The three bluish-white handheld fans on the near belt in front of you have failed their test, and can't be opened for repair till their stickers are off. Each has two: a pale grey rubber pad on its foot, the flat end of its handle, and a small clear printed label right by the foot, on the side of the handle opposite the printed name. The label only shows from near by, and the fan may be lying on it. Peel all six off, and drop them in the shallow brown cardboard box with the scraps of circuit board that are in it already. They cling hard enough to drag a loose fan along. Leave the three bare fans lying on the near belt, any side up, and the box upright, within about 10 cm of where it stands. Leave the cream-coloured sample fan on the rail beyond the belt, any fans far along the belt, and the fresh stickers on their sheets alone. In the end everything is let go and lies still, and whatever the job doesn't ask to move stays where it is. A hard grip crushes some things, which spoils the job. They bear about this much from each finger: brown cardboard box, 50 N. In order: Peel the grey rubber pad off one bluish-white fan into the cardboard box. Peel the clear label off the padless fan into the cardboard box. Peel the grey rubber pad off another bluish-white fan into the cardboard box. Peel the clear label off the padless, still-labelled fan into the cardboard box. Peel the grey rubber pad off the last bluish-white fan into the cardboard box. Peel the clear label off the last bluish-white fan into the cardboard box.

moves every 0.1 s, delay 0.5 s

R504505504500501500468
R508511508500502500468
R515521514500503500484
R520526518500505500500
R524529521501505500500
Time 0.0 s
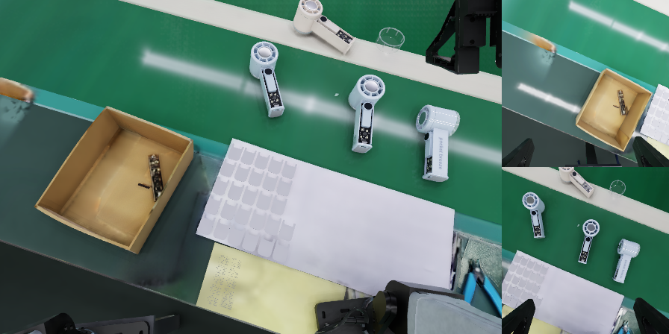C566 R567561314497588548600499508095 L429563300496589546599498512095

R524529522503504500500
R525530520503504500500
R524530519504503500500
R525530518504503500500
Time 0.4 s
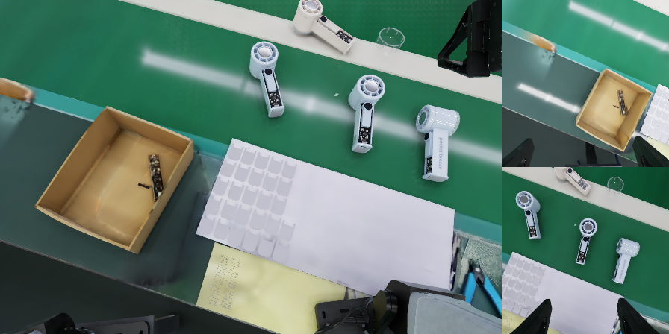C566 R569566315498588547600499505064 L429563300496589546599498512095

R525531516504503500500
R525531513504504500500
R524532511504503500500
R524532508504503500500
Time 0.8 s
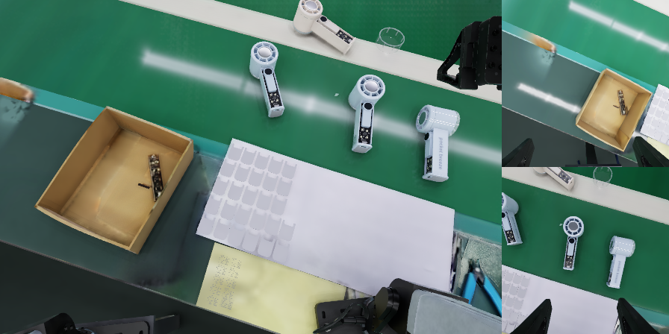C566 R578577319502589545600499497064 L429563300496589546599498512095

R525533506504503499500
R524533503504504499500
R522530502504503499500
R516520504504502499500
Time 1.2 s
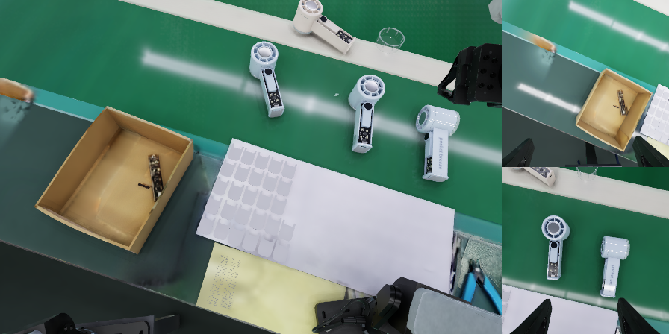C566 R586589321505589545600500491064 L429563300496589546599498512095

R513516503504501499500
R510514502504500500500
R510516499503501500500
R508515499
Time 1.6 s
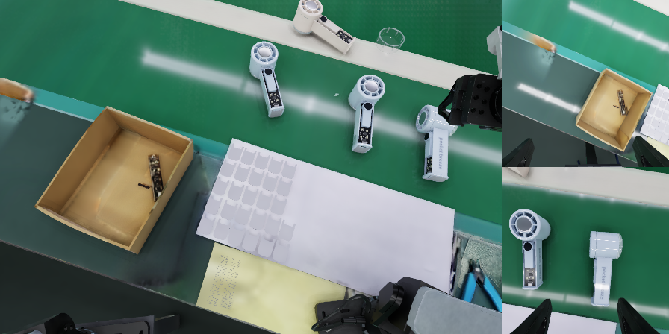C566 R593601320508589545599500484064 L429563300496589546599498512095

R505511501
R504509501
R504508500501500501500
R504509498
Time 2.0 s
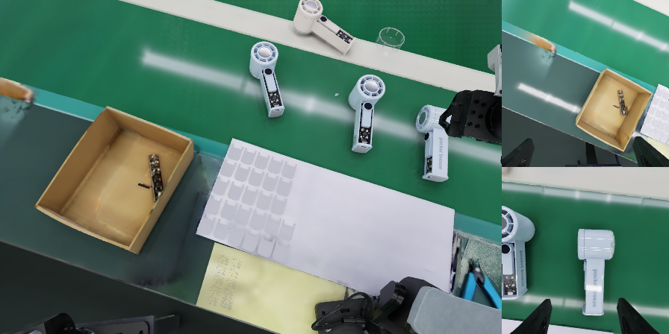C566 R598607320510588547598499481064 L429563300496589546599498512095

R503510498
R502511497501500501500
R501509498
R500506499
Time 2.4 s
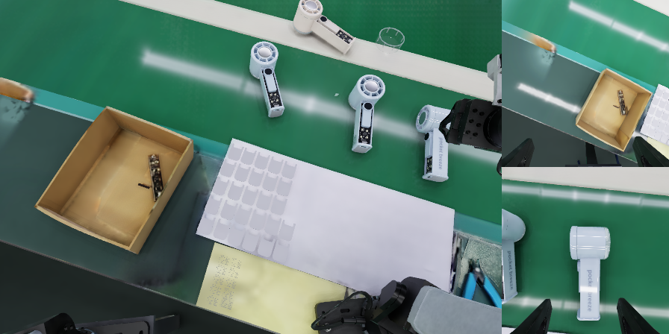C566 R600610319511587548598499479064 L429563300496589546599498512095

hold
hold
hold
hold
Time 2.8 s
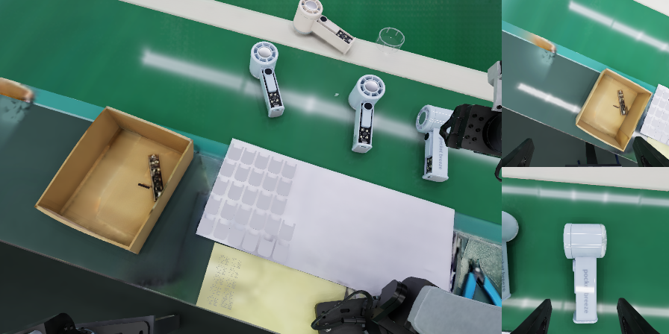C566 R601613318512587548598499478064 L429563300496589546599498512095

hold
hold
hold
hold
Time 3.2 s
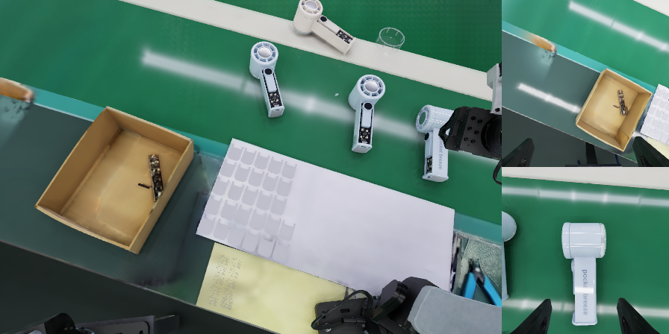C566 R601613318512587548598499478064 L429563300496589546599498512095

hold
R501508501
R502515502
R503526504
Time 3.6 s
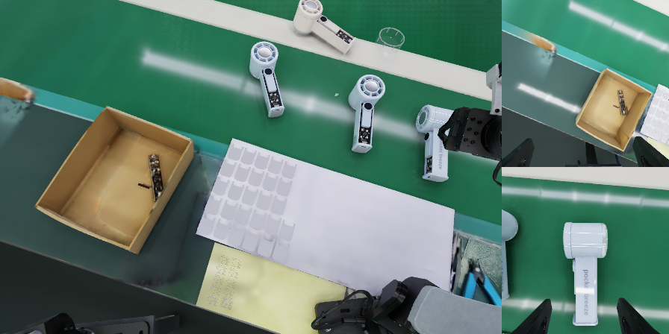C566 R601613318511587549598500479064 L429563300496589546599498512095

R504528507
R505519508
R506514510502500498500
R506510511503500498500
R504512510502500498500
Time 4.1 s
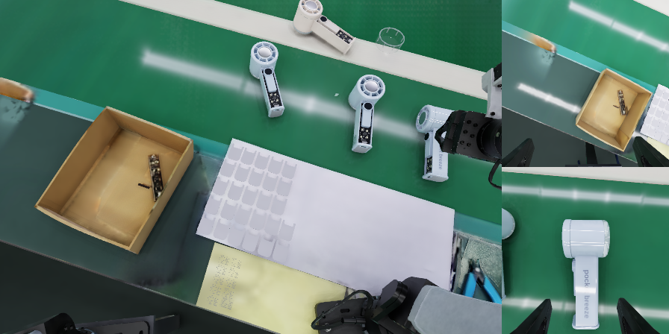C566 R601617318510587548598500479064 L429563300496589546599498512095

R502513508
R502507507
R503505506
R502505505
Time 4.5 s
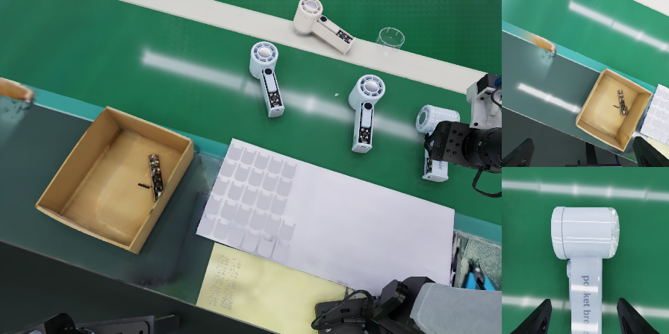C566 R602625319509588547598501479064 L429563300496589546599498512095

R501507504
R500508504
R501508504
R501505504
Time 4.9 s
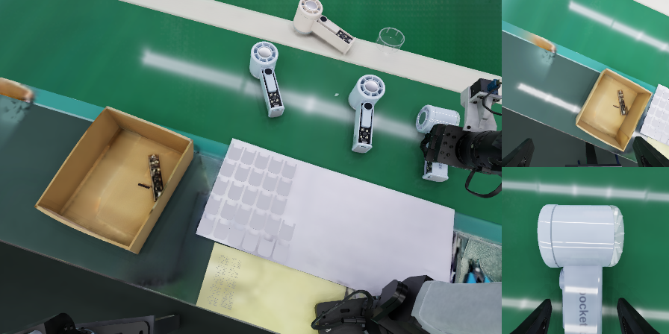C566 R603629320510588547598501479064 L429563300496589546599498512095

R500503503
R500500503
R499500502
hold
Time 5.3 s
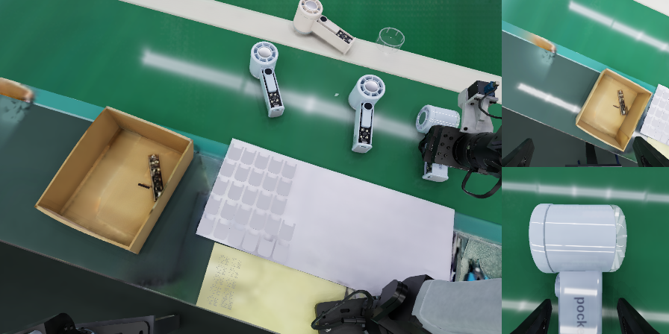C566 R603632321510587548598500479064 L429563300496589546599498512095

hold
hold
hold
hold
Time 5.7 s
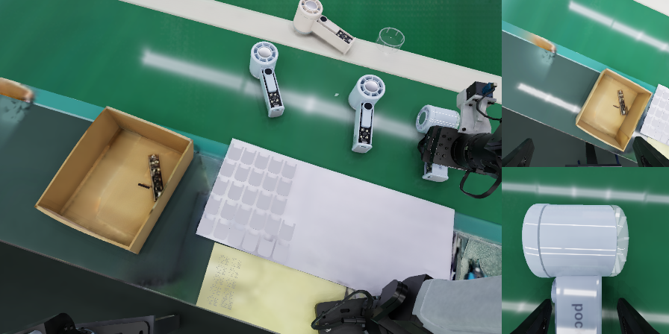C566 R603632321510587548598500479064 L429563300496589546599498512095

hold
hold
hold
hold
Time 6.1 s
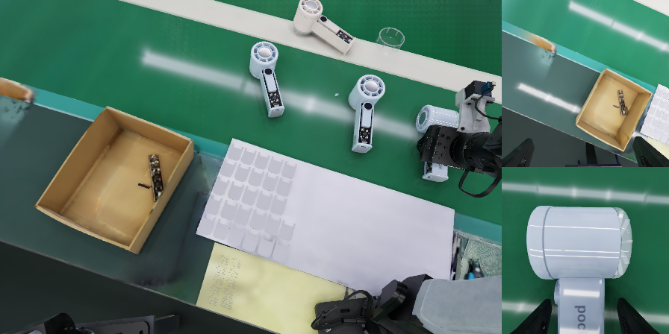C566 R603632322510587548598500479064 L429563300496589546599498512095

R500500500500500500460
R500500500500500500460
R500500500500500500460
R501500500500500500464
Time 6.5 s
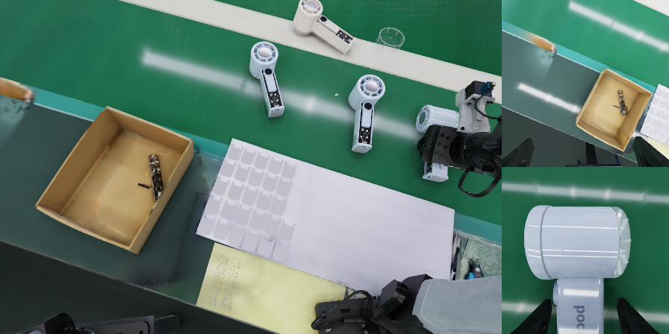C566 R603632322511587548598500478064 L429563300496589546599498512095

R501500500500500500464
R501500500500500500464
R500488497 L507502502502502500460
R500475494 L513504504504503499460
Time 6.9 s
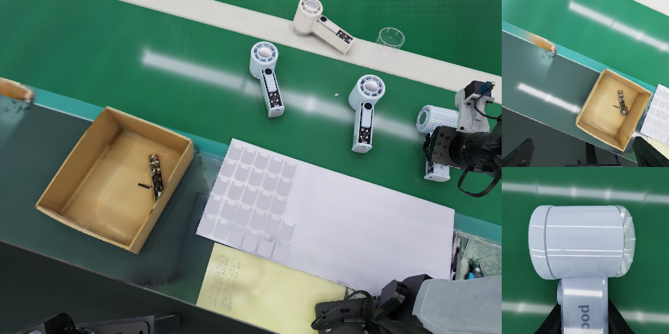C566 R603632322511587548598500478037 L429563300496589546599498512095

R496461497502502501490 L521506505506505498460
R492448502505503502490 L526505506509506498470
R495447509508504501490 L524501506510505498480
R491450518511506504490 L525501508511505497494
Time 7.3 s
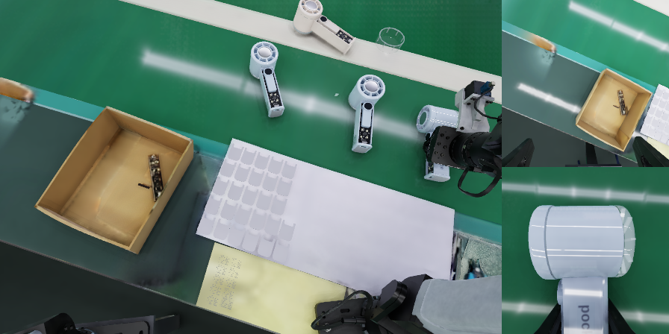C566 R603633322511587548598500478037 L429563300496589546599498512086

R484455525513508507490 L525501510512505497500
R483459527513508508490 L525502510511505496500
R481455531516509509490 L526501511511505496500
R481450533518510510490 L527500512512506496500
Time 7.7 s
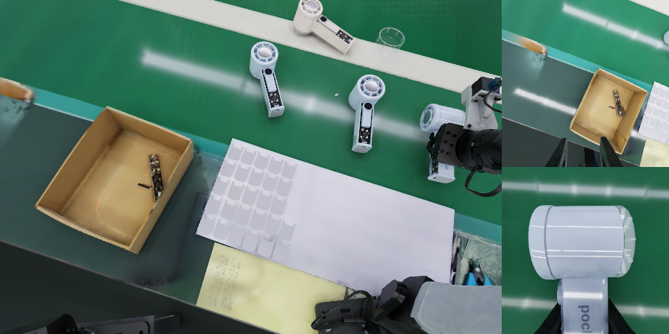C566 R601626320510588547597502476037 L434567300499587549600497506030

R481450533518510510490 L526500511511506496500
R479446534520509512490 L526500511511505496500
R478444535520510513490 L527499511512505496500
R479444533520509512490 L526500511512505496500
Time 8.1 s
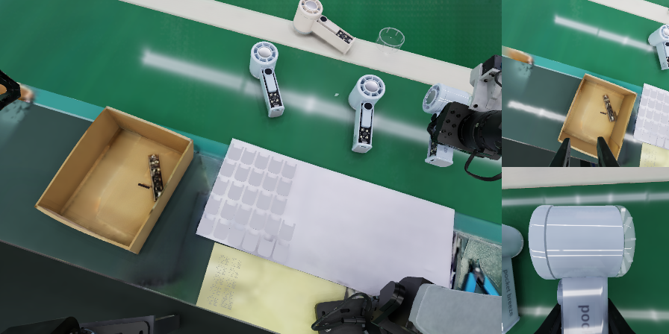C566 R597618325509585552595509470037 L442569302504583555600496499027

R477441533521508513490 L524499511512505496500
R475439532522508514490 L524498512513505496500
R477440530521507513490 L524498512512504497500
R474438529521506514490 L526499511512505497500
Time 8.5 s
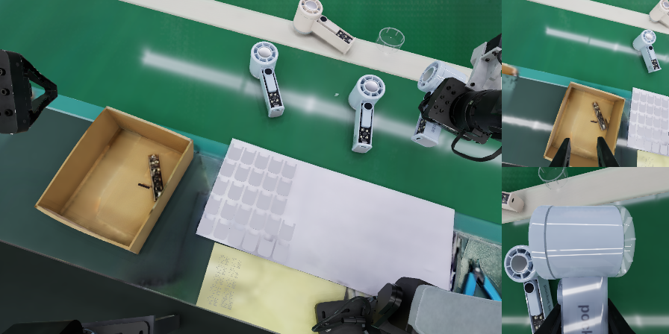C566 R590611331505581558590522462037 L450572304511578561599494491027

R472436528521506516490 L526498513513505496500
R475438526520506515490 L522497512512504496500
R471444527521505517490 L526497513514504496500
R468449528521505519490 L531497514515506496500
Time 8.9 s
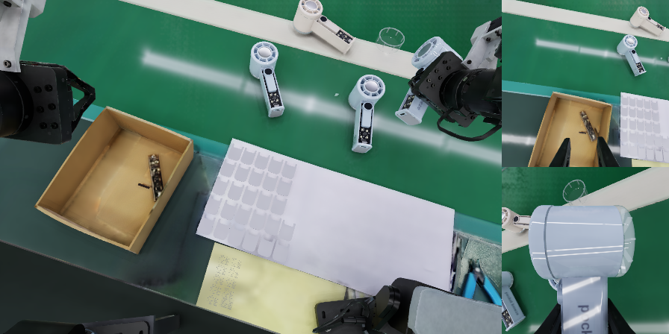C566 R582604337500576565582537457037 L459575306518573566598491483027

R464460529521505521490 L536499514516507495500
R461471528521504523490 L536498515517507494500
R461483524519504525490 L536496516518507494500
R460488522517503526490 L537494517518507494500
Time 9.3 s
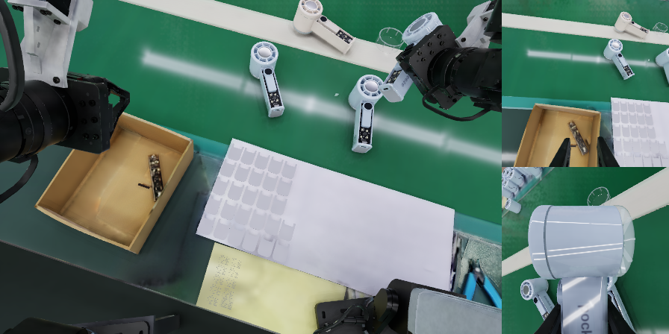C566 R573597343494569572573552456037 L467578308524567570596491475027

R459486520517502527490 L538494518518507494500
R457481518518501528490 L538495518518507493500
R457477513518500529490 L538496518518508493500
R456475510518500529490 L538495517518508493500
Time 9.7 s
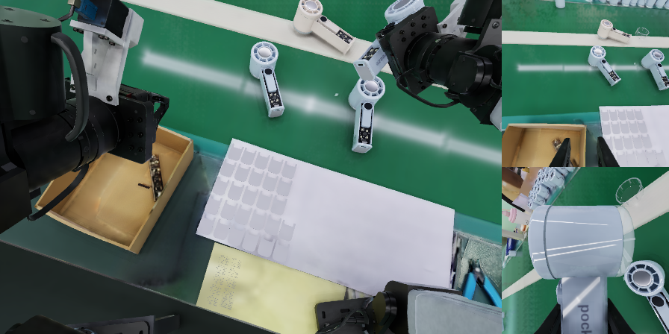C566 R561594349485559579559570459037 L479583310533560573593492464027

R457473504516499530490 L538493518518508494500
R460472502515498529490 L535491517517507494500
R472468503515499523490 L525488514515505495500
R478467502514499520490 L519487514512503495500
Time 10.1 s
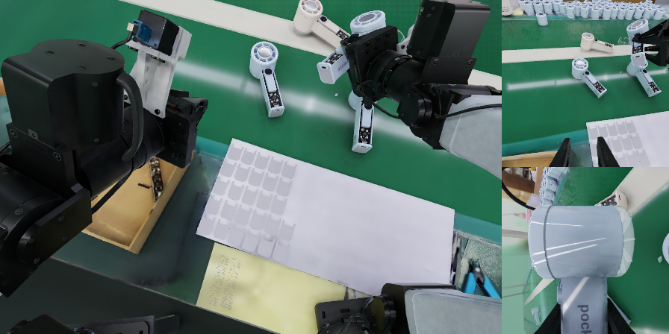C566 R548601350474551582538584461037 L490587313543549576589493454027

R480467500513498518490 L516488513510502496500
R480469499512497516490 L515492513508502497500
R481472498511497514490 L514492511507502498500
R486473500511498511490 L511488510507501498500
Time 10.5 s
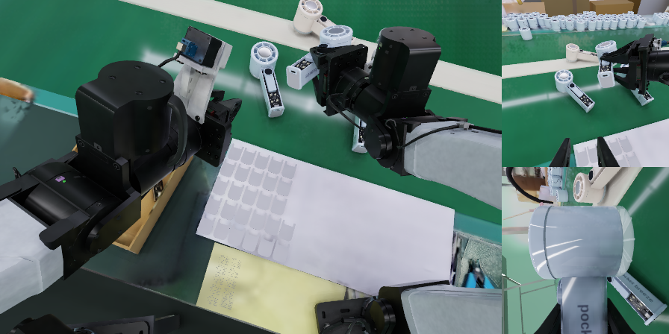C566 R535605349462540584515592463037 L502591317551540576584495447027

R488474500511498510490 L510486509507501498500
R490474500510498509490 L510485510507501498500
R490475499510498508490 L509486511506501498500
R489475498510497508490 L509487511505501498500
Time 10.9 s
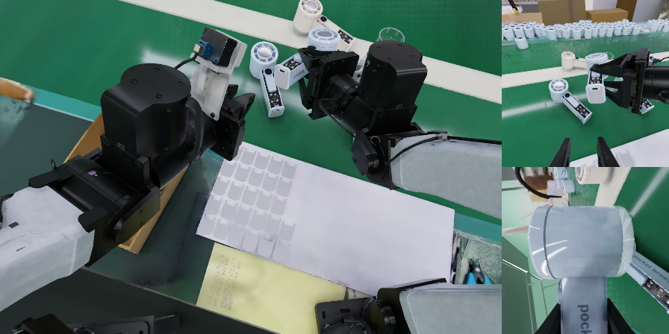C566 R529603347457531585500594466037 L506592320553535577583496445027

R489476498510497508490 L509487511505500498500
R491477500509497507490 L508486509505500498500
R493476501509498505490 L507486507505500498500
R495475502510498503490 L505486505505501498500
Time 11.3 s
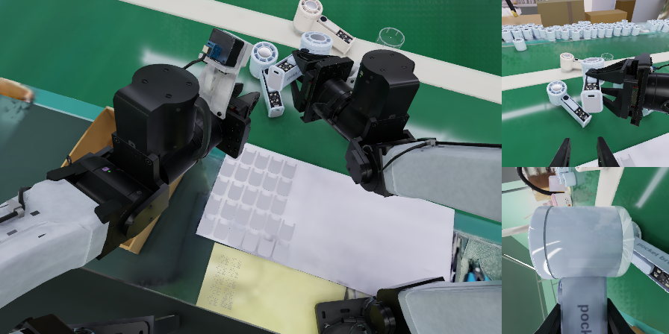C566 R526603346454527585493594466037 L507593322554534577583497444027

R496476502510499502490 L505487505505501498500
R496476502510499502490 L505487505504501498500
R497477503509499502490 L505488505504501498500
R498479503508499502490 L504490503503501498500
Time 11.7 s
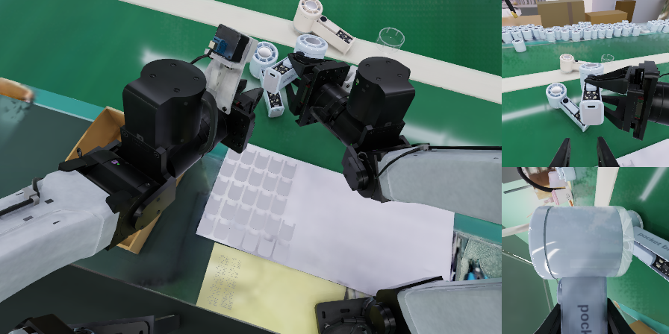C566 R524603344452524584488593466037 L509593324553534577583497444027

R499483502507499501490 L503493502
R499486502505499501490 L501497500
R499490501503500500490
R500493501
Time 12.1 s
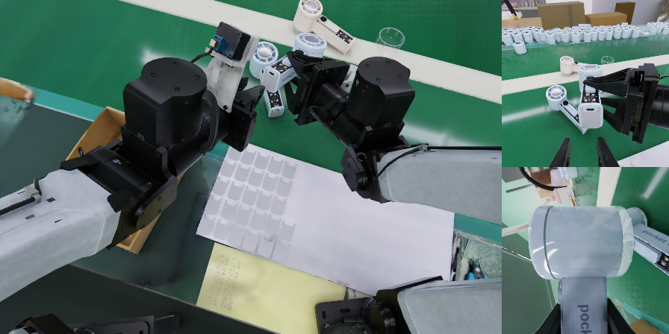C566 R523602344451522584487594468037 L509592324554532578583497444027

R500494501
R500496501
R500499502
hold
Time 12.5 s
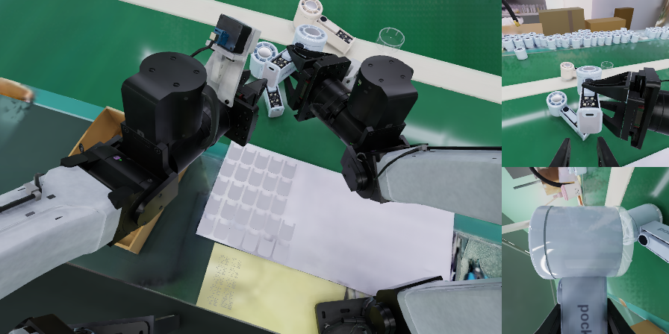C566 R523599345450517585486595472037 L510590325554530579583498444027

hold
hold
R500503500
R500503499
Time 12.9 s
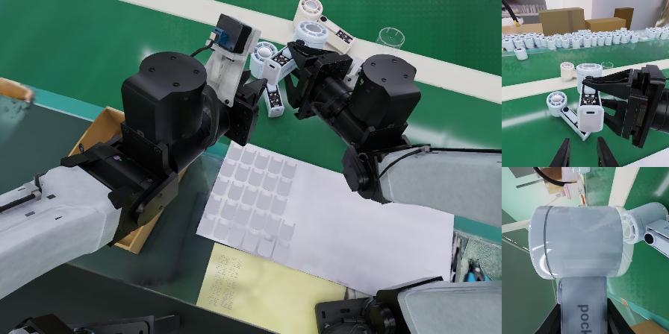C566 R523597345450516585486595474037 L510590325554529579583498444027

R500502500
hold
hold
hold
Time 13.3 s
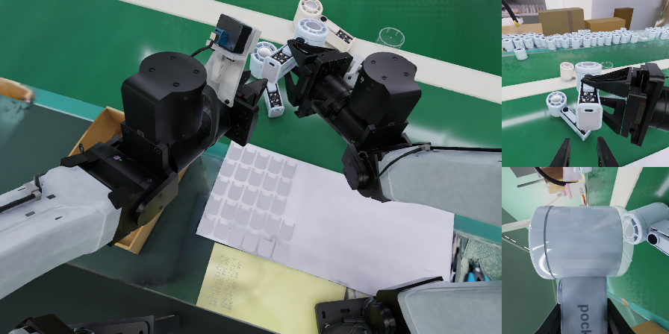C566 R523597345450516585486596474037 L510590325554529579583498444027

hold
L503501503
L506502505
L508502506
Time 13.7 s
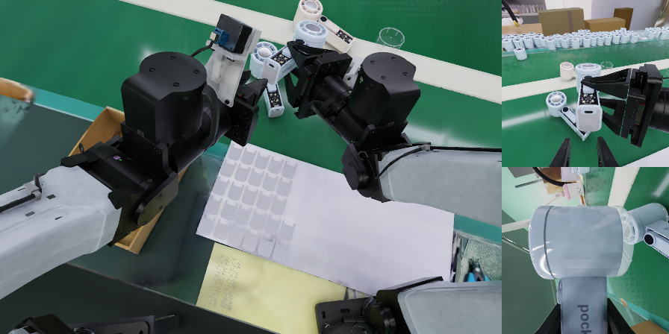C566 R523597345450517585486595473037 L510590325555529579583498444027

L509504506
L509503506
L509501507
L508500506
L505498505
L502499503
L501498503
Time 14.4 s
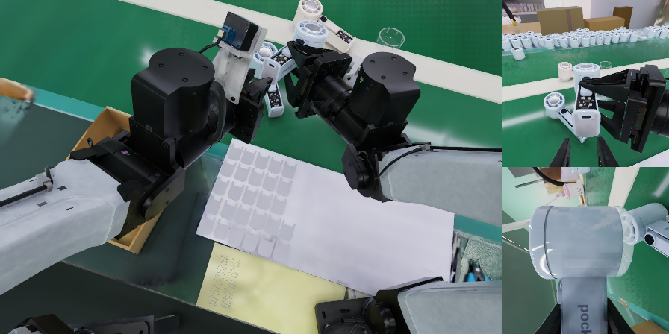C566 R523597345450517585486595473037 L512591326555530578582498443027

L501499503
L501499503
L501499502
hold
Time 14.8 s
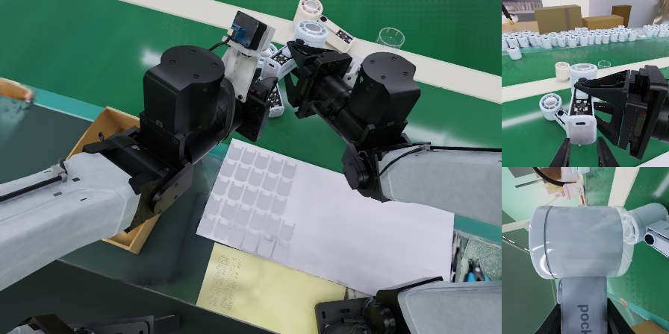C566 R523597345450517585486595473037 L514591327556531577582498442027

hold
hold
hold
hold
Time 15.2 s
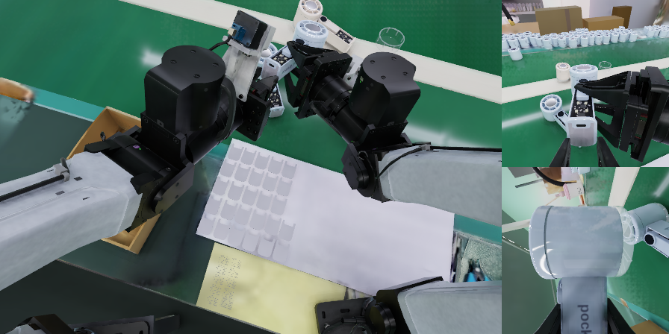C566 R523597345450517585486595473037 L514591328555530578582498443027

hold
L499501501
L497501502
L498501502
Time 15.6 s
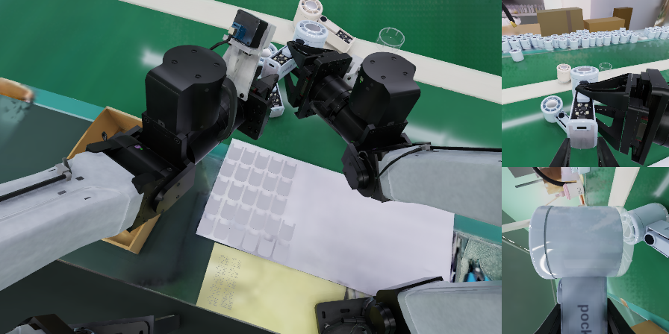C566 R523597345450517585486595473037 L514591328555530578582498443027

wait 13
L501501502
L503501505
L505502507
L504502505
L503502505
R497500498 L504503506
R497500498 L504503507
R495500497500497501490 L503503505
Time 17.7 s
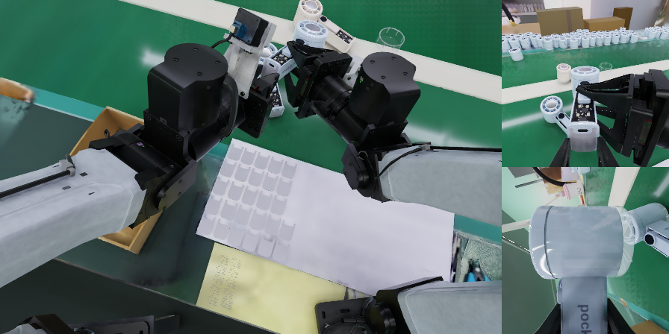C566 R523597345450517585486595474037 L515591329555530578582497443027

R492500496500495501490 L501503503
R491500495500495501490 L500503503
R491500495500495501490 L500503503
R491500495500495501490 L500503502500499501493
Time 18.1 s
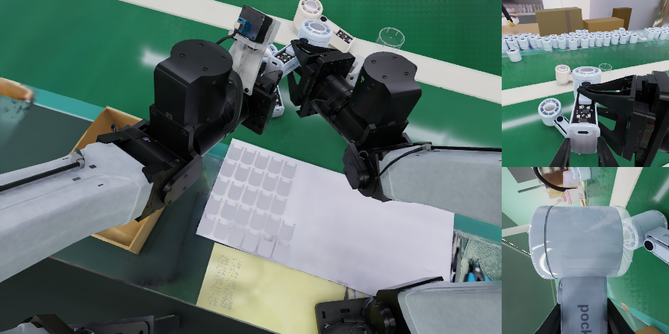C566 R525597346453517587486596474037 L516591330556529578582497442027

R491500496500495501490 L500503502500499501493
R491500496500495501490 L500503503500498501495
R491499495500495501490 L501503502
R491499495501495501490 L500502502
R491499495501495501490 L500502502
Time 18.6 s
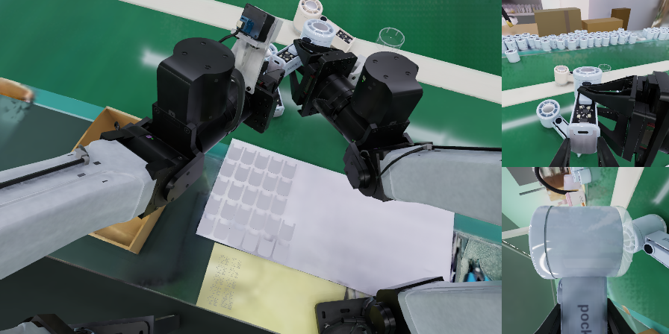C566 R526597346454517587486596474037 L517591331556529577581497442026

R491498495501495501490 L501502502500499501506
R491499495501495501490 L501502502
R491499495501495501490 L501502502
R491498495501495501490 L500502502
R491498495501495501490 L500502502
R491498495501495501490 L501501502
R491498495501495501490 L501502502
R491498495501495501490 L501502502
R494499499501495501490 L496499496
R497501503501495501490 L492497490
R500502507499494501490 L483496482500499502500
R504503509497494500490 L475494473499500504500
R511504507492493499490 L466497471496502507500
R519508507487495497490 L462503471494504512500
R520513500481493496490 L458514474490505516500
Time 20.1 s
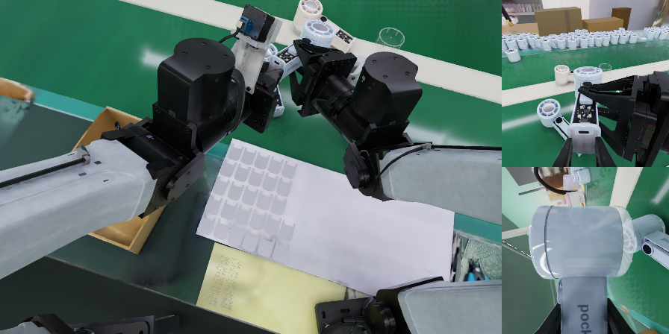C566 R525598347454517587486595474037 L516592331556530578582497442023

R513511491478490495490 L459525472487507518500
R510508486478488495490 L460531470485508519500
R510507484477487495490 L461529469485509519500
R511512482475486495490 L464529468486509516500
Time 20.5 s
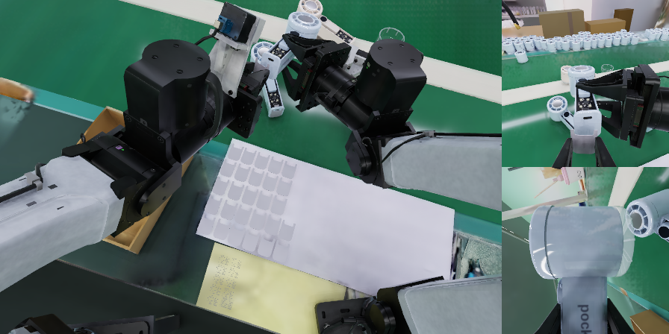C566 R522595347441516579487595472037 L509586327554529579583499444023

R511515479474486495490 L466527469487510514500
R510516477473486495490 L470528471489510509500
R509521475471485495490 L473532472490510506500
R510524473470485495490 L475535472491510503500
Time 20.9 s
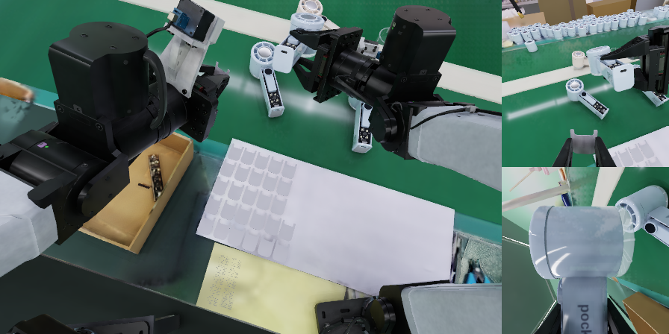C566 R524594347431528567495590457037 L495588323550542576582506442023

R510524471469485495490 L476540470490510501500
R510521468469485495490 L478539470491510500500
R509518467470485495490 L481534472492510499500
R509516467474489496490 L491527475494510499500
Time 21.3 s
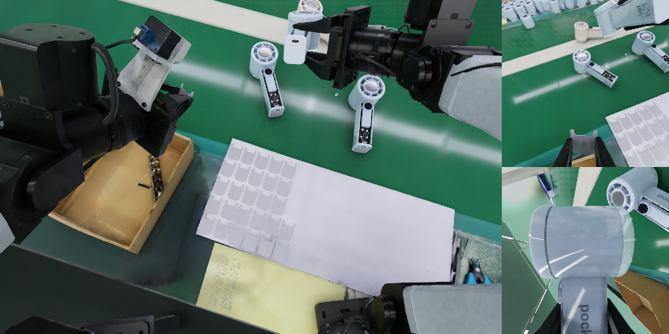C566 R524590345422539549506583444037 L482594318547555569578510439023

R510515466476491497490 L494524477494509499500
R510513467477492498490 L496524478493509499500
R509510473478493498490 L494525479493507499500
R509509475480494498490 L496524479493506498500
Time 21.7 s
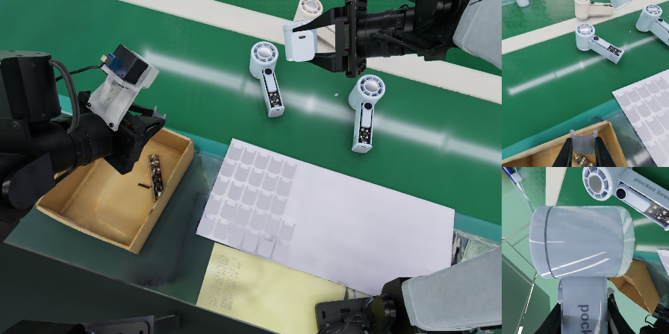C566 R525590343417549528520571432037 L471603314548561563576507436023

R509508476481496498490 L500521479493506498500
R509508476482497498490 L501518481494506498500
R509508478482497498490 L502517481494505498500
R509508479482498498490 L501517481494505498500
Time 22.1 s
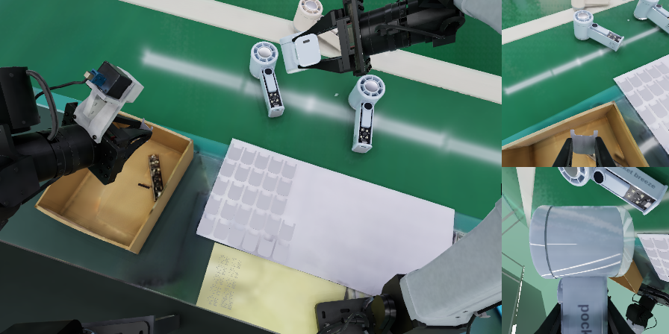C566 R525591339416554512529562427037 L466607312550562560574506433023

R509507479482498498490 L501517481493504497500
R510507479482498498490 L501518481493504497500
R510507480483499497490 L504516482493504497500
R509507481484500497490 L506513482494504497500
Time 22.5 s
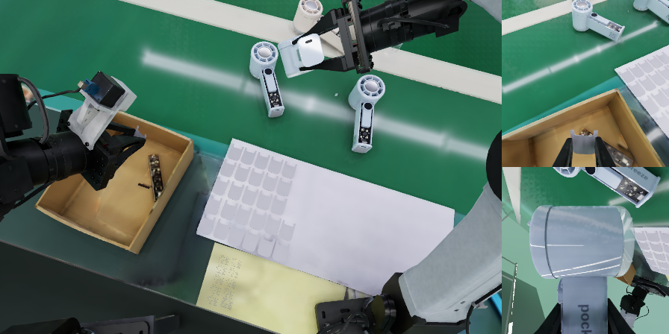C566 R525591337416554504534558426037 L463611311551563558572505431023

R509508481485501497490 L507511483494504497500
R510508482486501497490 L507510483494503497500
R510508483486501497490 L507510484494503497500
R509508484487501497490 L507510484494502497500
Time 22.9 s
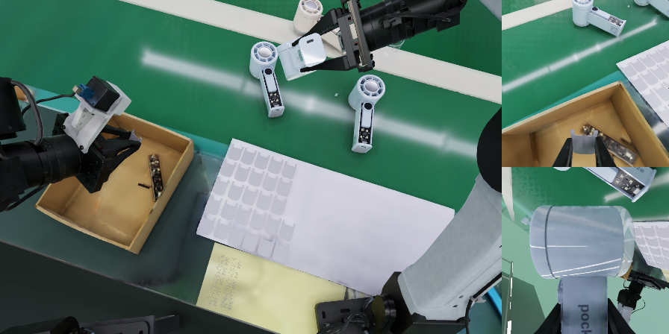C566 R525591336416554499537556426037 L461613310552564557571505430023

R506506486488500498490 L506509486495502497500
R502503487491500499490 L504505490497501498500
R500500490493500499490 L503500496
R500499494496500500490 L501498499
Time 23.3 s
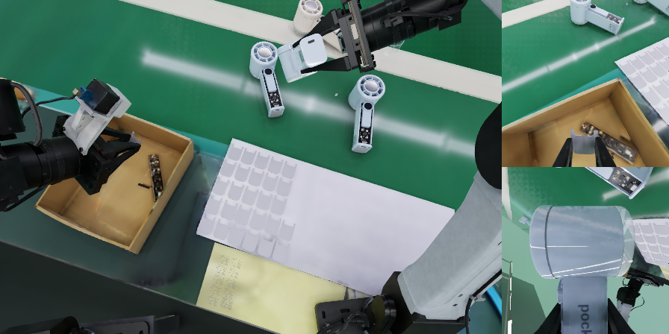C566 R526591335416554497537554425037 L461613309553564556570504429023

R500499496 L500497501
R499499498
hold
hold
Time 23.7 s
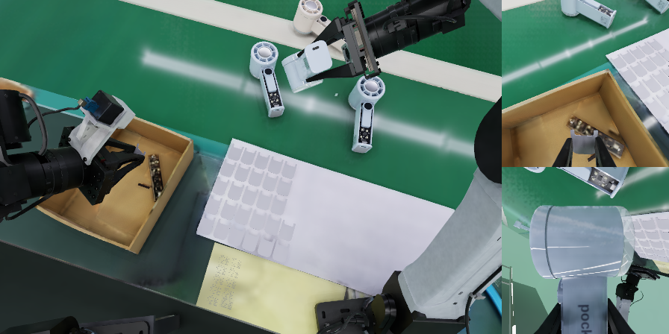C566 R528593333417556493538547420037 L462616306555566551569498428023

hold
L507492503504502499514
L514485506508503498513
L525473510514506495508
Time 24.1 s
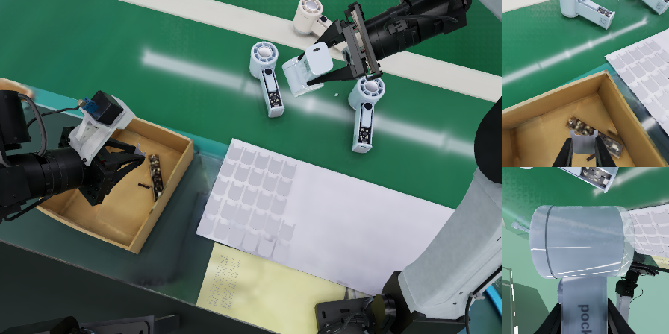C566 R528593331417556491538544419037 L462616306555565552569498428023

L534464513518508493500
L538458516521508491500
L539454517523508491500
L539453518523508490500
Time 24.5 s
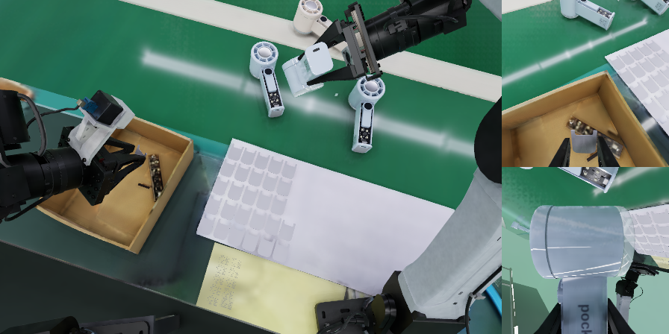C566 R528593331417556491538544419037 L463615306556565552569500427031

L539452519524508490500
L539458520524509488490
L538465520523509488490
L537474520521510487494
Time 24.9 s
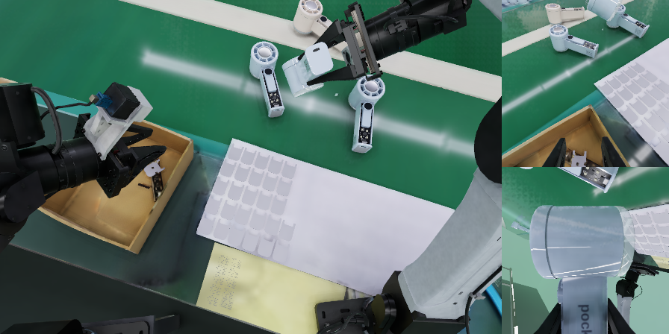C566 R528593331417556491538544419037 L473606308564552556561509422035

L537476518522511486500
L538474517524512485500
L538473515525513485500
L538471514525512485500
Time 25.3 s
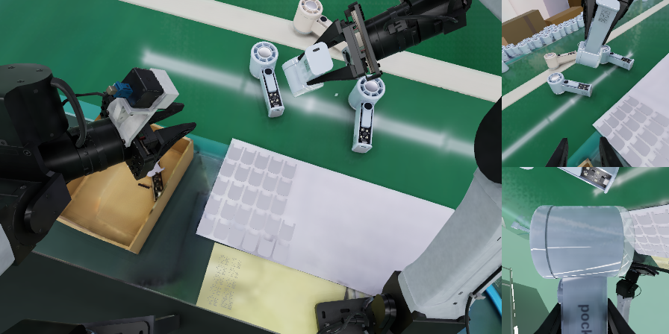C566 R528593332418556491538544419037 L487594312575533557553521418029

L536467514525511486500
L526465512522507488500
L522467511518504490500
L519474509512502492500
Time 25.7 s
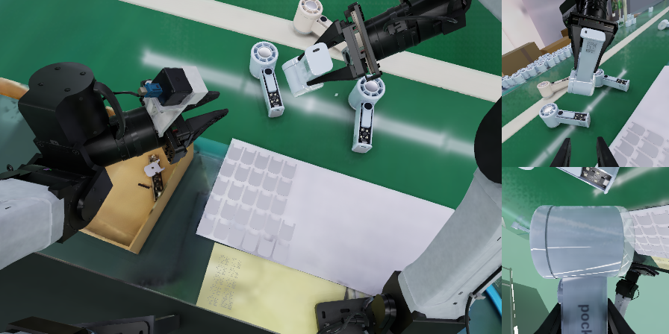C566 R528593332418556492538544419037 L499593316585516550545528415026

L519482510508501494500
L516489511505500495500
L511493511503499496500
L509494512502498497500
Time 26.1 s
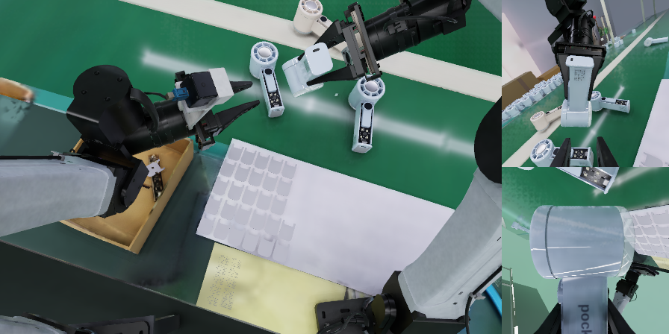C566 R528593332417556492538544419037 L509590319592499540537538416026

L508494512501497498500
L509494512501497498500
L510497513500496498500
L510499513499496498500
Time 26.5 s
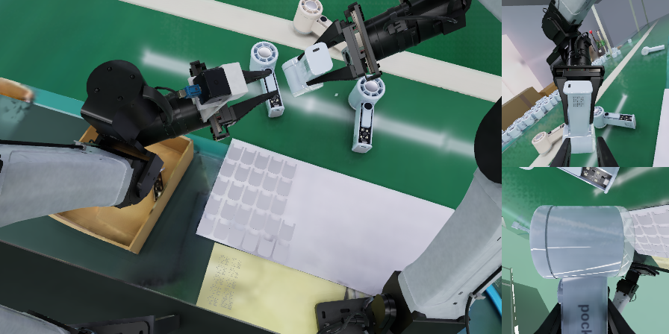C566 R528593332417556492538544419037 L515585320593491535535544417026

L507501513498495499500
L504501513498495499500
L502502513499495499500
L501501512499496499500
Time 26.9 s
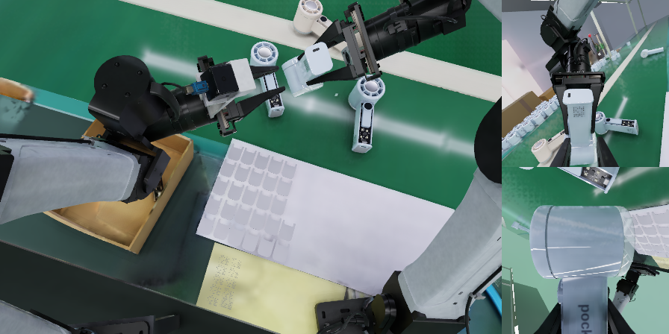C566 R528593332417556492538544419037 L518583320594489533534546418026

L501501511499496499500
L502501511499496499500
L501501509499496499500
L501501506
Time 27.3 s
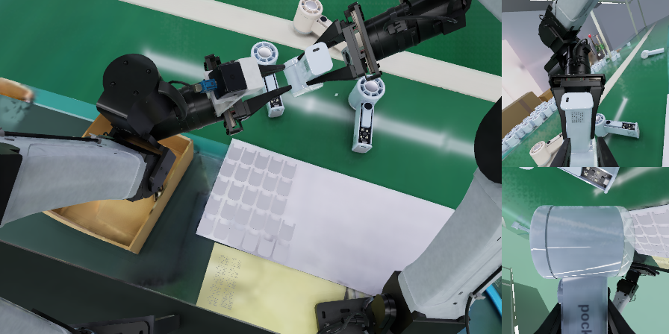C566 R528593332417556492538544419037 L519583320594489533534545418026

L500500503
hold
hold
hold
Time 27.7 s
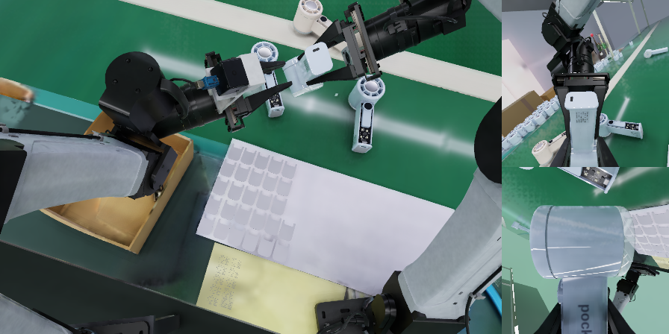C566 R528593332417556492538544419037 L520583322593489535536545418026

hold
L504499499
L507498500
L509498500
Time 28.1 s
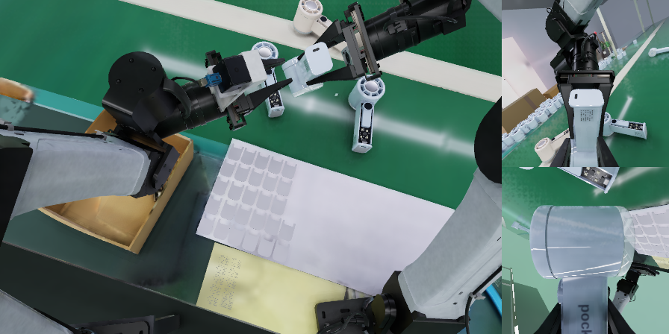C566 R528593332417556492538544419037 L520584324592489537538544419026

L509499501
L508501502
L508501502
L505502502
L502502502
L500502502
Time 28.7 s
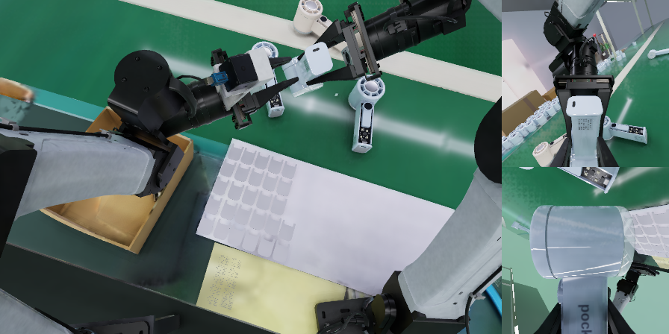C566 R528593332417556492538544419037 L522582323592488536538545419026

L500502501
L500502501
hold
hold
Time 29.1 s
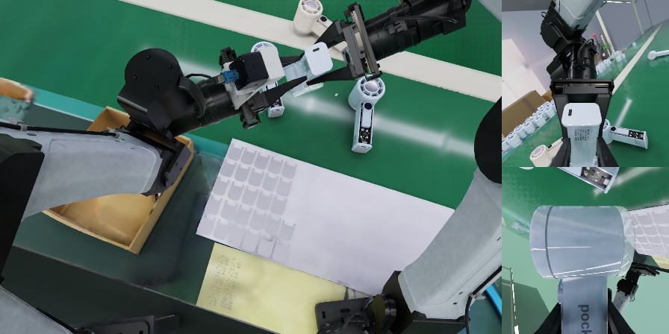C566 R528593332417556492538544419037 L525582323592488536538544418026

hold
hold
hold
hold
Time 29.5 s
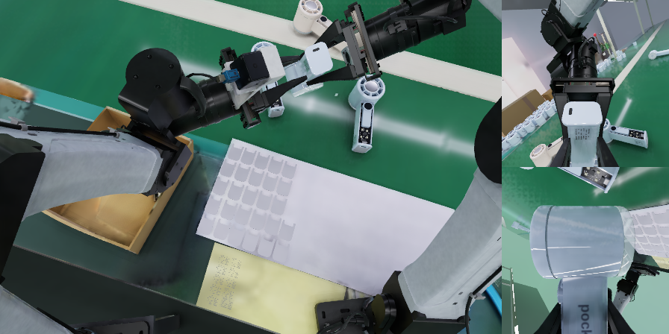C566 R528593332417556492538544419037 L525582324592488537538544418026

L504499502
L507499503
L509499504
L506500502
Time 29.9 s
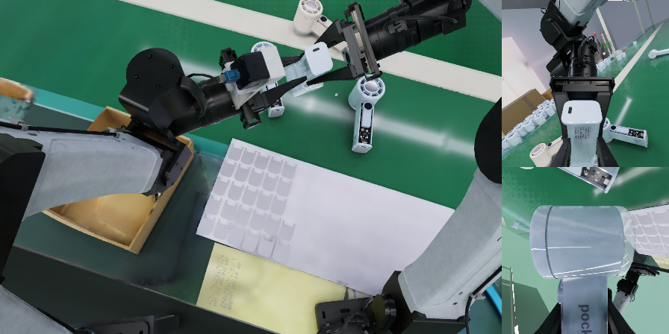C566 R528593332417556492538544419037 L525583324592489537538544418026

L507500502
L508499502
R499499498 L510498503
R498499498 L511497503
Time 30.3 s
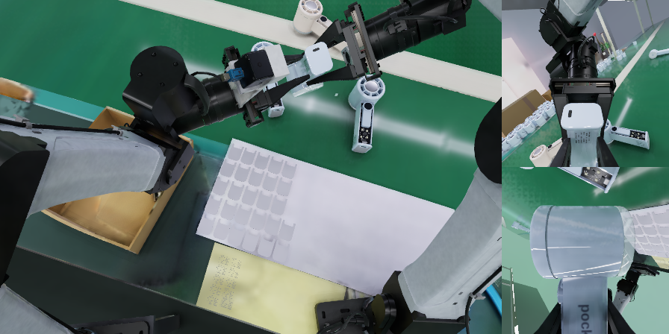C566 R528593332417556492538544419037 L526582324592489537538544419026

R496499497 L510497502
R495499496 L508497501
R494499495 L507497501
R494499495 L507497500
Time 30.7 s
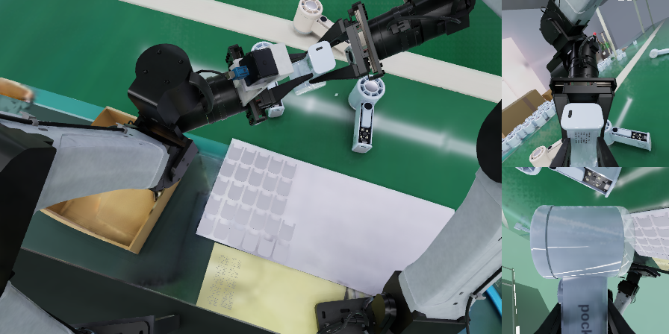C566 R529593333417556493537545419037 L527582325592489537538544419026

R494499495 L507497500500500499485
R494499495 L507497500500500499485
R493499494498498500490 L505495501501499499492
R493498494498498500490 L505496499
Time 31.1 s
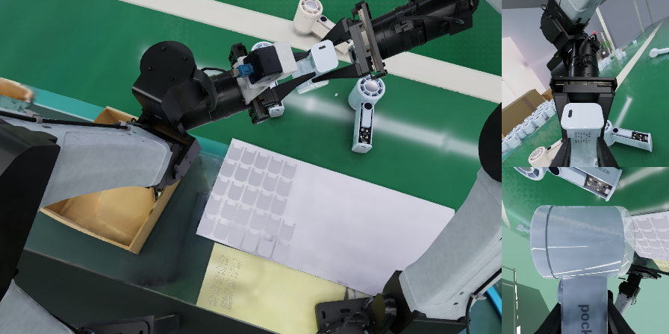C566 R530593333417556495536546419037 L528583326592489537537544419026

R493498494497498500490 L505496499
R493498494498498500490 L505496499
R493498494498498500490 L505496499
R493498494498498500490 L505496499
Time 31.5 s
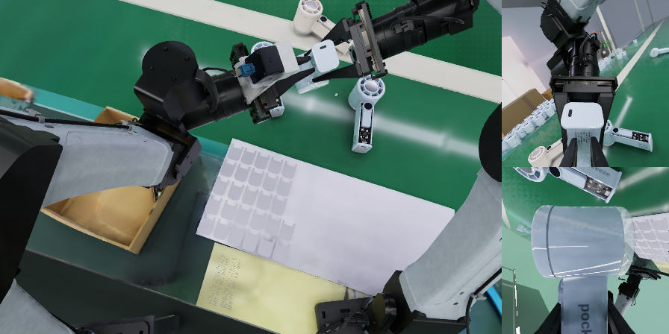C566 R530593333417556495536546419037 L528583326592490537538544419014

R493498494498498500490 L505496499
R493498494498498500490 L505496499
R493498494498498500490 L505496499
R493498494498498500490 L505496499
R493498494498498500490 L505496499
R493498494498498500490 L505496499
R499498494501497499490 L498497497
R504498495505497497490 L491499494
R515498496512496493490 L479502490
R525499497517495489490 L468505486
R535499501522495486490 L460507488497499500500
R542500504524496484490 L458502492497497500500
R545505505524495482490 L464493492496496500500
R545508506523494481490 L466490492495495500500
R546508506523494479490 L465494496491492502500
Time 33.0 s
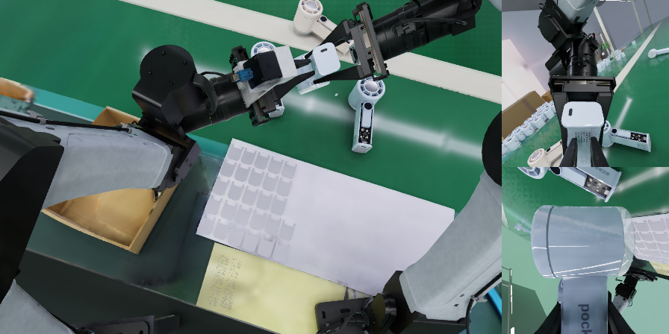C566 R531593332419558495539549422037 L527584324593489536537545419014

R547507506523494478490 L464502498486490503500
R548505505523494477490 L464510498483488504500
R549504506522494476490 L464514497482487504500
R550508506520494475490 L463519496481486505500
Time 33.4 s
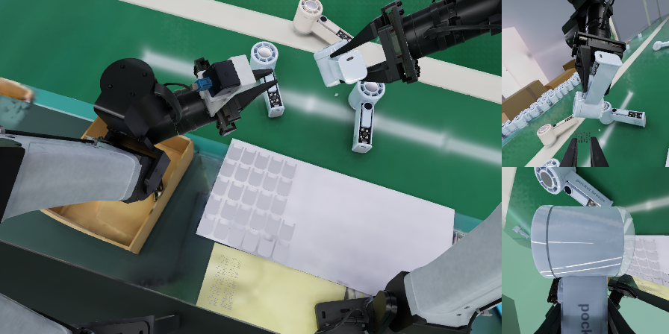C566 R541590331426567507547559434037 L514587324590493543542542419014

R550513507519494475490 L462521495481486505500
R549522507517494475490 L462523492481486505500
R549527508516495475490 L463524489481486505500
R549530508516495475490 L464526485481487505500
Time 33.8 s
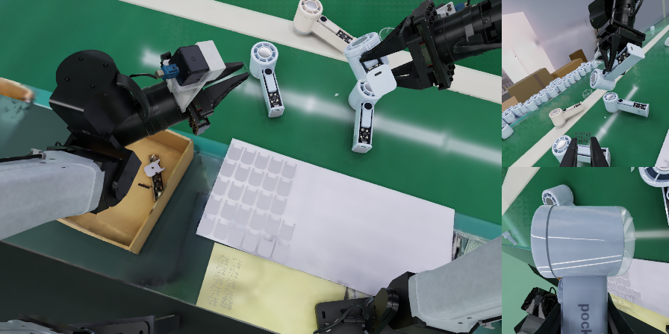C566 R553590331437576518560562449037 L504585325585500552549536420014

R550529509516496475490 L465526483482487505500
R551527509516496474490 L466528480483487505500
R552525509516496473490 L468529478483488505500
R553524507515496472490 L469529476483488504500
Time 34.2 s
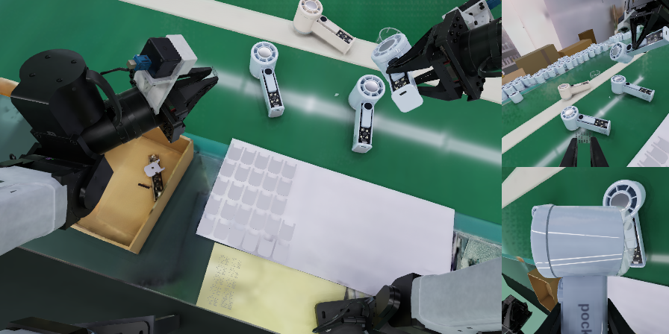C566 R564593329451583527572556460037 L493589324576513563559525424014

R553524506514496471490 L470528475484489504500
R553522503513497470490 L472529473484489504500
R554521502512497470490 L473529471484490504500
R554519500511498469490 L475529470484490503500
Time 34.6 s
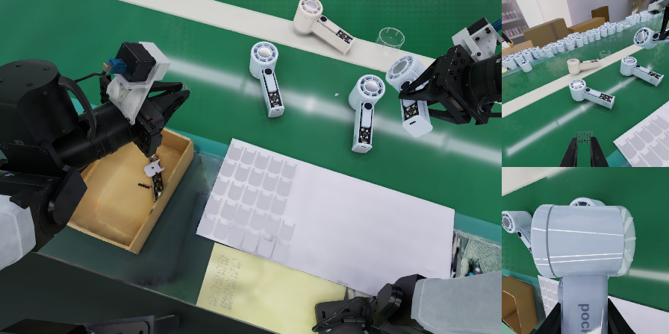C566 R574603326464587533582546468037 L482594321565527571569517430014

R554518499510498469490 L476529469484490503500
R549519501509499472490 L478530468484490503500
R545519505508499475490 L480530468485491503500
R538511510507500479490 L486524474488494502500
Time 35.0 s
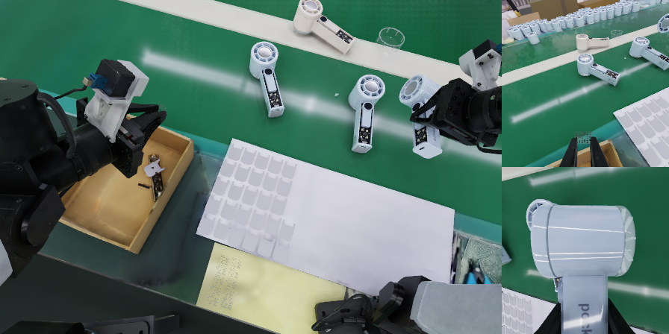C566 R584612322479590539591532474037 L473600315555540573577511437014

R532510515507501483490 L488521477490495501500
R528510518506501487490 L491518480492496501500
R525514516505502489490 L491516481493496501500
R523516514503502491490 L493514483494497500500
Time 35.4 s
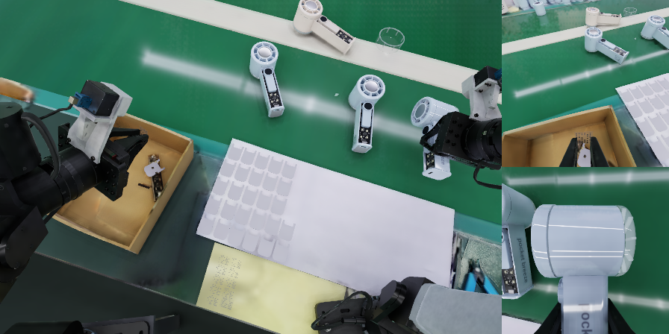C566 R593621317496590543596515478037 L466606308545552573583506444014

R521513512503502492490 L494511487495497500500
R520510512503502492490 L496511488496498500500
R519509512503502492490 L497510488497498500500
R518510511502503493490 L496510488497498500500
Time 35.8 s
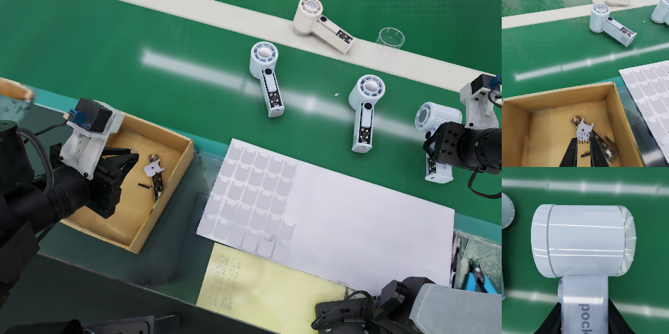C566 R597625318503589546598507480037 L462611302540559570586502449014

R518511510502503493490 L496509488497498500500
R517511509502503493490 L496509489497498500500
R517509509502503493490 L497508490497499500500
R517506508502503494490 L498507492
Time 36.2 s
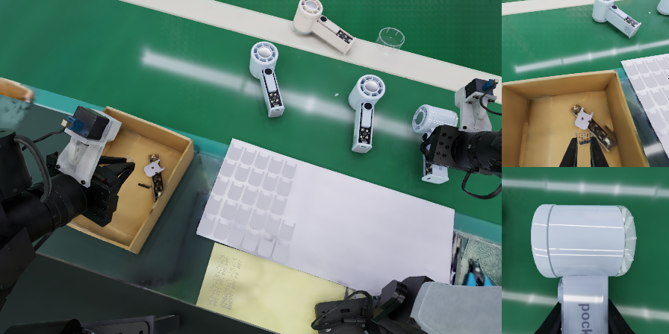C566 R598629319504588547598506481037 L460613300538563568587501451014

R517504508502503494490 L499506494
R516503508502503494490 L500504495
R515503508502503494490 L500503496
R516503507502503494490 L500503496
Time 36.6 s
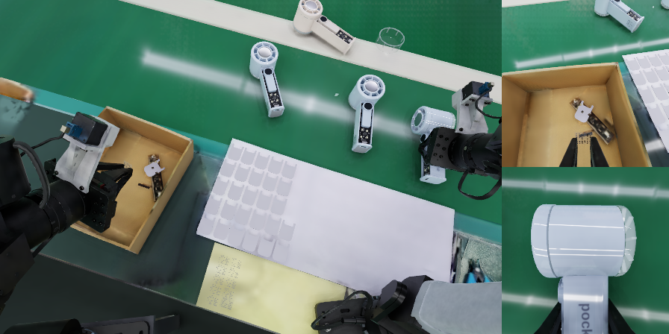C566 R599631320505588547598505480037 L459614298536565567588501453014

R514502506501502495490 L500503496
R511502505501502496490 L500502497
R508501504501501497490
R507500503501501497490
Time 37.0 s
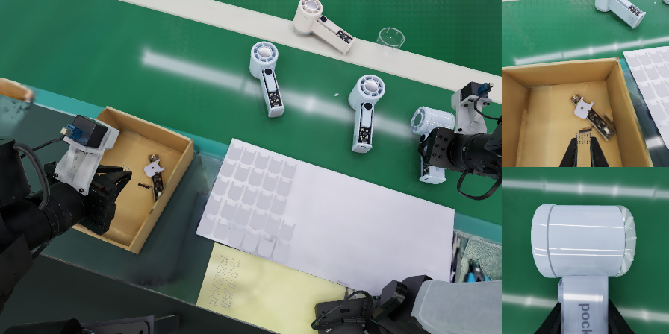C566 R599632320506588547598504480037 L459615297535566566588500453014

R505500502 L502500500
R504499501
R502499501
hold
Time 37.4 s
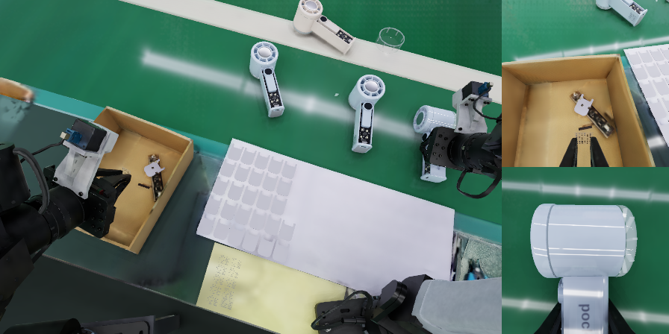C566 R601632321508587548598502480037 L459616296535566567589500454014

hold
hold
hold
hold
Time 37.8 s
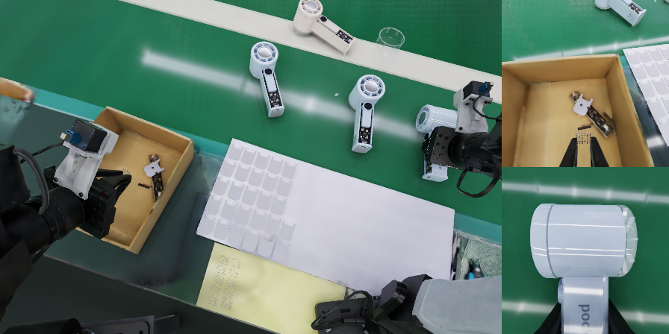C566 R602633322510587548598500479037 L459616296535566566588500453014

R500499500500500500527 L500499501501500500513
R500499500500500500527 L500499501501500500513
R500499500500500501524 L500499501501500500508
hold
hold
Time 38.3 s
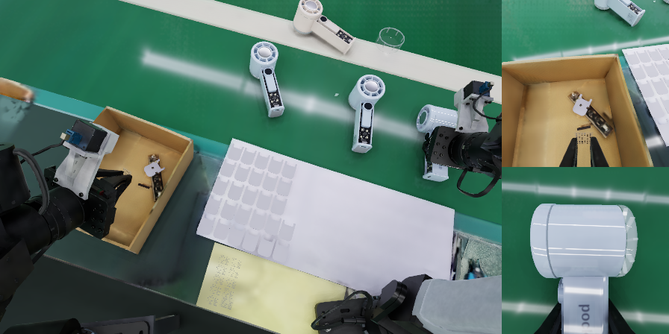C566 R603633322511587548598500479037 L459616296536566566588499453014

hold
R498489496
R497477494
R493465494499500501493
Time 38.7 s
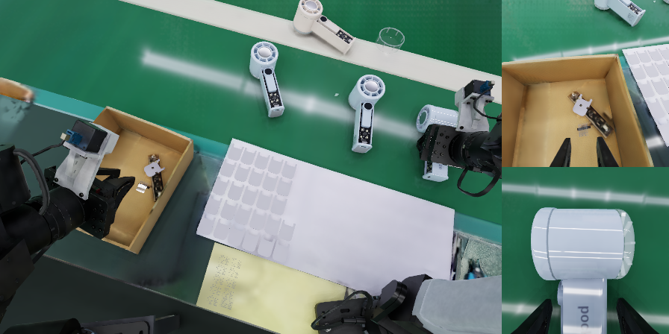C566 R603632322511587549598499479063 L459616296536566567588500453026

R488456496498499502493
R479465503494499504500
R470479507490499506500
R461493509487499507500
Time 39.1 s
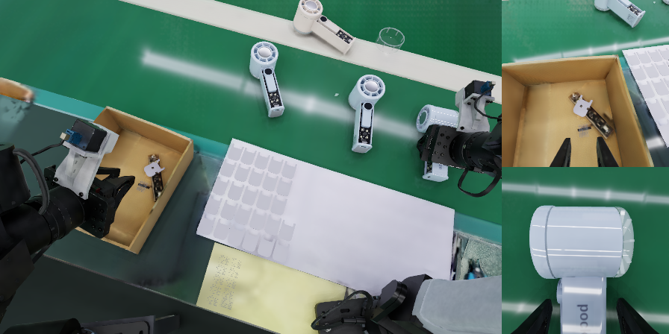C566 R603632322511587548598500478063 L459616296536565567588500453026

R460501508484500507500
R462504507483502506500
R463502507484503504500
R463501505484503502500
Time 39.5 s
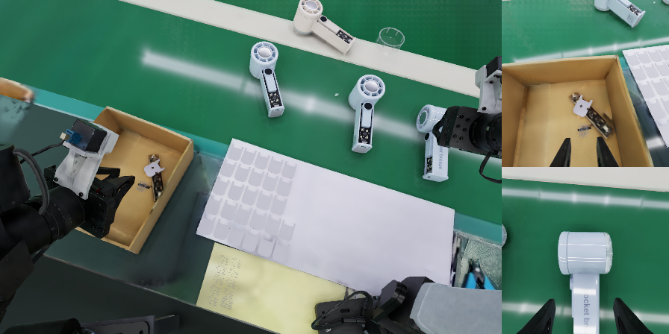C566 R601618324510586549598500479057 L459615296536565567588500453026

R465501502485503501500
R476502497488503500500
R481503494489504499500
R484503494490503499500
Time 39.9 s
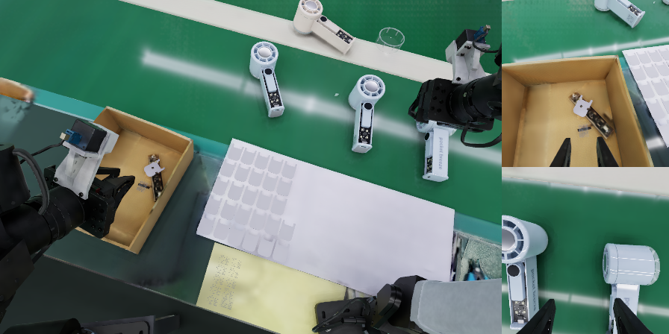C566 R588615331503591540599504484057 L459615296536565567588500453026

R484502497491503498500
R484502497492502498500
R489502495493502498500
R492502495493502498500
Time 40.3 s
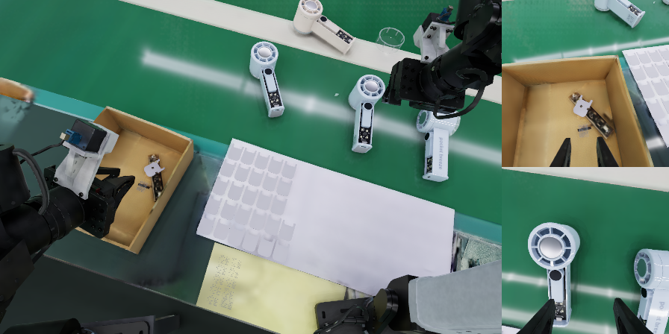C566 R577614335500595532599505485057 L459615296536565567588500453026

R493502495494501498500
R492503496494501498500
R491503495494500498500
R491502496494501497500
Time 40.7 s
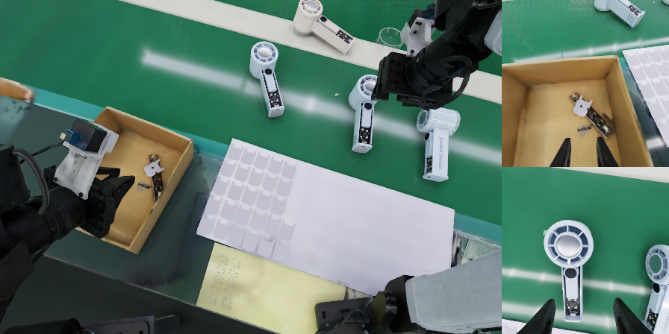C566 R572613336501596526599503484057 L459615296536565567588500453026

R494502496495501497500
R497503495496501498500
R500504494496501498500
R501504495496501498500
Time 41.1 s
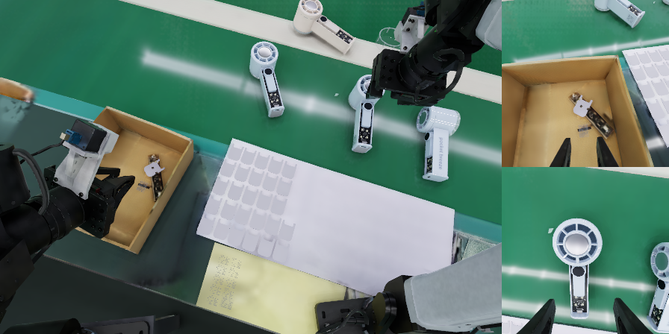C566 R569613336501597524599503483057 L459615296536565567588500453026

R501504495497501498500
R501503495497500498500
R501503496497500498500
R500502497
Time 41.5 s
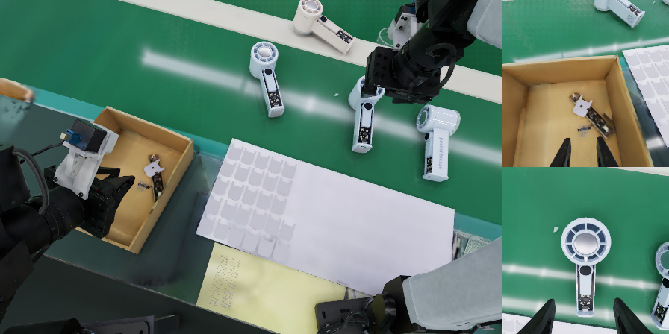C566 R567613337502598522599502483057 L459615296536565567588500453026

R499502498
R500500500
hold
hold
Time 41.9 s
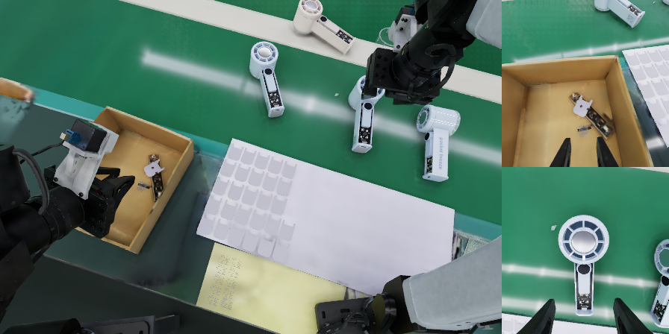C566 R568613336503598520598501483056 L459615296536565567588500453026

hold
R500509502
R500520503
R499530503
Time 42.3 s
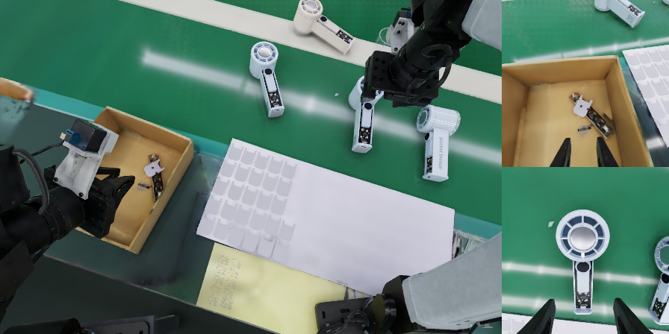C566 R568614335504598518599499483056 L459615296536565567588500453026

R500535502
R500532502
R500525504
R500520504
R500518503
R500517502
R500516500
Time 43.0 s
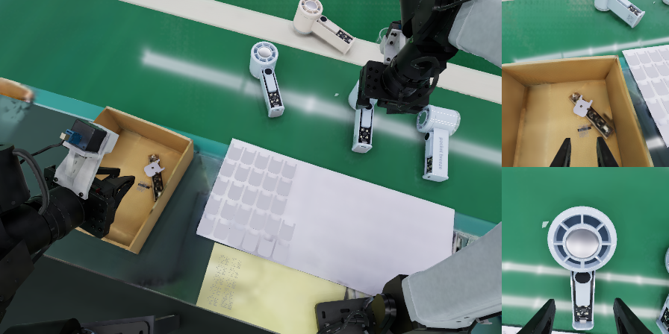C566 R568621335504598517598499483056 L459615296536565567588500453026

R500516499
R500516498
R500515498
R500512498
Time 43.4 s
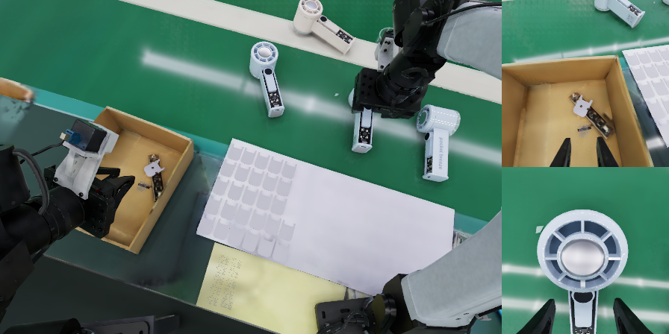C566 R568626337504598518598499483056 L459615296536565567588500453026

R500509497
R500508497
R500508496
R500508496
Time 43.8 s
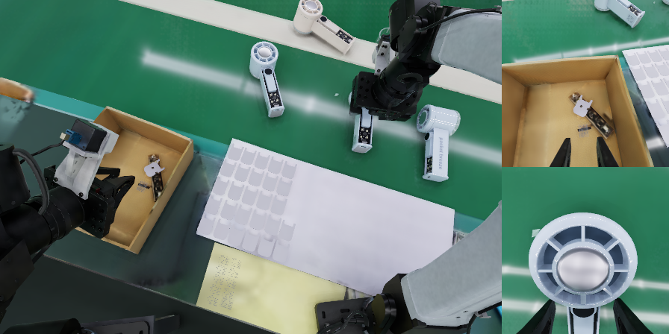C566 R568628337504598519598499483056 L459615296536565567588500453026

R500507496
R500504498
hold
hold
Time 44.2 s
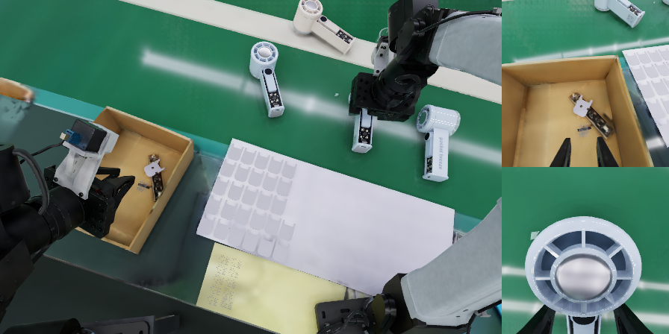C566 R568629338504598519598499483056 L459615296536565567588500453026

hold
hold
hold
R500500499500500501460
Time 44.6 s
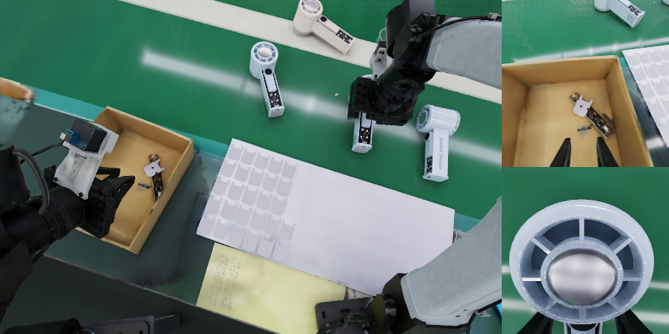C566 R568631337504598518598499483056 L459615296536565567588500453026

R500500499500500501460
R499500500500500501463
R499500500500500500472
R499499500500500500472
R500500500500500500472
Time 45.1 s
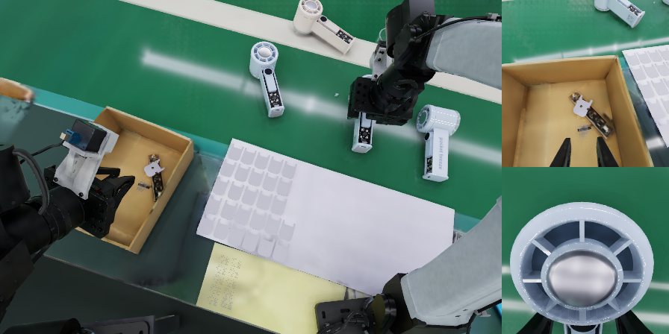C566 R568631337504598519598499483047 L459615296536565567588500453026

R500492499 L504491509502501500500
R500485499 L508483518504501501500
R499480499 L513472527508502501500
R498475501 L515463536511501501500
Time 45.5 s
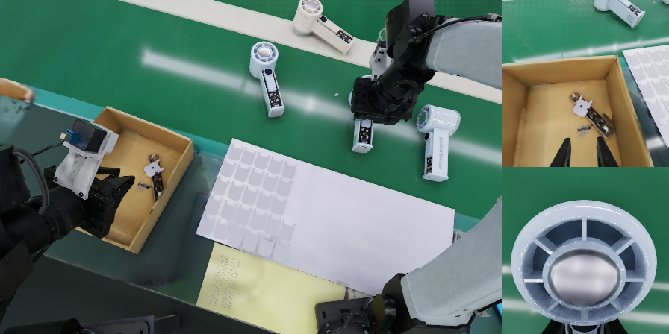C566 R568631337504598519599500483029 L459615296536565567588500453026

R498471503 L515458539513500501500
R499472506504501500490 L509467531510499501500
R498468509505502500490 L511466531511498500500
R497465510505502500490 L514466531511498499500
R496461511505503501490 L520462534512500499500
R496465510505502500490 L514465530511499499500
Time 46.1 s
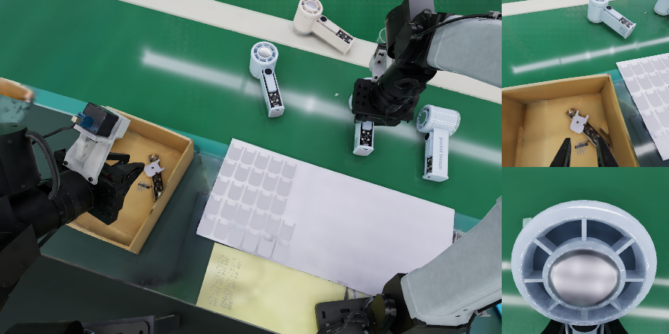C566 R567631335503599515599499483029 L464611301539563567586502449026

R494468509505503501490 L516464530511498498500
R492469510504503501490 L520465529511498497500
R491468511504504501490 L526462532512499497500
R493471511504504501490 L517468526511498497500
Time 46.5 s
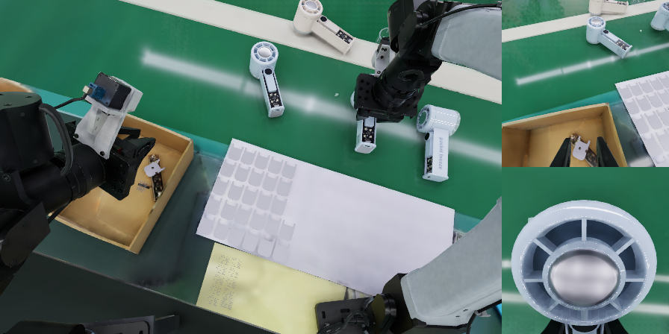C566 R567627335503599513598499481029 L469604309541558571584505447026

R492474512503505501490 L520471528511498496500
R490477512501507502490 L525475529512498495500
R490480512501506502490 L525478527510499495500
R487483514500507502490 L527483527512499494500
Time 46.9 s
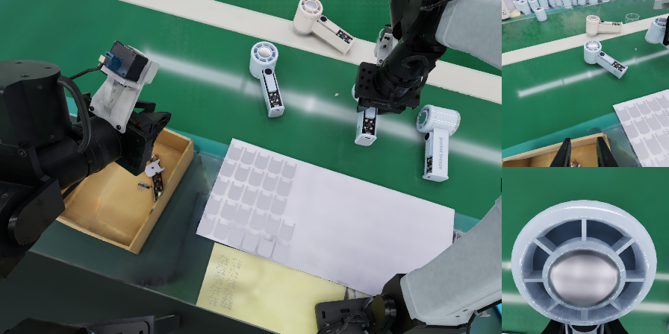C566 R566622337503599514598500479029 L476596315544552574583508445026

R484484513499509502490 L529486528513498493500
R481482515498510503490 L537491527514499492500
R480481516498511503490 L540496525514500491500
R480481514498513503490 L539496520515499489500
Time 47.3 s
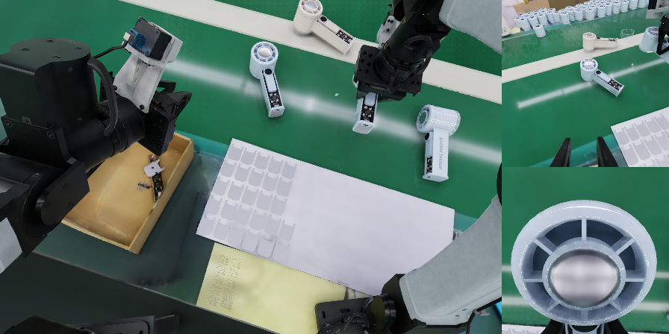C566 R564616340503599515597501474029 L484593321547546575582509444026

R480483511497513503490 L538498516515499488500
R478484507496514502490 L538500509514499487500
R478484506496514502490 L538499505514499486500
R478485505496514502490 L536497501514499485500
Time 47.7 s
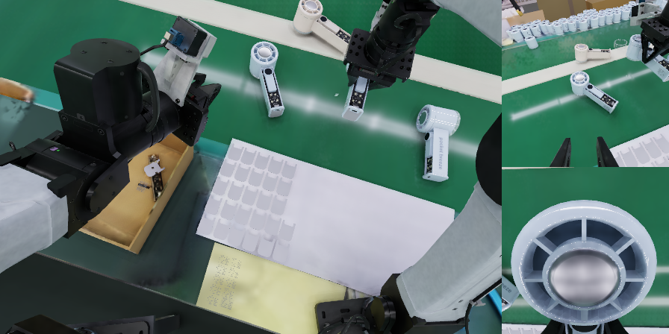C566 R559614345502599513595502468029 L495595327551539576580509441026

R480486504496513502490 L531495499513499485500
R486488501497511501490 L521491501511498487500
R489489499497509501490 L516488506509497489500
R491490497497508500490 L514488510508497491500
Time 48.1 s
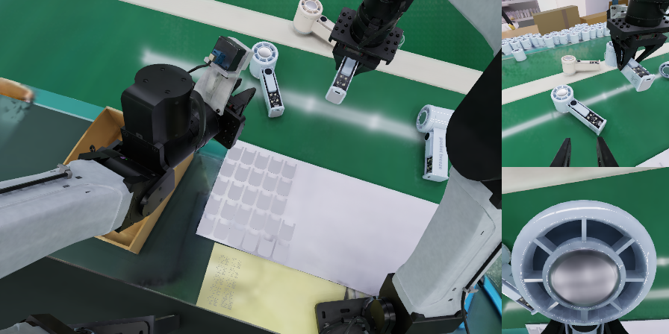C566 R552610350501599511590504457029 L508601329557529577579508439026

R491490499498507500490 L515492511506497492500
R491491500499505500490 L514492511505498493500
R493492499499504500490 L511490511504498494500
R494491500499504500490 L509490512504497496500
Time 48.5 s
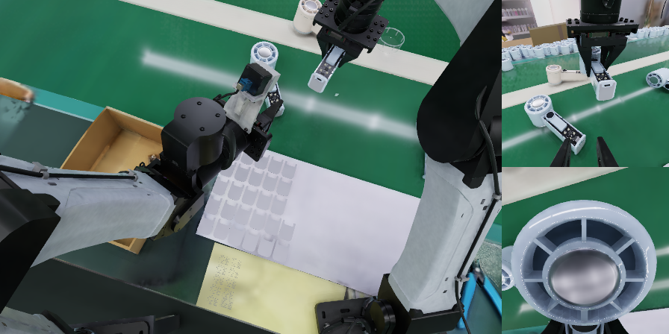C566 R547608353500600508585504447029 L518604327562517577577506437026

R494491500499504500490 L509491513503497496500
R493491500500503500490 L509495512502497497500
R493492499499503500490 L508497512502498498500
R495492498 L506498510501498498500
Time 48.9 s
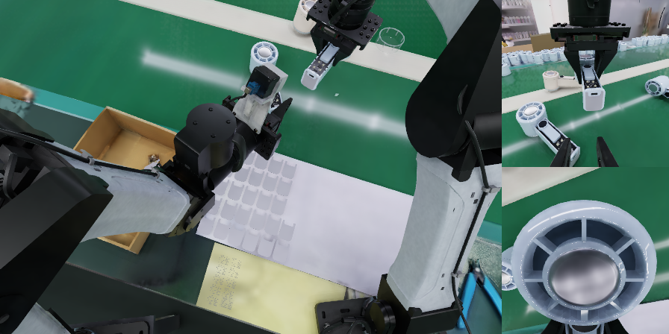C566 R544608353500600506582503442029 L522605329562512577577504437026

R496493499 L505498508
R498493498 L503499506
R498493499 L503500505
R498493499 L503500505
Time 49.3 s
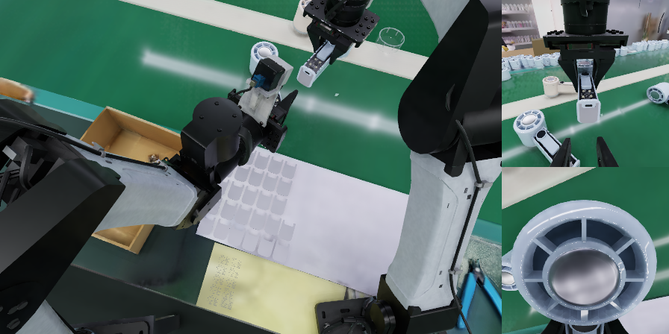C566 R543607353501600505580503440029 L524603332562509578578504437026

R498493500 L503500505
R498494499 L502500504
R499496499 L501499502
hold
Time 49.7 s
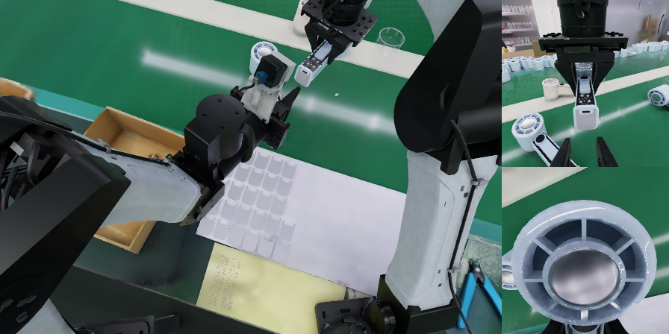C566 R542607353501600504579502438029 L525603333562508578578504437026

L500498500
L500498500
hold
hold
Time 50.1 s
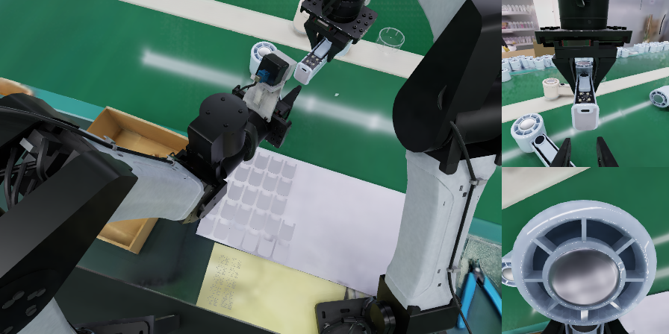C566 R541605353500600504579502438029 L526603334561508579579503438026

hold
hold
hold
L503500502
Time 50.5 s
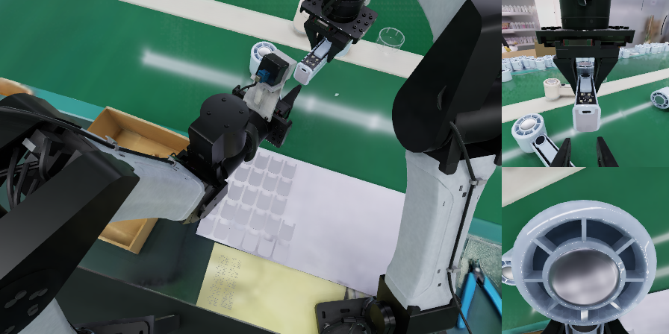C566 R541605353500600504579502438029 L526603334561508579579503439026

L505499504
L507499505
L507500506
L507503505
L505505505
L503506503498499502500
L501506501498499502500
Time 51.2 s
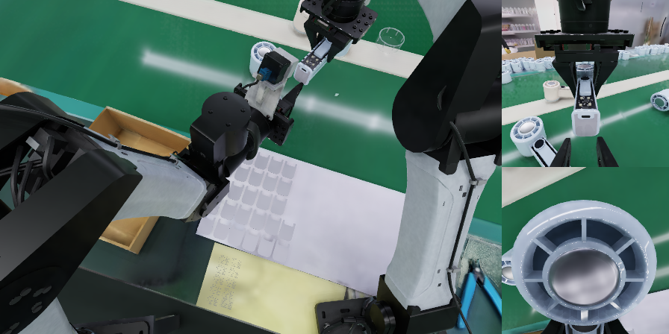C566 R541605353500600504579502438029 L527602335561506579579503439026

L500506500498500502500
L500506500498500502500
L499506500
L499506500
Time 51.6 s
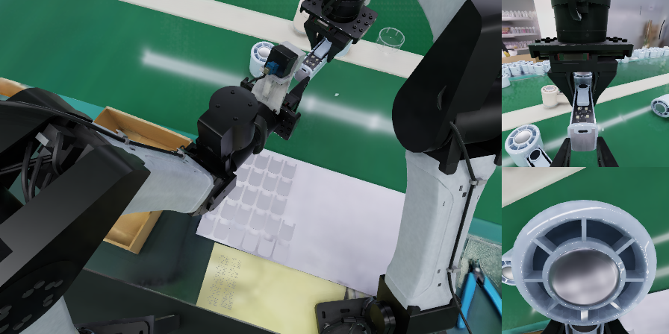C566 R541605353500600504579502438029 L529600336561505579579503439026

L499505501
L499503501
L500502501
hold
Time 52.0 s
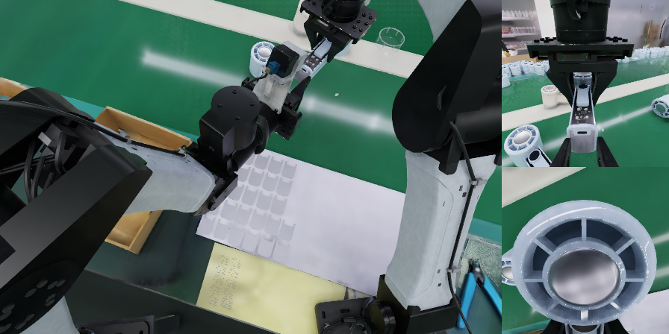C566 R541605353500600504579502438029 L529601336561505579579503439026

hold
hold
hold
hold
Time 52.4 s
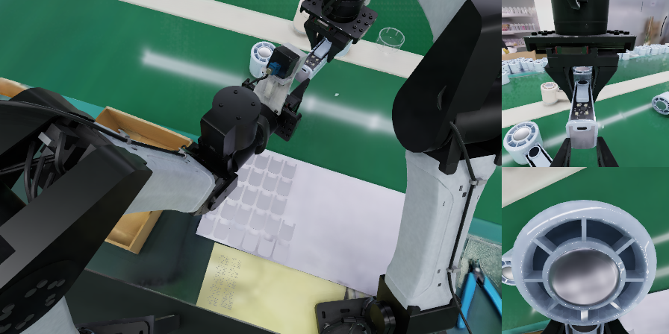C566 R541605353501600504579502438029 L529602336561507579579503439026

L499499500
L497499501
L498499501
hold
L498499501
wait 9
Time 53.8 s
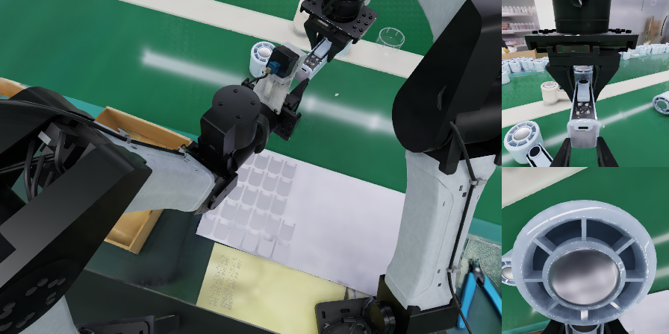C566 R541605353501600504579502438029 L529602337561508579579503439026

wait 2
L502500502
L504500505
L506500507
L505501506
L505503506
L506504507
L507504508
R498501497 L505503506
R497501494 L503503504
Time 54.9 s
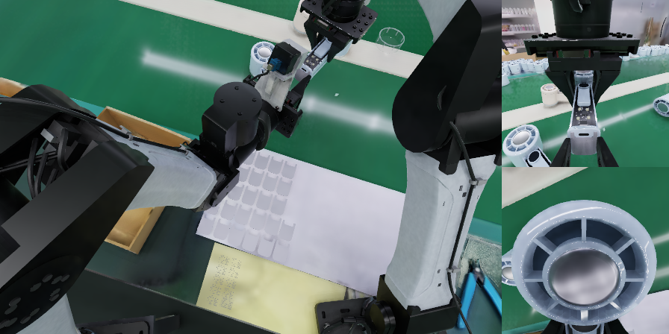C566 R541605353501600504579502438029 L530601338561506579579503439026

R496501493497499502490 L503503502
R496501494497500502490 L502503503
R496501494497500502490 L503503502499500501493
R496501494497500502490 L503503502499500501493
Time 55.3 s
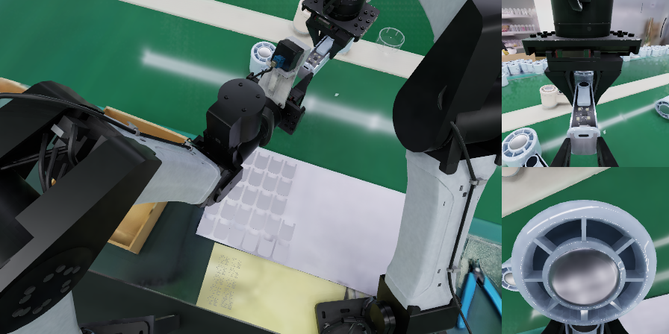C566 R543605354503600507578502438029 L531602339561506579579503439026

R496501494497499502490 L502503502499500501495
R495501494497499502490 L502503502
R495501494497499502490 L501503502
R495502494497499502490 L501503502
R495502493497499501490 L501503502499499501507
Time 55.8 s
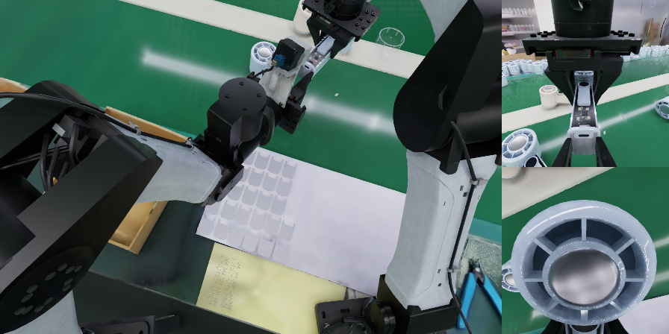C566 R543605355503600507578502438029 L531601340561506579579503439023

R495502493497499502490 L501503501
R495502493497499502490 L501503502
R495502493497499502490 L501503501
R495502493497499502490 L502503501
R495502493497499502490 L502503501
R495502493497499502490 L502503501
R495502493497499501490 L502503501
R490500493501498504490 L497503495
R485497493504496507490 L492502488
R477493493510494511490 L482501480497499501500
R471482496517491514490 L473494475497498501500
R467471501524489516490 L464489476493495502500
R467466510529489518490 L459489481488492502500
R467466517531489519490 L452495487483489503500
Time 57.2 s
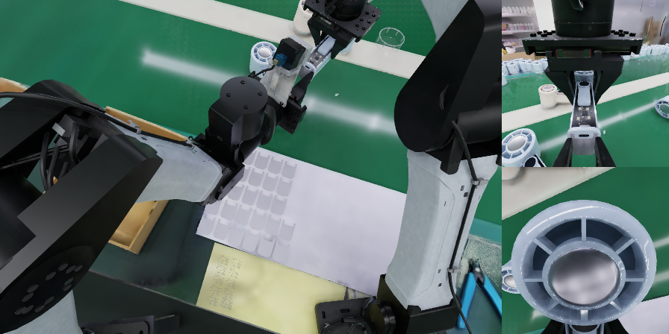C566 R543606354502600507578502437029 L531603339561508579579503438023

R467469521532489519490 L446502490479486503500
R467469523533489519490 L441506492476483503500
R469470523534490518490 L446513485475485506500
R469467525536490518490 L450521478473488508500
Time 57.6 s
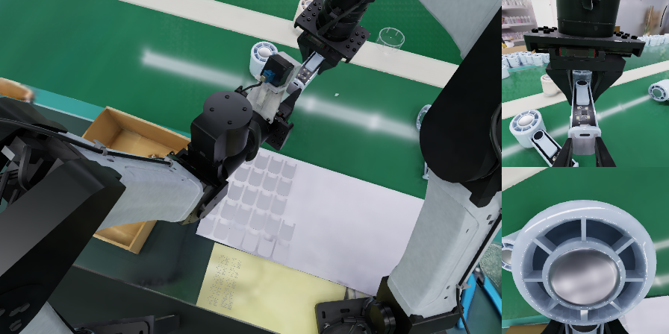C566 R536607347491599511580514442029 L525603332561514578578505437023

R470463527537491518490 L450523477473488509500
R470461528538491517490 L450522477473489510500
R469460528538491517490 L451516477474489509500
R469463527539490517490 L452511477475489508500
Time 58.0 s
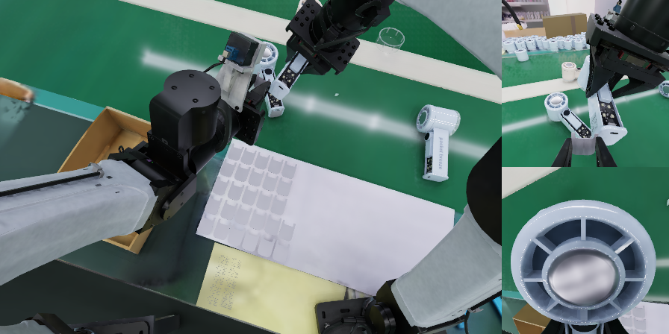C566 R527604345471592526580538454029 L511598330552527581585499447024

R470465525539489516490 L453509475476490508500
R470466524540488516490 L454510474476490508500
R470464523541487515490 L455510472475491508500
R470462523543487516490 L455509472475491507500
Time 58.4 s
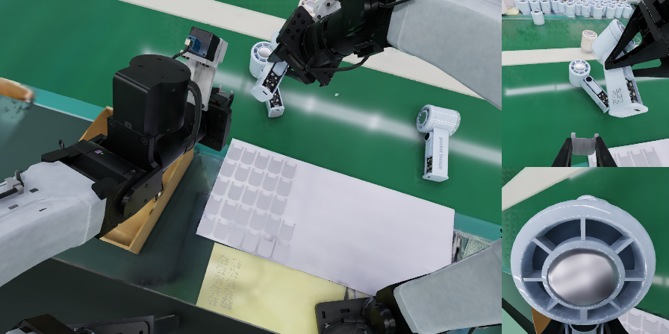C566 R518603345454580539575558469029 L496601326539550577591495458024

R470462521543487516490 L455507471476491507500
R471466520542487516490 L455507470476492508500
R471471517541487515490 L457509469476493508500
R472470514541487515490 L459512470476493508500
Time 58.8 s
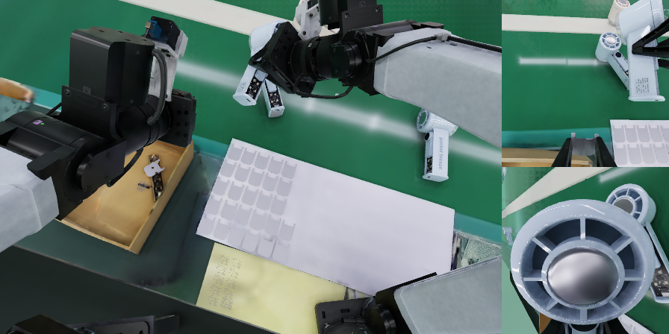C566 R510605345440565547568572489029 L481602322525568569595495471024

R474467511541488515490 L464516470477494507500
R481463510536491513490 L475514474482497505500
R485462508535493512490 L484516478486499504500
R487463506533494512490 L490517483490500503500
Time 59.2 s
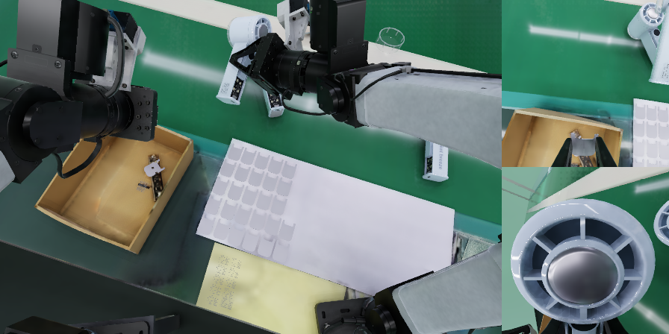C566 R501605347426544550558580515029 L466602318513582556599496484024

R488468505531495511490 L493518488493500503500
R491472504527496509490 L493517489494500502500
R494470504525497509490 L495518489495500502500
R496467505524499508490 L496517490496500502500
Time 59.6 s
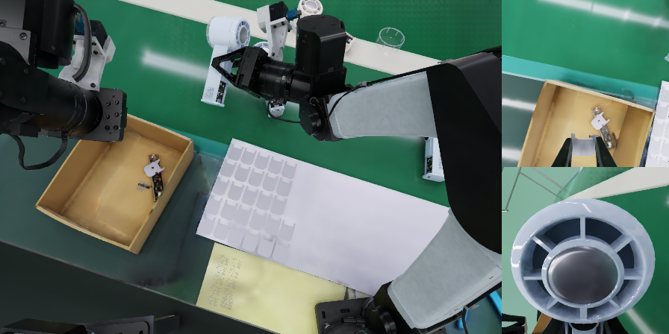C566 R493607348416526547546581536029 L456605313505591540600499492024

R497468505523499508490 L498517491497500501500
R496469505522500508490 L498516492
R496470506521500508490 L499516493
R498471506520501507490 L498514493
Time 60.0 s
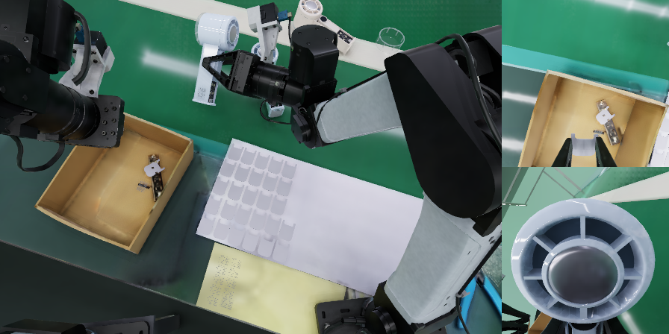C566 R489607348411515543537578550029 L454608312504593536600499492024

R500470506518502507490 L498511493
R502470507517502506490 L498509493
R502471507516503506490 L498508493
R503473507515503505490 L498508492
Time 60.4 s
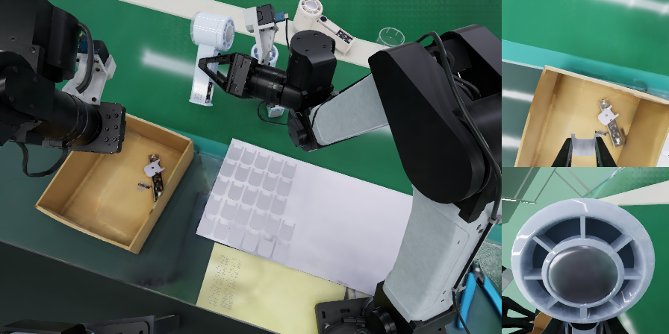C566 R487607347409509540533576556029 L454611311503594535600499492024

R503474507514503505490 L498507493
R503476507513503505490 L499503495
R503478506512503504490 L499501497
R503483504510503504490
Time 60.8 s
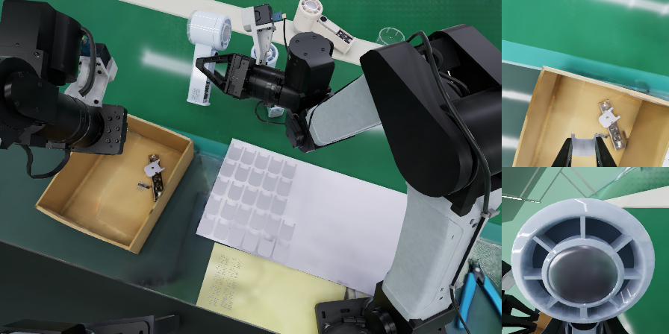C566 R486606347408506539530574560029 L454612311503594535600499492024

R502487502508502503490
R502490501506501502490
R501495500503501501490
R501498500
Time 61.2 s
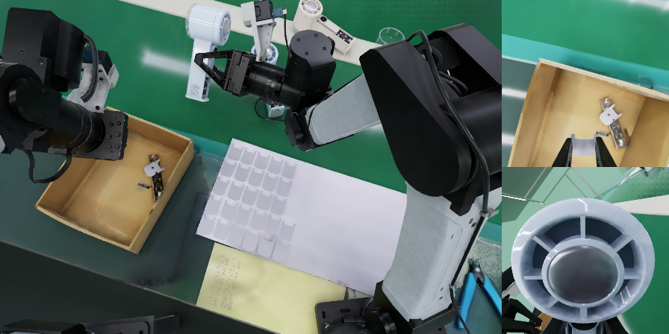C566 R486603348408503539529572563029 L453614310503594533600500492024

hold
hold
R500502499
R500502499
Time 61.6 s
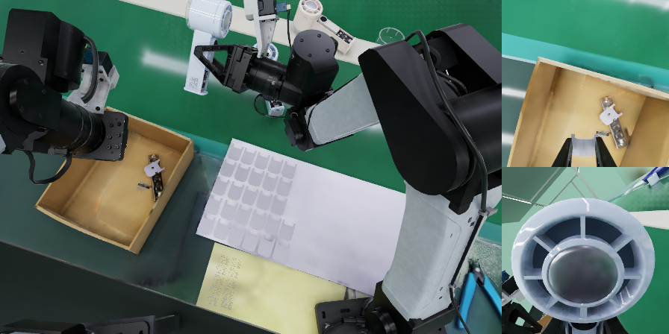C566 R486599349409497540528568568029 L453615310503594533600500492024

hold
hold
hold
hold
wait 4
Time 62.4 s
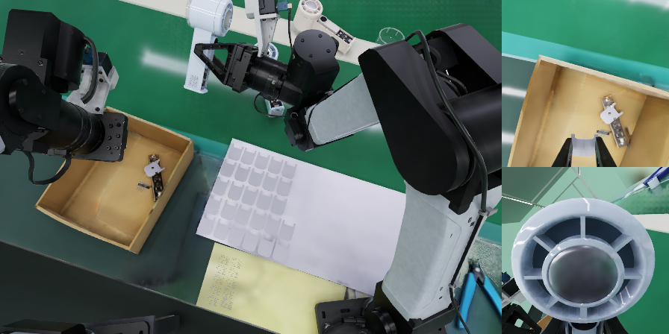C566 R486599349409496541528567569029 L453614309503595532600500492024

L506492506504502500514
L512483512507504499512
L522469521513506498507
L530455529518509497500
L536449535522510495500
L538449535524510494500
L540462532523510493500
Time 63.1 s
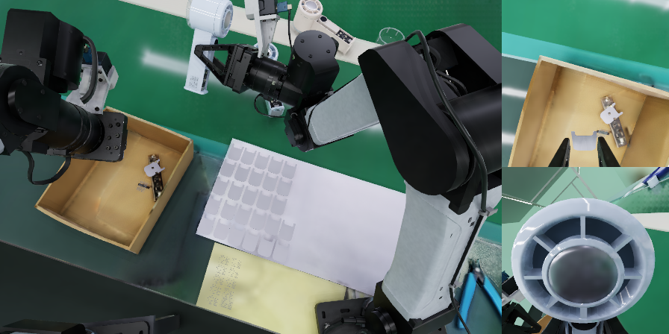C566 R486599349409497541528567568029 L453614309503594533600500492032

L542471530523510492500
L542479529522510492490
L539486526520509492490
L531488521516507493494
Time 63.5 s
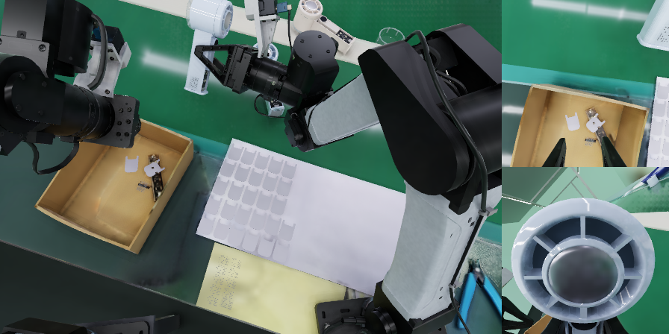C566 R486599349409497541528568568029 L461604315508589545599500483035

L525491522513505493500
L521494522510503494500
L519499521508503495500
L518504518506503496500
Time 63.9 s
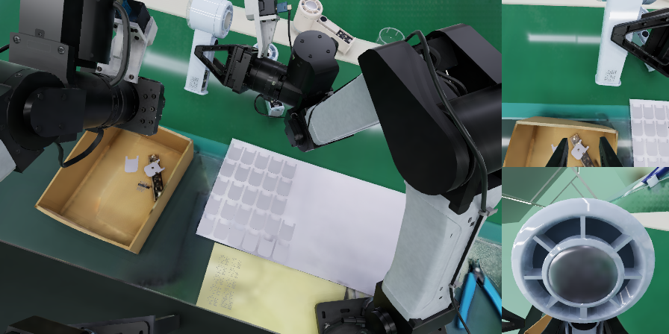C566 R486599349409497541528568568029 L472599321517579559596500473029

L514503513504502497500
L512502512503502497500
L511502512503501497500
L511505513502501497500
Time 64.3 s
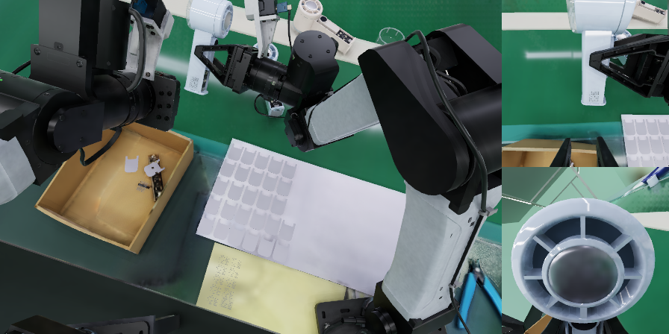C566 R486599349409497541528568568029 L477597325522571567595500469026

L511506513502501497500
L511505513502501497500
L510502511502501497500
L509500508502501497500
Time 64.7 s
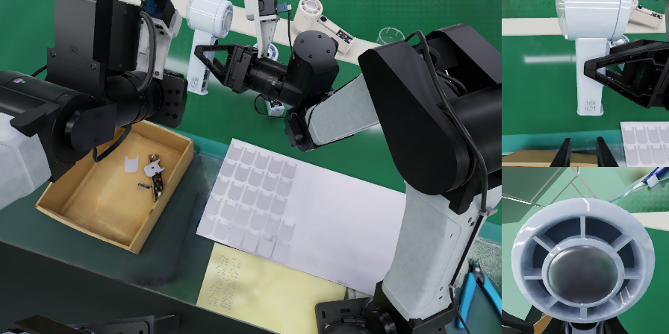C566 R486599349409497541528568568029 L479599328523569568595500468026

L509499507502501497500
L509499507502501497500
L509499507502501497500
L508500505
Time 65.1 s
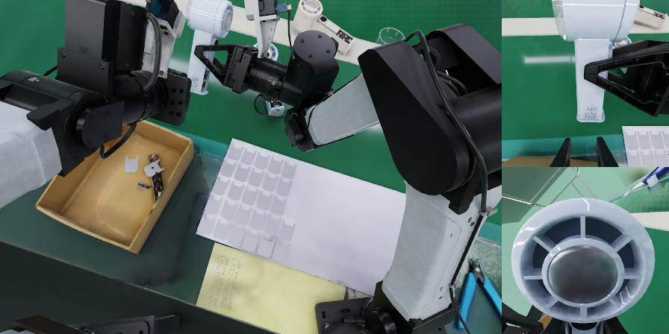C566 R486599349409497541528568568029 L480601330523569568595500468026

L505499504
L503497502
L501498501
hold
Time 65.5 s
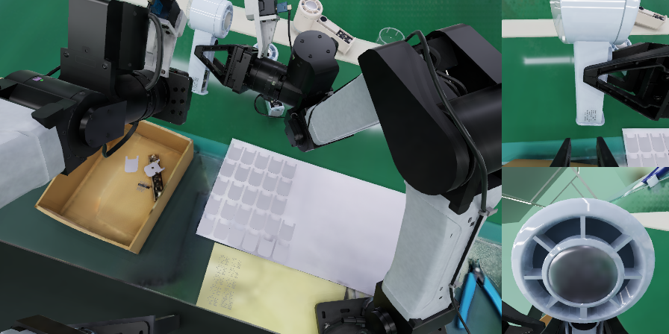C566 R486599349409497541528568568029 L481601331524569569595499468026

hold
hold
L502506504
L504511508
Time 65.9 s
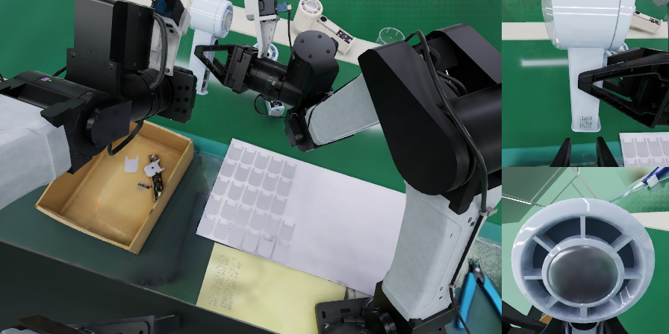C566 R486599349409497541528568568029 L482601332526567569594498467026

L504511507
L504509507
L503505508
L503505510
L503506509
L502503508
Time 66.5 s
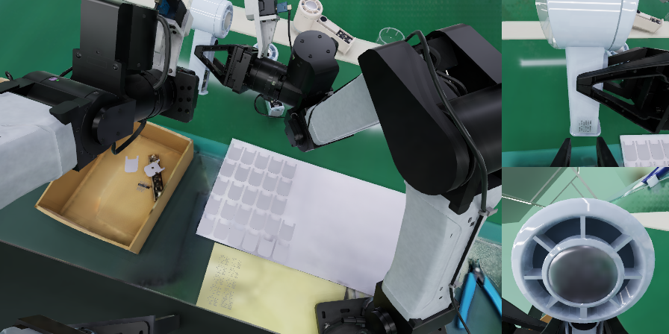C566 R486599349409497541528568568029 L483603333526568569594497467026

L502500508
R499498499 L503501509
R499498498 L503503510
R498497498 L502504510
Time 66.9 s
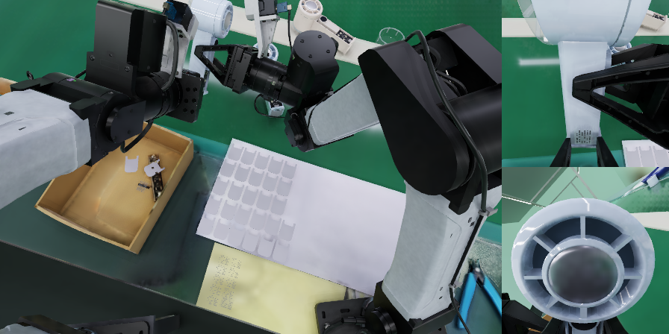C566 R486600349409497541529568568029 L484607335526568568594497467026

R496497496501497501490 L501503507
R495496494501496501490 L500502506
R494496494501496501490 L499502505
R494496494501496501490 L500502505
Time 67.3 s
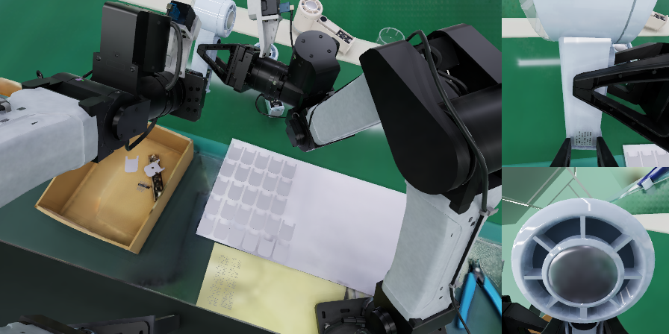C566 R487600350410498544531568567029 L485608336527568569594497466026

R495496494501496501490 L499502505500499501486
R495496494501496501490 L499502505500499501486
R495496494501496501490 L498502505500499501492
R495496495501497501490 L499502505
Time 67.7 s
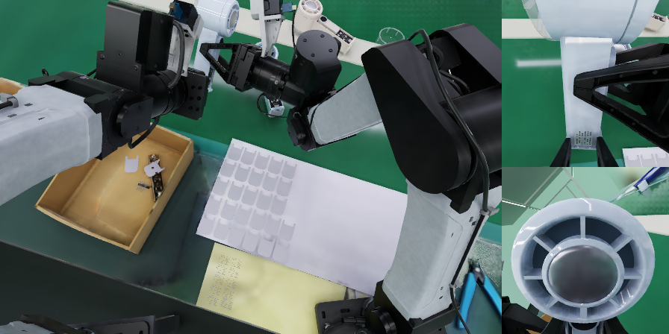C566 R488600351411499545533567566029 L486608337528567568594496466026

R495496495501497501490 L499502505
R495496495501497501490 L499502505
R495496495501497501490 L499502505
R495496495501497501490 L499502505
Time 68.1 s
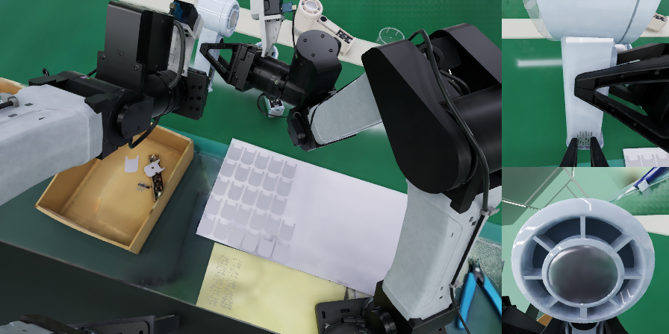C566 R488600351411499545532567566029 L486608337527568569594497466014

R495496495501497501490 L499502505
R495496495501497501490 L499502505
R495496495501497501490 L499502505
R495496495501497501490 L499502505
R495496495501497501490 L499502505
R495496495501497501490 L499502505
R495496495501497501490 L495494498
R495496495501497501490 L491487491500499501500
R497500498501497501490 L487482486498498502500
R499503504 L485478483497498502500
R509510512499502498490 L483477483497497502500
R518517521496508495490 L481475485496497502500
R533522523491515490490 L478476485495496503500
R545524524487522486490 L476475486495495503500
R556521521484526482490 L474476485494495504500
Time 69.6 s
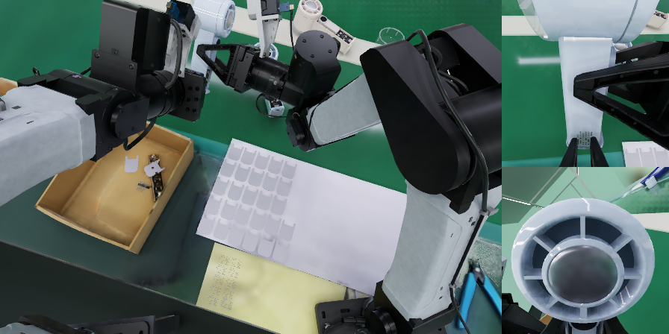C566 R486599348408497540527567569029 L484606334526569567594497467014

R559517517484528480490 L475482482492495505500
R560522513483529478490 L476485480491495505500
R561532510480529476490 L476486478492495505500
R563540508477529475490 L476487477492496505500
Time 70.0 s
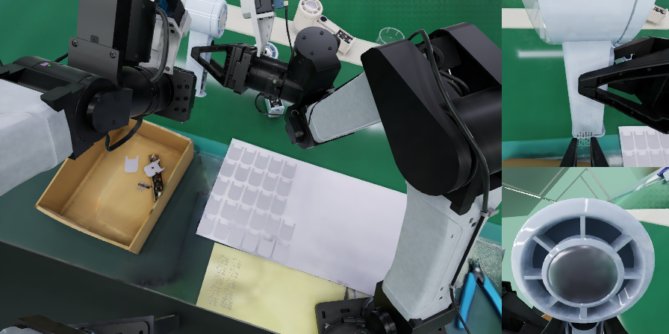C566 R486598346406498534524567570029 L481601331525573564595496468014

R565543506476529474490 L476488477493496505500
R567543503476528473490 L477490478493496504500
R568541500476527473490 L478493478493496504500
R568539499476525472490 L479498479493496504500
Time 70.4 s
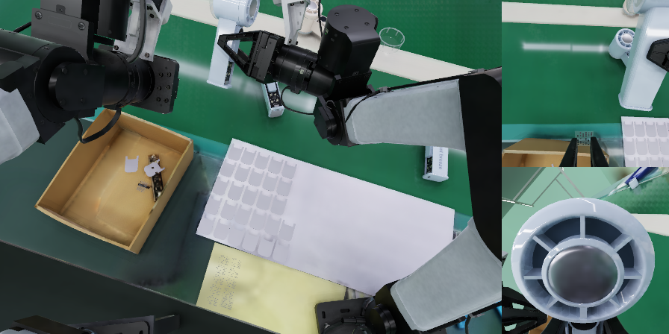C566 R498591346413510549542568560029 L476596328520577560596496472014

R568536498477523472490 L481502480494496504500
R568537496476519471490 L481506480494497504500
R569541492475516470490 L481510480494497504500
R569544488474513470490 L480516479493496504500
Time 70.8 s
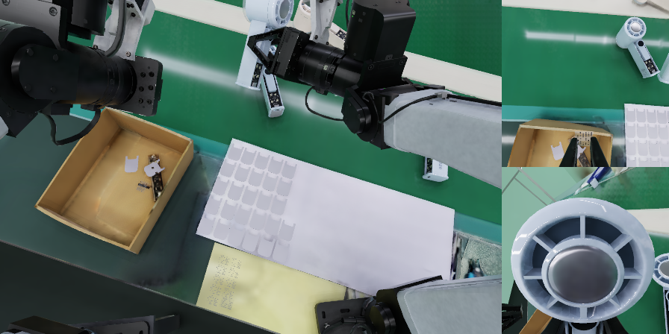C566 R511593346428531561563567540029 L471594323517582555597496476014

R568545484473511470490 L482520477492497505500
R567548482471510470490 L482520478492497505500
R567550480469509470490 L482519478493497504500
R568550477468508470490 L481518478494497504500
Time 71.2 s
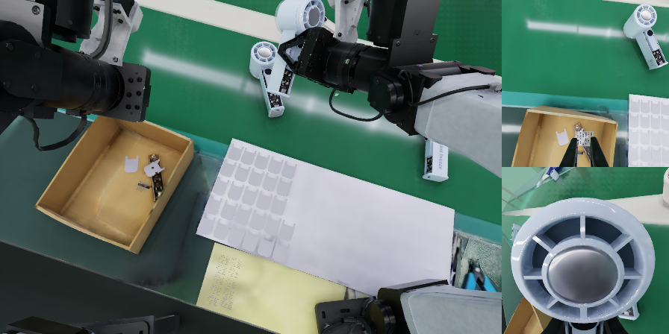C566 R524596346445553564578559518029 L467595319514585552598497479014

R555542477474507475490 L485512482495498504500
R555539474474506475490 L486511483496498504500
R557537473473506475490 L486512483495498504500
R564538474471506473490 L484517479494497504500
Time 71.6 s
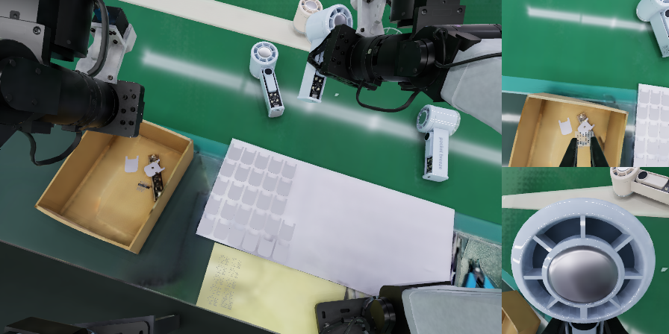C566 R538601345461572558589545503029 L464600315511588546598497482014

R563542474472506474490 L483517478494497504500
R557545471473505476490 L484517478494497503500
R545538471477503481490 L487510483496498503500
R537535475481502484490 L489507486497499503500
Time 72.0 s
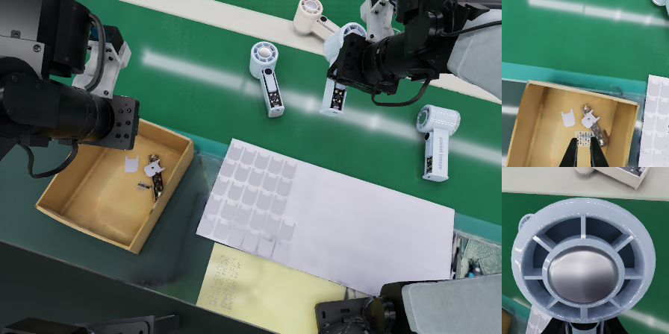C566 R548608343476586546595530493029 L461605312509590542599497485014

R532532479485502487490 L491505488498499503500
R530533481486502488490 L490506488497499503500
R528535481486502489490 L490505488497499503500
R528534478486502489490 L491504490498499503500
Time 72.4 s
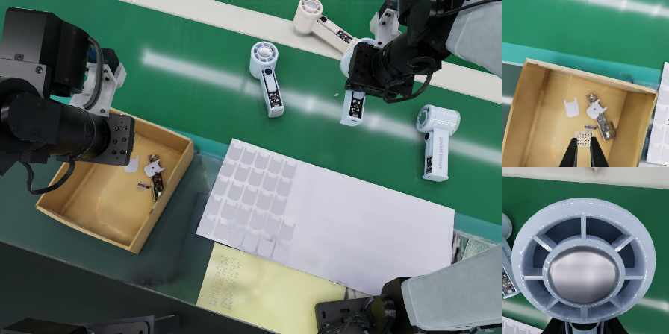C566 R558615342491594533598514485029 L458610307507593537599498488014

R527532477486502490490 L491505489498500503500
R527530477486501490490 L491505488498500503500
R527531478487501490490 L491504489498499503500
R526532477486502490490 L492503489498499503500
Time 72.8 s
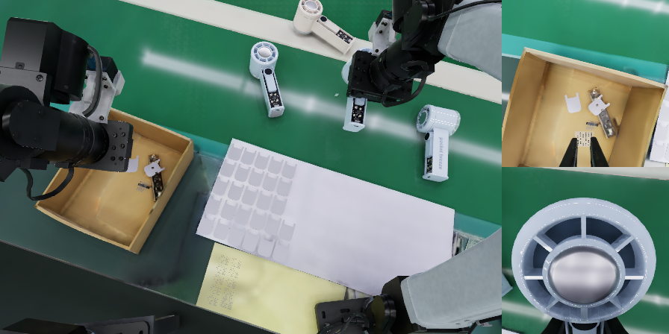C566 R560619342494595531598511485029 L457612306506593536599498489014

R526533476486502490490 L492504489498499503500
R526530476486502490490 L492504490498499503500
R526526476486502490490 L492502491498499502500
R525523475486502490490 L492501492
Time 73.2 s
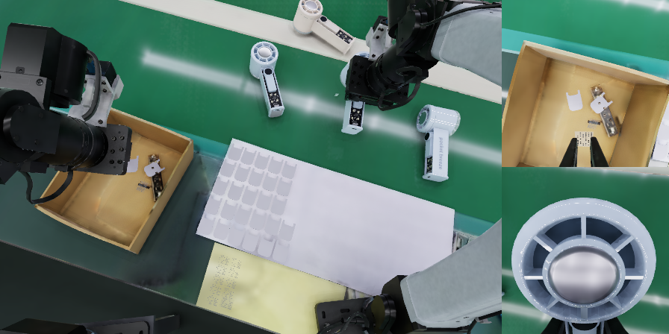C566 R561622343495595530598510485029 L456613304506594535599498489014

R525523475486502490490 L493501492
R525523475486502490490 L494501492
R525523475486502491490 L494501492
R523520475487502491490 L495501493
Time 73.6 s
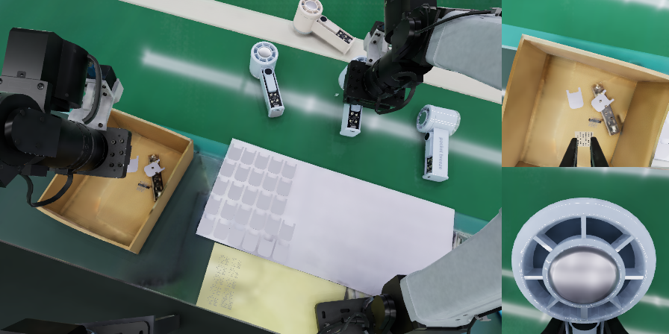C566 R561625343495595530598510485029 L456614304505594534599498489014

R517513478489501493490 L496501493
R510506484492500495490 L497502495
R505502491495500497490 L498501496
R502501495 L499501498
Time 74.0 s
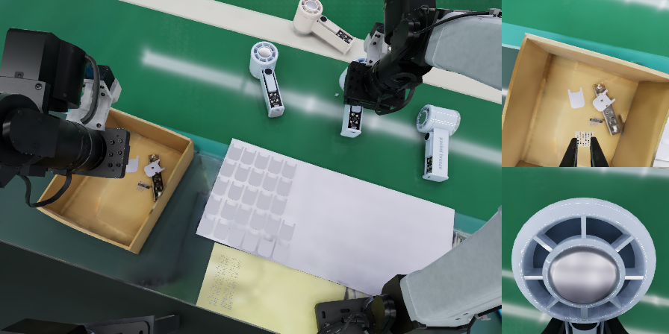C566 R562627343497596529598508485029 L455614303505594534600498490014

hold
hold
hold
hold
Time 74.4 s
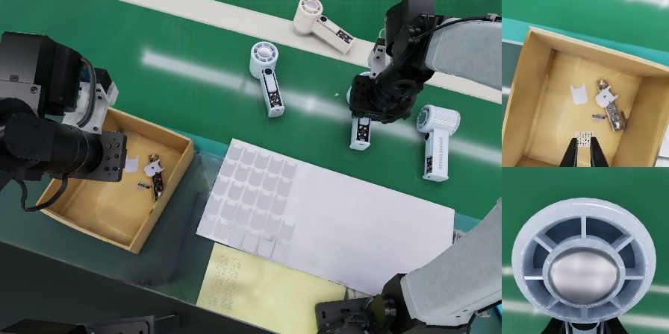C566 R567631338503598520599501483029 L454614302504594533600500490014

R500499502501500500527 L501499501500500500513
R500499502501500500527 L501500501500501500513
R500499502501500500524 L501500501500500500508
hold
hold
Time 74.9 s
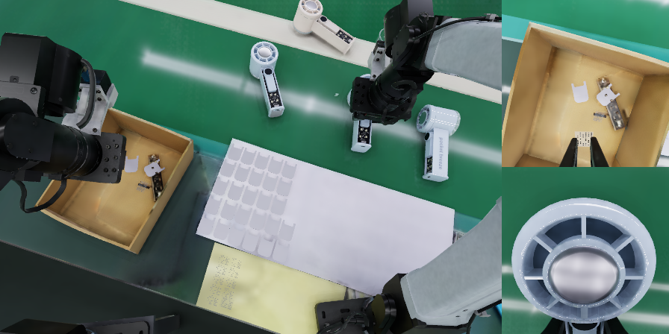C566 R567631337503598519599500483029 L454614301503595532600500490014

hold
R498487500
R498474498
R492462500500499501500
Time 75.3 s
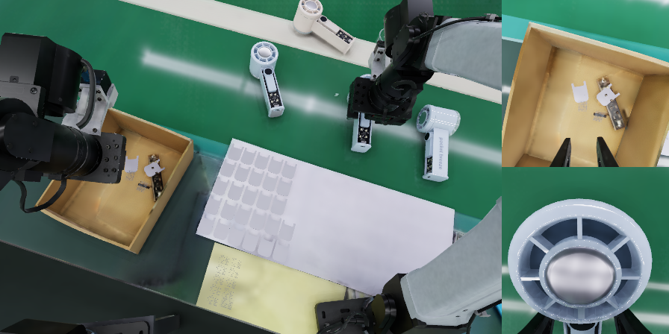C566 R567631337504598519599499483055 L454614301503595532600500490026

R486454499501497501500
R475460503501494501500
R465471504500492501500
R457484506499491501500
R456492507498491501500
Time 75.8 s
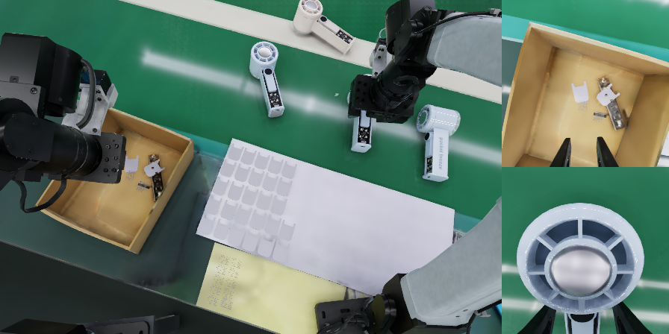C566 R567628337504598518599499483055 L454614301503595532600500490026

R458499509497491500500
R459501511497491500500
R459500511498491500500
R459498512499491500500
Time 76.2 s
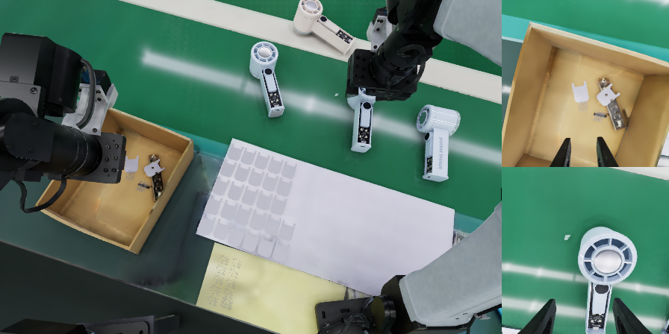C566 R561617341503598521599499490055 L454614301503595532600500490026

R459498512499491500500
R461499511498491500500
R472501506498494500500
R477501503497495500500
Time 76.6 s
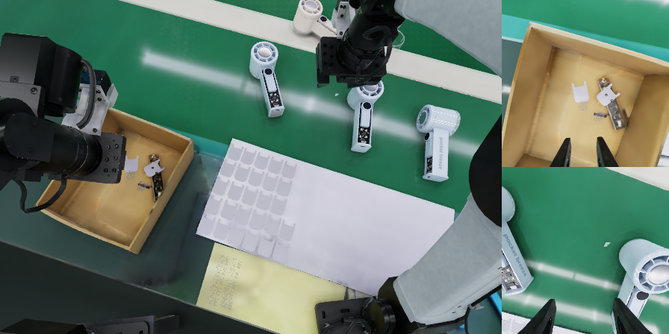C566 R547615346500598520600499501055 L454614301503595532600500490026

R480501502497495500500
R480501504498495500500
R480502502498495500500
R484503499498496500500
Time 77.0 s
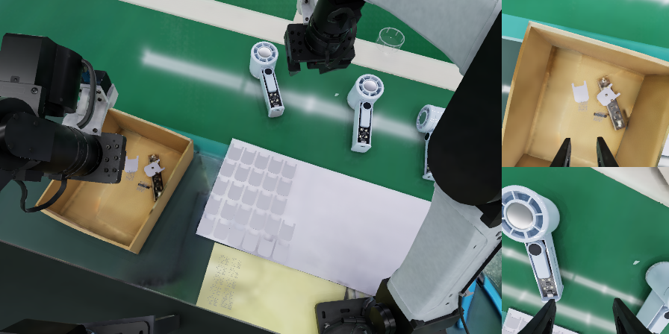C566 R534613351498598521599500512055 L454615301503595532600500490026

R487503499498496500500
R488503499498497500500
R487503500498497500500
R486503501499496500500
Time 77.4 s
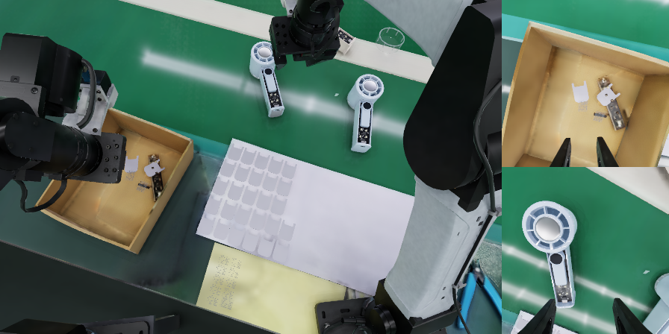C566 R528612354497598521599500516055 L454614302503595532600500490026

R486503500499496500500
R489503499499497500500
R492503498498497500500
R494503498
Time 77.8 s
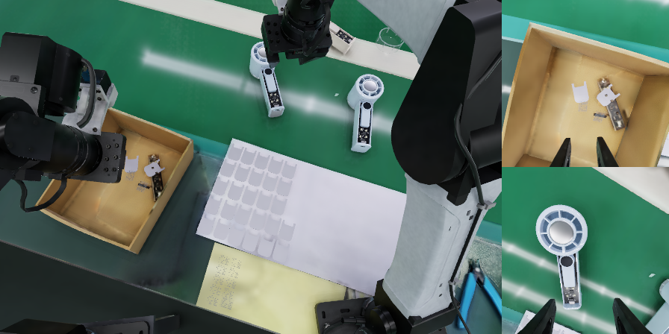C566 R525612355497598520598499518055 L454614302503595532600500490026

R495504498
R495504497
R495504497
R496504498
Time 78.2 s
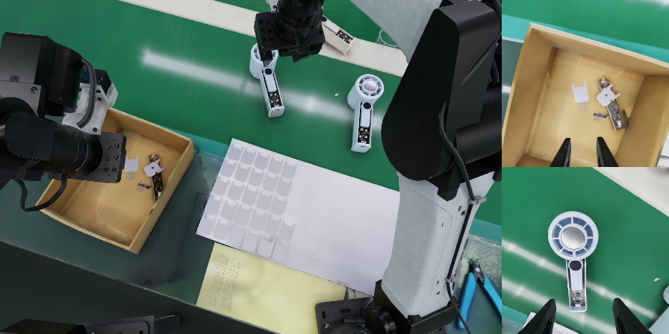C566 R522612355496598520598499520055 L454614302503595532600500490026

R497503498
R498502499
hold
hold
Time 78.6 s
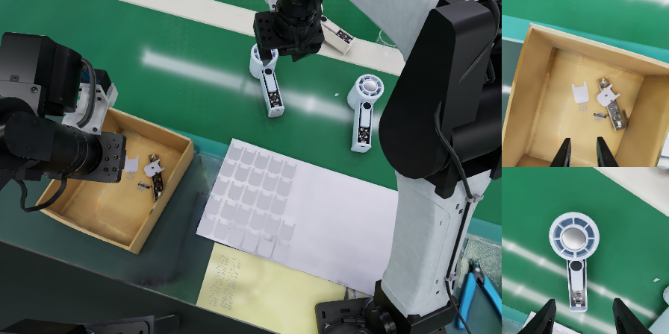C566 R522612356497598519598499521055 L454614302503595532600500490026

hold
hold
R498507500
R496514501
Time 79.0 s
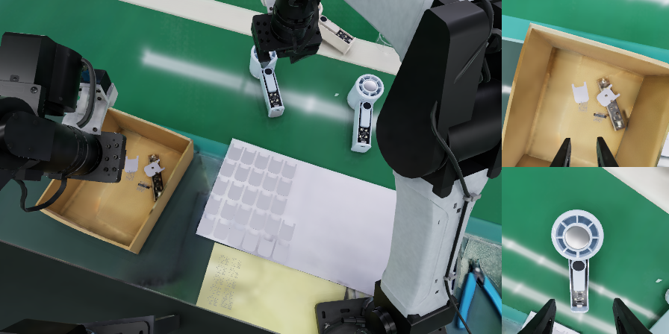C566 R521613355497598519598499522055 L454614302503595532600500490026

R495525502
R494533503
R496528504
R497523506
R498518507503502501500
R498517506503502501500
R499518505
R499514505
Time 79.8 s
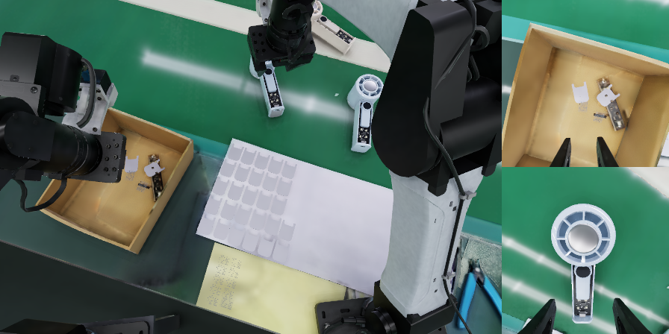C566 R520619354497599517597499523055 L454614302503595532600500490026

R499512504
R500512503
R500513502
R500514502
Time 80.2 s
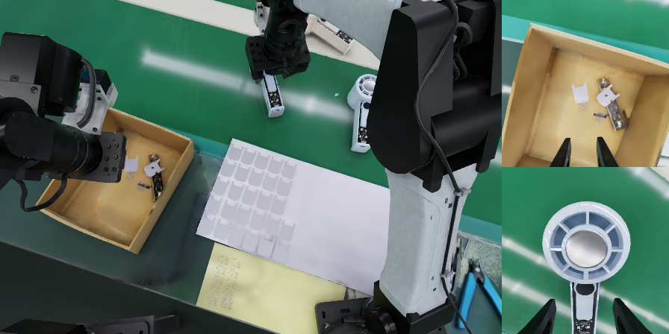C566 R519625355497598518597499524055 L454614302503595532600500490026

R500513502
R501510501
R501507501
R501505501
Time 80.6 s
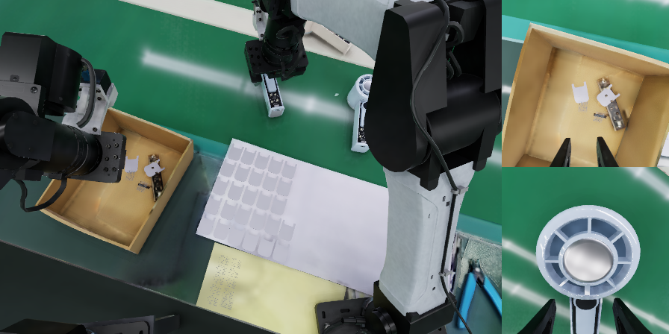C566 R519628356496598519597499524055 L454614302503595532600500490026

R501505501
R501505500
R501505500
R501504500
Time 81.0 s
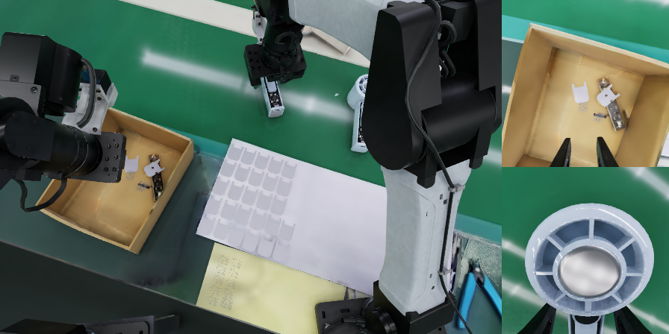C566 R519630356496598519597499524055 L454614302503595532600500490026

R501502500
hold
hold
hold
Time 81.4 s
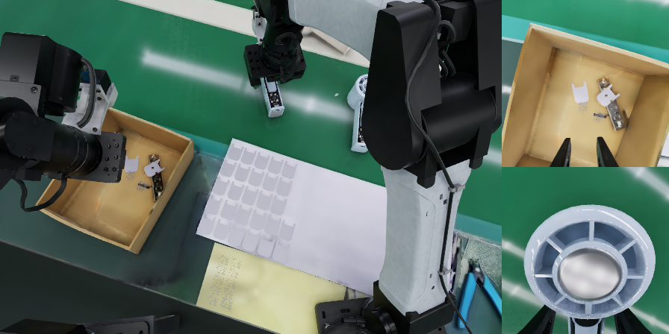C566 R519630357496598519597499523055 L454614302503595532600500490026

hold
hold
R500500500500500500460
R500500500500500500460
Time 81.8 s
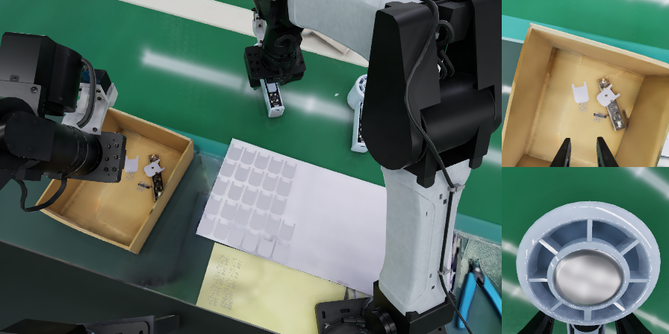C566 R519631357496598519598500522055 L454614302503595532600500490026

R500500500500500500464
R500500500500500500472
R500500500500500500472
R499500500500500500472
R500491499 L507493503504502499500
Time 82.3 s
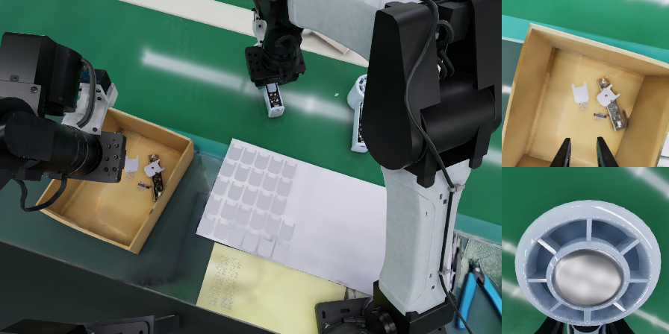C566 R519631357497598519598499522033 L454614302503595532600500490026

R500482498 L515487506508504499500
R501473497499501500490 L528476511515507497500
R502463498500503501490 L537466516521509496500
R504458500501505501490 L539463517523509495500
R505457502502507502490 L536465517522508495500
R506459502502507502490 L528472515518506495500
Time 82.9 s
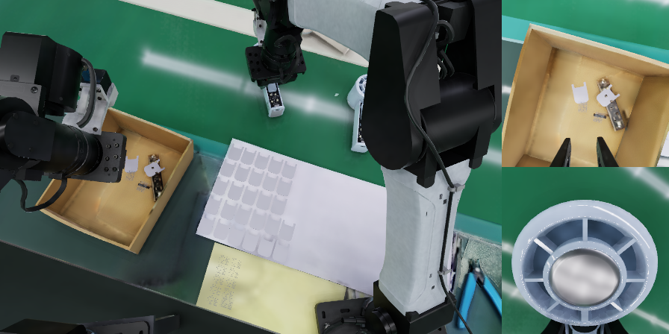C566 R519631357497598519598499522029 L455614302503594533599500490026

R507462502502509502490 L528472515517505495500
R511464502502511502490 L530470516518506495500
R512466503502511502490 L529471515518506495500
R514468503502513502490 L530468516520506494500
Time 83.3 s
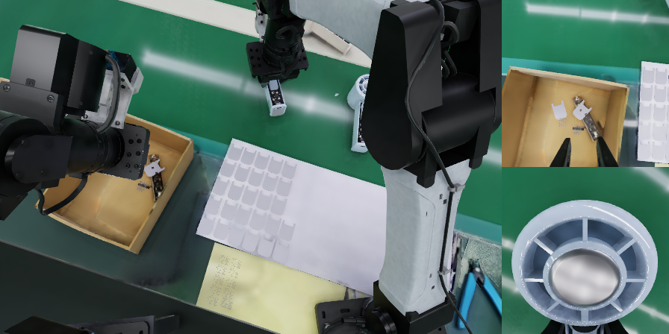C566 R520627355498599515598499520029 L466606306511587548598500478026

R515468504502515502490 L532467518522506493500
R513471504503514502490 L528472515519506494500
R514471503502515502490 L530482515519506493500
R516472503501517502490 L533492516520507492500
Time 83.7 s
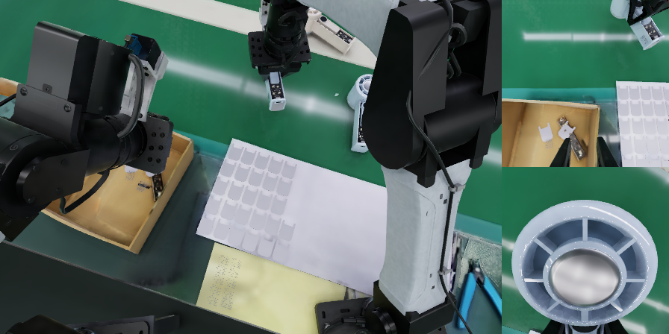C566 R520623355498599513599500512029 L476599309519578559595500470026

R518470503501519503490 L539502516521509491500
R519471503501520502490 L541505519522509489500
R520474500500521502490 L542503520524509488500
R519475498499521502490 L544498521526510487500
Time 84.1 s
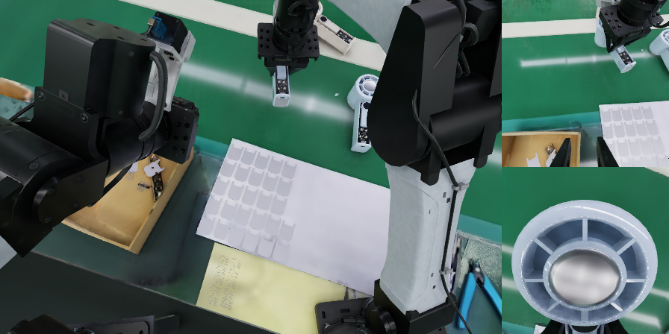C566 R524620355499599511600501500029 L486592313528566570593500463026

R519476498499521501490 L545493520528511486500
R519476498499521501490 L545489519529511485500
R519477497499520501490 L544486517529511484500
R518480496498519501490 L542483514527511484500
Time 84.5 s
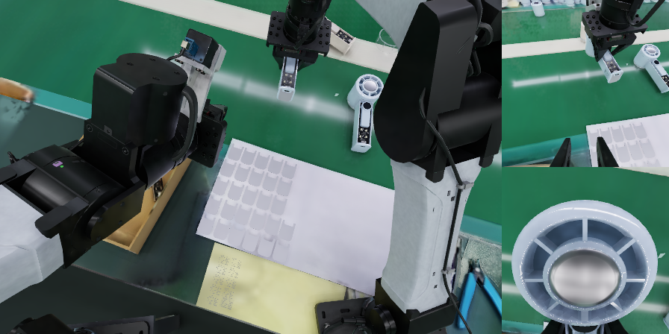C566 R528616355499599510598503482029 L497597317538553576590500455026

R514484496498515500490 L530478509523509487500
R512484497499512500490 L524474508519507489500
R511487497499510500490 L522471510517506491500
R511488497499510500490 L522476510514505493500
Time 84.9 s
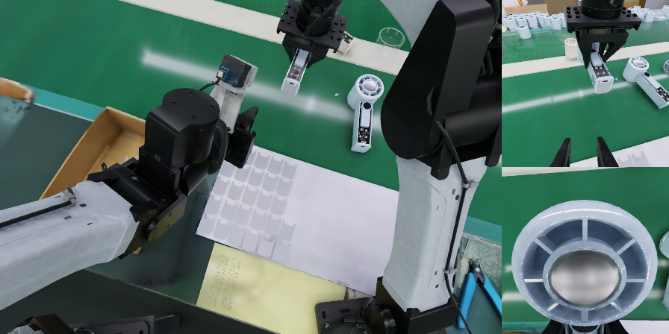C566 R533612355499600508593504463029 L509605323548536580585501448026

R511488498500509499490 L519485508510504495500
R509488500500507499490 L513490503507504497500
R508489500501505499490 L510491502506503498500
R508488500501505499490 L509492503505503499500
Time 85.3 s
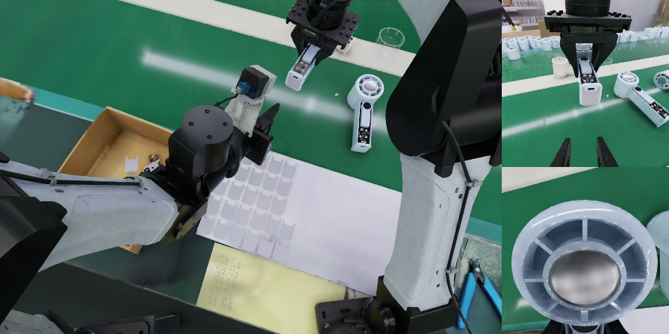C566 R536609354500600506587503451029 L518606328556519581582501443026

R509489499501505499490 L510494504504503499500
R509488499500505499490 L510496504504503499500
R510488499500505499490 L510497504503503500500
R509488499501505499490 L508498502503502500500
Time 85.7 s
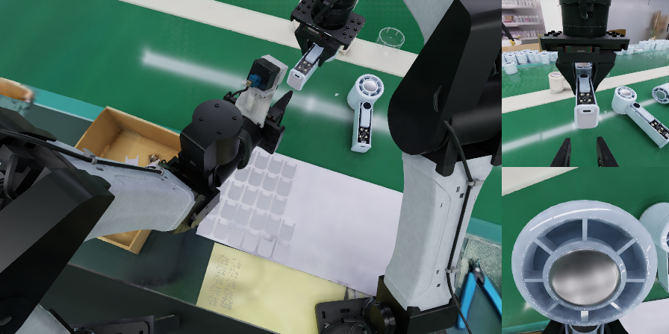C566 R538608353500600504583503444029 L522603331558511581581502441026

R508489499501504499490 L506497500503502500500
R506490499 L504499498502502500500
R506490499 L503499497502502501500
R506490499 L503499497502502500500
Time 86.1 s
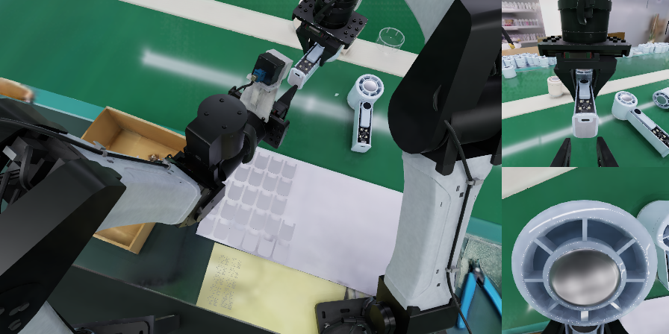C566 R539608353500600504581502441029 L524603333559509580581502441026

R506490499 L503499497502502500500
R505490499 L503499497502502500500
R504491500 L503499497
R503493500 L502499498
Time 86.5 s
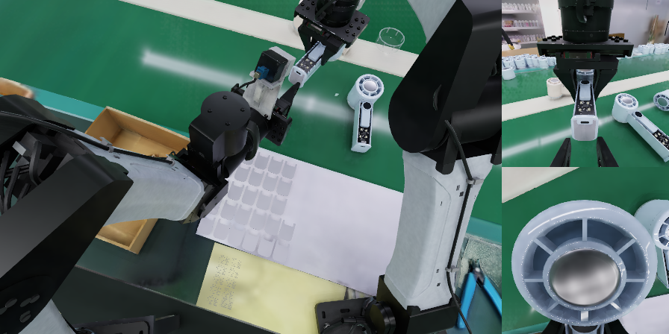C566 R539608353500600504579502439029 L525602334559509580581502441026

R502494500
R502495501
R501496501
R501496501 L499502500
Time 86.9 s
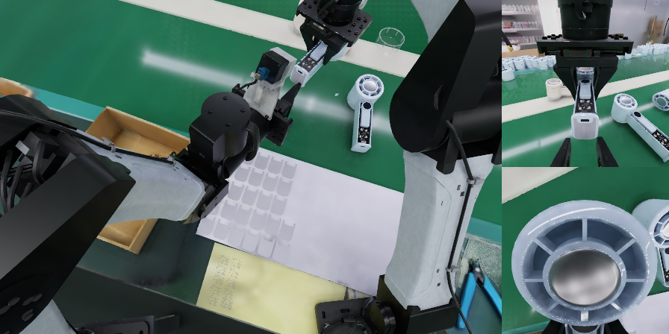C566 R540607353500600503579502438029 L526602334559508580580502440026

R500496501 L499502500
R500496501
R500496500
R500497500
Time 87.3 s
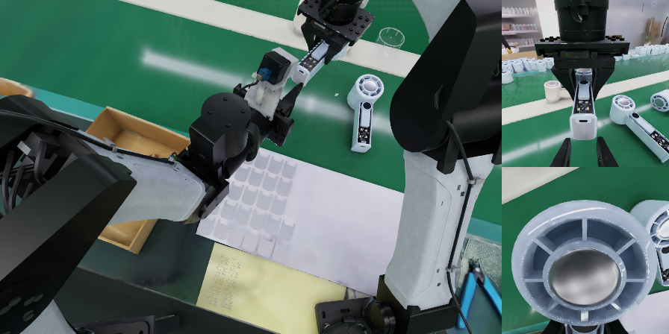C566 R540606352501600503579501438029 L526601334560507580580503439026

R500497500
hold
hold
hold
hold
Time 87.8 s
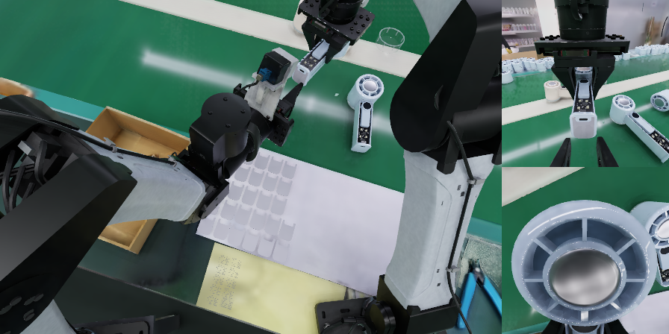C566 R541606353501600504579502438029 L526601334560507579580503439026

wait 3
L501501503
L503501505
L505501508
L507497509
L508493511
L507492510
L505494507
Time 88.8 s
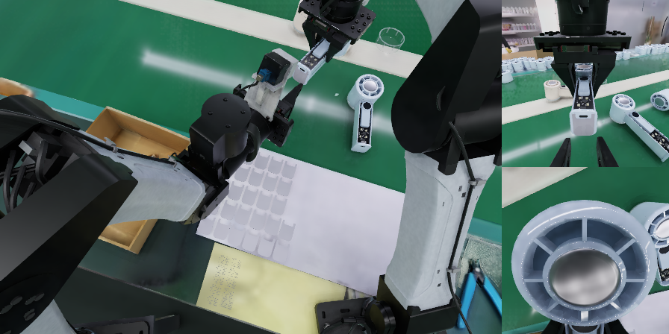C566 R541605353501600504579502438029 L526602334560508579580503439026

L504496504
L503496503
L503495504
L503495504
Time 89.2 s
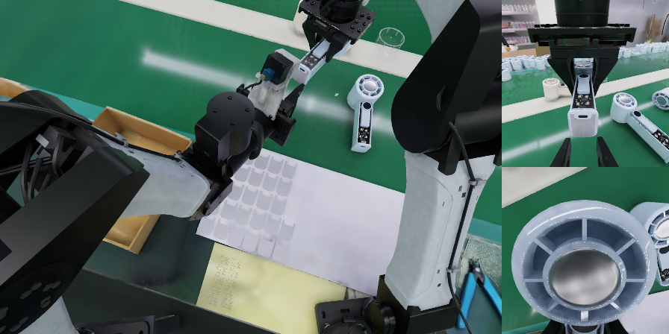C566 R541605353501600504579502438029 L527603335560508579579503439026

L503496503
L501497502
L500500501
hold
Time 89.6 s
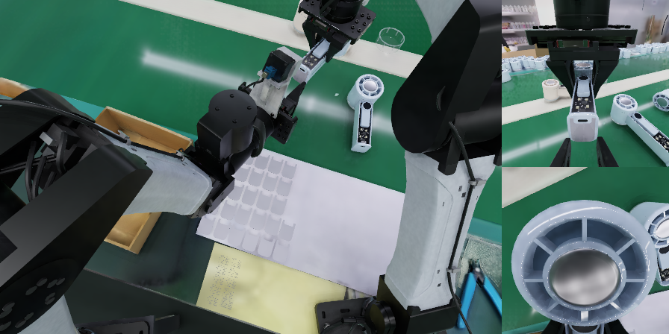C566 R541605353501600504579502438029 L528603336560508579579503439026

hold
hold
hold
hold
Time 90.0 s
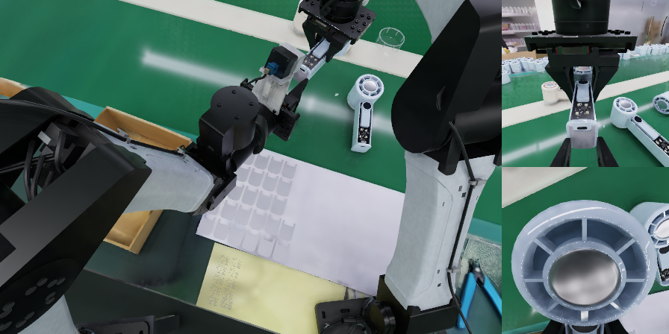C566 R541605353501600504579502438029 L529602337561507579579503439026

hold
hold
L499499501
hold
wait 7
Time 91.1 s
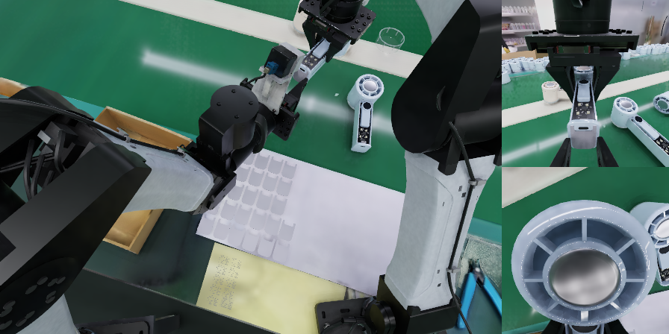C566 R541605353501600504579502438029 L529602337561507579579503439026

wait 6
L502500503
L504500505
L505501507
L505504507
L505505507
R497501497 L505504507
R497501496 L503504505
R496501495 L501504503
R495501494497499502490 L500503502
R495501494497499502490 L500503502
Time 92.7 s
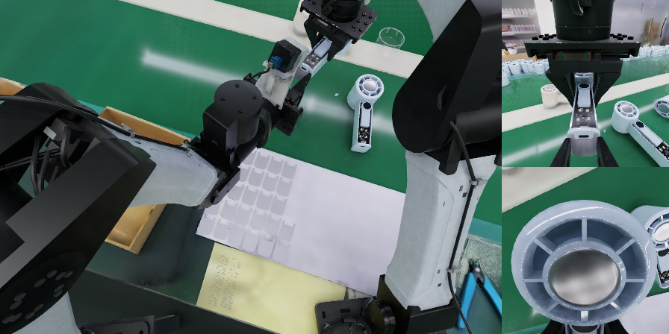C566 R542605354501600506578502438029 L530601339561506579579503439026

R495501494497499501490 L500503502499499501493
R496501494497499501490 L500503502499499501493
R496501494497499502490 L500503502499500501495
R495501494497499502490 L500503502
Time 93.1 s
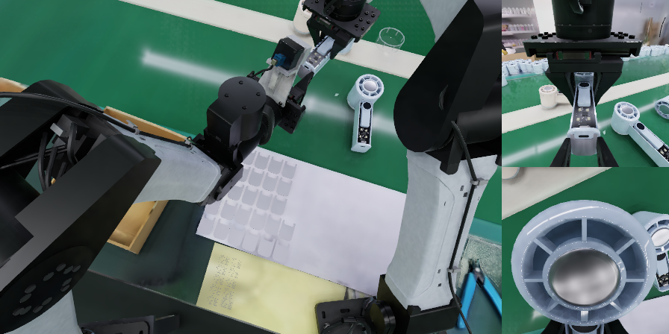C566 R543605355503600507578502437029 L531601340561507579579503438026

R495501494497499502490 L501503502
R495501494497499502490 L500503502
R496501494497499502490 L500503501500499501507
R495501494497499502490 L500503501
R495501494497499502490 L500503501
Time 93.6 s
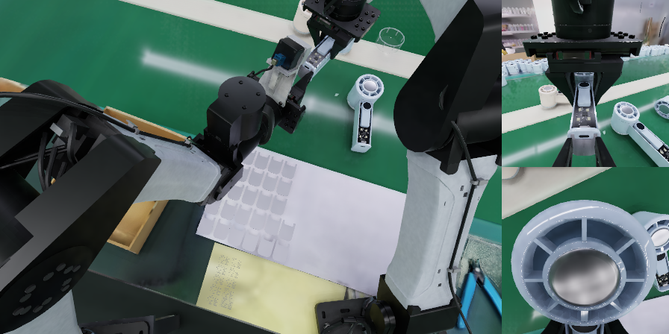C566 R543605355503600507578502437029 L531601340562507578579503438023

R495501494497499502490 L500503501
R495501494497499502490 L500503502
R495501494497499502490 L500503501
R495501494497499502490 L500503501
R495501494497499502490 L500503502
R491499494500498504490 L495503495
R487497494504496506490 L490502489
R479494494509494510490 L480502480497498502500
R473490496513492513490 L471501473494497502500
R469484501518490516490 L463500472489494504500
R470482510523489517490 L458502475484492505500
R471482518526489517490 L453508478479489506500
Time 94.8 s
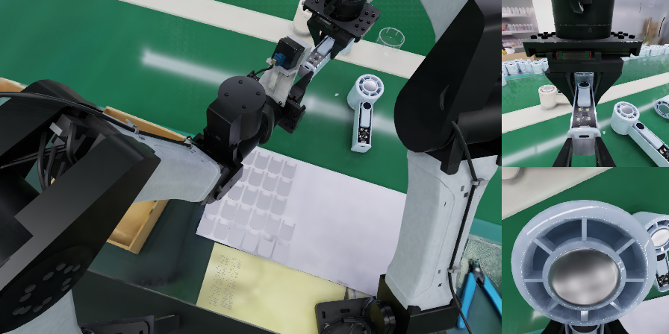C566 R543605354502600507578503437029 L531602339562507578578503438023

R472482524528490517490 L448512481475486506500
R472480529531490517490 L442515483472483505500
R474482528530491516490 L446518478473486507500
R473482530531492516490 L451523470472489509500
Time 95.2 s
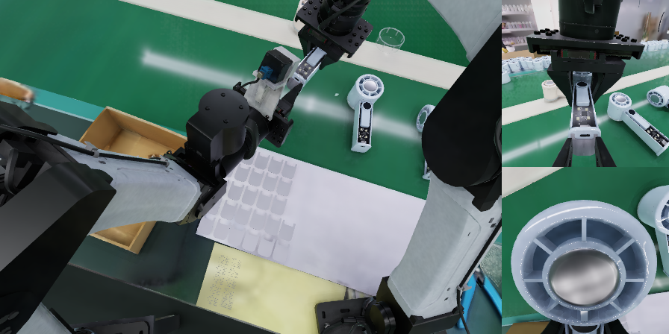C566 R536604347491599512580514442029 L525600331562511578578505437023

R472480531532492516490 L451527468471490510500
R472478531533492516490 L451527467471490511500
R472475531534492516490 L452521467472490510500
R472475532534491515490 L455514468474490509500
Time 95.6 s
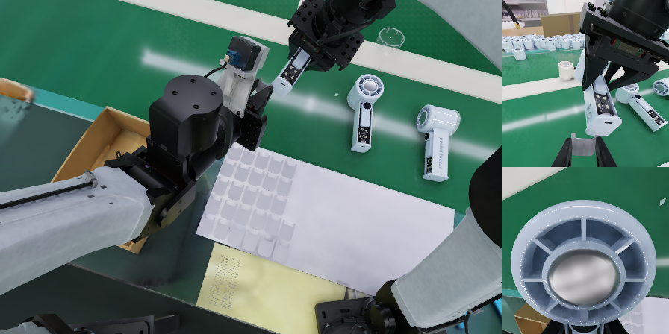C566 R528601344473593526580537453029 L511597327553528580584498446024

R472475531535491515490 L456510467475491509500
R472478530535490515490 L456510466475491509500
R472479528536489514490 L455511465474491509500
R473477527537489514490 L456510463474492508500
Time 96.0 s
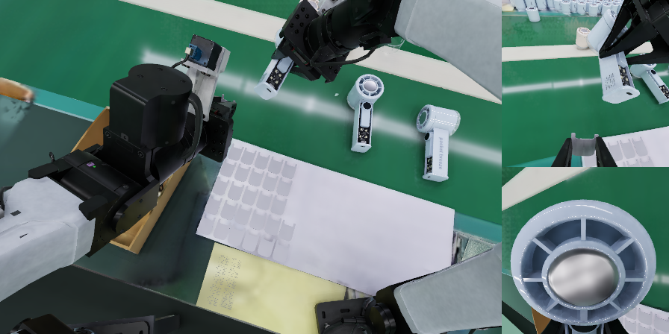C566 R520600344457582538576556467029 L497601320541551576590493457024

R473475526538488514490 L456509462475492508500
R473475525539488514490 L457508461475493507500
R473478524538488514490 L458506460476493508500
R473483522537488513490 L459505461476494508500
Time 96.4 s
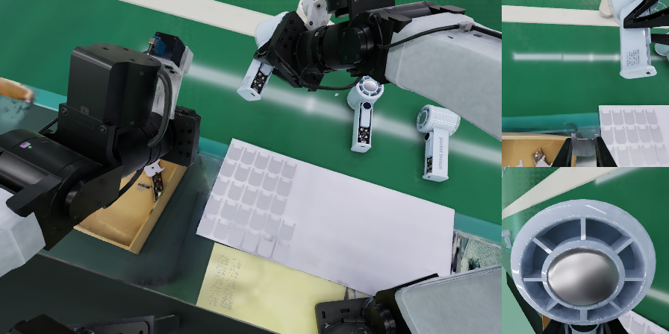C566 R512601344443567547570570485029 L483601314527570566595493469024

R474485518536488513490 L460506461475495508500
R475483516537489514490 L462510462475495508500
R477480514536490514490 L467512463476496507500
R484478512532493512490 L478510468482499505500
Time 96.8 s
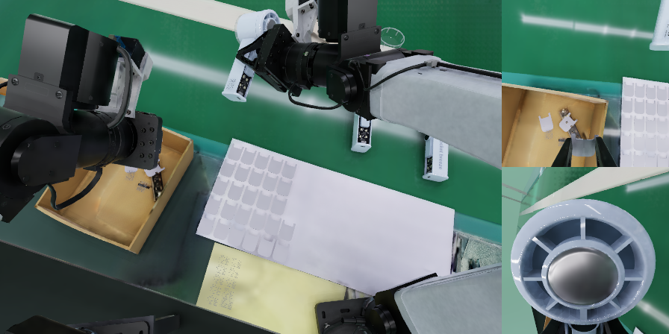C566 R504601345429549551561579509029 L469603307515585550598494482024

R487477510530494511490 L485513475487500504500
R490478509529495510490 L491515481491501503500
R491483508526496509490 L492518484492501502500
R493485507523497508490 L493519485492500502500
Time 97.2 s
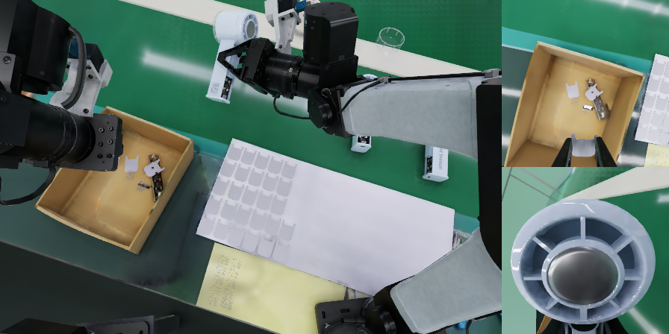C566 R496604347418531549549581531029 L456603300505595532600497492024

R495484507522498508490 L495519486494500502500
R497482508521499507490 L497517489496501502500
R498483509519500507490 L497516490497501502500
R498483509518501507490 L498515492498501501500
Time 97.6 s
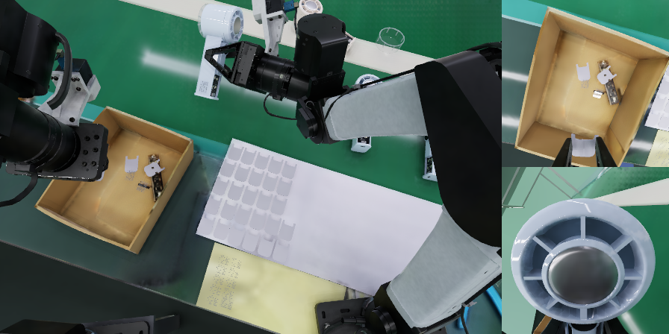C566 R490603348412517545539578548029 L452605296502598522600499494024

R498483509518501507490 L498515492
R499485509517501506490 L498513492
R501485509515502506490 L498510492497501501500
R503486510514503505490 L498507492
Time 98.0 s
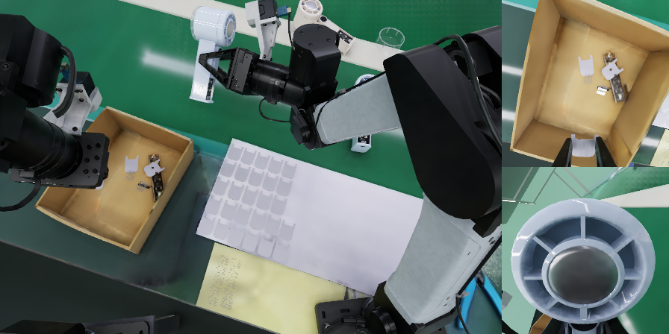C566 R488603347409510541534576556029 L451609294502598518600499495024

R503486510513504505490 L498507491497501501500
R503488510512504505490 L498507491497501501500
R504488510512504504490 L498506491497501501500
R504488508511504504490 L499505492
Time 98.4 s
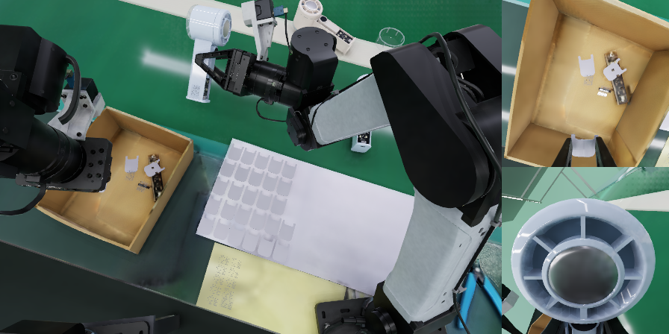C566 R486603347408506539530574560029 L451612294502598518600499495024

R504485506511503504490 L499503494
R503483505510503504490 L499501495
R502484503509502503490 L499500496
R501488502507501502490 L499499498
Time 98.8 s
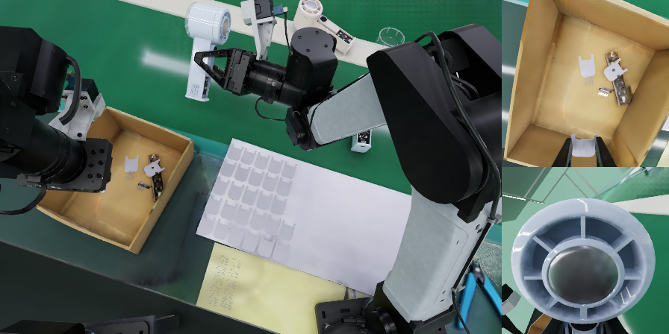C566 R486603347408504538529573562029 L451612294502598518600499494024

R501492501504500501490
R501495500
hold
hold
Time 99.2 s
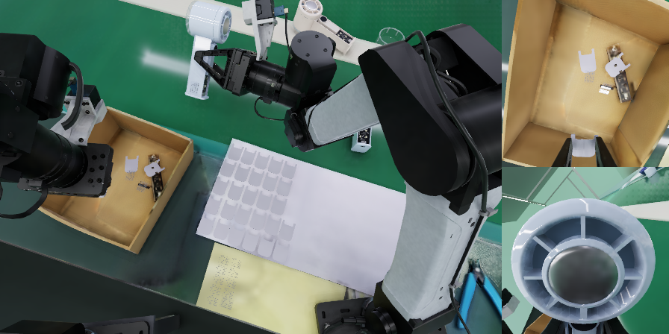C566 R486602348408501540529570565029 L451614293501599516600500494024

hold
hold
hold
L506492507505501500514
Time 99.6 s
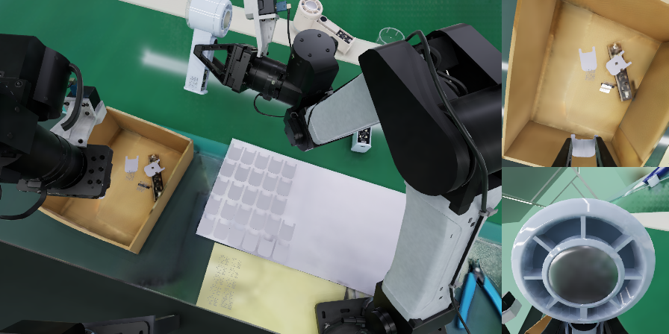C566 R486599349409497540528568568029 L450614292501599515600500494024

L513485515508503499512
L523471527515505498507
L531460539521507496500
L536453547525507495500
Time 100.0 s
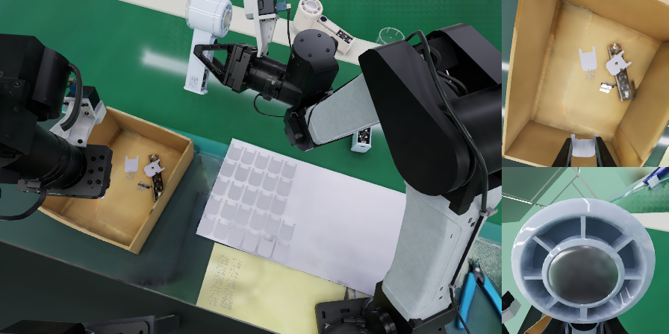C566 R486599349409497540528567568029 L450613292501599516600500494024

L537452549527507494500
L536462547526507493500
L535470546525506492500
L526478536519504494500
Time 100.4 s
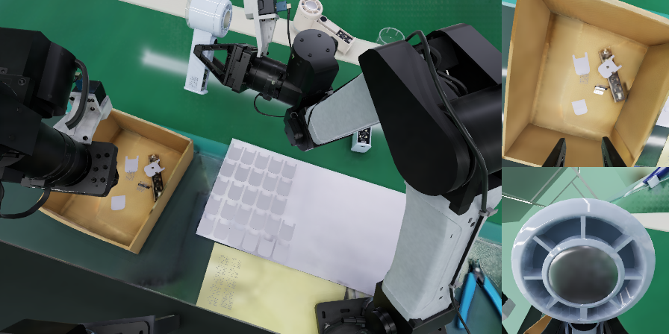C566 R486599349409497541528567568029 L454610294502598521599500489035

L527484537519504493490
L530490539520505492490
L534495542521506492494
L535498542520507492500
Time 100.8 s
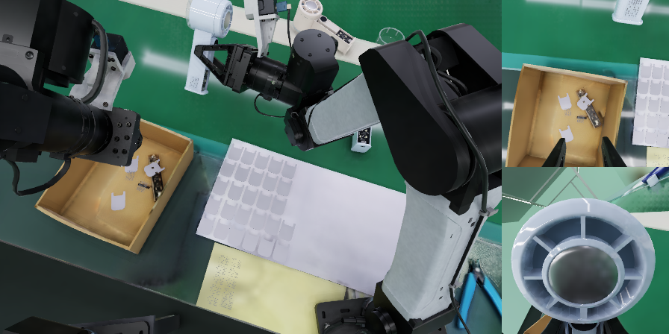C566 R486600349409498541529568568029 L464600306509591542598500479035

L528495536517506493500
L524496533514504493500
L521496529512504494500
L520500526509504495500
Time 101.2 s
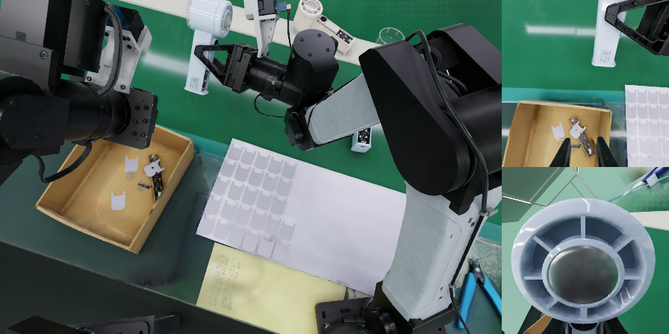C566 R486600349409498541529568568029 L471597314516582555596499474026

L518502522508504496500
L516500518507503497500
L515500515505503497500
L513501514504503497500
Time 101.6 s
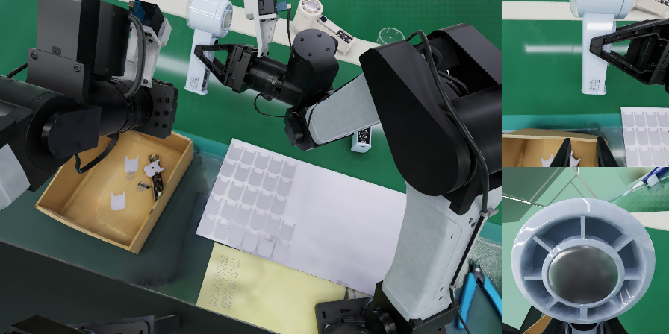C566 R486599349409498541529568568029 L476598322521574564596499471026

L512503514504503497500
L512502514504502497500
L512502514504502498500
L511502512503502498500
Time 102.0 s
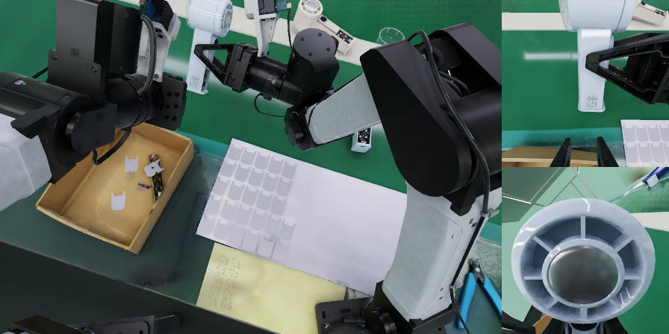C566 R486599349409498541529567568029 L479600327523570567595499469026

L510500510503502498500
L510497508503502498500
L509496508504502498500
L509496508503502498500
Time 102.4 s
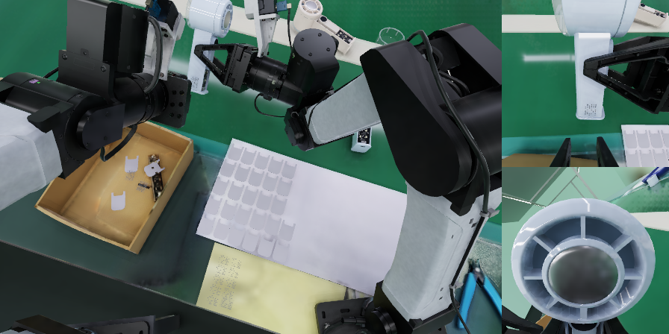C566 R486599349409498541529568568029 L480601329523570568595499469026

L509496508503502497500
L508497506503502498500
L506496505503502498500
L504495503
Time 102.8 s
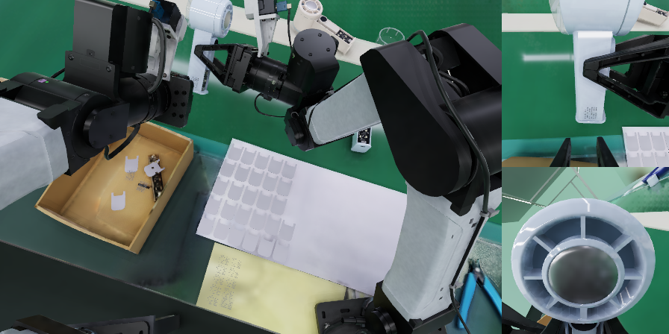C566 R486599349409498541529568568029 L480603330523570567595499469026

L502498502
hold
hold
hold
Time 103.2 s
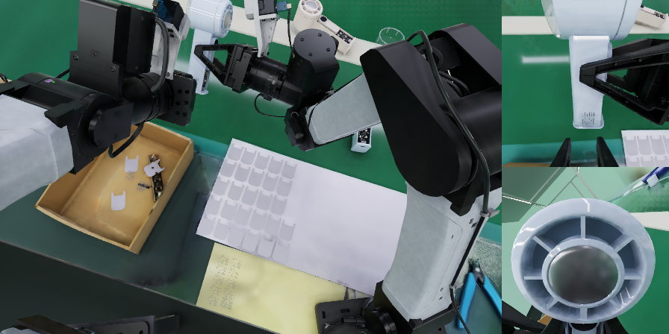C566 R486599349409498541529568568029 L482603331525569568595498468026

hold
L501504503
L503507507
L504509509
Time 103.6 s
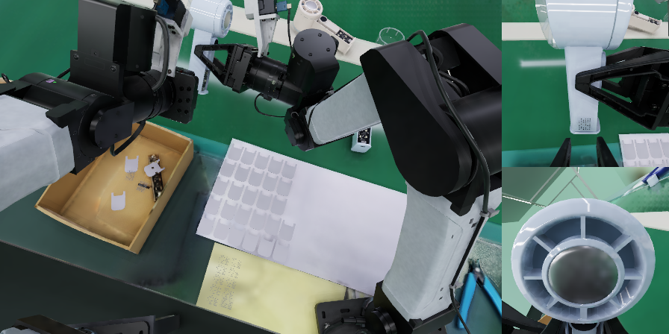C566 R486599349409498541529568568029 L483602332526567569594498467026

L504507511
L505503512
L505500512
L504497510
L503498509
R497500498 L503500509
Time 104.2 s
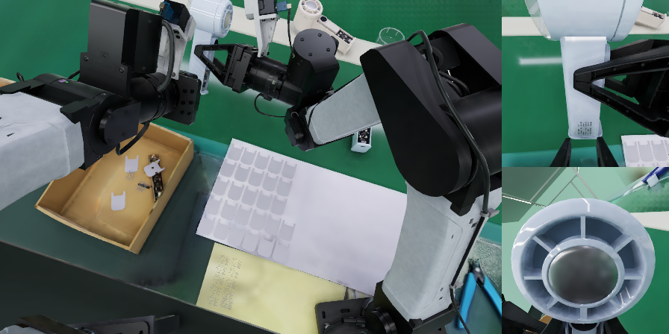C566 R486599349409498541529568568029 L483606333526569568594498466026

R498500498 L503502510
R497500497 L502503510
R495499496 L501502508
R494498494501497501490 L501501507
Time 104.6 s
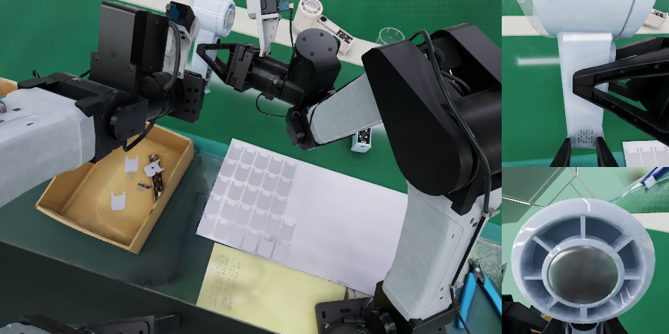C566 R487599350409498542530568568029 L485607335527568568594497466026

R494497494501497501490 L500500506
R494497494501497501490 L500500506
R494497494501497501490 L500500506501498501486
R494497494501497501490 L500500506501498501486
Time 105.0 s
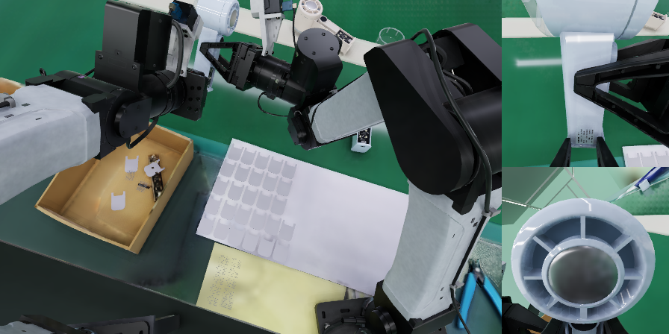C566 R488600351410499544532567567029 L485608337528568568594497465026

R495497494501497501490 L498501506501497501492
R495498494501497501490 L499501505
R495498494501497501490 L499501505
R495498494501497501490 L499501505
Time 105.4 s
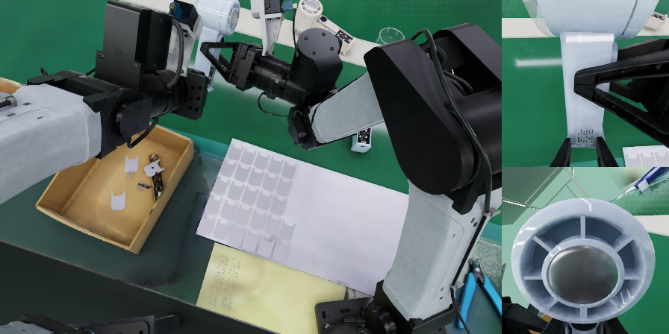C566 R489600351411499545532567566029 L486608337528568568594496465023

R495498494501497501490 L499501505
R495498494501497501490 L499501505
R495498494501497501490 L499501505
R495498494501497501490 L499501505
R495498494501497501490 L499501505
R495498494501497501490 L499501505
R495498494501497501490 L499501505
R495498494501497501490 L499501505
R494501502499499499490 L496495499
R494505509496501497490 L493488493499498500500
R493512522493505493490 L487480486497496501500
R495518535490509490490 L482471480496496502500
R503526547487515485490 L479463475493495501500
R515538556485521480490 L481460468491496501500
R519541546486519482490 L484473473491496501500
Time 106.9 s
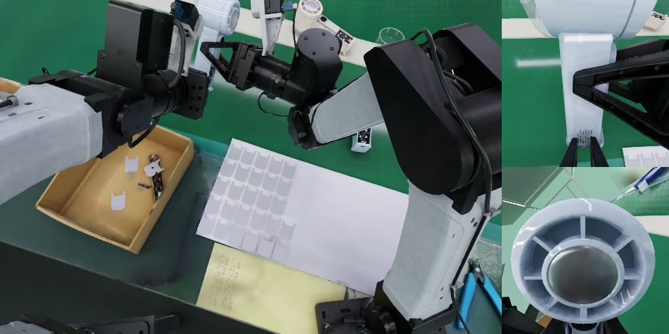C566 R488600351411499545532567566029 L485608337527568568594497465014

R523546541485519480490 L478482471487494502500
R525550538484519477490 L471486470483492504500
R524545535486517479490 L473486473485492503500
R527546533486517477490 L472482471486492503500
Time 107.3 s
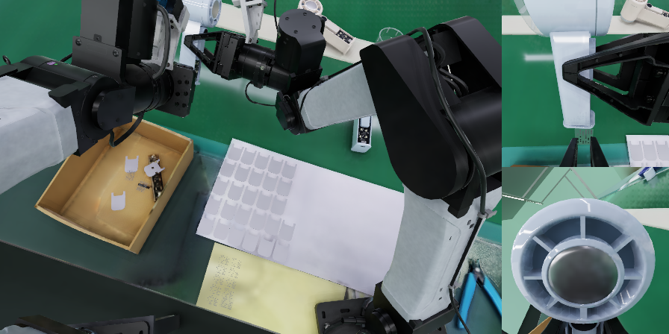C566 R482599355409505542534569564029 L480601333522571567595499470014

R531551530484516474490 L470486466484491504500
R535553526482516470490 L467489464482490504500
R539554522482515468490 L467491463483490504500
R543553513481513466490 L468502463483491503500
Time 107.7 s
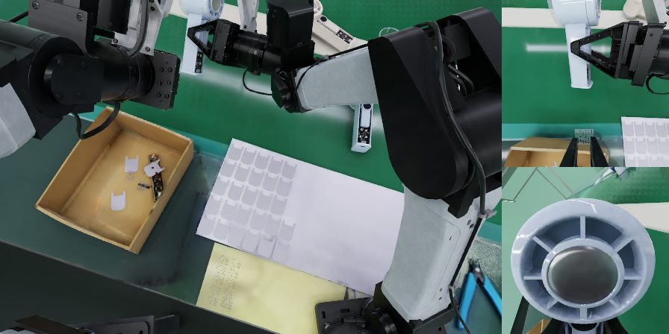C566 R483604363416521550549570552029 L476592328518577561596499473014

R546553507480512465490 L470510463483491503500
R549550499480510464490 L473515466484492503500
R551547494479509464490 L476517469486493502500
R554542487479507463490 L476519470487493502500
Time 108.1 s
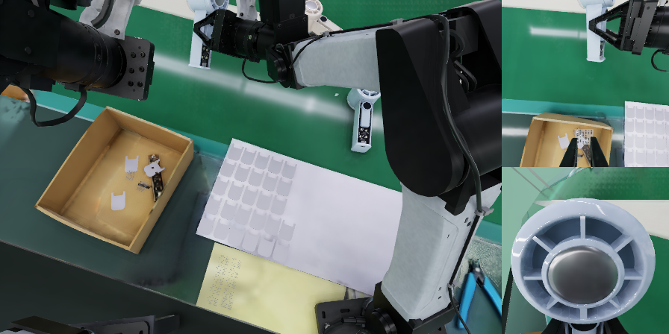C566 R485608370426540554564565541029 L468587323512584553598499479014

R556539483479505463490 L476523469486493502500
R559534476479503463490 L477524469486493502500
R560530472478501463490 L478523470486494502500
R562525467477500463490 L479524471487494502500
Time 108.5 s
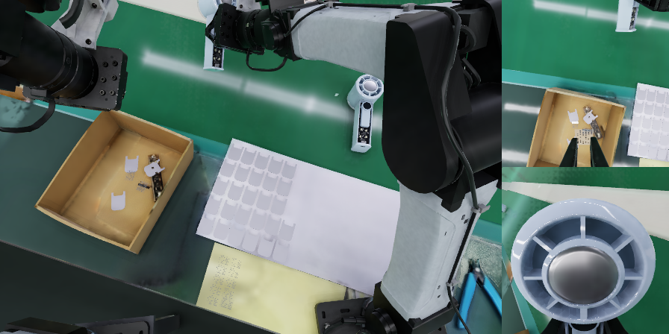C566 R491613372441562552580552529029 L460589316506591541599499487014

R563521464477499463490 L480524471487495502500
R560524464478498466490 L484527474488496502500
R557529465479498469490 L487528477490497501500
R548538473482499475490 L491526481492498501500
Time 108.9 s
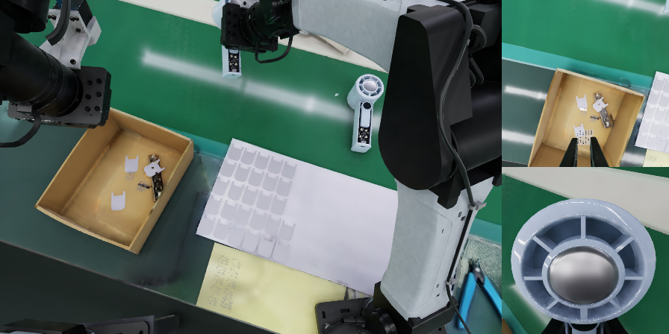C566 R499615369459580544591534522029 L454596311503595531600499494014

R540541481485499479490 L493522486494498501500
R534540488489500483490 L495517490496499501500
R532537490490501485490 L495514491496499501500
R530531490491501487490 L495512490496499501500
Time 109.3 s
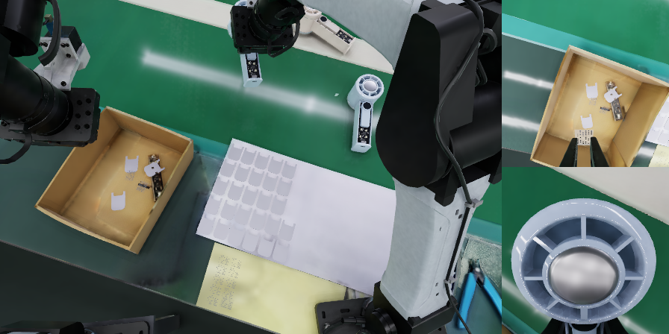C566 R508614362477592533596516522029 L448603306500597523600500499014

R529529492492501487490 L495511490496498501500
R528529492493501488490 L496512489495498501500
R528531492493501488490 L496512489495498501500
R528533492492501488490 L496513489495498501500
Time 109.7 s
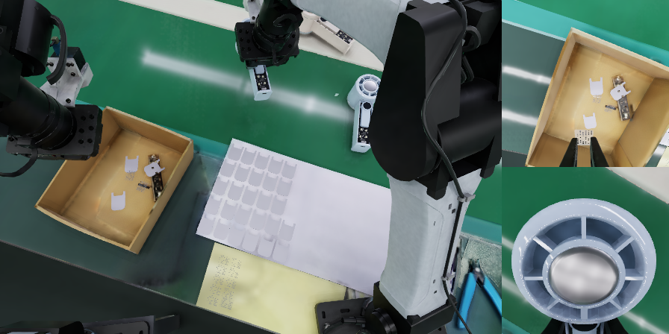C566 R512620359485596525597509523029 L447608304500598520600500500014

R528531493493501488490 L497513489495498501500
R528529494493501488490 L497512489495498501500
R528526493493502488490 L497509489496498500500
R528524493493502488490 L497507489496499500500
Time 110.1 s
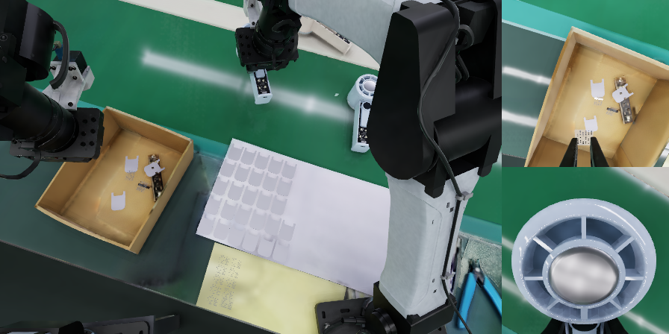C566 R512623358486596525597508523029 L447610304500598520600500500014

R528523492492502488490 L497506488495499500500
R529523491492502488490 L496506488495498501500
R529523490492502488490 L497505488495498501500
R529522491492502488490 L497505488495499501500
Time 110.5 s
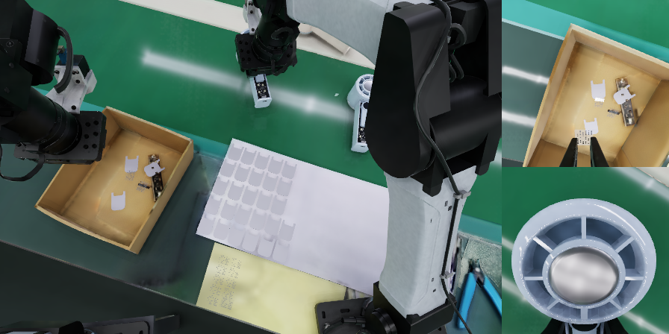C566 R512625359486596525597508523029 L447612304500598520600500500014

R524519489492501489490 L498504490496499500500
R521514490493501491490 L499502494
R515505493496501494490 L499500497
R509501496498500497490
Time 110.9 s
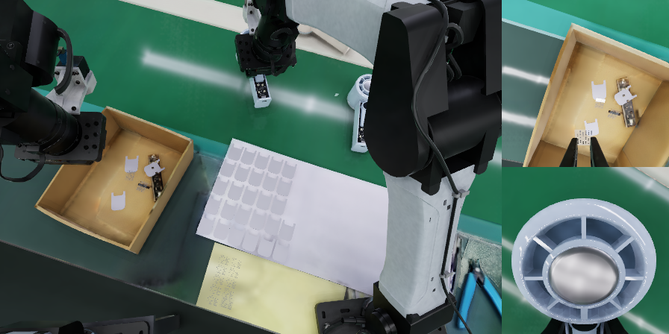C566 R512626359487596525597508523029 L447612304500598520600500500014

R504500497
R501500498
hold
hold
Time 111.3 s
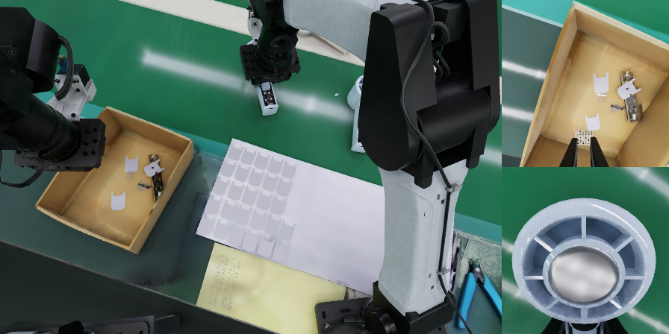C566 R517631357494598520597501522029 L446614301500599516600500500014

hold
hold
hold
hold
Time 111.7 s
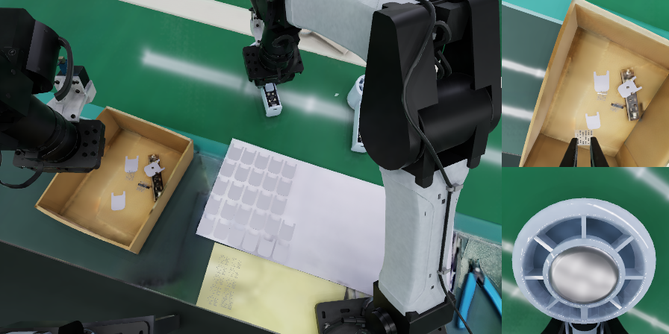C566 R518631357496598519597500523029 L446614301500599515600500501014

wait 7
R501500500499501500527 L500499501501500500529
R500500500499501500527 L500499501501500500529
R500499500499501500524 L500499501501500500516
R498499501
R496498502
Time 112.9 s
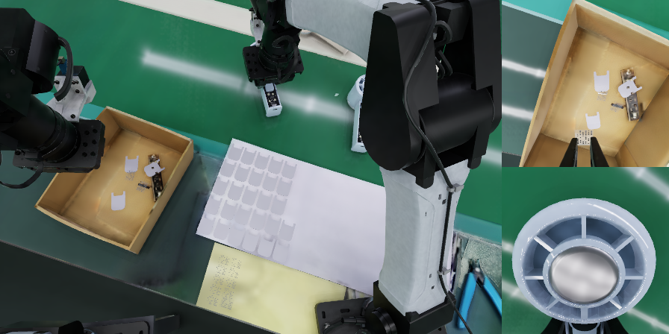C566 R518631357496598520597500523029 L446614301500599515600500501014

R496498503
R496489502 L500490500
R496479501 L500481499
R497462500 L500469497
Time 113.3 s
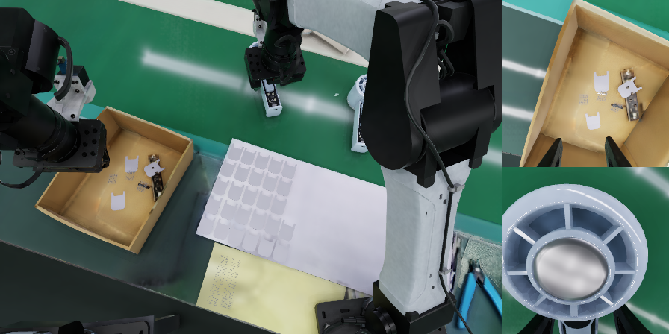C566 R519631356497598518598499522055 L446614301500599515600500501042

R499449498 L500463494
R500440495 L501462489
R501434492 L501464486495500500500
R502440490 L501470484494500500500
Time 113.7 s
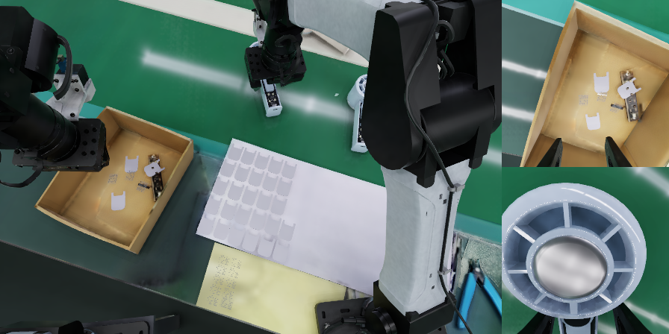C566 R519631356497598518598499522055 L446613301500599516600500501042

R503447488 L501474483494500500500
R503466488 L501486484494500500500
R502479489 L501496486494500500500
R501487492 L501502489495500500500
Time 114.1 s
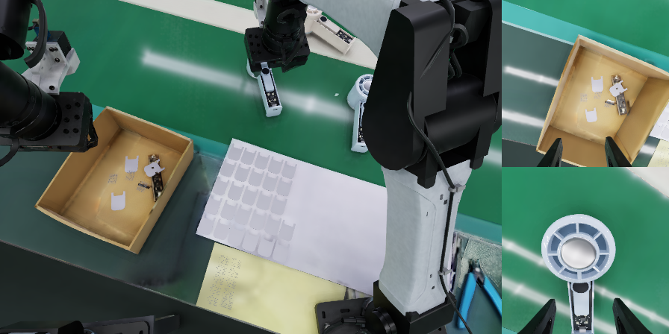C566 R519619357497598518598500521055 L446600304500598521600500501042

R500488495 L501503492496500500500
R499487498503499501500 L501502495497500500500
R498487499503499501500 L501502496
R498488499503499501500 L501501498
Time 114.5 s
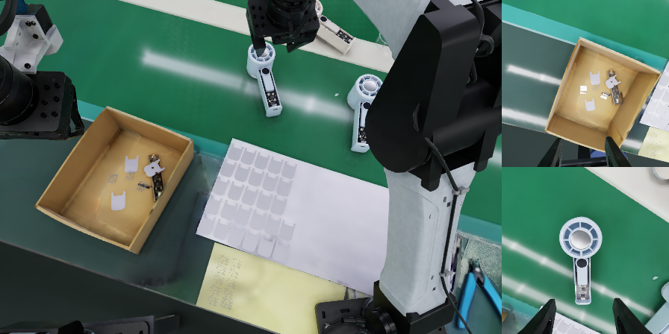C566 R519607356496598518598500521055 L446591302500598520600500501042

R498492499
R498496500
hold
hold
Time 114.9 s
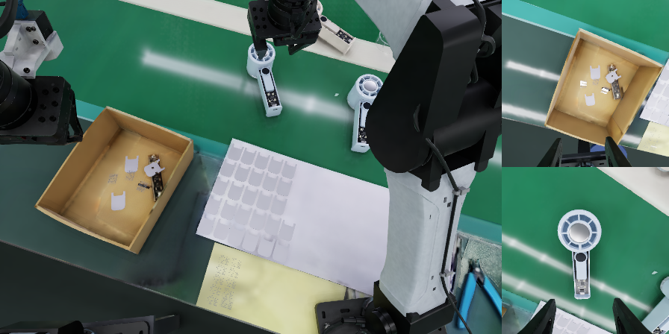C566 R520606355497599517598499521055 L446591300500599517600500501042

hold
hold
hold
hold
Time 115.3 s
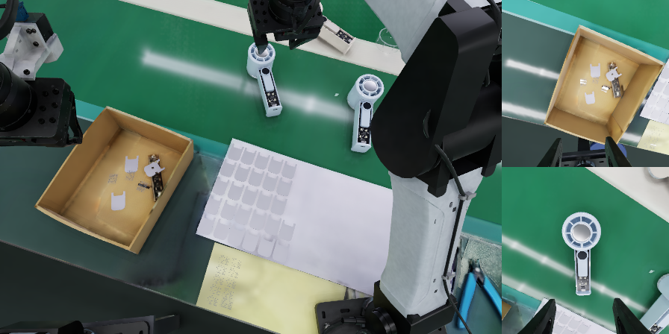C566 R519603354496598519598500521055 L446591299500599516600500501042

hold
hold
hold
hold
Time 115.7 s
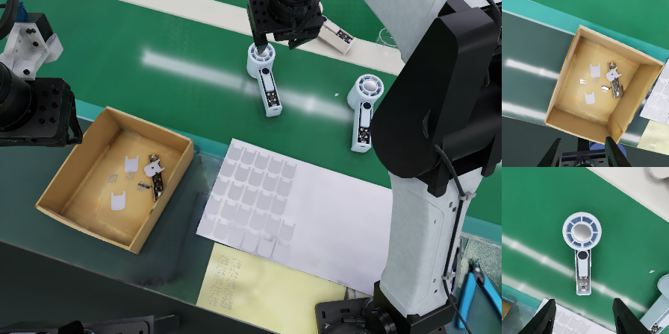C566 R519603354496598519598500522055 L446591299500599516600500501042

hold
hold
hold
hold
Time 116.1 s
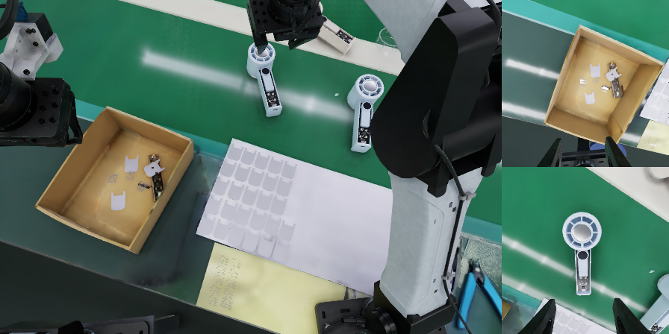C566 R519603354496598519598500522055 L446591299500599516600500501042

hold
hold
hold
hold
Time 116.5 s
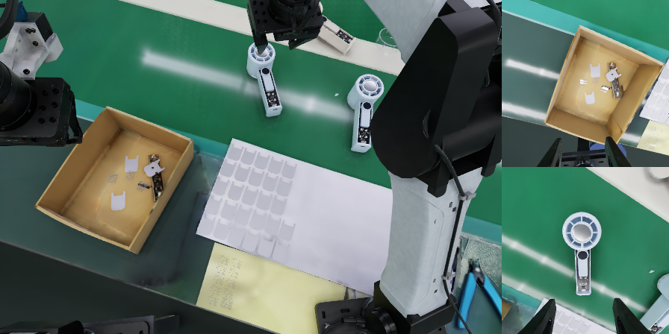C566 R519603354496598519598500522055 L446591299500599516600500501042

done
